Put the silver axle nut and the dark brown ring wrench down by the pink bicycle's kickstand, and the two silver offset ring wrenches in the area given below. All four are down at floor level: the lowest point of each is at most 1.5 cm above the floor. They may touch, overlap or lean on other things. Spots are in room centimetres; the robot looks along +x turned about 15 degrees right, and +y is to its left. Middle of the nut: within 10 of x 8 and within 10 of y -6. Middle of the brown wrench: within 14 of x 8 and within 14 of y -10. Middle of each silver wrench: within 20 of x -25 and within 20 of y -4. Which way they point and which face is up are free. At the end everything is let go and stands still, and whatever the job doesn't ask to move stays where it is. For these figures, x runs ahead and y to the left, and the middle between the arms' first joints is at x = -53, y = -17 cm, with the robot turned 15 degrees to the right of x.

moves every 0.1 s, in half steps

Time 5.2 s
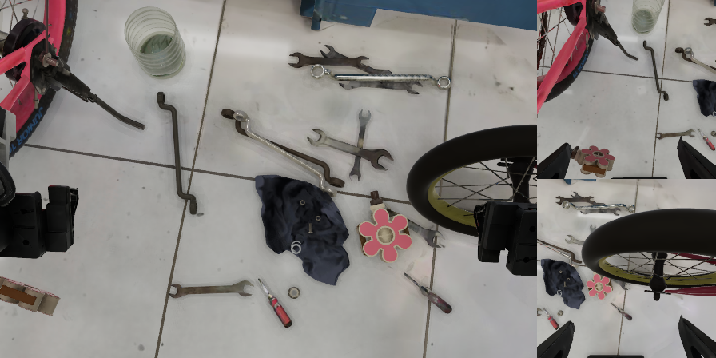C578 R567643275500589545600501499092 L432643277502588547600499497092

R471500506502512502485
R442500510505522505485
R448500509505524505492
R451500507505536507479
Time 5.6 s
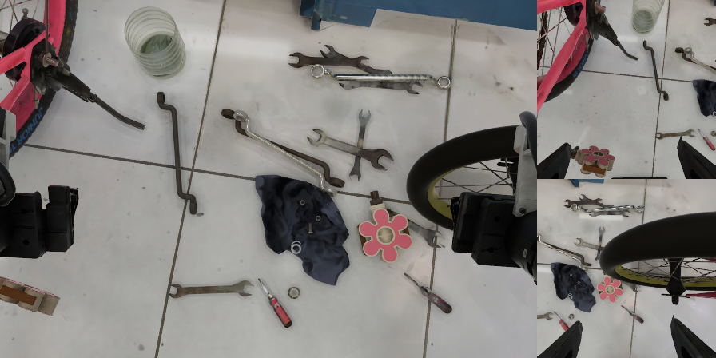C578 R559644277500589546600502495072 L432643277502588547600499497092

R446496513509544507479
R444498513509544507489
R449506521509550507478
R447514533509554507479
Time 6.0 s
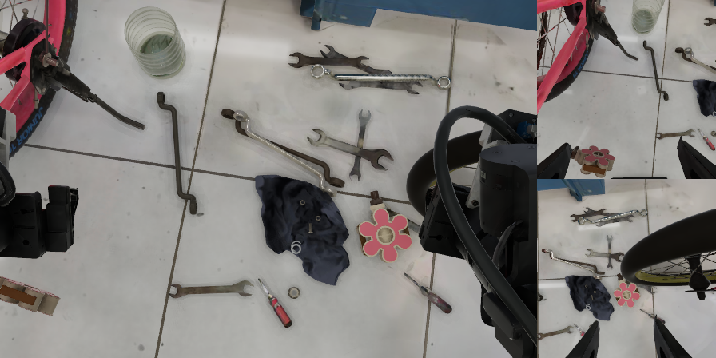C578 R547644280505587549598506480041 L432643277502588547600499497092

R459516533507548507490
R462520539509552507494
R461518547513554508494
R468514542513546506500
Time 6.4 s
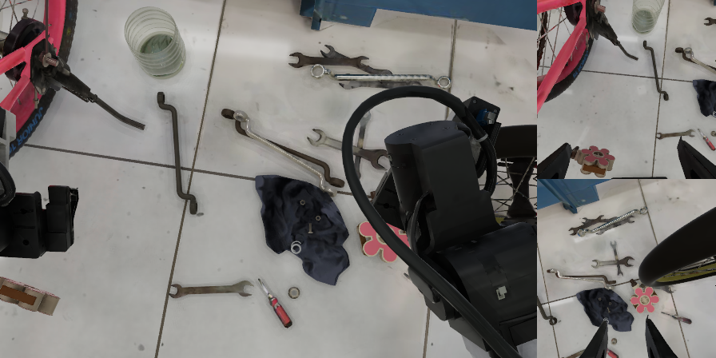C578 R538650286512587547591508460031 L432643277502588547600499497092

R473516551513546506500
R472512559517548508500
R474510557517542508500
R478518560515542508500
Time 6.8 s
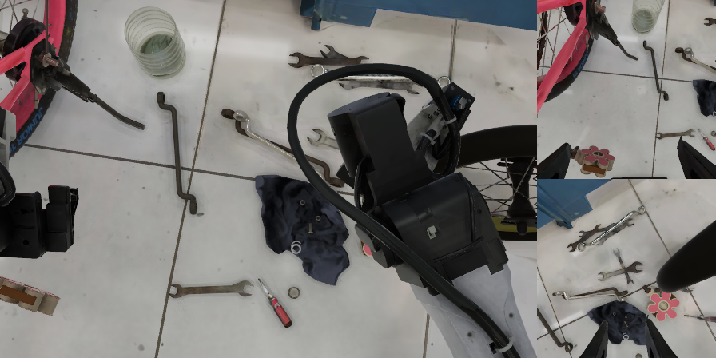C578 R534656294520586547582512443031 L432643277502588547600499497092

R481518566517542506500
R479520568517540506500
R483528568515540506500
R488528571517540506500
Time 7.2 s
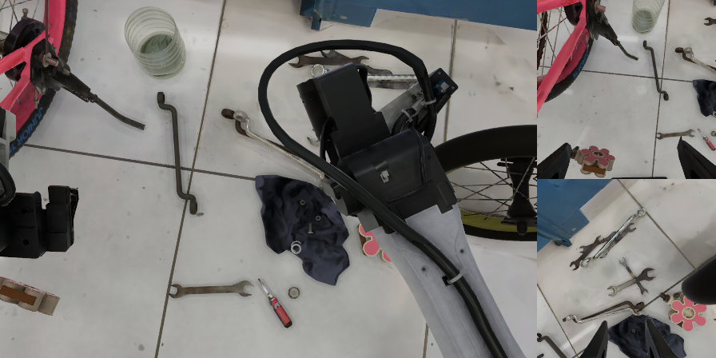C578 R530663304526585546569516430031 L432643277502588547600499497092

R490526575517540506500
R498530574515542506500
R506532577517544506500
R509526568517540506500
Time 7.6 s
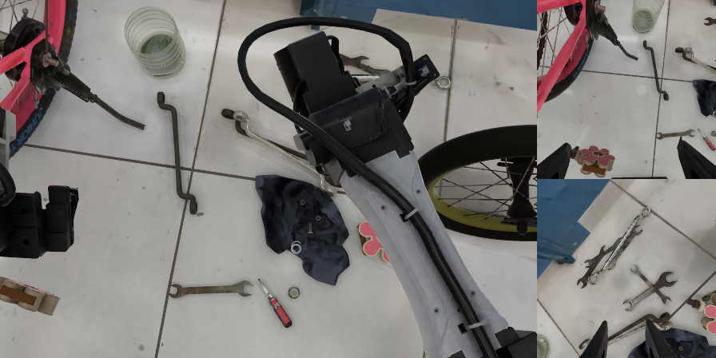C578 R528671315531584544556521420031 L432643277502588547600499497092

R523526568517544506500
R535526571517548506500
R534520561515540506500
R545526555514542504500
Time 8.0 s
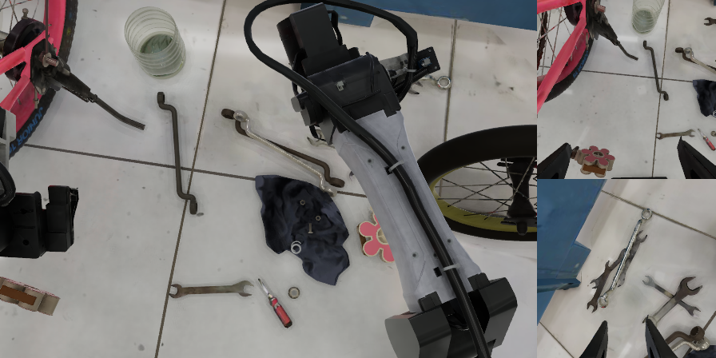C578 R530677325536583542538528412031 L432643277502588547600499497092

R553524556513544506500
R548518547514538504500
R555526544512536504500
R557530544512534502500
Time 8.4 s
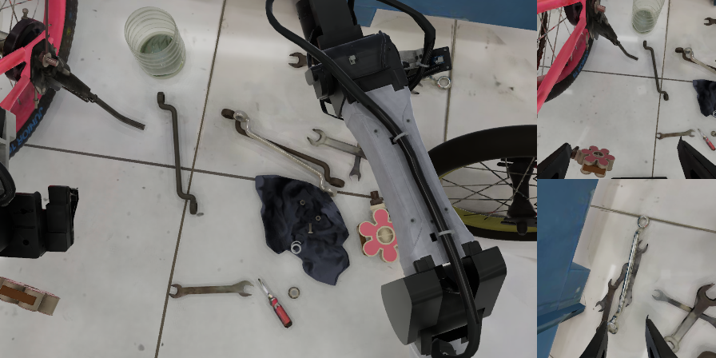C578 R537682332540583538521532408031 L432643277502588547600499497092

R564534551512536502500
R564544549510536501500
R557544544508532501500
R546538534508526501500
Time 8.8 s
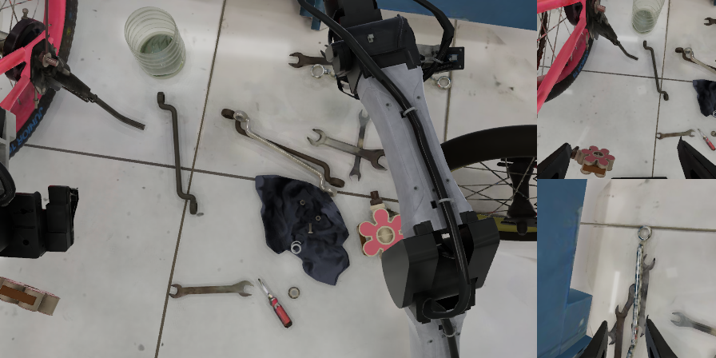C578 R545690340544583534505535407031 L432643277502588547600499497092

R539528527508520499500
R530514520506516499500
R524510519506510497500
R522512517506508497500
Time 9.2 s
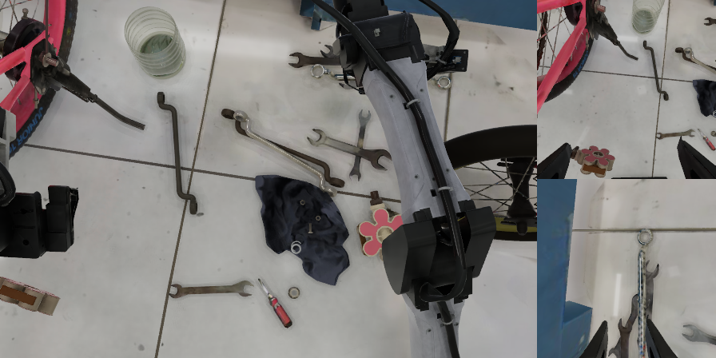C578 R548694342544583533500537407031 L432643277502588547600499497092

R522516513503506496500
R523524509501506496500
R523528507499504496500
R521528507499504496500
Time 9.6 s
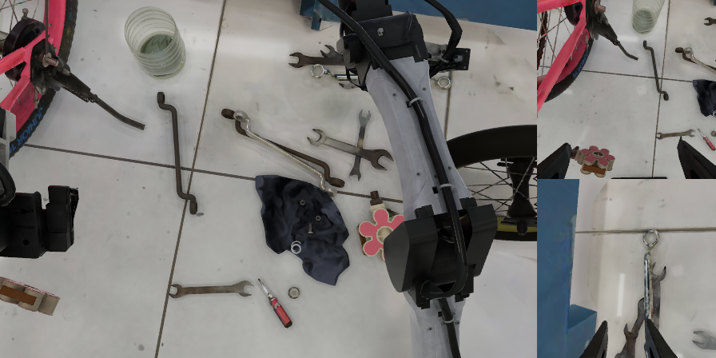C578 R549695344544583534498539408031 L432643277502588547600499497092

R522530503497504494500
R520528503497502494500
R518526500497502496500
R516520498495502495500
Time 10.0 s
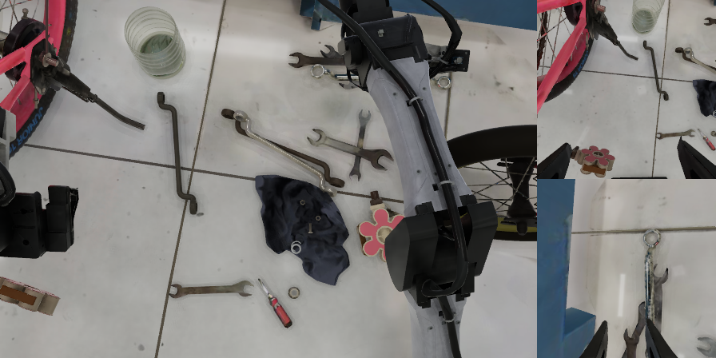C578 R550697345545583535498540408031 L432643277502588547600499497092

R516516498495502495500
R514514500497502496500
R514510502
R514506500
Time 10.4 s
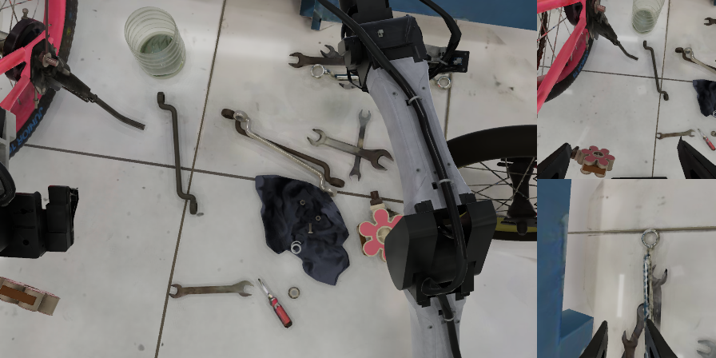C578 R550698345545583534498539408031 L432643277502588547600499497092

R514506500
R514506500
R514506500
R514506500
R514506500
R514506500
R514506500
R514506500
R514506500
R512506500
R508504499
R506502501
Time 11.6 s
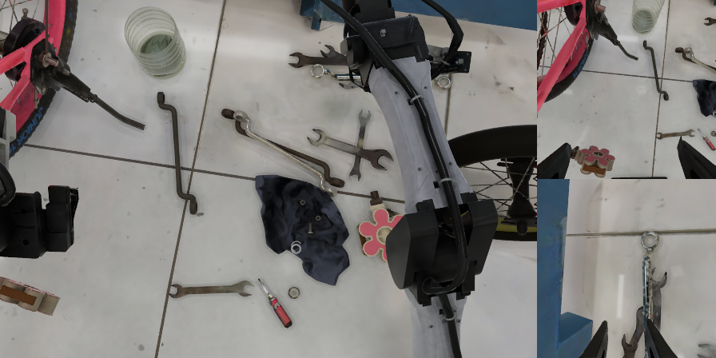C578 R551698345545583533497538408031 L432643277502588547600499497092

R506502501
R506502501
R506500501
R506500501
R506500501
R506500501
R506500501
R507516495497500496500
R508534489493500495500
R510546485489500492500
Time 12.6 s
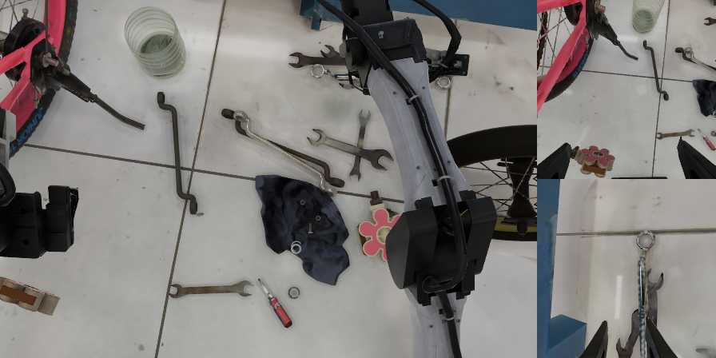C578 R551701344546583531498536407031 L432643277502588547600499497092

R510542487491502495500
R509532491493502495500
R509530495495500495500
R511530495495502495500
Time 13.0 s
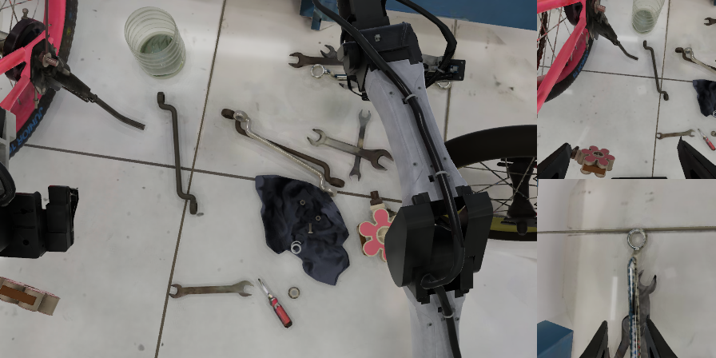C578 R551705343546584529498534406031 L432643277502588547600499497092

R511524495495502495500
R510524497495502495500
R510522499495500495500
R510516501
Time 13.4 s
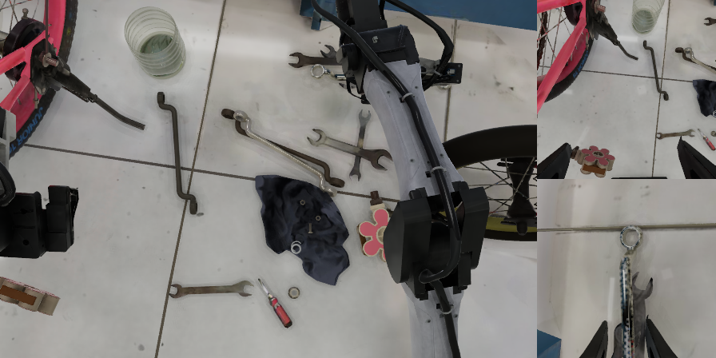C578 R552709342547584526498531405031 L432643277502588547600499497092

R512514504
R512512504497500496500
R510514503
R507510505
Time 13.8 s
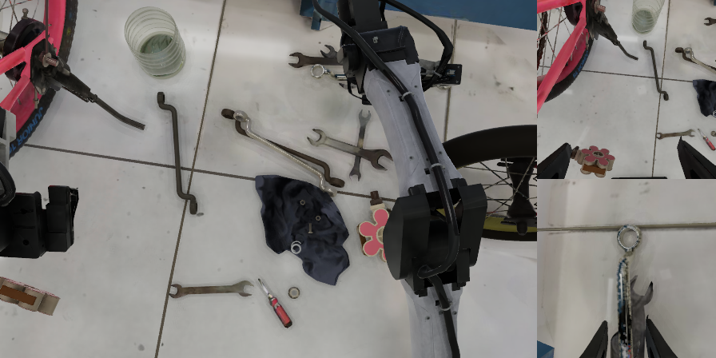C578 R553711343547584525497530405031 L432643277502588547600499497092

R506500503
R506500503
R506500503
R506500503
R506500503
R504500503
R506500503
R506500503
R504500503
R504500503
R504500503
R504500503
R504500503
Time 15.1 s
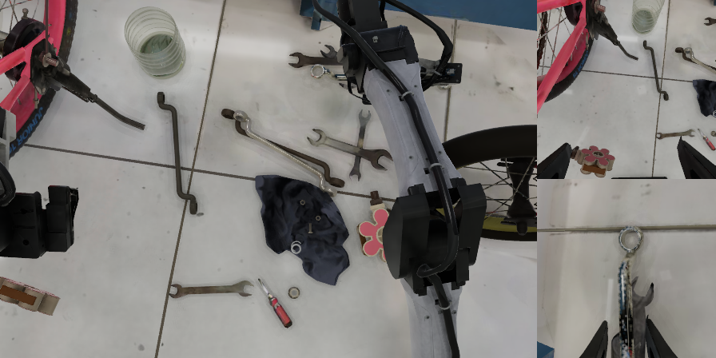C578 R553711343548584525498530405031 L432643277502588547600499497092

R504500503
hold
hold
hold
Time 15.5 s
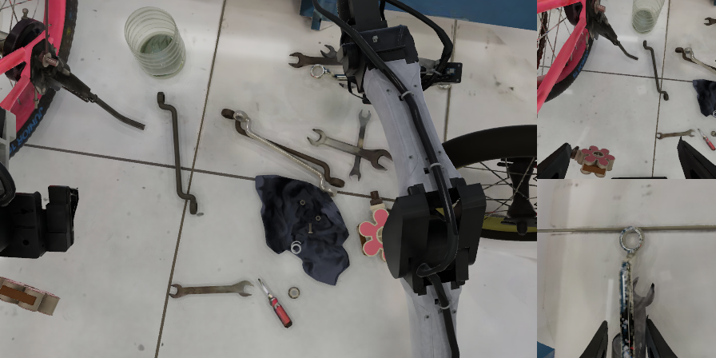C578 R553711343548584525498530405031 L432643277502588547600499497092

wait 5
R500504498
R502508500
R502508498
R502508498
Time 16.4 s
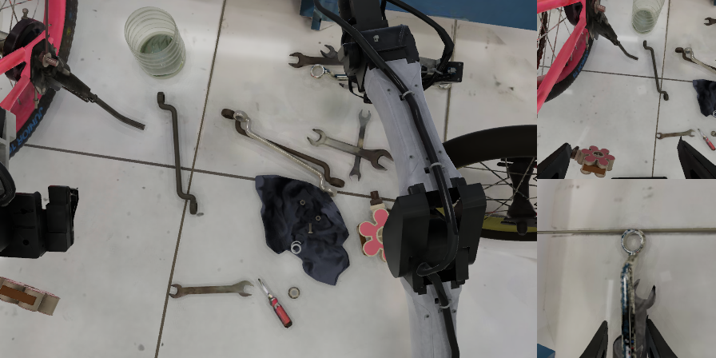C578 R554711343549584525498530405031 L432643277502588547600499497092

R501508496498500500469
R501508496498500500469
R498506498500500500488
R498506498500500500488
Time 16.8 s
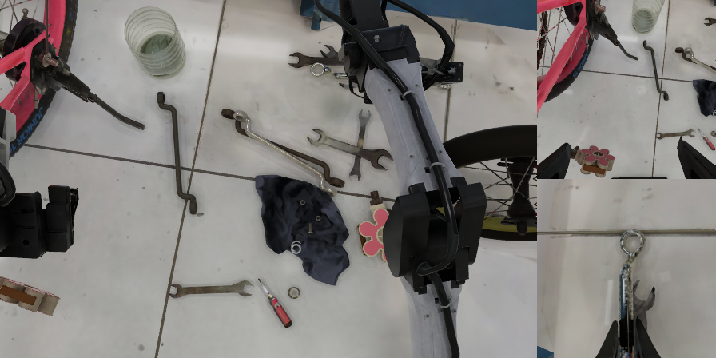C578 R554711343549584525498530404014 L432643277502588547600499497092

R498506498498500500488
R498478500506500503490
R497448506512500504490
R497414506518500504490
R497378510525500505490
R496356512531500506490
R494340513533500507490
R495370507527500506490
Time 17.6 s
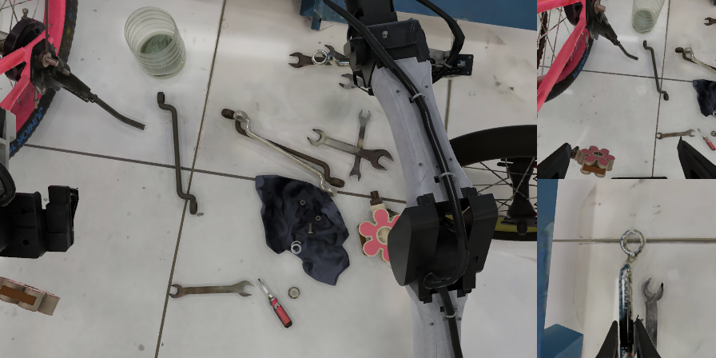C578 R554701345548582531498537407014 L432643277502588547600499497092

R495404507522500505490
R497426506518500504490
R496430503516500504490
R496432503516500504490
R497430504516500504490
R497430504516500504490
R496430503516500504490
R496430503516500504490
R496430503516500504490
R497430504516500504490
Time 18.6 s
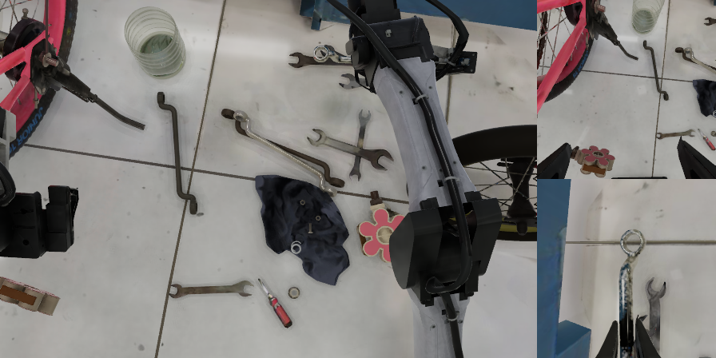C578 R554699345547582533498538408014 L432643277502588547600499497092

R497430506516500504490
R496434503516500504490
R496438503516500504490
R498438502514500504490
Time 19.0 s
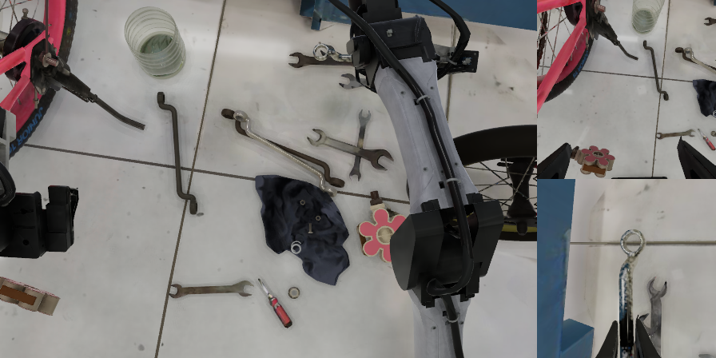C578 R554697345547582533498539408014 L432643277502588547600499497092

R498442502514500504490
R498448502512500504490
R496448501512500504490
R496448501512500504490
R498448502512500504490
R498448502512500504490
R496448501512500504490
R496448501512500504490
R498448502512500504490
R496448501512500504490
R475448489512486502490
R453446475510470501490
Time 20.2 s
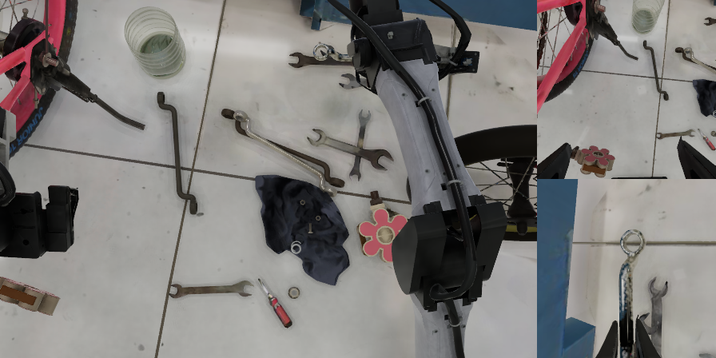C578 R554697344547581535499540408014 L432643277502588547600499497092

R431444458506458499490
R411442454506448499490
R422448467506458499490
R422458463502458498490
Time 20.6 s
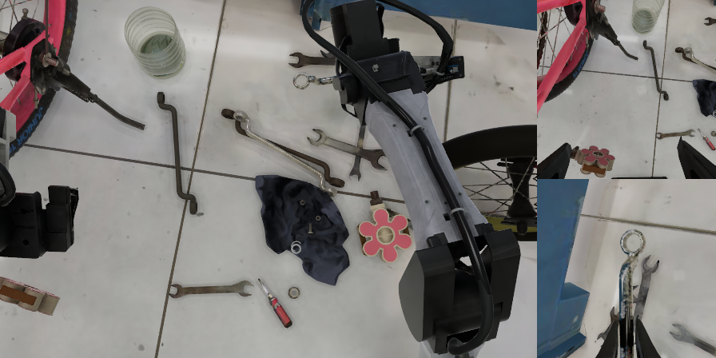C578 R544694338539580545519541411014 L432643277502588547600499497092

R422464461502458498490
R428464462504464501490
R419458461506458501490
R415456458508456501490
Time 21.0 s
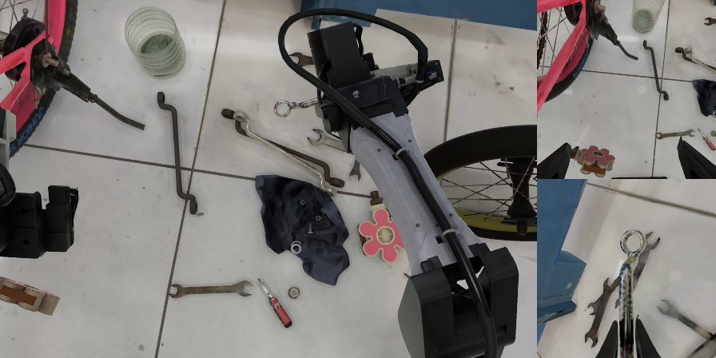C578 R535694332532581550536538415014 L432643277502588547600499497092

R428460462506462501490
R423464459504458501490
R419466457504454501490
R434468465504462501490
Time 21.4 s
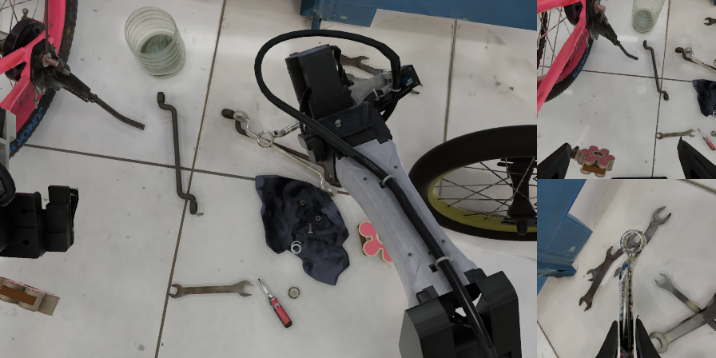C578 R526693326524581554552536423014 L432643277502588547600499497092

R426466462504458503490
R421466459506454503490
R412468450504446501490
R404468449504440501490
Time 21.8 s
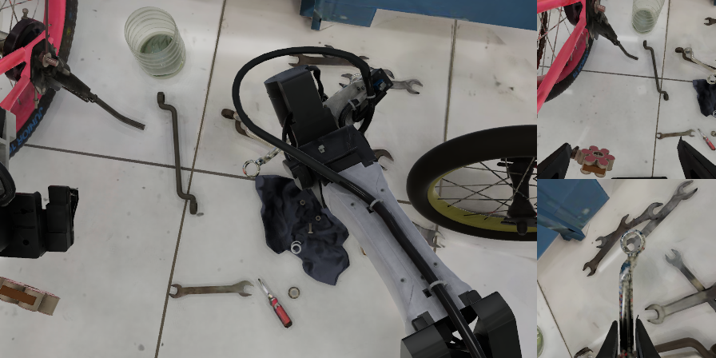C578 R516693321513581557568534436014 L432643277502588547600499497092

R408472449504440501490
R414474450502440500490
R416476450502440500490
R416476452502438502490
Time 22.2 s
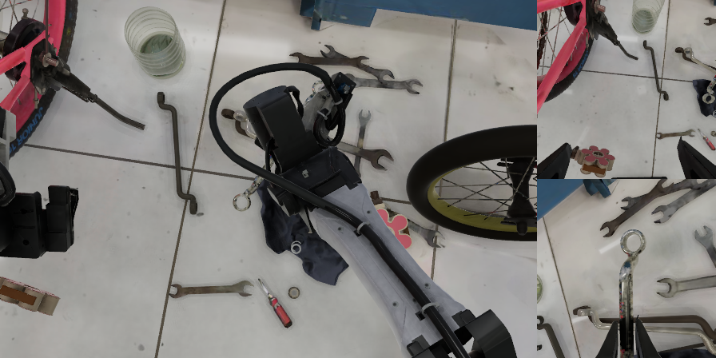C578 R505693314499583556584531456014 L432643277502588547600499497092

R418476453504438503490
R418476451504438503490
R412478446502438502490
R405478443501438504490
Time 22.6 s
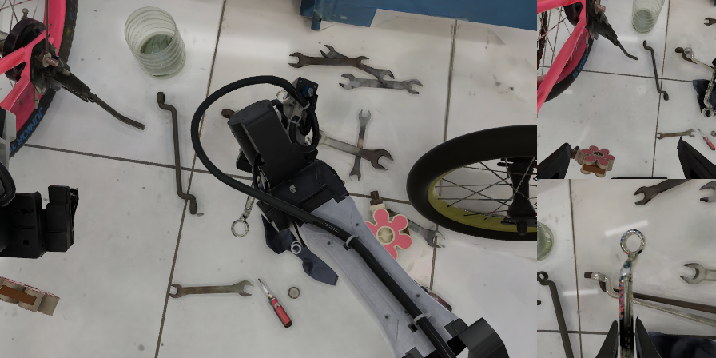C578 R495695308486584552594528480014 L432643277502588547600499497092

R401482440501436504490
R401488438501436504490
R410502446501442504490
R420516453501446504490
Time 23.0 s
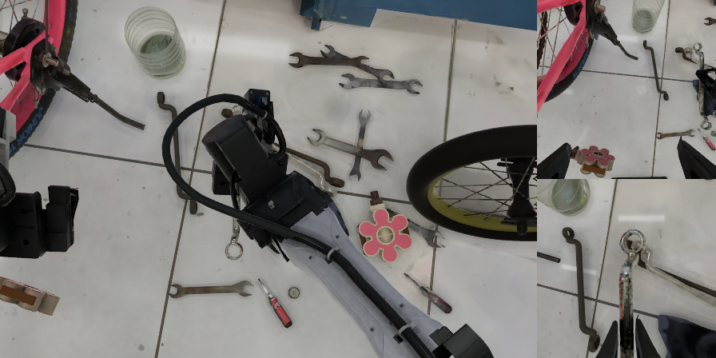C578 R483694302473584547596527507014 L432643277502588547600499497092

R438544465499462504490
R458570470496474503490
R471572472494484501490
R477562473494488501490
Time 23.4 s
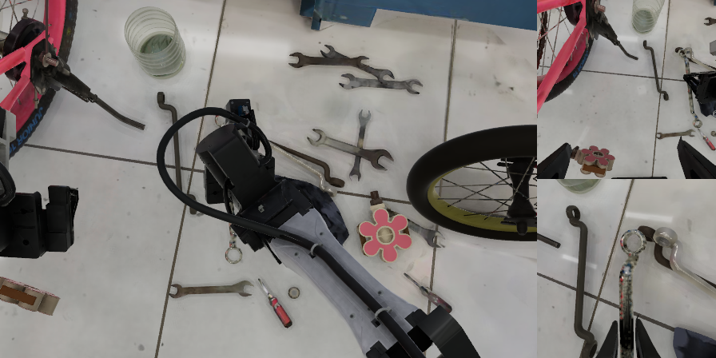C578 R479703301469584545595526516014 L432643277502588547600499497092

R477544479495490505490
R476536481497492506490
R479530479495492505490
R481528477496492503490
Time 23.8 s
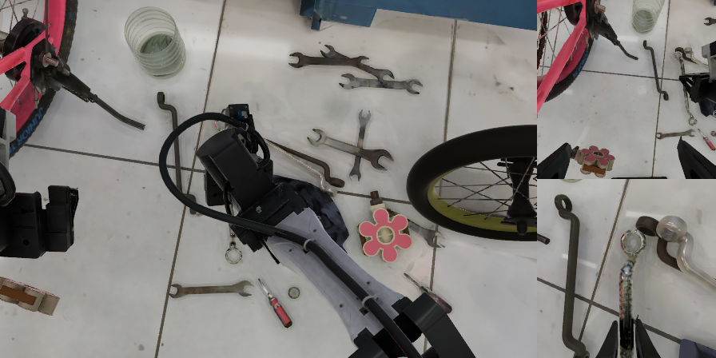C578 R479708301469584544595526517014 L432643277502588547600499497092

R481526477496492503490
R481524479497492506490
R481526479497492506490
R481526477496492503490
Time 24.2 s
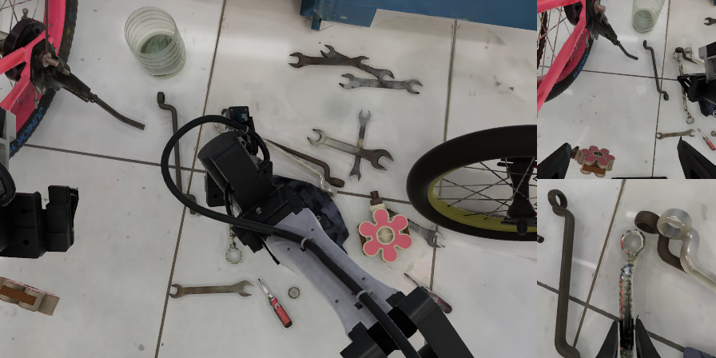C578 R478711301468584545595527517014 L432643277502588547600499497092

R481528477496492503490
R481520477496492503490
R481514477497492506490
R483514476496492503490
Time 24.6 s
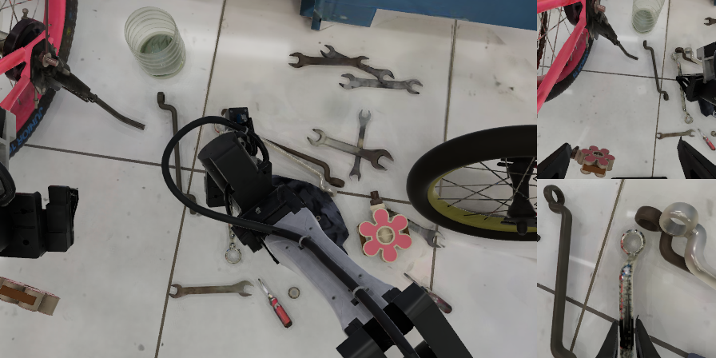C578 R478712301468583545595527517014 L432643277502588547600499497092

R483514476496492503490
R485514476496494503490
R485514476496494503490
R485514476496494503490
R485514476496494503490
R485514476496494503490
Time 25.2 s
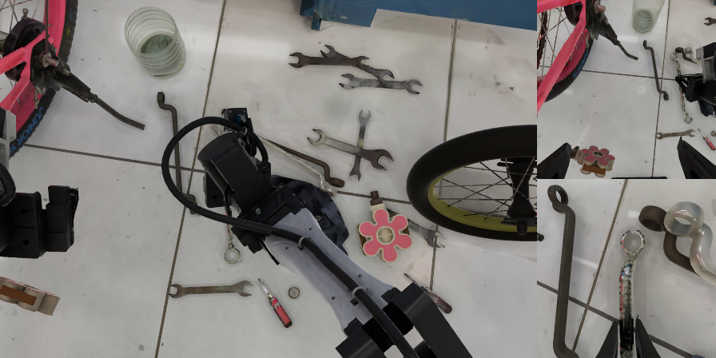C578 R477712301466583545594529518014 L432643277502588547600499497092

R489514476494494501490
R494514481494496499490
R500514486
R502512486
R500512486
R500512486
R502512486
R500512486
R502512486
R502512486
R502514486
R502512486
R502512486
R502512486
R502514486
R500512486
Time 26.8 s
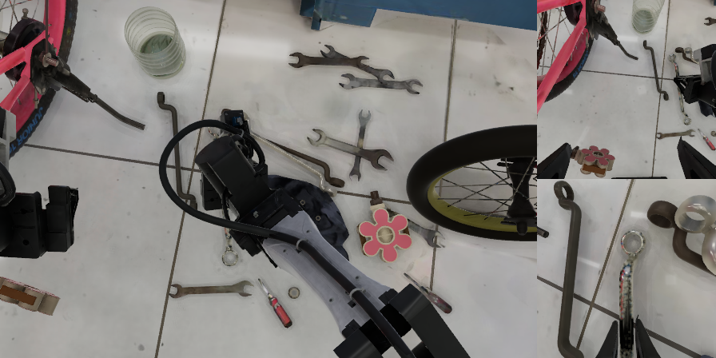C578 R476712300465583544594529519014 L432643277502588547600499497092

R500512486496498499524
R502512486496498499524
R501510490496498499518
R505508495
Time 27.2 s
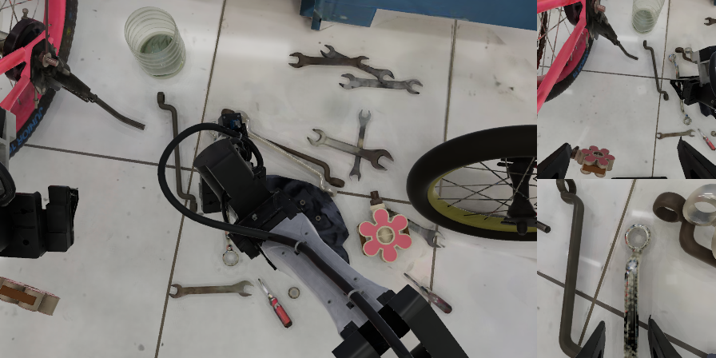C578 R475712299464583544593530520036 L432643277502588547600499497092

R507508495
R507508495
R509478493
R512450489
R509446493
R502418502505500505500
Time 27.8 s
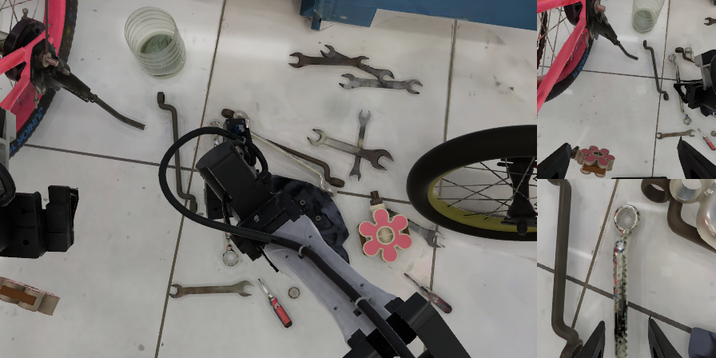C578 R479712295469587538595526519036 L432643277502588547600499497092

R499392506509500507500
R499362510513500512500
R489374519516502514500
R507390507515502510500
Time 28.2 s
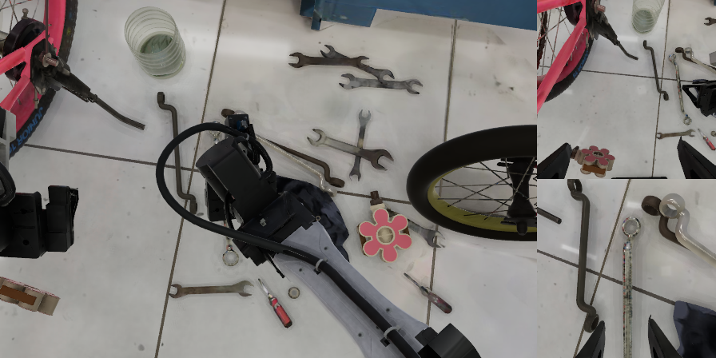C578 R480701293468587539595526519036 L432643277502588547600499497092

R532410490508502503500
R547408480508502501500
R536422491510502503500
R545438484508502501500 L513510506498494498495
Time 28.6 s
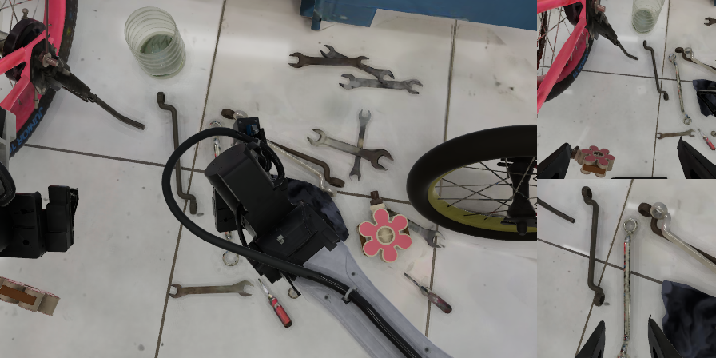C578 R484691288468586539595526520036 L432643277502588547600499497091

R562454476504504497500 L528520514497488496495
R579452468505504493500 L538530519497480494500
R560450486508504497500 L524524513497480494500
R560448488510504497500 L528530514495474493493
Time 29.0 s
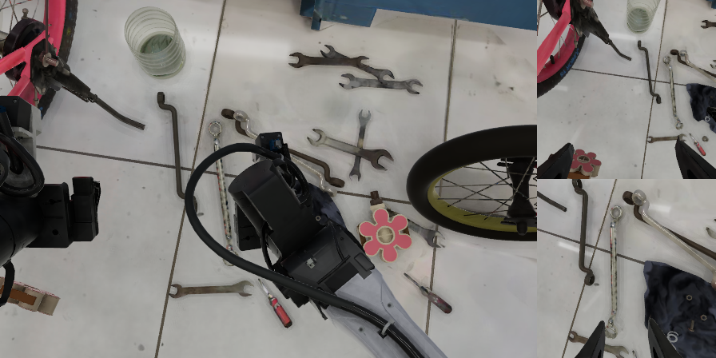C578 R493686282471588538595524519036 L438646279502589546600496502086

R569456479507506495500 L537536521495470491493
R583454469505506491500 L549546527493466491500
R560456486509506495500 L532538518493470493500
R562456488511504495500 L530536518493468493492
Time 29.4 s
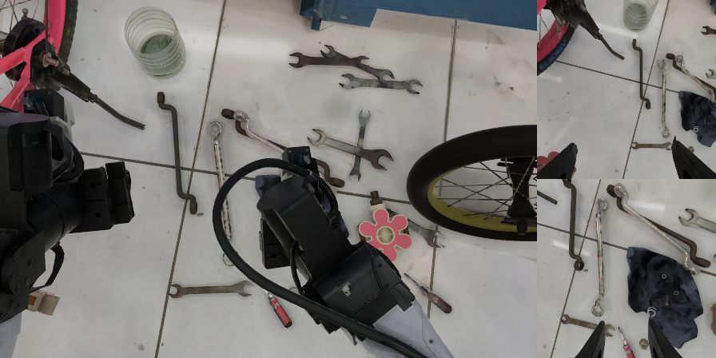C578 R502682276474589538596520518036 L446652282501590543599492513080

R571460481507504493500 L535536523495466491492
R585456471505506491500 L547544528493464491500
R562458486509504495500 L534538521493470493500
R562460486509504495500 L534538521495468493493
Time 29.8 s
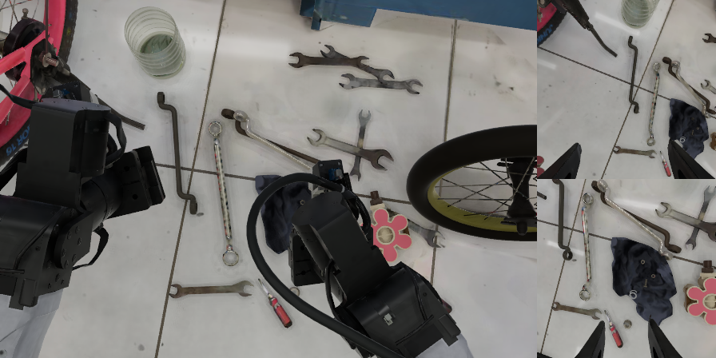C578 R512677271478589539597517516036 L453657286500592540596489526073

R573464482505504491500 L537538523497468494493
R584458475505504491500 L549546525495466491500
R562460486509502495500 L534538519495470495500
R560460488509500495500 L534538519495470493493
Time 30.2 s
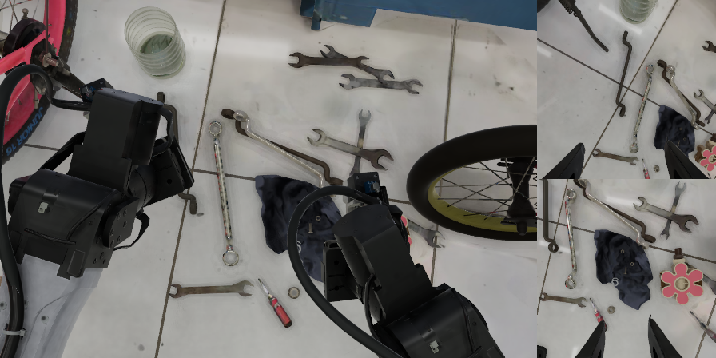C578 R522673267482590539598513514036 L460663290499593538591486538067

R569460483507500493500 L537536523497468494493
R579454480507502493500 L549544527495466491500
R556454489509500495500 L536534521495472495500
R555450493509498495500 L537530523497470494492
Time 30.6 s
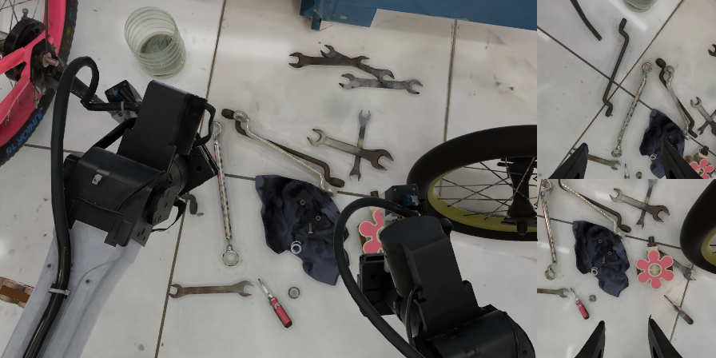C578 R534671263488592537599508512036 L467671292497595532585485550060

R562446492509498495500 L542524530501468492492
R576438488511498495500 L555528538501466490500
R551444493512496498500 L542516532503472492500
R551444495512494498500 L542516532503472492493
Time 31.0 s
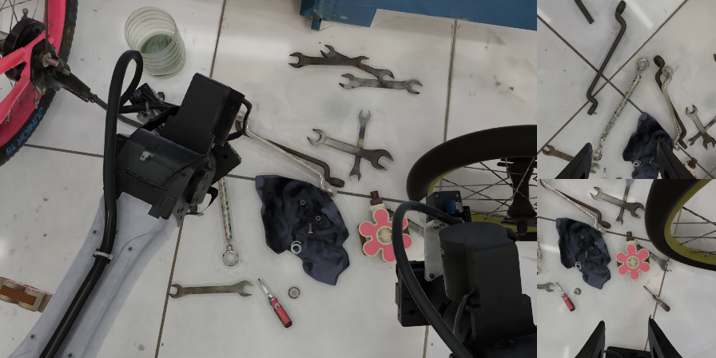C578 R544666260492593537599505509036 L474677295496596528578485561053

R560446492511494495500 L548516537505470493493
R576440490511496493500 L559524540503468490500
R551448495513492496500 L542518530503474492500
R537454497513490496500 L544522532503472492493
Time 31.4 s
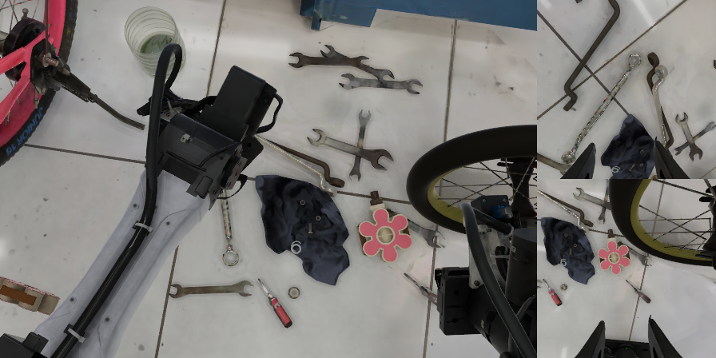C578 R555661258495593537600502508036 L481683299496596526569484571047

R533458496508490497500 L553524539503470490493
R541456495508494497500 L567536543501470490500
R528462500508494497500 L559544538499468490493
R512472502508494497500 L550540535501468490494
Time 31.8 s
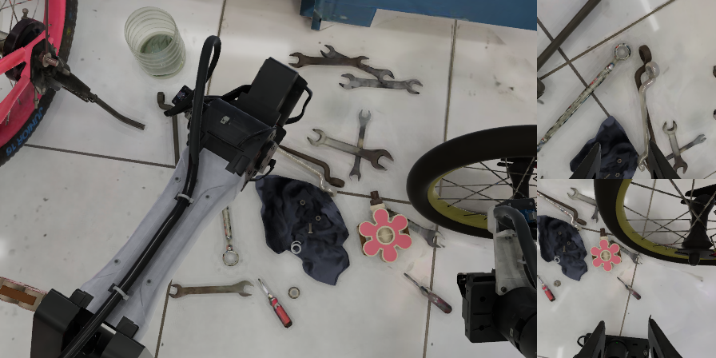C578 R560658257496593537600500509036 L490690304496597524558483580038

R502478502508494499500 L542530532501470490500
R504478503508498501500 L537522527501476490500
R504480503508500501500 L530514520503482492500
R504480503508500501500 L524512517503490492500
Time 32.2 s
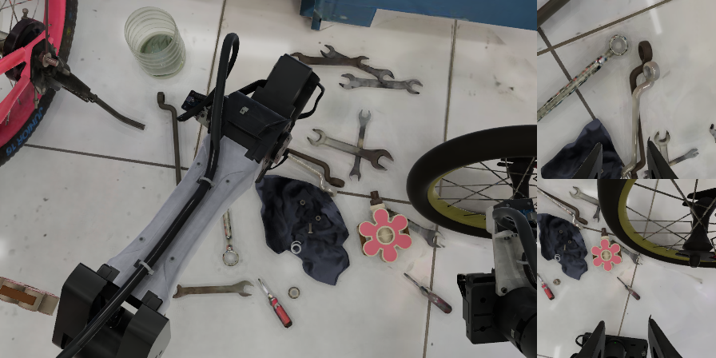C578 R560658257495593538599500511036 L493695307495597523548482586037

R504480503508500501500 L522512515505494495500
R504480503508500501500 L520514515503498496500
R504480503506502501500 L517518510
R504480503506502499500 L517520510
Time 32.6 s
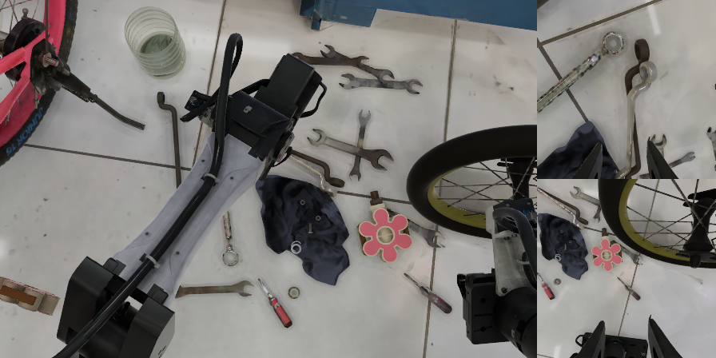C578 R560658257495593538599501512036 L494697308496597524547481586037

R504480503506502499500 L517518510
R504480503506502499500 L517518508
R506480503508502499500 L515514506
R506478503508502499500 L512512504
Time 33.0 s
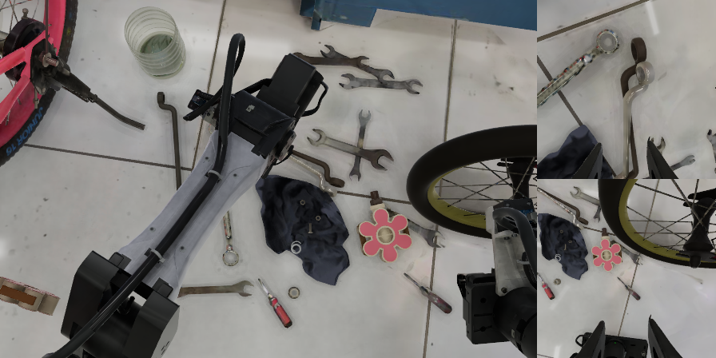C578 R560658257495593538599501512036 L495699309496597524547480586037

R504480503506502499500 L512508502
R504480503506502499500 L512506502
R506480503506502499500 L512506502
R506480503508502499500 L512506502
R506480503508502499500 L512506502
R504480503506502499500 L510504503
R504480503506502499500 L508502503
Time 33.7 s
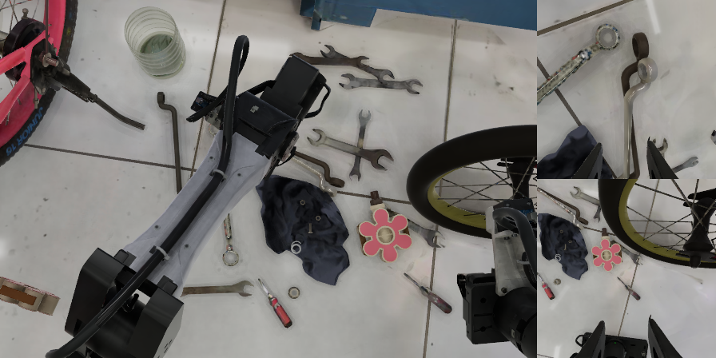C578 R560658257495593538599501512036 L495701309496597523547481586037

R504480503506502499500 L505496505
R506480503508502499500 L505494505
R506480503506502499500 L503494504
R506480503506502499500 L503496504
R504480503508502499500 L505494505
R506480503506502499500 L503494504
R506480503506502501500 L503494504
R506480503506502499500 L503494504
R504478503508502499500 L503496504
R504478503508502499500 L503494504
R504478503508502499500 L503496504
R504478503508502499500 L503496504
R504478503508502499500 L503496504
R506478503508502499500 L503496504
R506478503508502499500 L503494504
R504478503508502499500 L504496503
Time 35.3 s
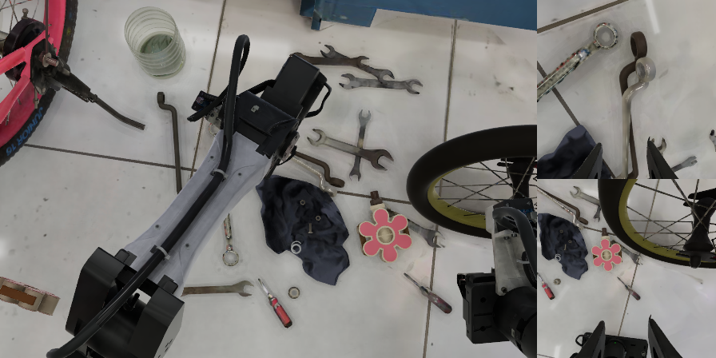C578 R560658257495593537599501512036 L496700309497597524547480586037

R504478503508502499500
R504478503508502499500
R504478503508502499500
R506478503508502499500 L501514504
R506478503508502499500 L501526508
R504478503508502499500 L497528504
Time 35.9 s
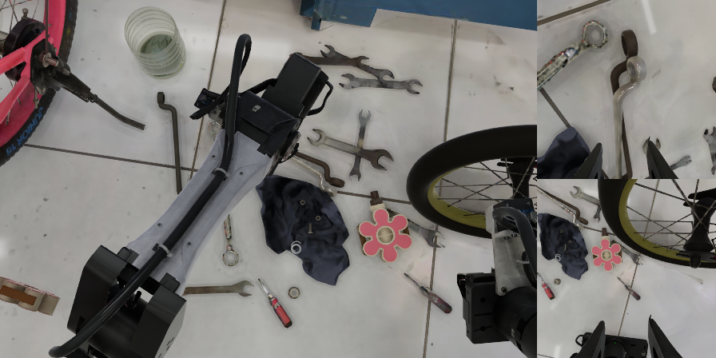C578 R560658257495593537599501512036 L497701311498597526546478586037

R504478503508502499500 L492532497
R504478503508502499500 L490532497
R506478503508502499500 L489530492
R506478503508502499500 L485534490494500503500
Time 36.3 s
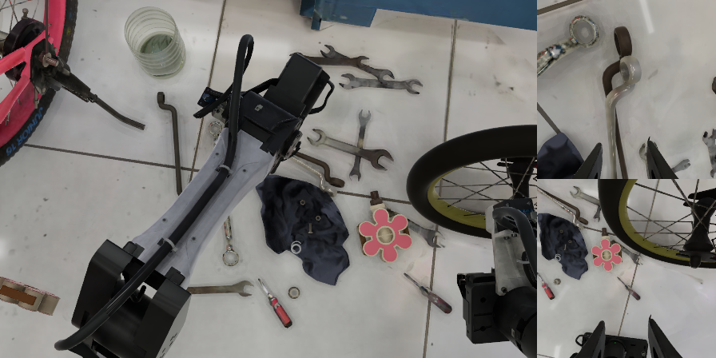C578 R560658257495593537599501512036 L498703313499596527546476585037

R504478503508502499500 L485536490494500503500
R504478503508502499500 L483536490493500505500
R504478503508502499500 L481536489491500505500
R504478503508502499500 L481538489493500505500
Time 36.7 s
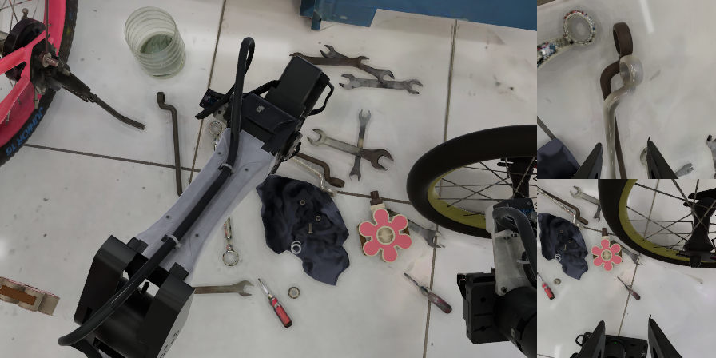C578 R560658257495593537599501512036 L498706313499596527546476585037

R504478503508502499500 L481534489493500505500
R506478503508502499500 L482528487493500505500
R506478503508502499500 L482524487493500505500
R504478503508502499500 L482522487493500505500
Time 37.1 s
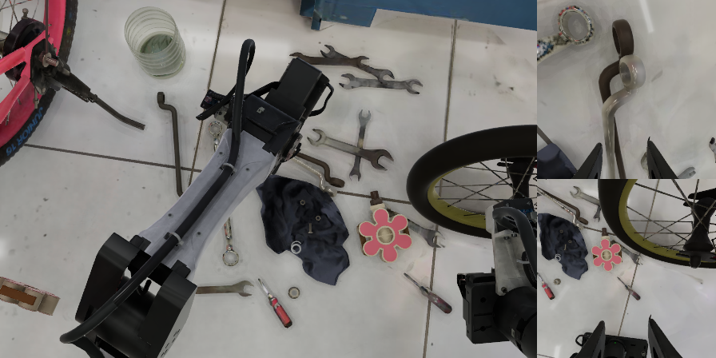C578 R560658257495593537599501512036 L498707313499596527546476585037

R504478503508502499500 L482522487493500505500
R504478503508502499500 L482520487493500505500
R504478503508502499500 L482520487493500505500
R506478503508502499500 L482520487493500505500
R506478503508502499500 L482520487493500505500
R504478503508502499500 L482520487493500505500
R504478503508502499500 L485518490493500505500
R504478503508502499500 L491510493
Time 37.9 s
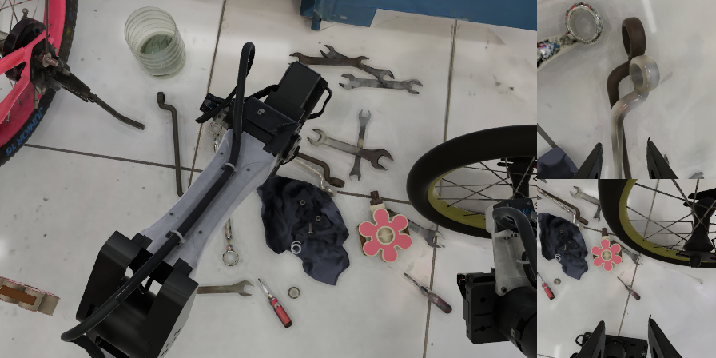C578 R560658257495593537599501512036 L498709312498597525546478586037

R506478503508502499500 L492506497
R506478503508502499500 L492502497
R504478503508502499500 L494500499
R504478503508502499500 L492500497
R504478503508502499500 L494500499
R504478503508502499500 L494500499
R504478503508502499500 L494500499
R506478503508502499500 L494500499
R506478503508502499500 L494500499
R504478503508502499500 L494500499
R504478503508502499500 L494500499
R504478503508502499500 L494500499
R506478503508502499500 L494500499
R506478503508502499500 L494500499
R504478503508502499500 L494500499500500500463
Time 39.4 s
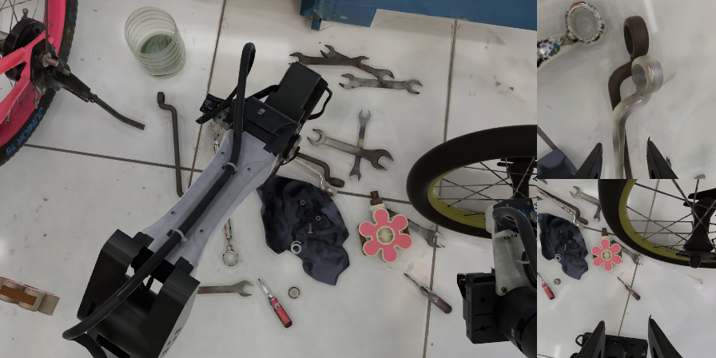C578 R560658257495593537599501512036 L498709312498597525547479586025

R504478503508502499500 L494500499500500500463
R504478503508502499500 L494500499500500500487
R504478503508502499500 L494500499500500500490
R504478503508502499500 L494500499500500500490
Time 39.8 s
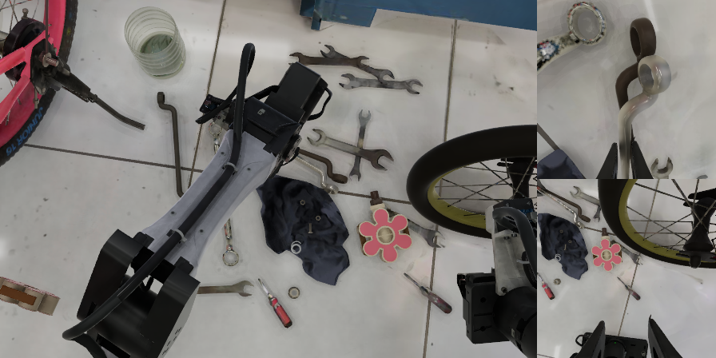C578 R560658257495593537599501512036 L497709312498597525547479586011

R506478503508502499500 L494500499500500500490
R506478503508502499500 L496470501506500497490
R504478503508502499500 L497442504513500494490
R504478503508502499500 L499404506520500489490
R504478503508502499500 L502368512528500486490
R506478503508502499500 L506350519533500482490
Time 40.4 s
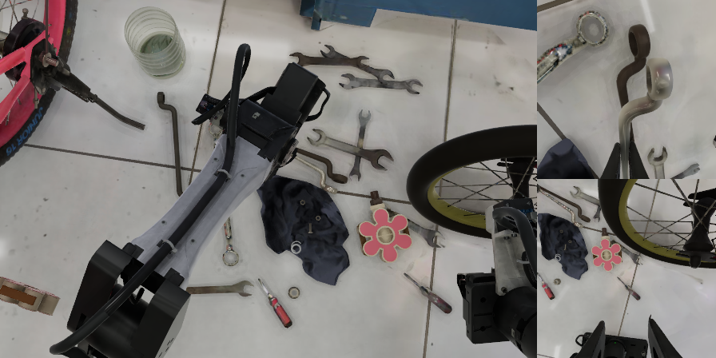C578 R560658257495593537599501512036 L497703311500596529546475585006

R506478503508502499500 L506350519533500482495
R504478503508502499500 L502388514524500487494
R504478503508502499500 L502422512517500490494
R504478503508502499500 L502438512515498492494
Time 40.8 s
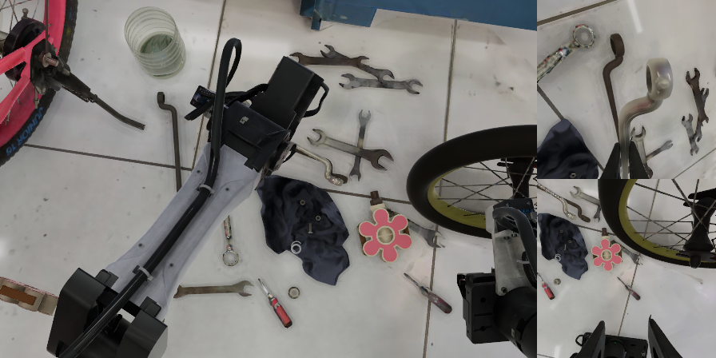C578 R560658257495593537599501512036 L498694312504594535545468583006

R504478503508502499500 L502440512515498492494
R504478503508502499500 L500440512513498492494
R506478503508502499500 L500440512513498492494
R506478503508502499500 L502440512515498492494
R504478503508502499500 L502440512515498492494
R504478503508502499500 L500440512513498492494
R504478503508502499500 L500440512513498492494
R506478503508502499500 L502440512515498492494
R506478503508502499500 L502440512515498492494
R504478503508502499500 L500440512513498492494
R504478503508502499500 L500440512513498492494
R504478503508502499500 L502440512515500492494
R504478503508502499500 L502440512515498492494
R504478503508502499500 L502440512513498492494
R506478503508502499500 L500440512513498492494
R506478503508502499500 L502440512515498492494
R506478503508502499500 L502440512515498492494
R504478503508502499500 L502440512513498492494
R504478503508502499500 L500440512513498492494
R504478503508502499500 L502440512515498492494
R504478503508502499500 L502440512515498492494
R504478503508502499500 L500440512513498492494
R504482501506502501500 L502440512513498492494
R504484501 L502440512515498492494
R502484500506502501500 L502440512515498492494
R502484500 L476446497509498493494
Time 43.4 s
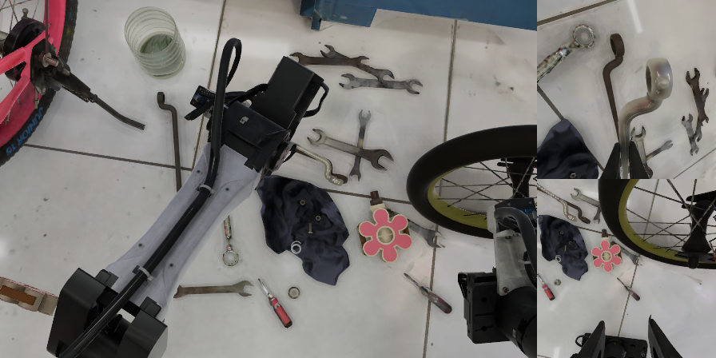C578 R560657258495592538599500511036 L497695312504594534545468583006

R502484500 L450450481505498495494
R502484500 L452450483507498495494
R502484500 L446450481505498495494
R502484500 L445458472503500494494
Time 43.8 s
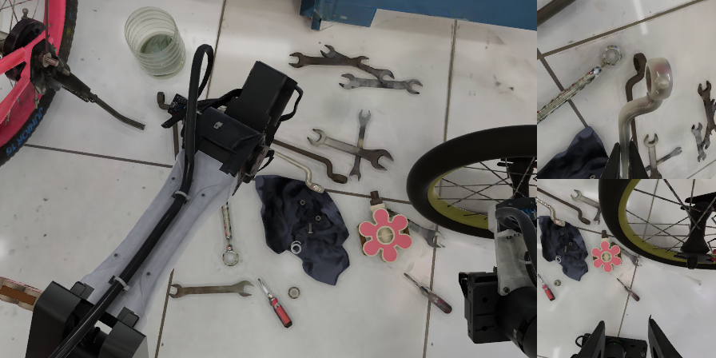C578 R560657258495592539599500511036 L489695308502595531544471585006

R502488500 L432464465501500496494
R500492498 L451462475
R500496498 L451462475503500496494
R500496498 L447468471501502496494
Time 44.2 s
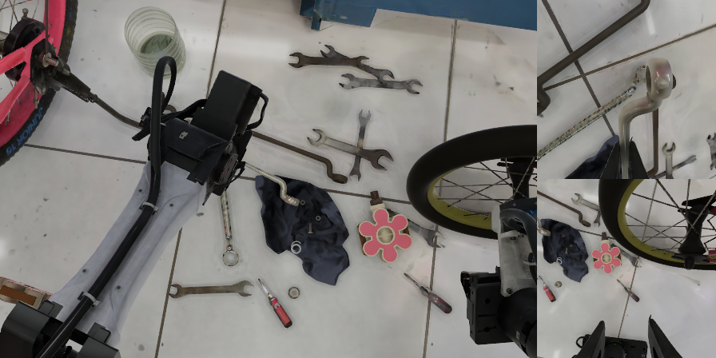C578 R560656258495592540599500511036 L479696302501597526543476587006

L432472463499500496494
L449468475
L451470473503502496494
L447472471501502496494
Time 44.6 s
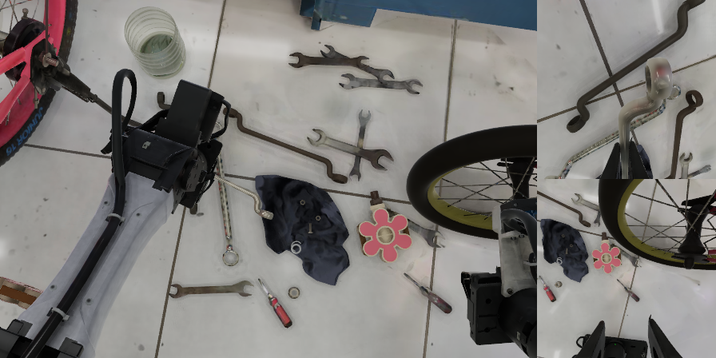C578 R560656258495591540599500511036 L468697296500598521541481589006

L432478463496502497494
L451474475
L453476475502502498494
L447478471500502498494
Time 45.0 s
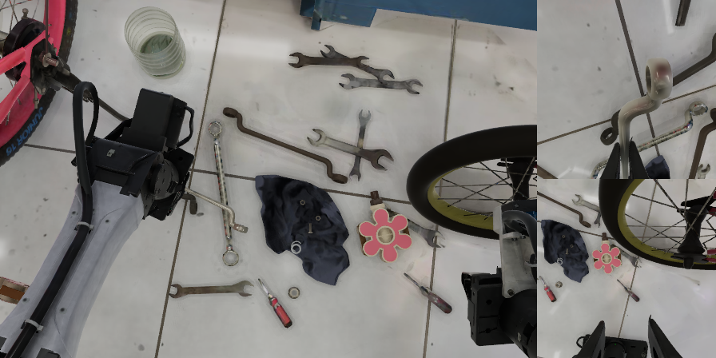C578 R560655258495591540599501511036 L458698291499599515540487591006

L432482463498500500494
L449478475
L453484475502504498494
L447490473500504498494
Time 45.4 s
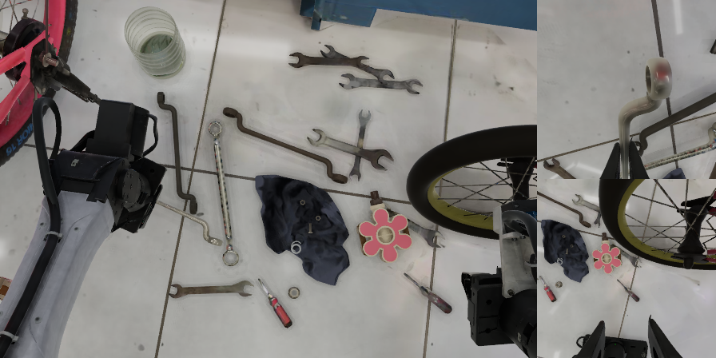C578 R560655258495591540599500511036 L448700285498599510539492592006

L434496465498502500494
L445514474500504500494
L463524487502506500494
L480520497506506499494
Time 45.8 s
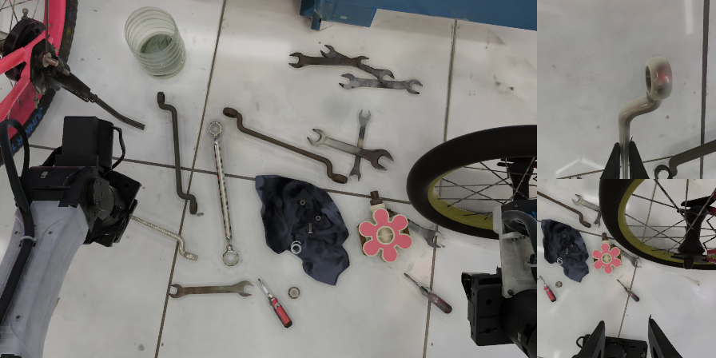C578 R560655258495591540599500511036 L439705280497600505538496592006

L491520505506504499494
L497522506
L501524508
L499518506
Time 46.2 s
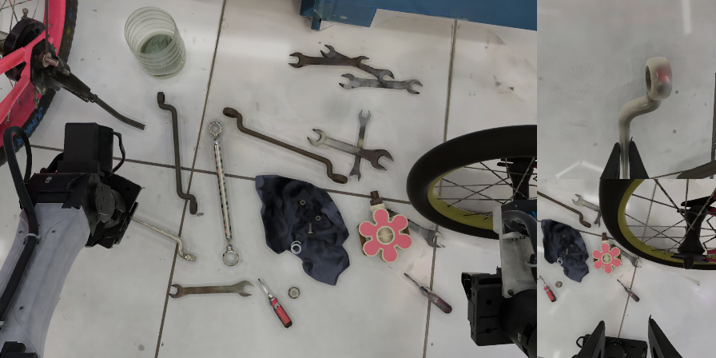C578 R560655258495591540599500511036 L439710280497600507539495592007

L499514506
L497512506
L495516505
L493518505
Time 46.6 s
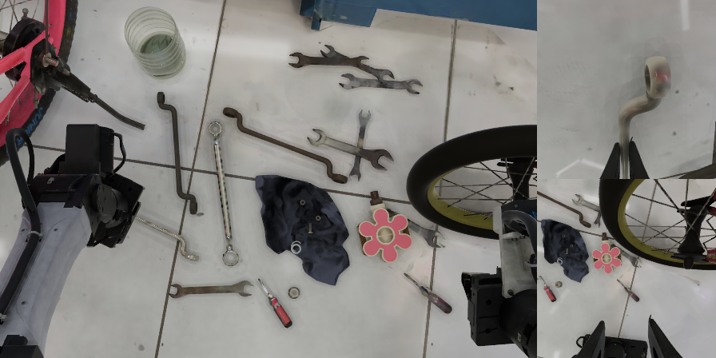C578 R560655258495591540599500511036 L440712281500600507540493591007

L492520503
L490520503
L490518503
L490518497
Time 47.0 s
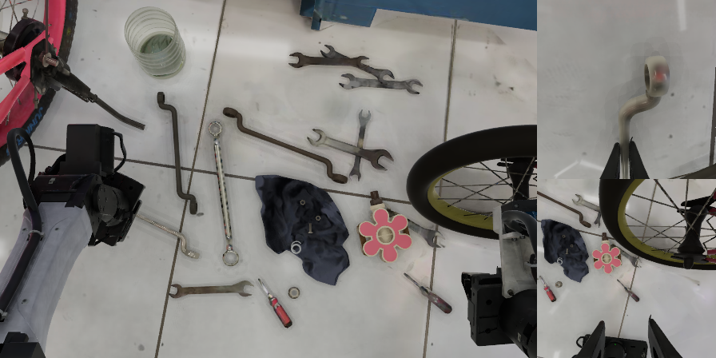C578 R560655258495591540599500511036 L440712282500600509540491591007

L491518495497498506494
L491518495497498506494
L491518495497498506494
L491518495497498506494
L491518495497498506494
L491518495497498506494
L491518495497498506538
L491518495497498506538
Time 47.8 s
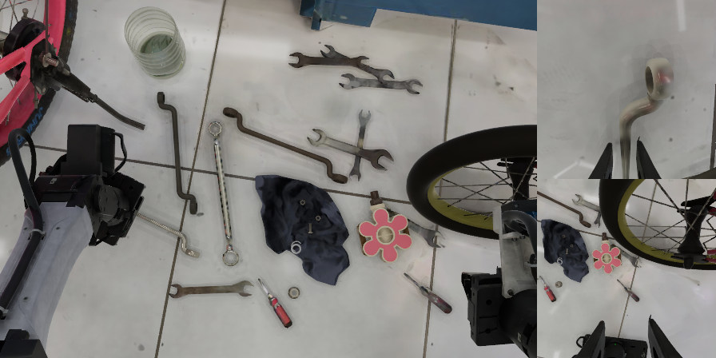C578 R560655258495591540599500511036 L440713282500599510540491591031

L491514493495498505525
L491508489495498505500
L491508489495498505500
L491508489495498505500
L492478487495498505500
L492448483495498505500
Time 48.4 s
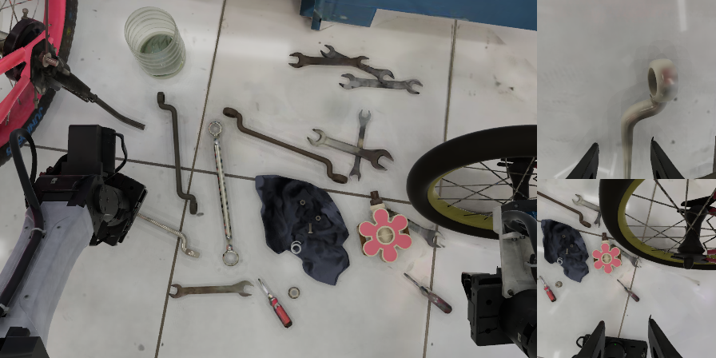C578 R560655258495591540599500511036 L439714280499600506540495591043

L502414486
L513378510514500502500
L525382522524514501500
L540408519524528501500
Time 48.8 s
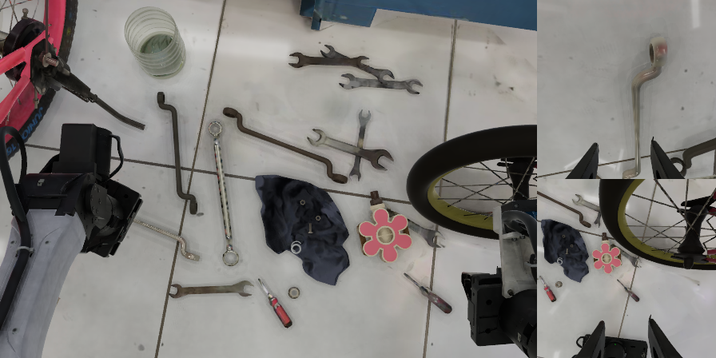C578 R560655258495591540599500511036 L441703275498600502542499591043

L554440503520540503500
L563452496518548502500
L568460487516552502500
L568472475514552502500
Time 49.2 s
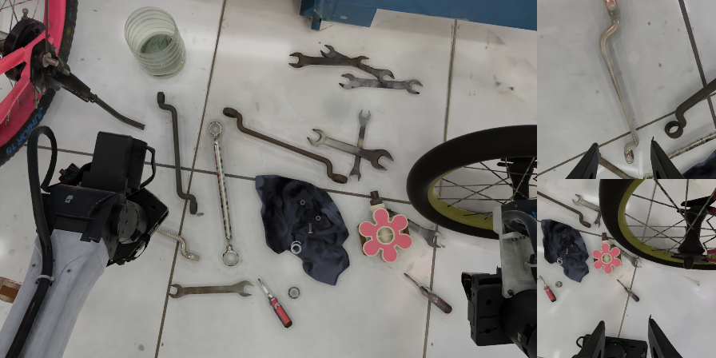C578 R560655258495591540599500511036 L451699273498600508563495578043

L569478471512552504500
L567478471510552503500
L568476475512550502500
L568478473512550502500
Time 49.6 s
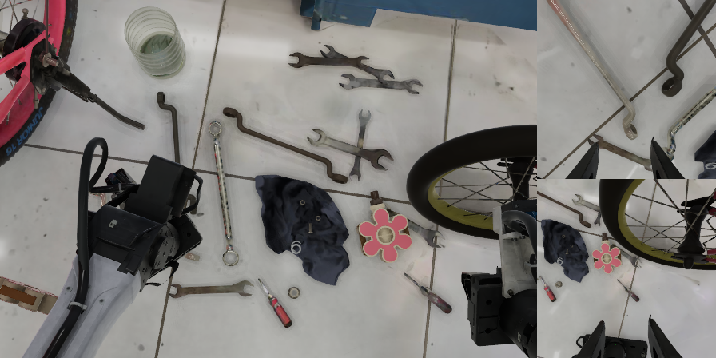C578 R560655258495591540599500511036 L462699267498600508582496558043

L569478471512550502500
L570478473512550500500
L570478475512550500500
L572478475512550500500
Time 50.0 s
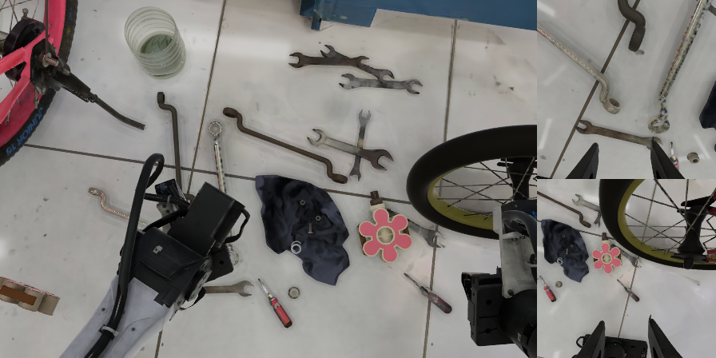C578 R560655258495591540599500511036 L473699261499600510594498534043

L572478475512552498500
L572478477512550498500
L574480478512550498500
L576480478512550498500
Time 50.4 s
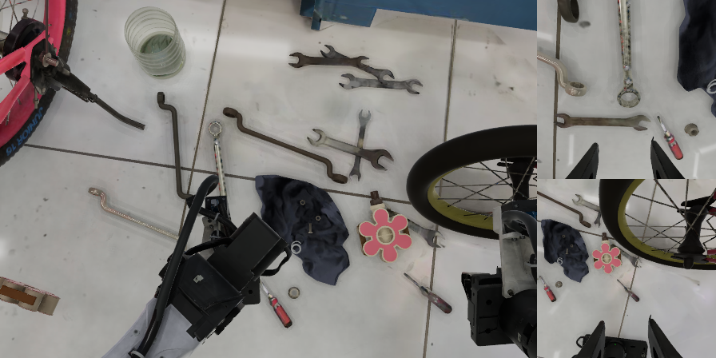C578 R560655258495591540599500511036 L484699255501599512600498507043

L582480477510550497500
L590480478510550497500
L593478484511550495500
L588480490511548493500
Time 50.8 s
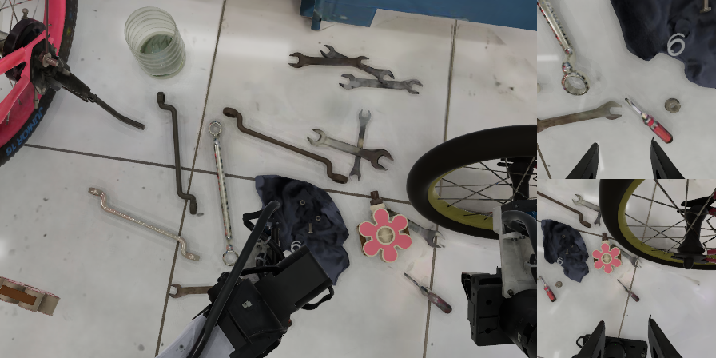C578 R560655258495591540599500511036 L494701249501599512598502481043

L565478499511536491500
L556482502511534491500
L554484503511534491500
L552486501509534493500
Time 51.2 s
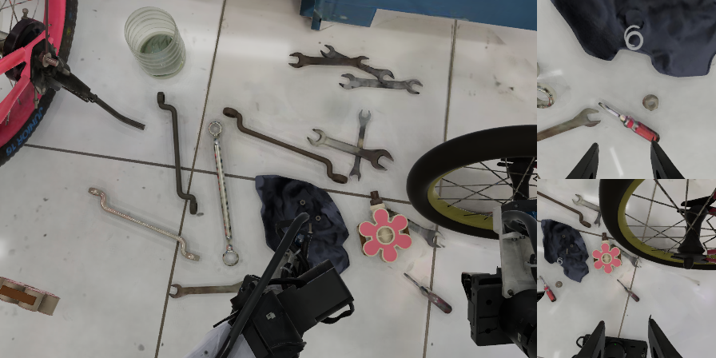C578 R560655258495591540599500511036 L500703247502599513594502465043

L544488504507524493500
L539488509507514491500
L537488511508508489500
L533488509505506491500
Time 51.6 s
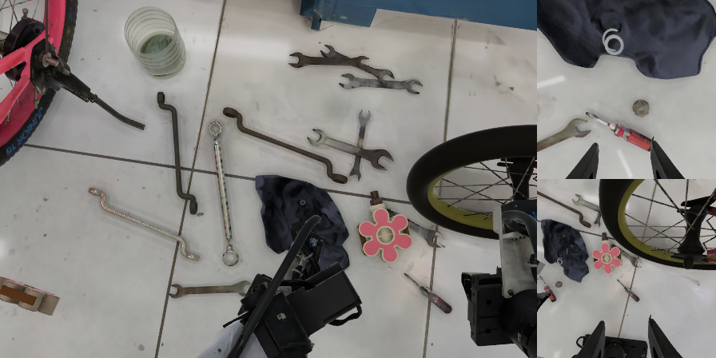C578 R560655258495591540599500511036 L503705248504599514591502459043

L527492506505506493500
L527494506505506493500
L526492503505506493500
L520488503505504495500
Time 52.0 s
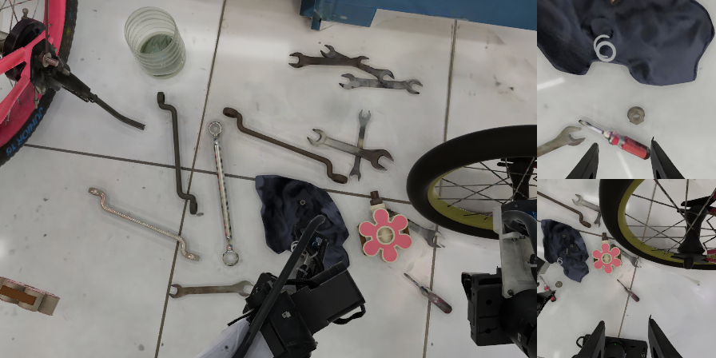C578 R560655258495591540599500511036 L504707248504599514591502459043

L516486500505504495500
L516484502503504494500
L516484502503504494500
L516484502503504492500
L516484502503504492500
L516484502503504492500
L516484500503504494500
L516484500503502494500
L516484502503502494500
L516484502503502494500
L516484502503504494500
L516482502503504492500
L516482502503504492500
L516482502503502492500
L516484500503502492500
L516482500503502492500
L514484502503504494500
L516482500503504494500
L516482500503504494500
L516482502503502492500
L516482502503502492500
L514482500503502494500
L514482500503504494500
L516484502503504494500
L520498505503518494495
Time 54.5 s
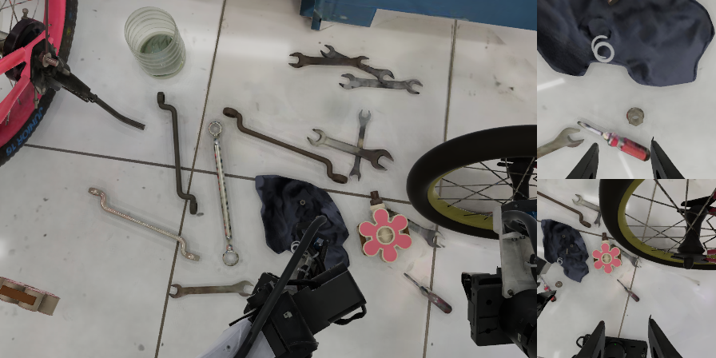C578 R560655258495591540599500511036 L505707248505599514591502458043

L523514509501534494495
L519520509501536496500
L514522502496532499500
L512514502496520497500
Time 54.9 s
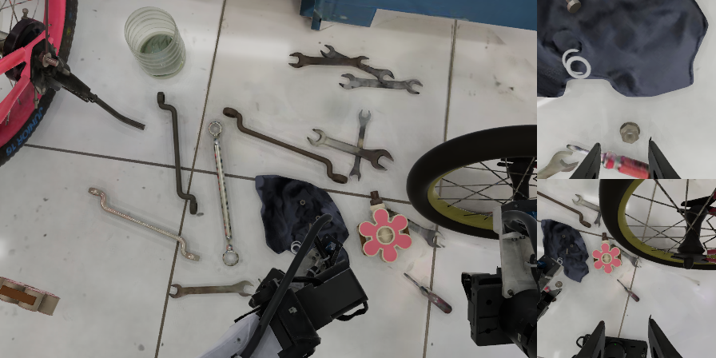C578 R560655258495591540599500511036 L507712249506599514583503445039

L514512502497512494500
L514510502499506492500
L514512502497504494500
L510514501497504496500
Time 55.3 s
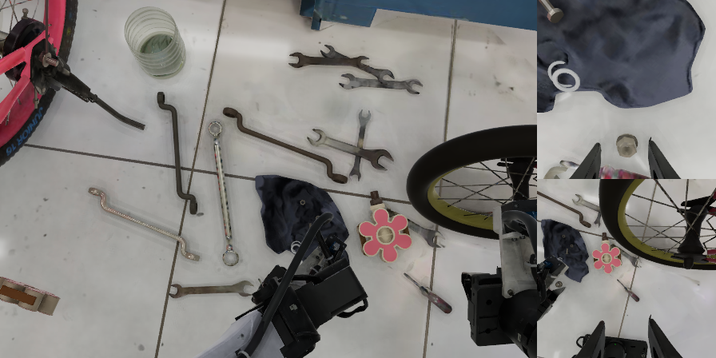C578 R560655258495591540599500511036 L508714250508599515581502442039

L506522499
L504520499496502497461
L499520496494500501461
L489520494495500505485
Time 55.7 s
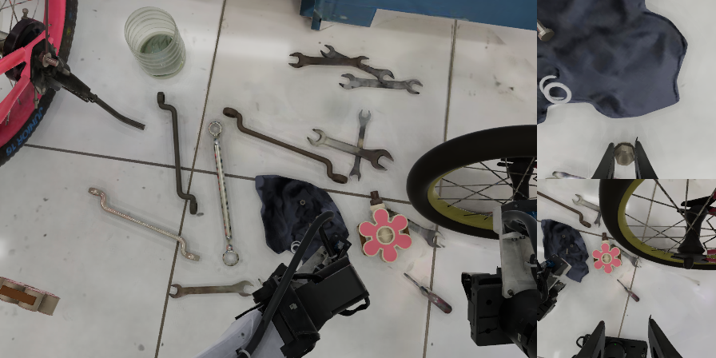C578 R560655258495591540599500511036 L510714251512598515581499441016

L489520494495500505485
L487520494495500505485
L485494490495500507490
L482470485495500505490
L482436485496500503490
L493404489
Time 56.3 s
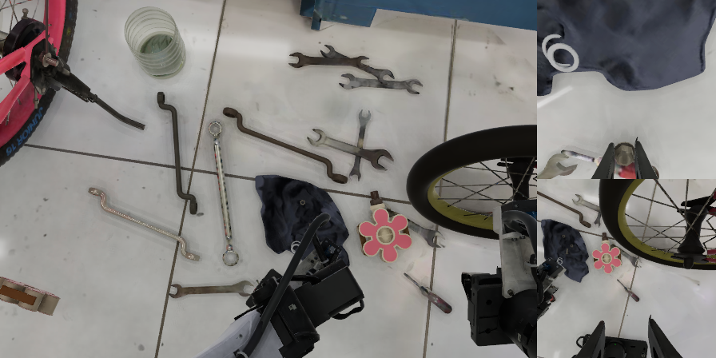C578 R560655258495591540599500511036 L504713247502600509581504441016

L518386502506500487490
L535380513511500479490
L533410512511500479490
L527440510508500483490
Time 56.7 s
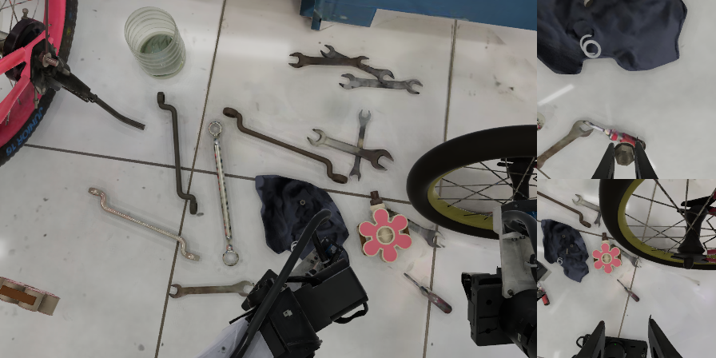C578 R560655258495591540599500511036 L504702247503599510581503441016

L523456509508500485490
L523458509506500487490
L521458509506500487490
L523458509506500487490
L523458509508500487490
L525456509508500485490
L523458509508500485490
L523458509506500487490
L521458509506500487490
L523458509506500487490
L523458509506500487490
L523458509508500485490
L525458509508500485490
L523458509506500487490
L521458509506500487490
L523458509506500487490
L523458509506500487490
L525458509508500485490
L525458509508500485490
L523458509506500487490
L521458509506500487490
L523458509506500487490
L523458509506500485490
L503464490506512487490
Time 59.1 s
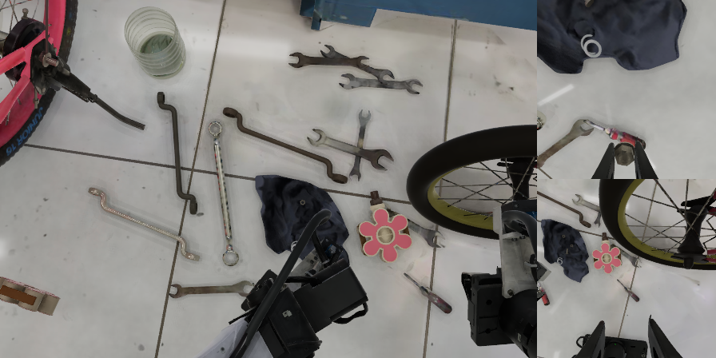C578 R560655258495591540599500511036 L504702247503599510581503441016

L482472471506526487490
L460482454504538488490
L455490445501546490490
L474488456501540490490
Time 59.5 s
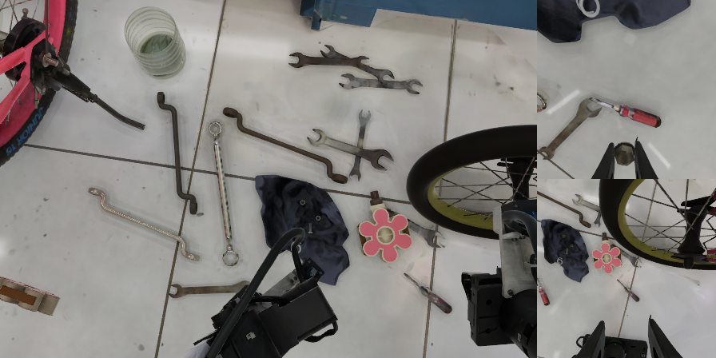C578 R560655258495591540599500511036 L494703241504599510572504430016

L478498455500542488490
L476506452500544488490
L483524459499534490490
L503534476500524488490
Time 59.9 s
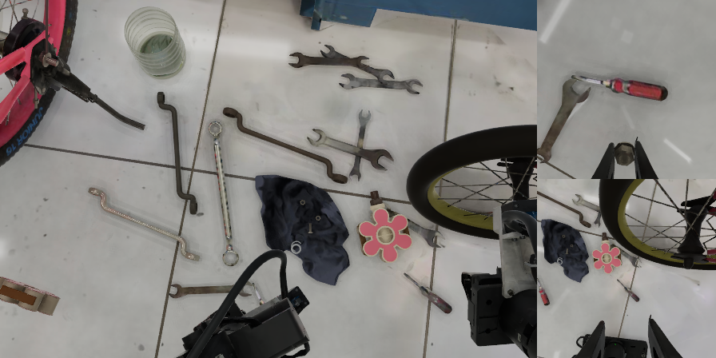C578 R560655258495591540599500511036 L488708235507599509559504420016

L514532488499514490490
L512526487497510492490
L513524490497508494490
L515522490497506494490
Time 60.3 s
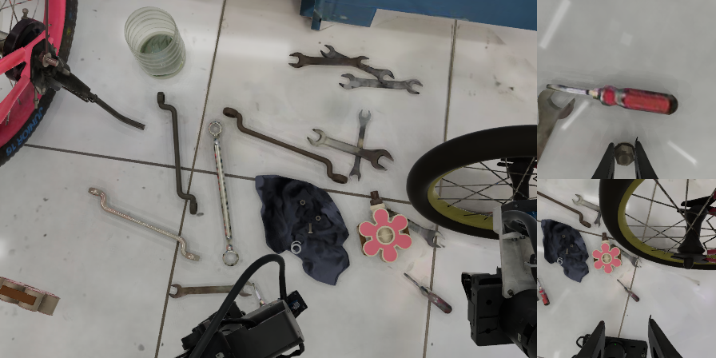C578 R560655258495591540599500511036 L488714235508599510557503418016

L515510490497506494490
L512508489497506494490
L515508492495504495490
L521506495494504497490
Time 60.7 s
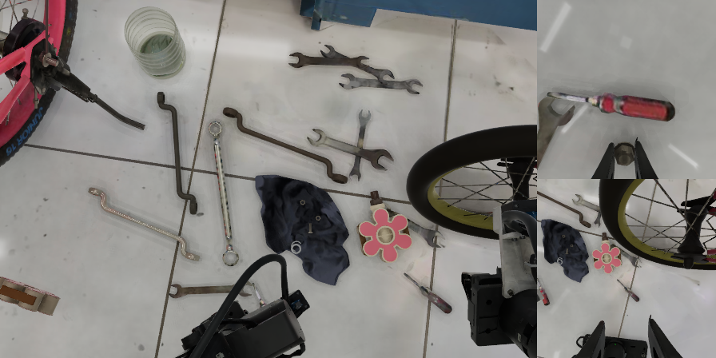C578 R560655258495591540599500511036 L489714236510599511557503418016

L527506498494504497490
L534500503495504495490
L532500502494504497490
L530502502494504497490
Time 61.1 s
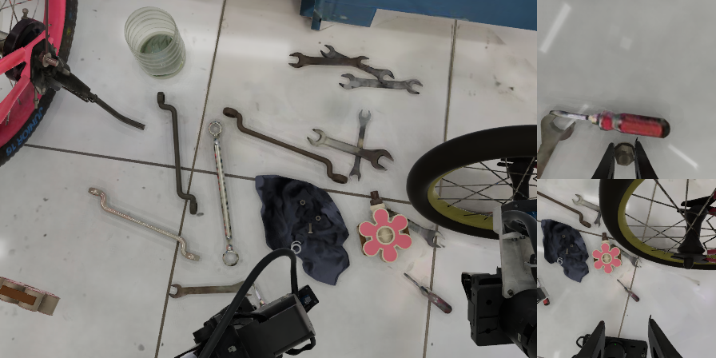C578 R560655258495591540599500511036 L492714237510599511557503418016

L500500500500500500490
L500500500
L496498497
L497498496
L499494496
L499490496
L502488498
L510486501
L516486504
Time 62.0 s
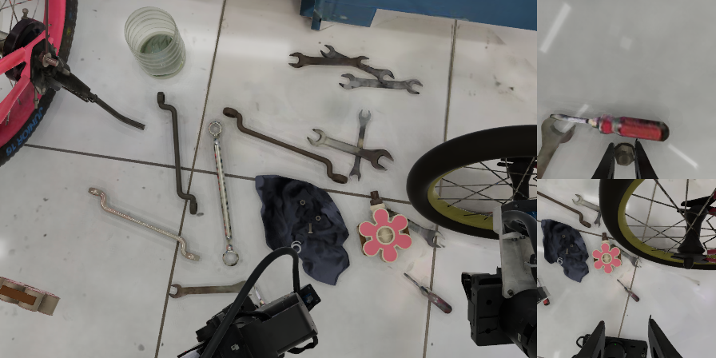C578 R560655258495591540599500511036 L493714238510599510557503418016

L521484507
L527484512
L529486512
L532486514
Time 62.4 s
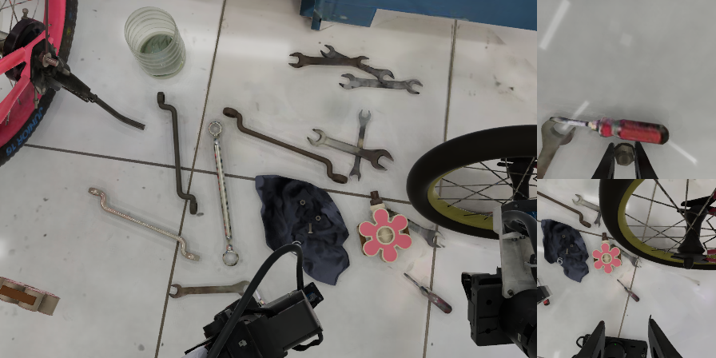C578 R560655258495591540599500511036 L494714238507599509557503418016

L534488515503500494490
L531486512503500494490
L525488509503500494490
L519488509503500494490
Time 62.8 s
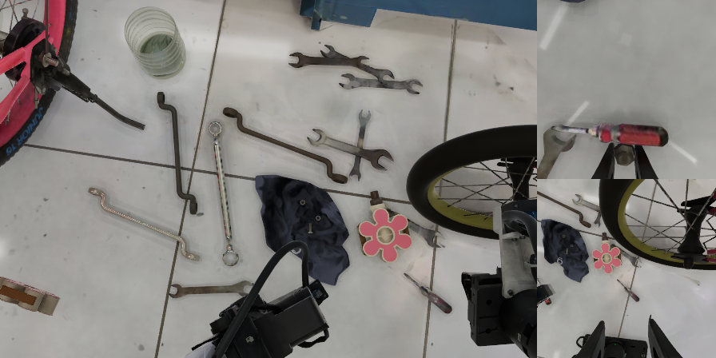C578 R560655258495591540599500511036 L495714239507599509557504418016

L519488509503500494490
L519488509503500494490
L519488509503500494490
L519488509503500494490
L519488509503500494490
L519482509503500494490
L519478509503500494490
L519448509503500494490
L519418509503500492490
L530382514506500487490
L538358519511500481490
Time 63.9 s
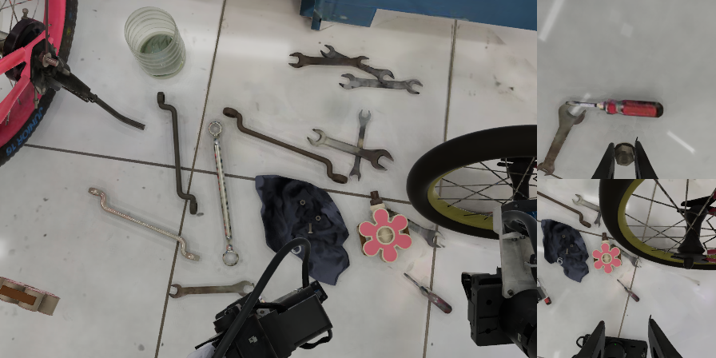C578 R560655258495591540599500511036 L493706238501600506556504418016

L534352533513500480490
L522358543513500482490
L506394563514498486490
L493424582518496486490
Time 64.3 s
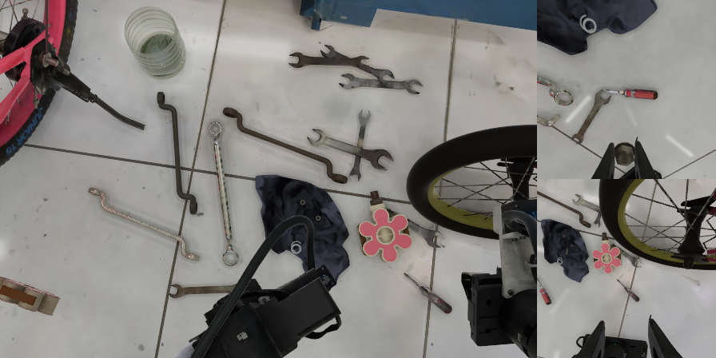C578 R560655258495591540599500511036 L494690244504600509559505419016

L480446588519496491490
L485456563515500494490
L487460565515500496490
L484466573515500496490
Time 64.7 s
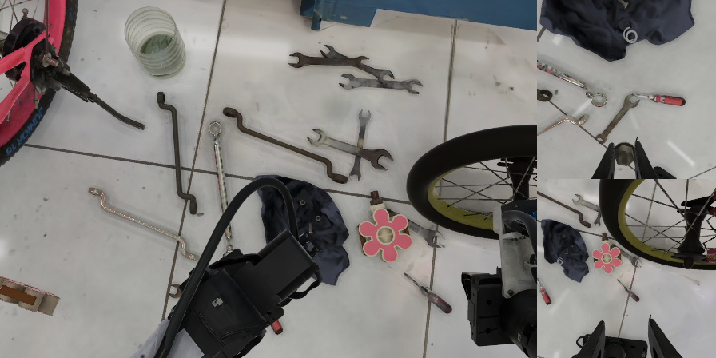C578 R560655258495591540599500511036 L489688254503599513562509422016

L476470588517496496490
L486468571515500496490
L490468573517500496490
L489468581519500494490
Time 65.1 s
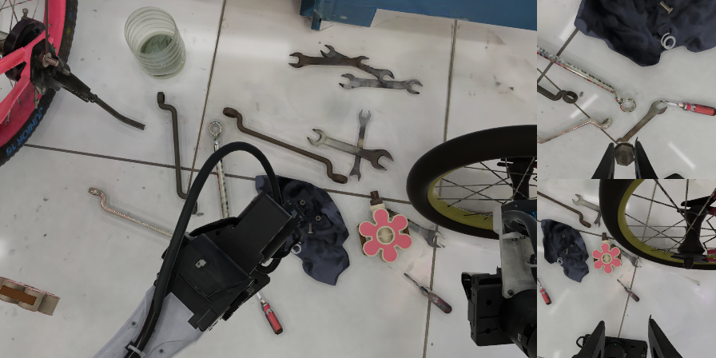C578 R560655258495591540599500511036 L484689264500599516565513425016

L479470596521498497490
L486468575517500496490
L488470575517500496490
L487472583519500496490
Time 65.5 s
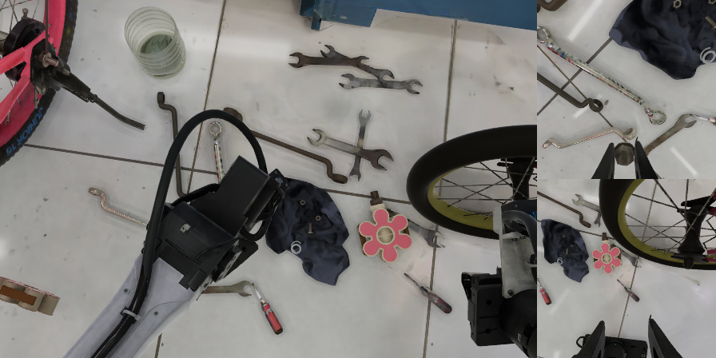C578 R560655258495591540599500511036 L479689275498598520567517428016

L479474598520496499490
L486472577516498498490
L486472577518498498490
L485472585520498499490
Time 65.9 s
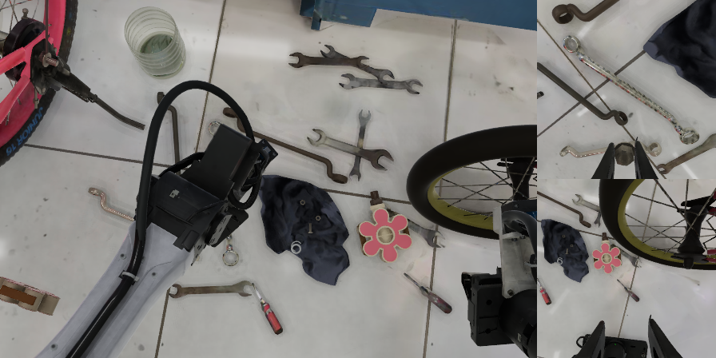C578 R560655258495591540599500511036 L475691286495597524569521431016

L479476598520496499490
L484474576516498498490
L485476579518498498490
L484476587520496499490
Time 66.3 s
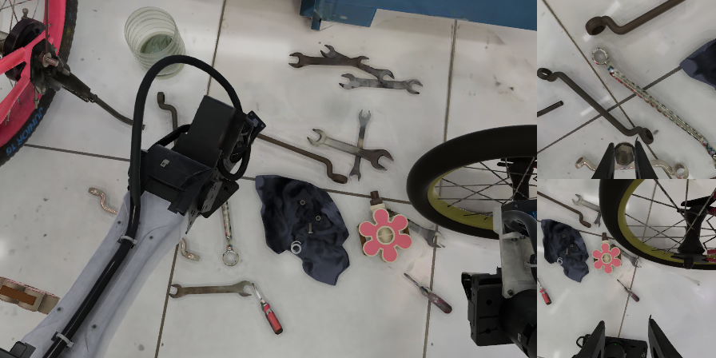C578 R560655258495591540599500511036 L471694296493596528571525434016

L478480600520494501490
L482478576516496500490
L483478578518498500490
L482476588520496501490
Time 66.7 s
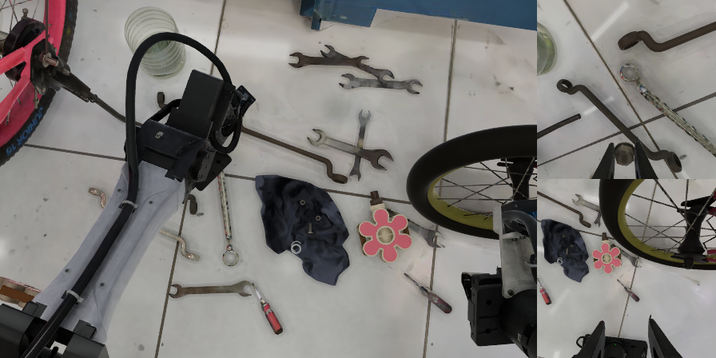C578 R560655258495591540599500511036 L467697307490594532573529437016

L478480602522494501490
L481478578518496500490
L482486574516496500490
L483492582518496500490
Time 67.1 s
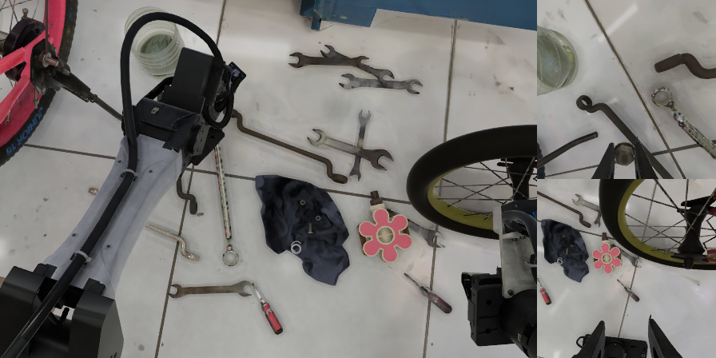C578 R560655258495591540599500511036 L463700318487593536574533441016

L483496584518496500490
L485510567514498500490
L493512555512500500490
L498506548512502498490
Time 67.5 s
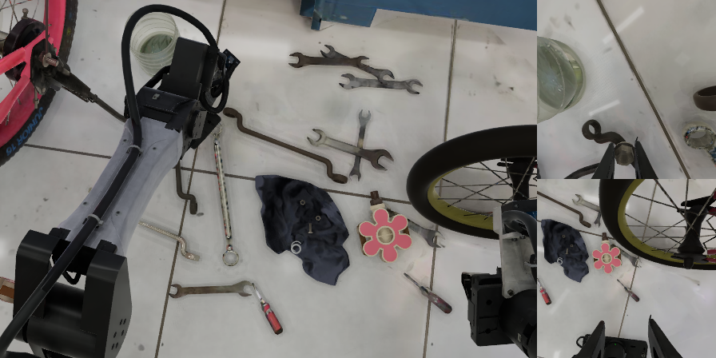C578 R560655258495591540599500511036 L461708325485591538575535444016

L499504540510502497490
L499498536510500497490
L500498532508500497490
L500498528508500497490
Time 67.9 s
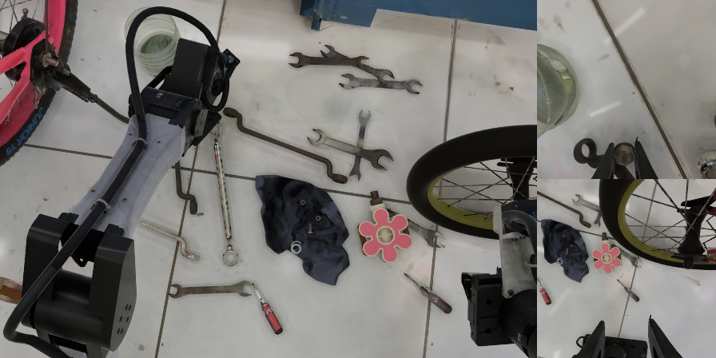C578 R560655258495591540599500511036 L460713328485591539575536444016

L498494528508502497490
L497492524508502497490
L497498520
L500504516
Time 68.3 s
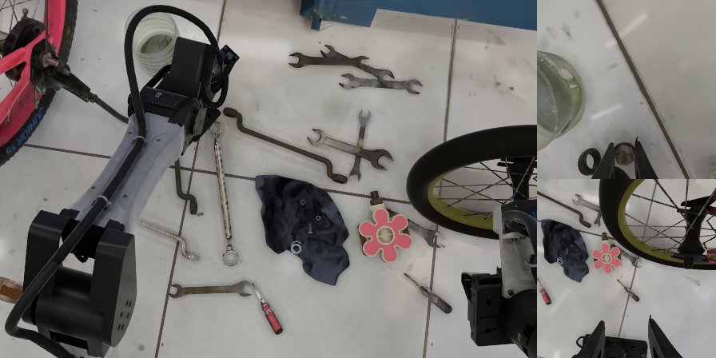C578 R560655258495591540599500511036 L460713330486590542575538445016

L500510514
L499510510
L499508506
L499510504
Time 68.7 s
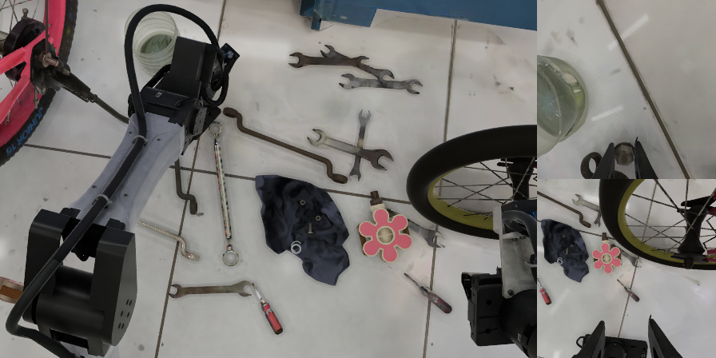C578 R560655258495591540599500511036 L460713331486589543574539446016

L499510504
L499510504
L499510504
L499510504
L500510502
L500510502
L500510502496500497519
L500510502496500497519
L500510502496500497515
L508516497495502495500
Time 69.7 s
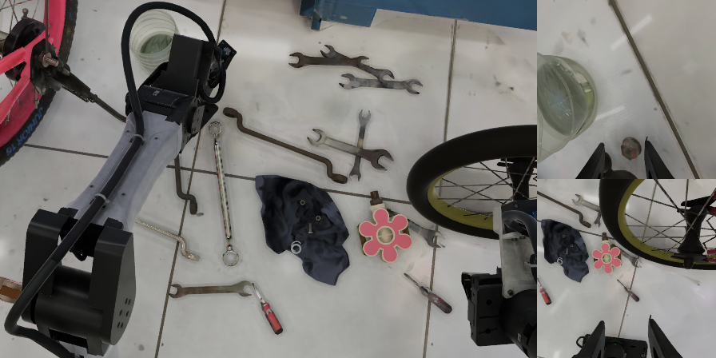C578 R560655258495591540599500511036 L459712332484588544575540447033

L509516495495502495500
L509516495495502495500
L510484499503502494500
L510452503509502493500
L515416506517502490500
L521380509528502490500
L533374507523514491500
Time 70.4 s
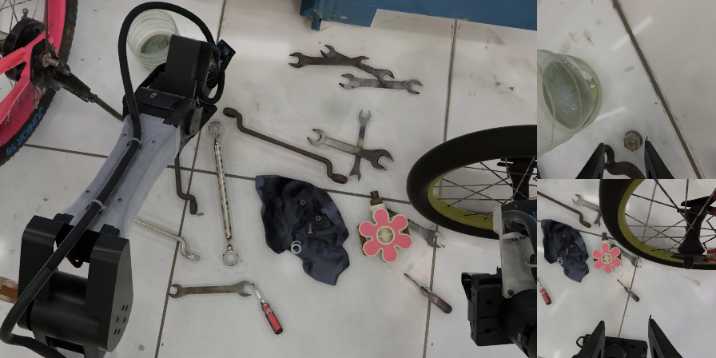C578 R560655258495591540599500511036 L458708332485587547575541448033

L542380502515526494500
L556410491502538498500
L570426491498548500500
L583424495498554498500
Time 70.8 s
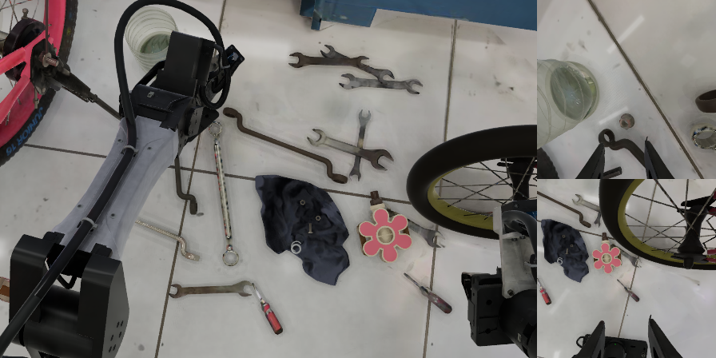C578 R560655258495591540599500511036 L462703328489590542565539435033

L588426494498556498500
L586430491498556500500
L586438489496556499500
L584446487494556499500
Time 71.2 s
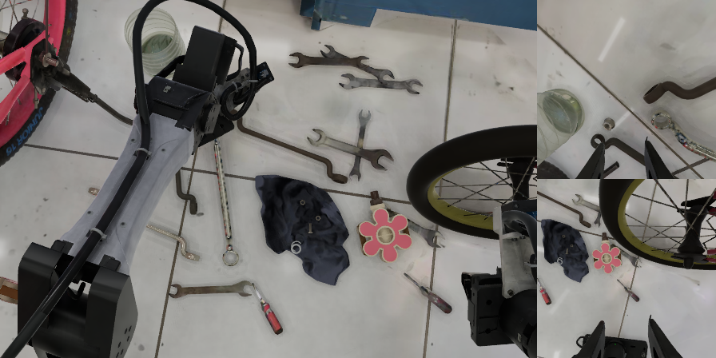C578 R560655258495591540599500511036 L471699323496593536545533417033

L584454489492556499500
L585462485490554501500
L585464483490554501500
L587464482490554499500
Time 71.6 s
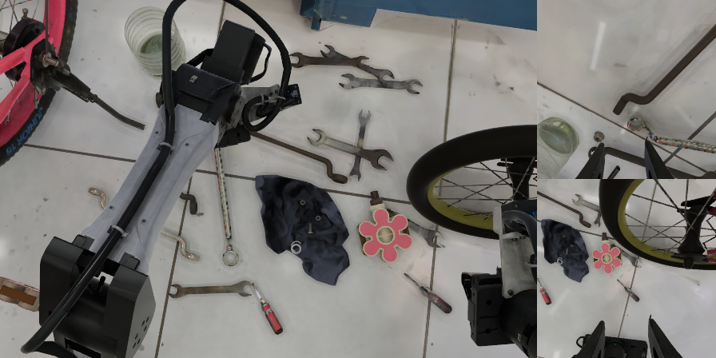C578 R560655258495591540599500511036 L480698319499597524522524405033

L590462480490554499500
L590466480490554499500
L590470480490554499500
L583476481488554496500
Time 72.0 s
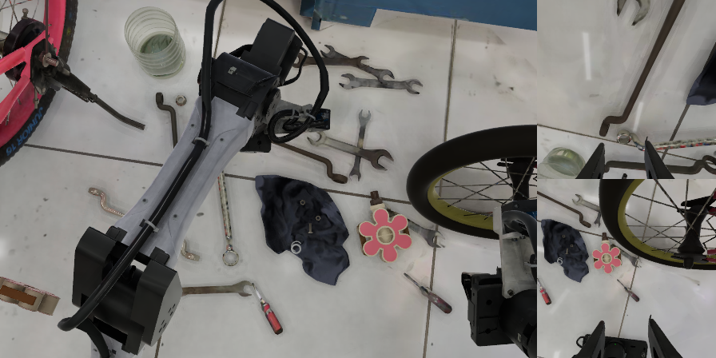C578 R560655258495591540599500511036 L491698314499599513496513401033

L577480482488552496500
L558478490495538493500
L553480493495538493500
L550480491493538495500
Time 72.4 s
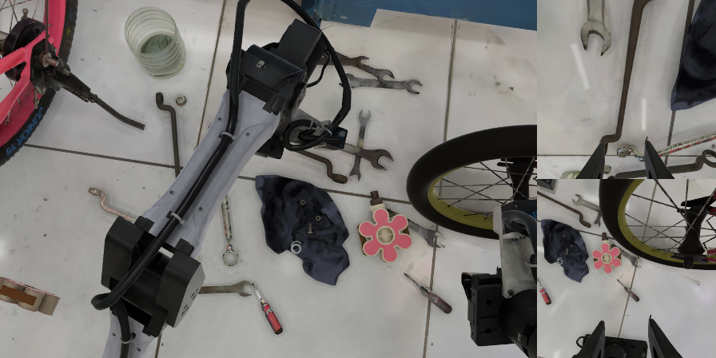C578 R560655258495591540599500511036 L496699312497600504477504403033

L547482494497532494500
L543488496501524490500
L537486495504514488500
L531488494503508490500
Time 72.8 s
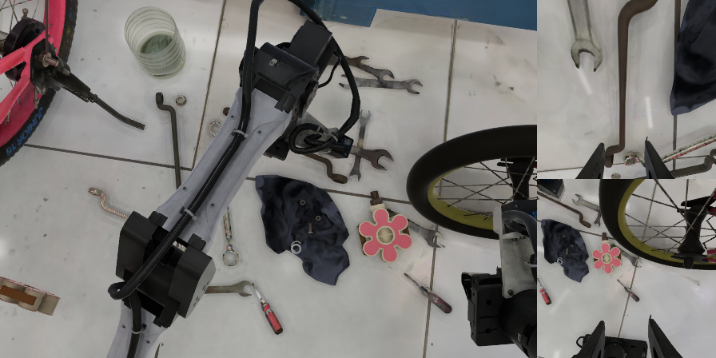C578 R560655258495591540599500511036 L499701312497600502468501405033

L529494492501506490500
L530496488501506492500
L530496490501506490500
L528490490501504490500
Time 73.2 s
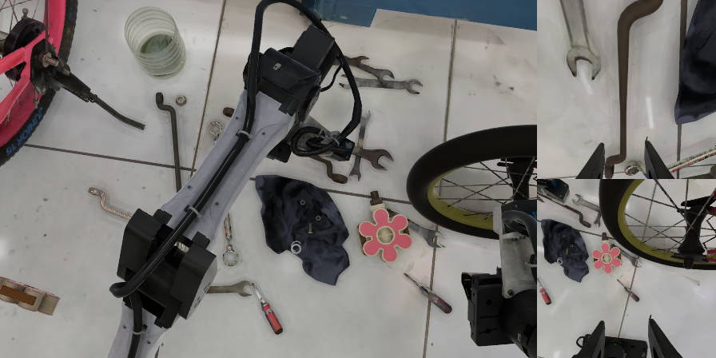C578 R560655258495591540599500511036 L499705312497600502467501406033

L525482491501504490500
L525476491501504490500
L525474493501504490500
L525474493503504490500
L527474494503504490500
L525474493503504490500
L525474493503504490500
L525474493501504490500
L525474493501504490500
L525474493503504490500
L527474496503504490500
L525474493501504490500
L525474493503504490500
L525474495503504490500
L525474493503504490500
L525474493503504490500
L525474493501504490500
L525474493501504490500
L525474493503504490500
L525474495503504490500
L525474493503504490500
L525474493503504490500
L525474493503504490500
L525474493503504490500
L525474493503504490500
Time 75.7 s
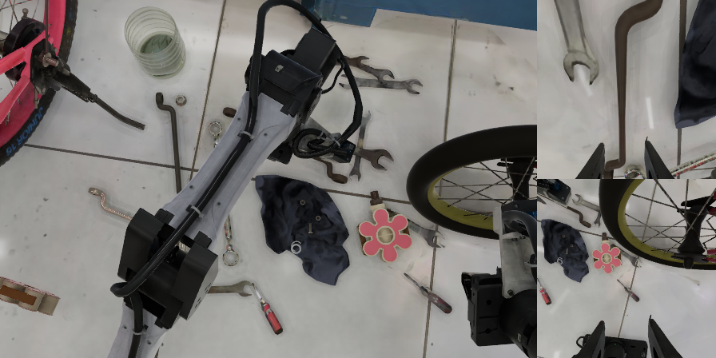C578 R560655258495591540599500511036 L500705311498600502467501406033

L521474495501504492500
L512474498503502492500
L508474503505500495500
L504476503
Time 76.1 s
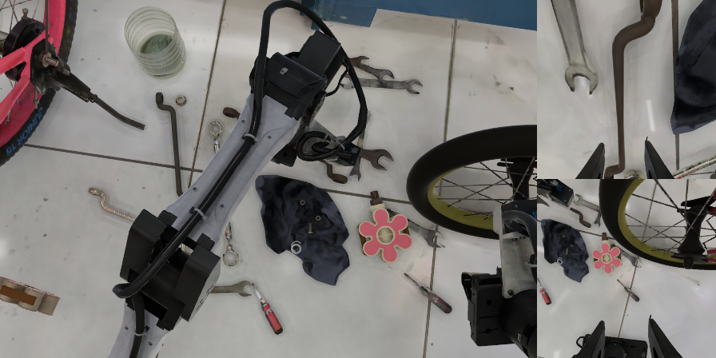C578 R560655258495591540599500511036 L502705310499600501466501406033

L503474504504500497500
L506492503
L510508503504502497500
L508520501
L506522497
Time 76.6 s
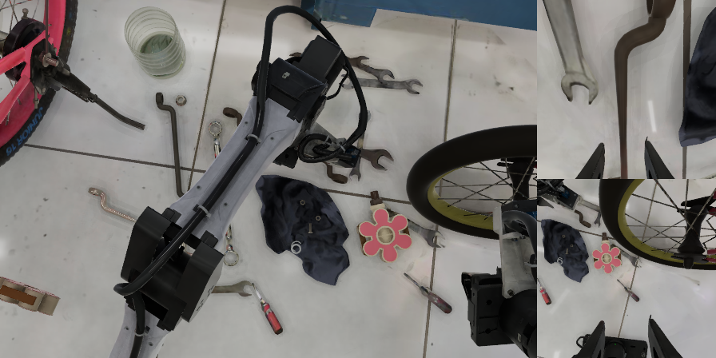C578 R560655258495591540599500511036 L503710311500600502465502406033

L506516499
L504510499
L504506501
L502508500
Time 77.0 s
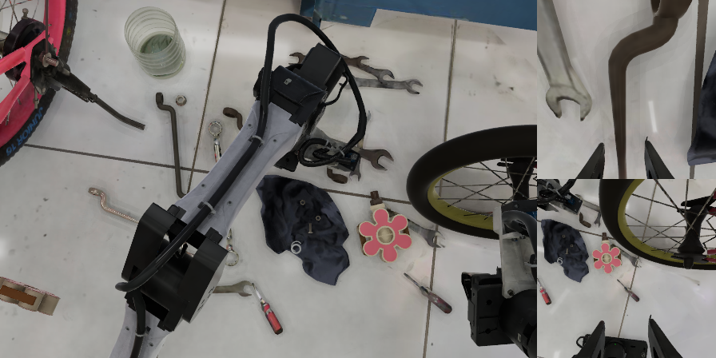C578 R560655258495591540599500511036 L504714310500600502465502406033

L502508500
L502510500
L502516500
L502522500
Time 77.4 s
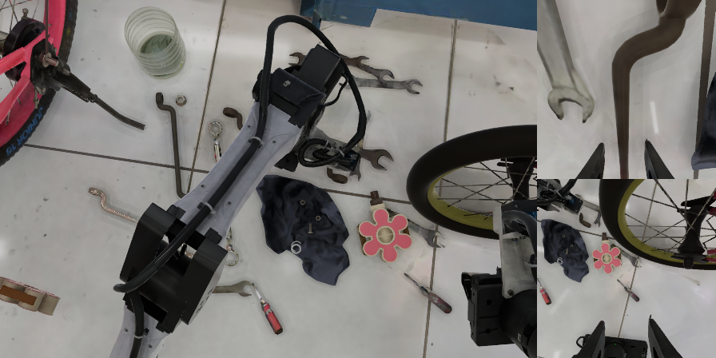C578 R560655258495591540599500511036 L504714311501600504465504406033

L500524498
L499524496
L499524496496500501467
L499522496496500501467
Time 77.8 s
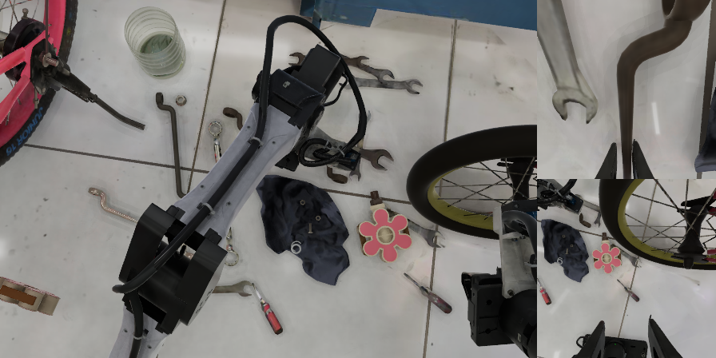C578 R560655258495591540599500511036 L504714311502600505465505407010

L500492498502500498488
L502462502507500495493
L503426506515500490493
L507390511522500487493
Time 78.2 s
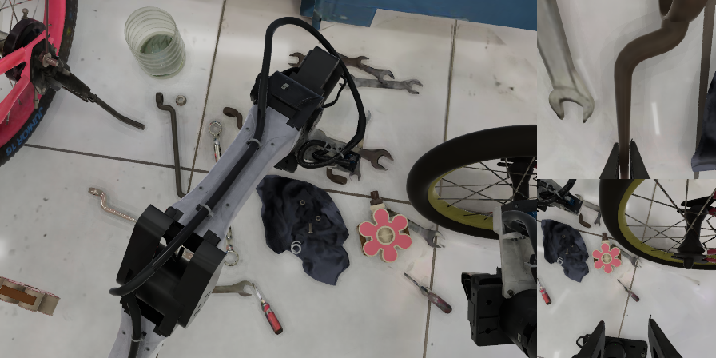C578 R560655258495591540599500511036 L504713311502600505465506407007

L512368518526500483493
L513360522529500482493
L510394517522500487493
L508426513515500490493
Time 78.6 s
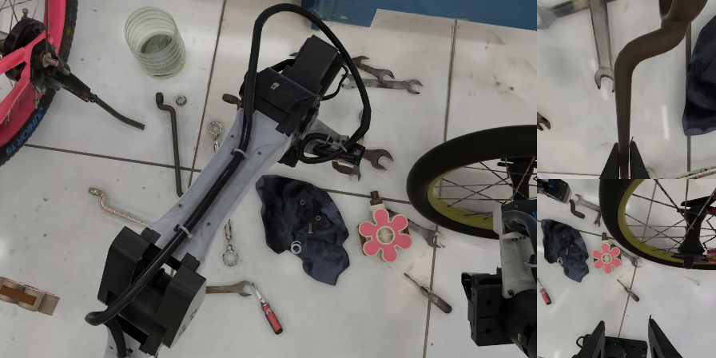C578 R560655258495591540599500511036 L505701312508599514465516407007

L506446513511500493493
L507448511511500493493
L508448513511500493493
L508448513513500494493
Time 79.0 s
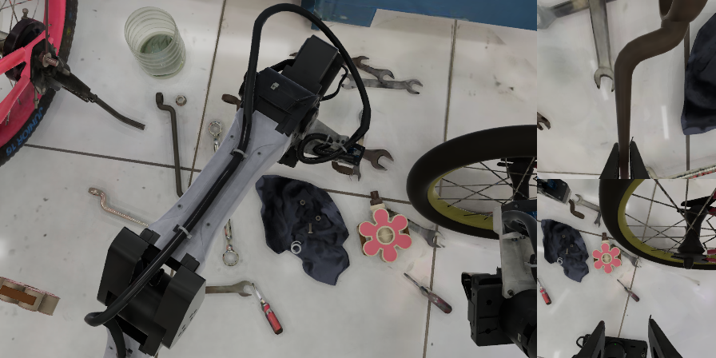C578 R560655258495591540599500511036 L505701312508599514465515407007

L508448513513500492493
L508448513511500493493
L506448513511500493493
L508448513513500494493
L508448513513500492493
L508448513513500494493
L508448513511500493493
L506448513511500493493
L508448515513500494493
L508448515513500492493
L508450515513500492493
L508450513511500493493
L506450513511500493493
L506448513511500493493
L506448513511500493493
L506448513511500493493
L506448513513500494493
L508448513513500494493
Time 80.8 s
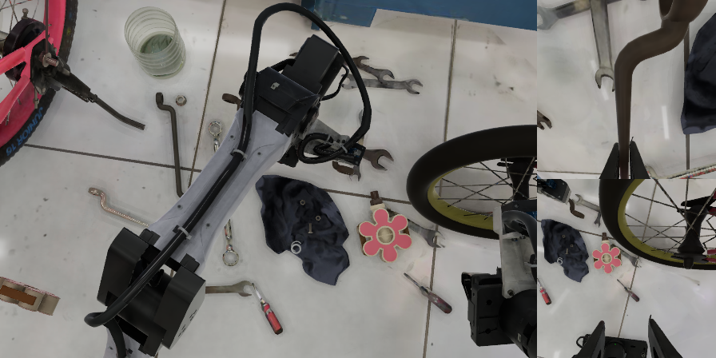C578 R560655258495591540599500511036 L505700312508599514465516408007

L506452513511500493493
L506454513511500493493
L506454513511500493493
L507456511511500493493
L507456511511500493493
L500456516509484491493
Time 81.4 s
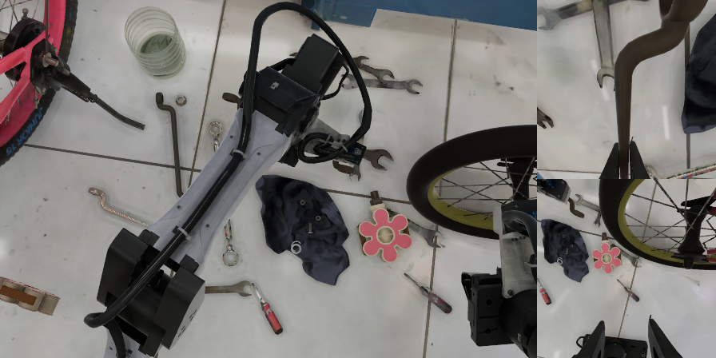C578 R560655258495591540599500511036 L505700312508599514466516408007

L493456521510468487493
L487456524508454485493
L482456526508444483493
L476460525506440483493
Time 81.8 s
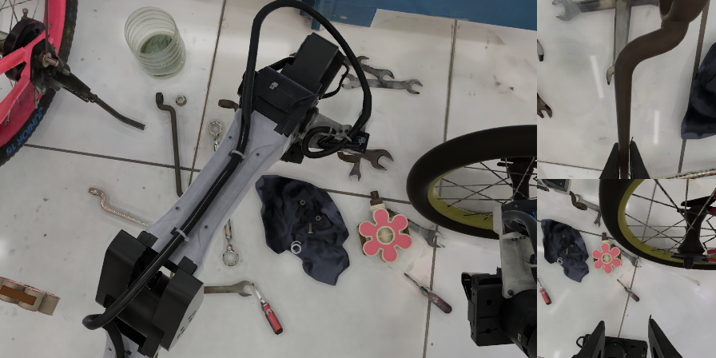C578 R560655258495591540599500511036 L505698313509598517482518403007

L470464528506438483493
L464470525504436484493
L465474521502436486493
L467476520502436486493
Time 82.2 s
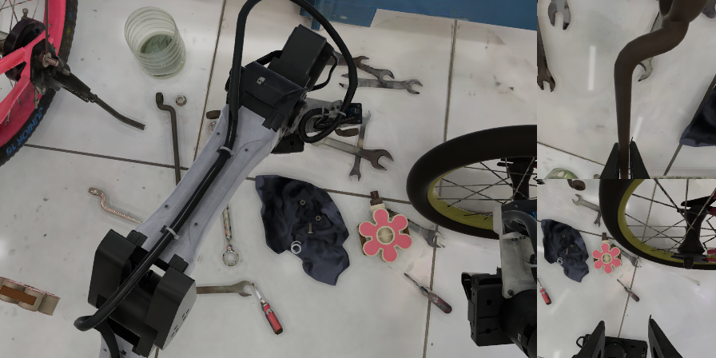C578 R560655258495591540599500511036 L502698316510598519510518402007

L467474522504436486493
L463474523504434486493
L460472525504434486493
L460472525506434489493
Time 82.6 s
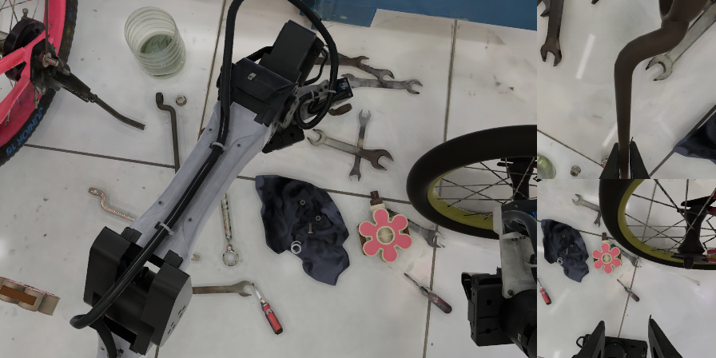C578 R560655258495591540599500511036 L500698318510597520538515409007

L460472525506434489493
L462472525506436489493
L460472527506434489493
L458472529506434489493
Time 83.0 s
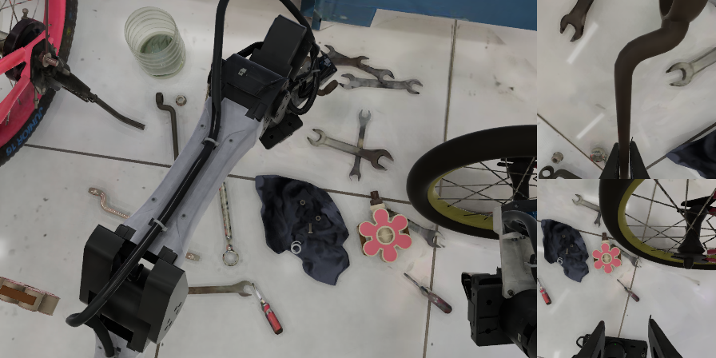C578 R560655258495591540599500511036 L497698319509597521563511423007

L458472529506434489493
L460472531508434489493
L461472531507434491493
L461472531507434491493
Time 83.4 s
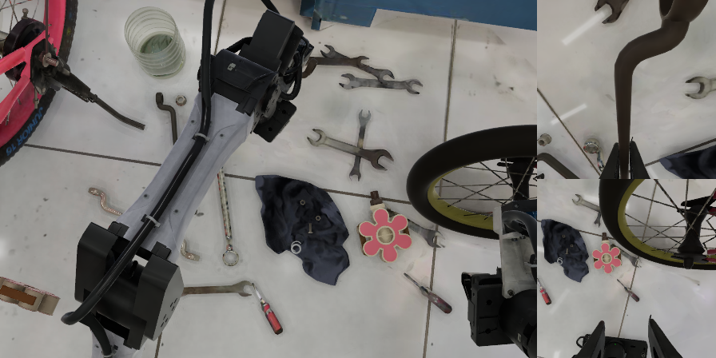C578 R560655258495591540599500511036 L493698321507597522582507443007

L461472535507434491493
L459474535507434491493
L459478535505434491493
L459486533503434492493
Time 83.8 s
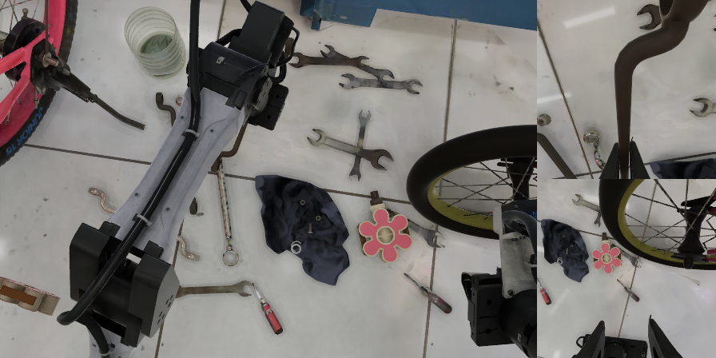C578 R560655258495591540599500511036 L490695323506597524595502469007

L459490533503434492493
L461502533503434492493
L460510529499434494493
L462512527499434494493
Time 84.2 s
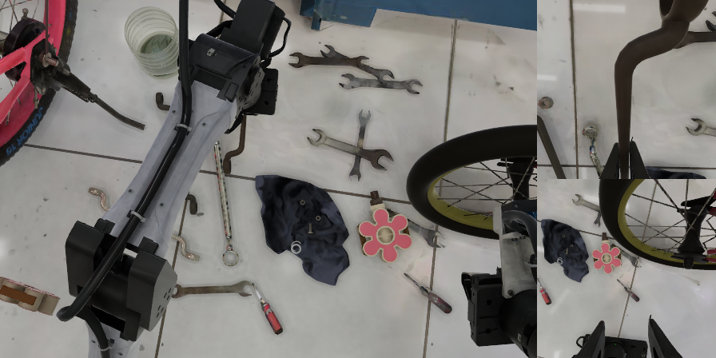C578 R560655258495591540599500511036 L488694325505597524600496496007

L464512527501434494493
L464512527501438494493
L464514527499442496493
L462538527494458503493
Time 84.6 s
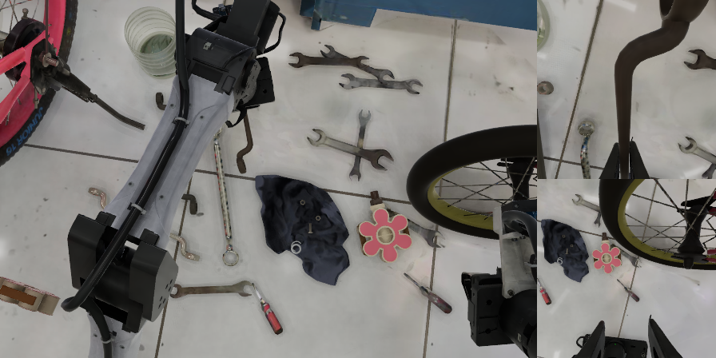C578 R560655258495591540599500511036 L486696327503597523597492522007

L462562529489470509493
L467576524487482510493
L469572518488488511493
L474556517490490511493
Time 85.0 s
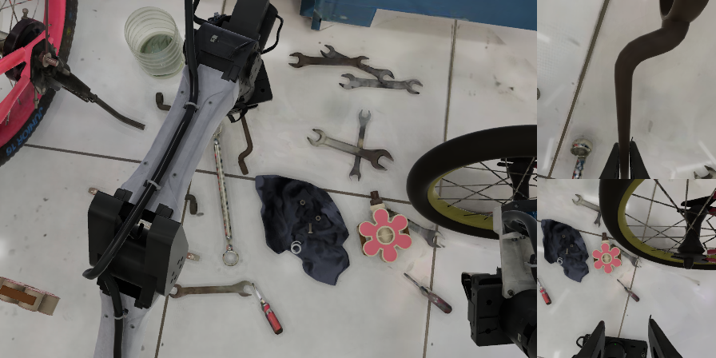C578 R560655258495591540599500511036 L484707328499599514596497528007

L478528517497490508493
L477522519501492506493
L476522515501492508493
L476520513501492508493
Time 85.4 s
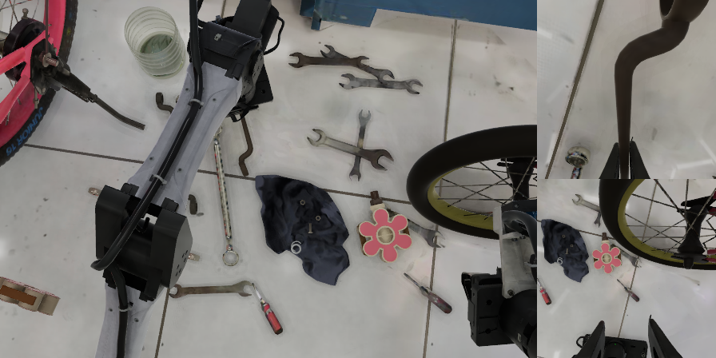C578 R560655258495591540599500511036 L484710328498599511596499529007

L476526513499492508493
L476528513499492508493
L476528513499492508493
L474530511499492508493
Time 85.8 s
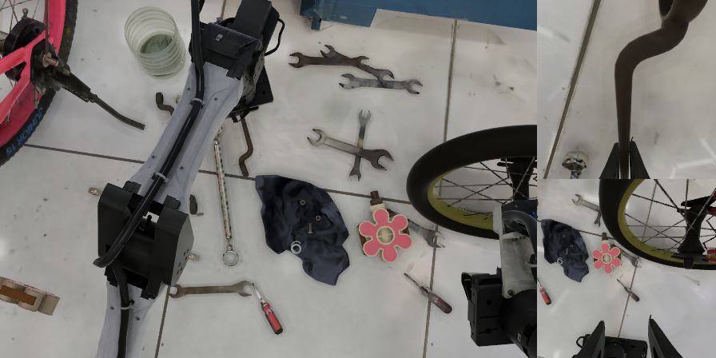C578 R560655258495591540599500511036 L484711328498599511596499529007

L475534509497492508493
L475540507495492509493
L475540509497492510493
L475538509497492510493
L475536507497492510493
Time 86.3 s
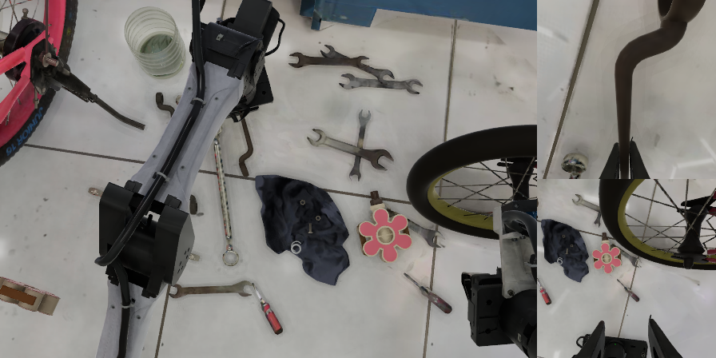C578 R560655258495591540599500511036 L484712328498599510596499529007

L475536507497492510493
L475536507497492508493
L475536509497492510493
L475536507497492510494
L475536509497492508493
L475534507497492508494
L475536507497492508494
L475536507497492510494
L475534507497492508494
L475534507497492508494
L475536507497492510494
L475534507497492508494
L475534509497492508494
L475534507497492508494
L475534507497492508494
L475534507497492508494
L475534507497492508494
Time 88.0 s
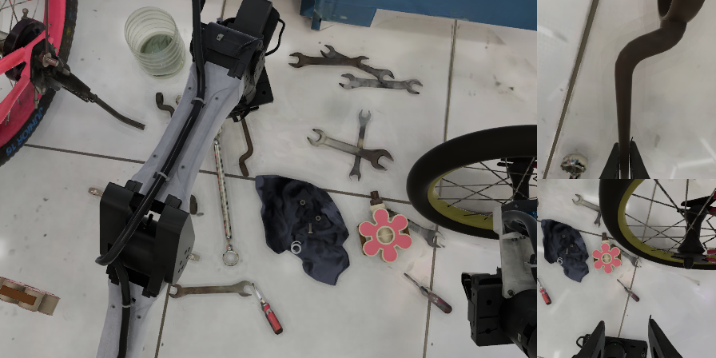C578 R560655258495591540599500511036 L484712328497599510596500529007

L475536507497492510494
L475534507497494508494
L479526507499496508493
L483518506501498508493
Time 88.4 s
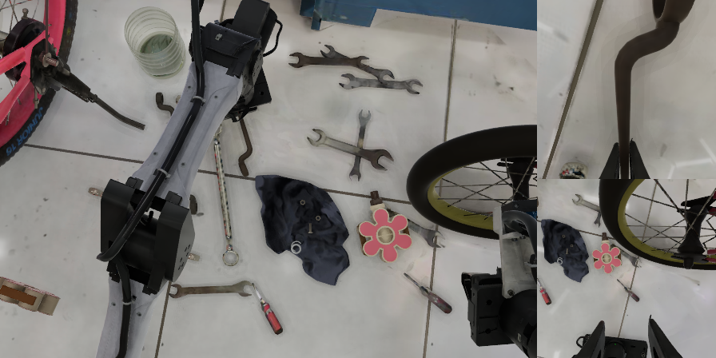C578 R560655258495591540599500511036 L483714328497600508595500531007

L483518506501498508493
L483518506501498508537
L483518506501498508537
L482518502497498508525
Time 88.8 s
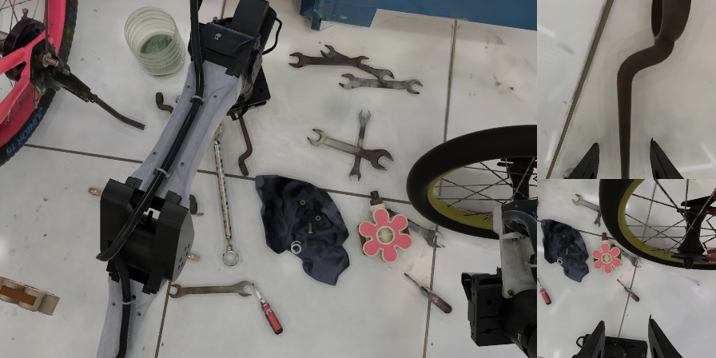C578 R560655258495591540599500511036 L482714330496599511595501531043

L487518492495498505500
L489518492495498505500
L489518492493498505500
L490490497500498502500
L492460501508498501500
L492418503517498496500
L493376505525498493500
L485356474525498493500
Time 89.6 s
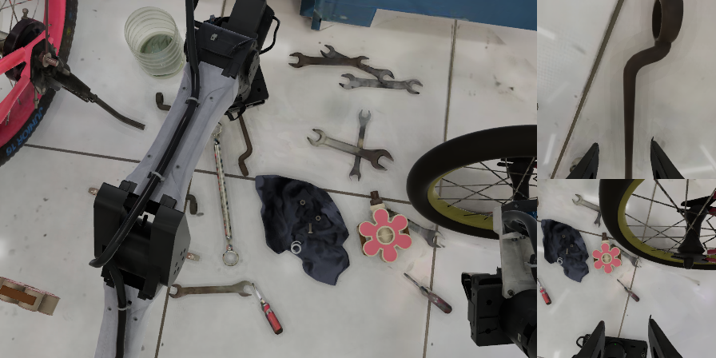C578 R560655258495591540599500511036 L481709329496599515595499531043

L477352444525498493500
L478388439517498496500
L484426455510500497500
L490462470
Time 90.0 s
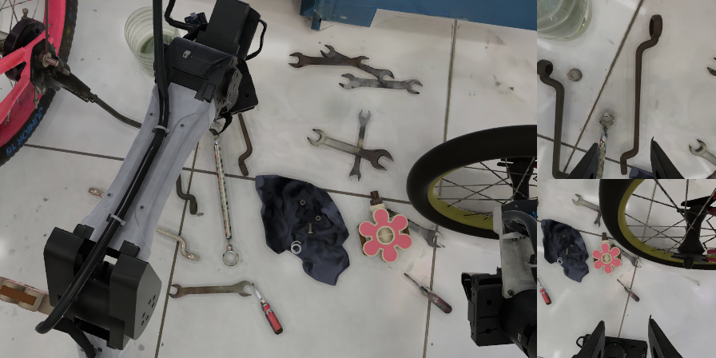C578 R560655258495591540599500511036 L479694323499597523595494532043

L492478473
L493470475
L495456477506500497500
L495448479508500497500
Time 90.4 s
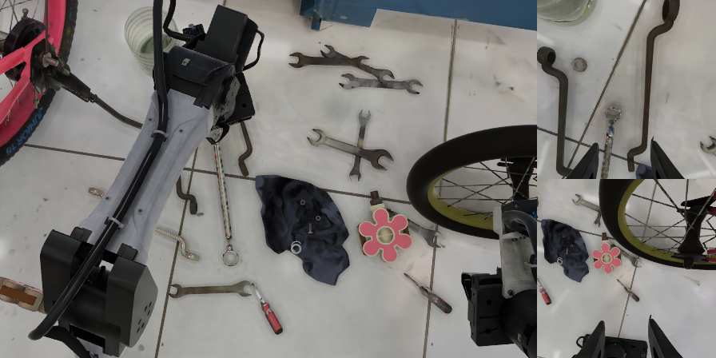C578 R560655258495591540599500511036 L477696319498598521595496532043

L498452486508500497500
L499460490508500497500
L499466492506500499500
L499466492506500499500
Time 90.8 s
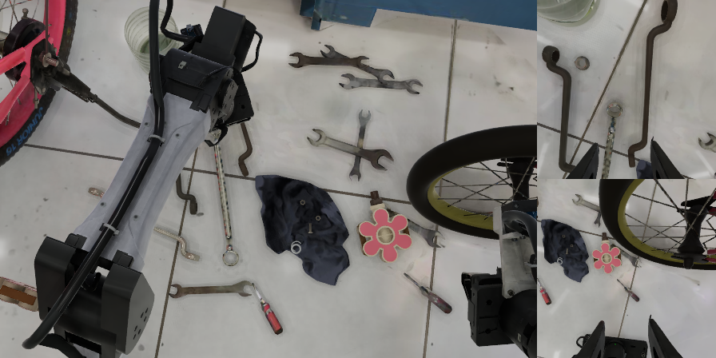C578 R560655258495591540599500511036 L477695319498598521595495532043

L499464492506500499500
L501466492506500499500
L501464492506500497500
L501464492506500497500
L501466492506500497500
L501466492506500499500
L501466492506500499500
L501464492506500497500
L501464492506500497500
L501464492506500497500
L501464492506500497500
L501464492506500497500
L501470494
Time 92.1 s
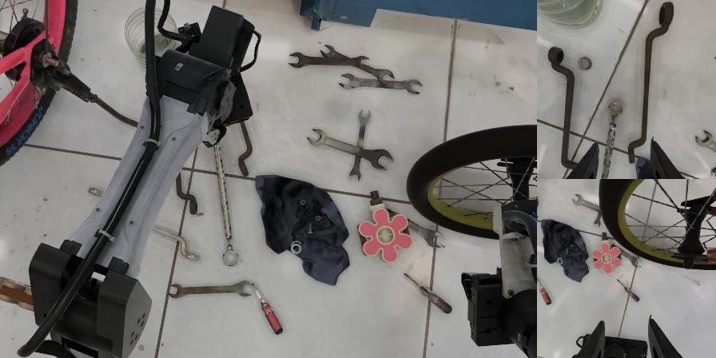C578 R560655258495591540599500511036 L477692318498597524595494532043

L503482494
L503498494
L501506494
L501504496
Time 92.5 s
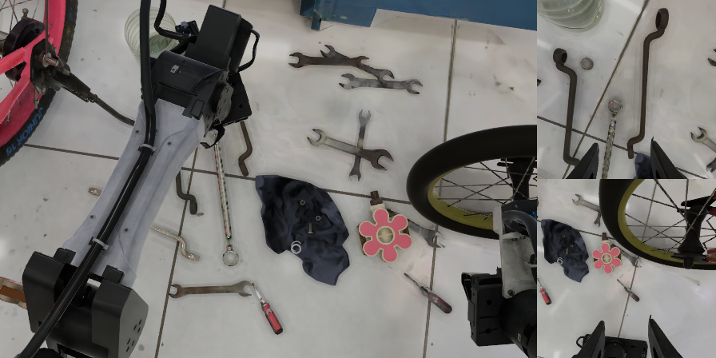C578 R560655258495591540599500511036 L477690318499597525594493532043

L503502496
L502502498
hold
hold
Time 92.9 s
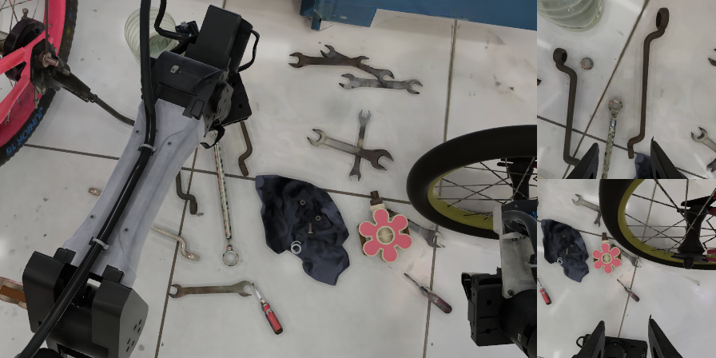C578 R560655258495591540599500511036 L477690318499597525594493532043

L502502498
L502502498
hold
hold
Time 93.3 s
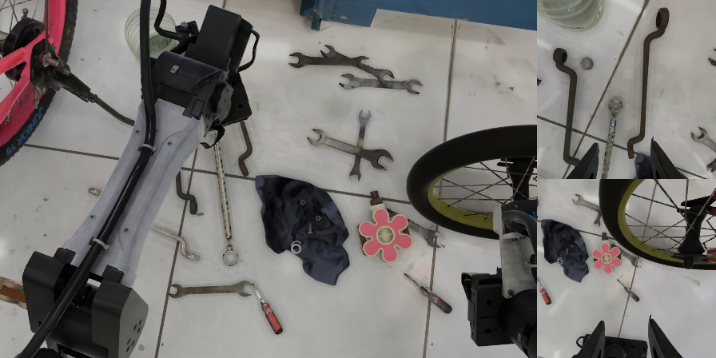C578 R560655258495591540599500511036 L477690318499597525594493532043

hold
hold
hold
hold
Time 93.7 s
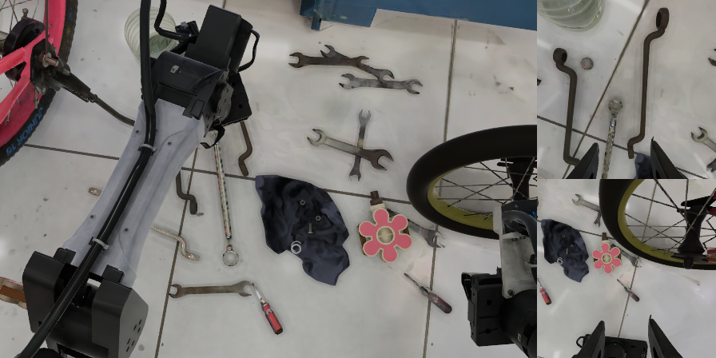C578 R560655258495591540599500511036 L477690318499597525594493532043

done
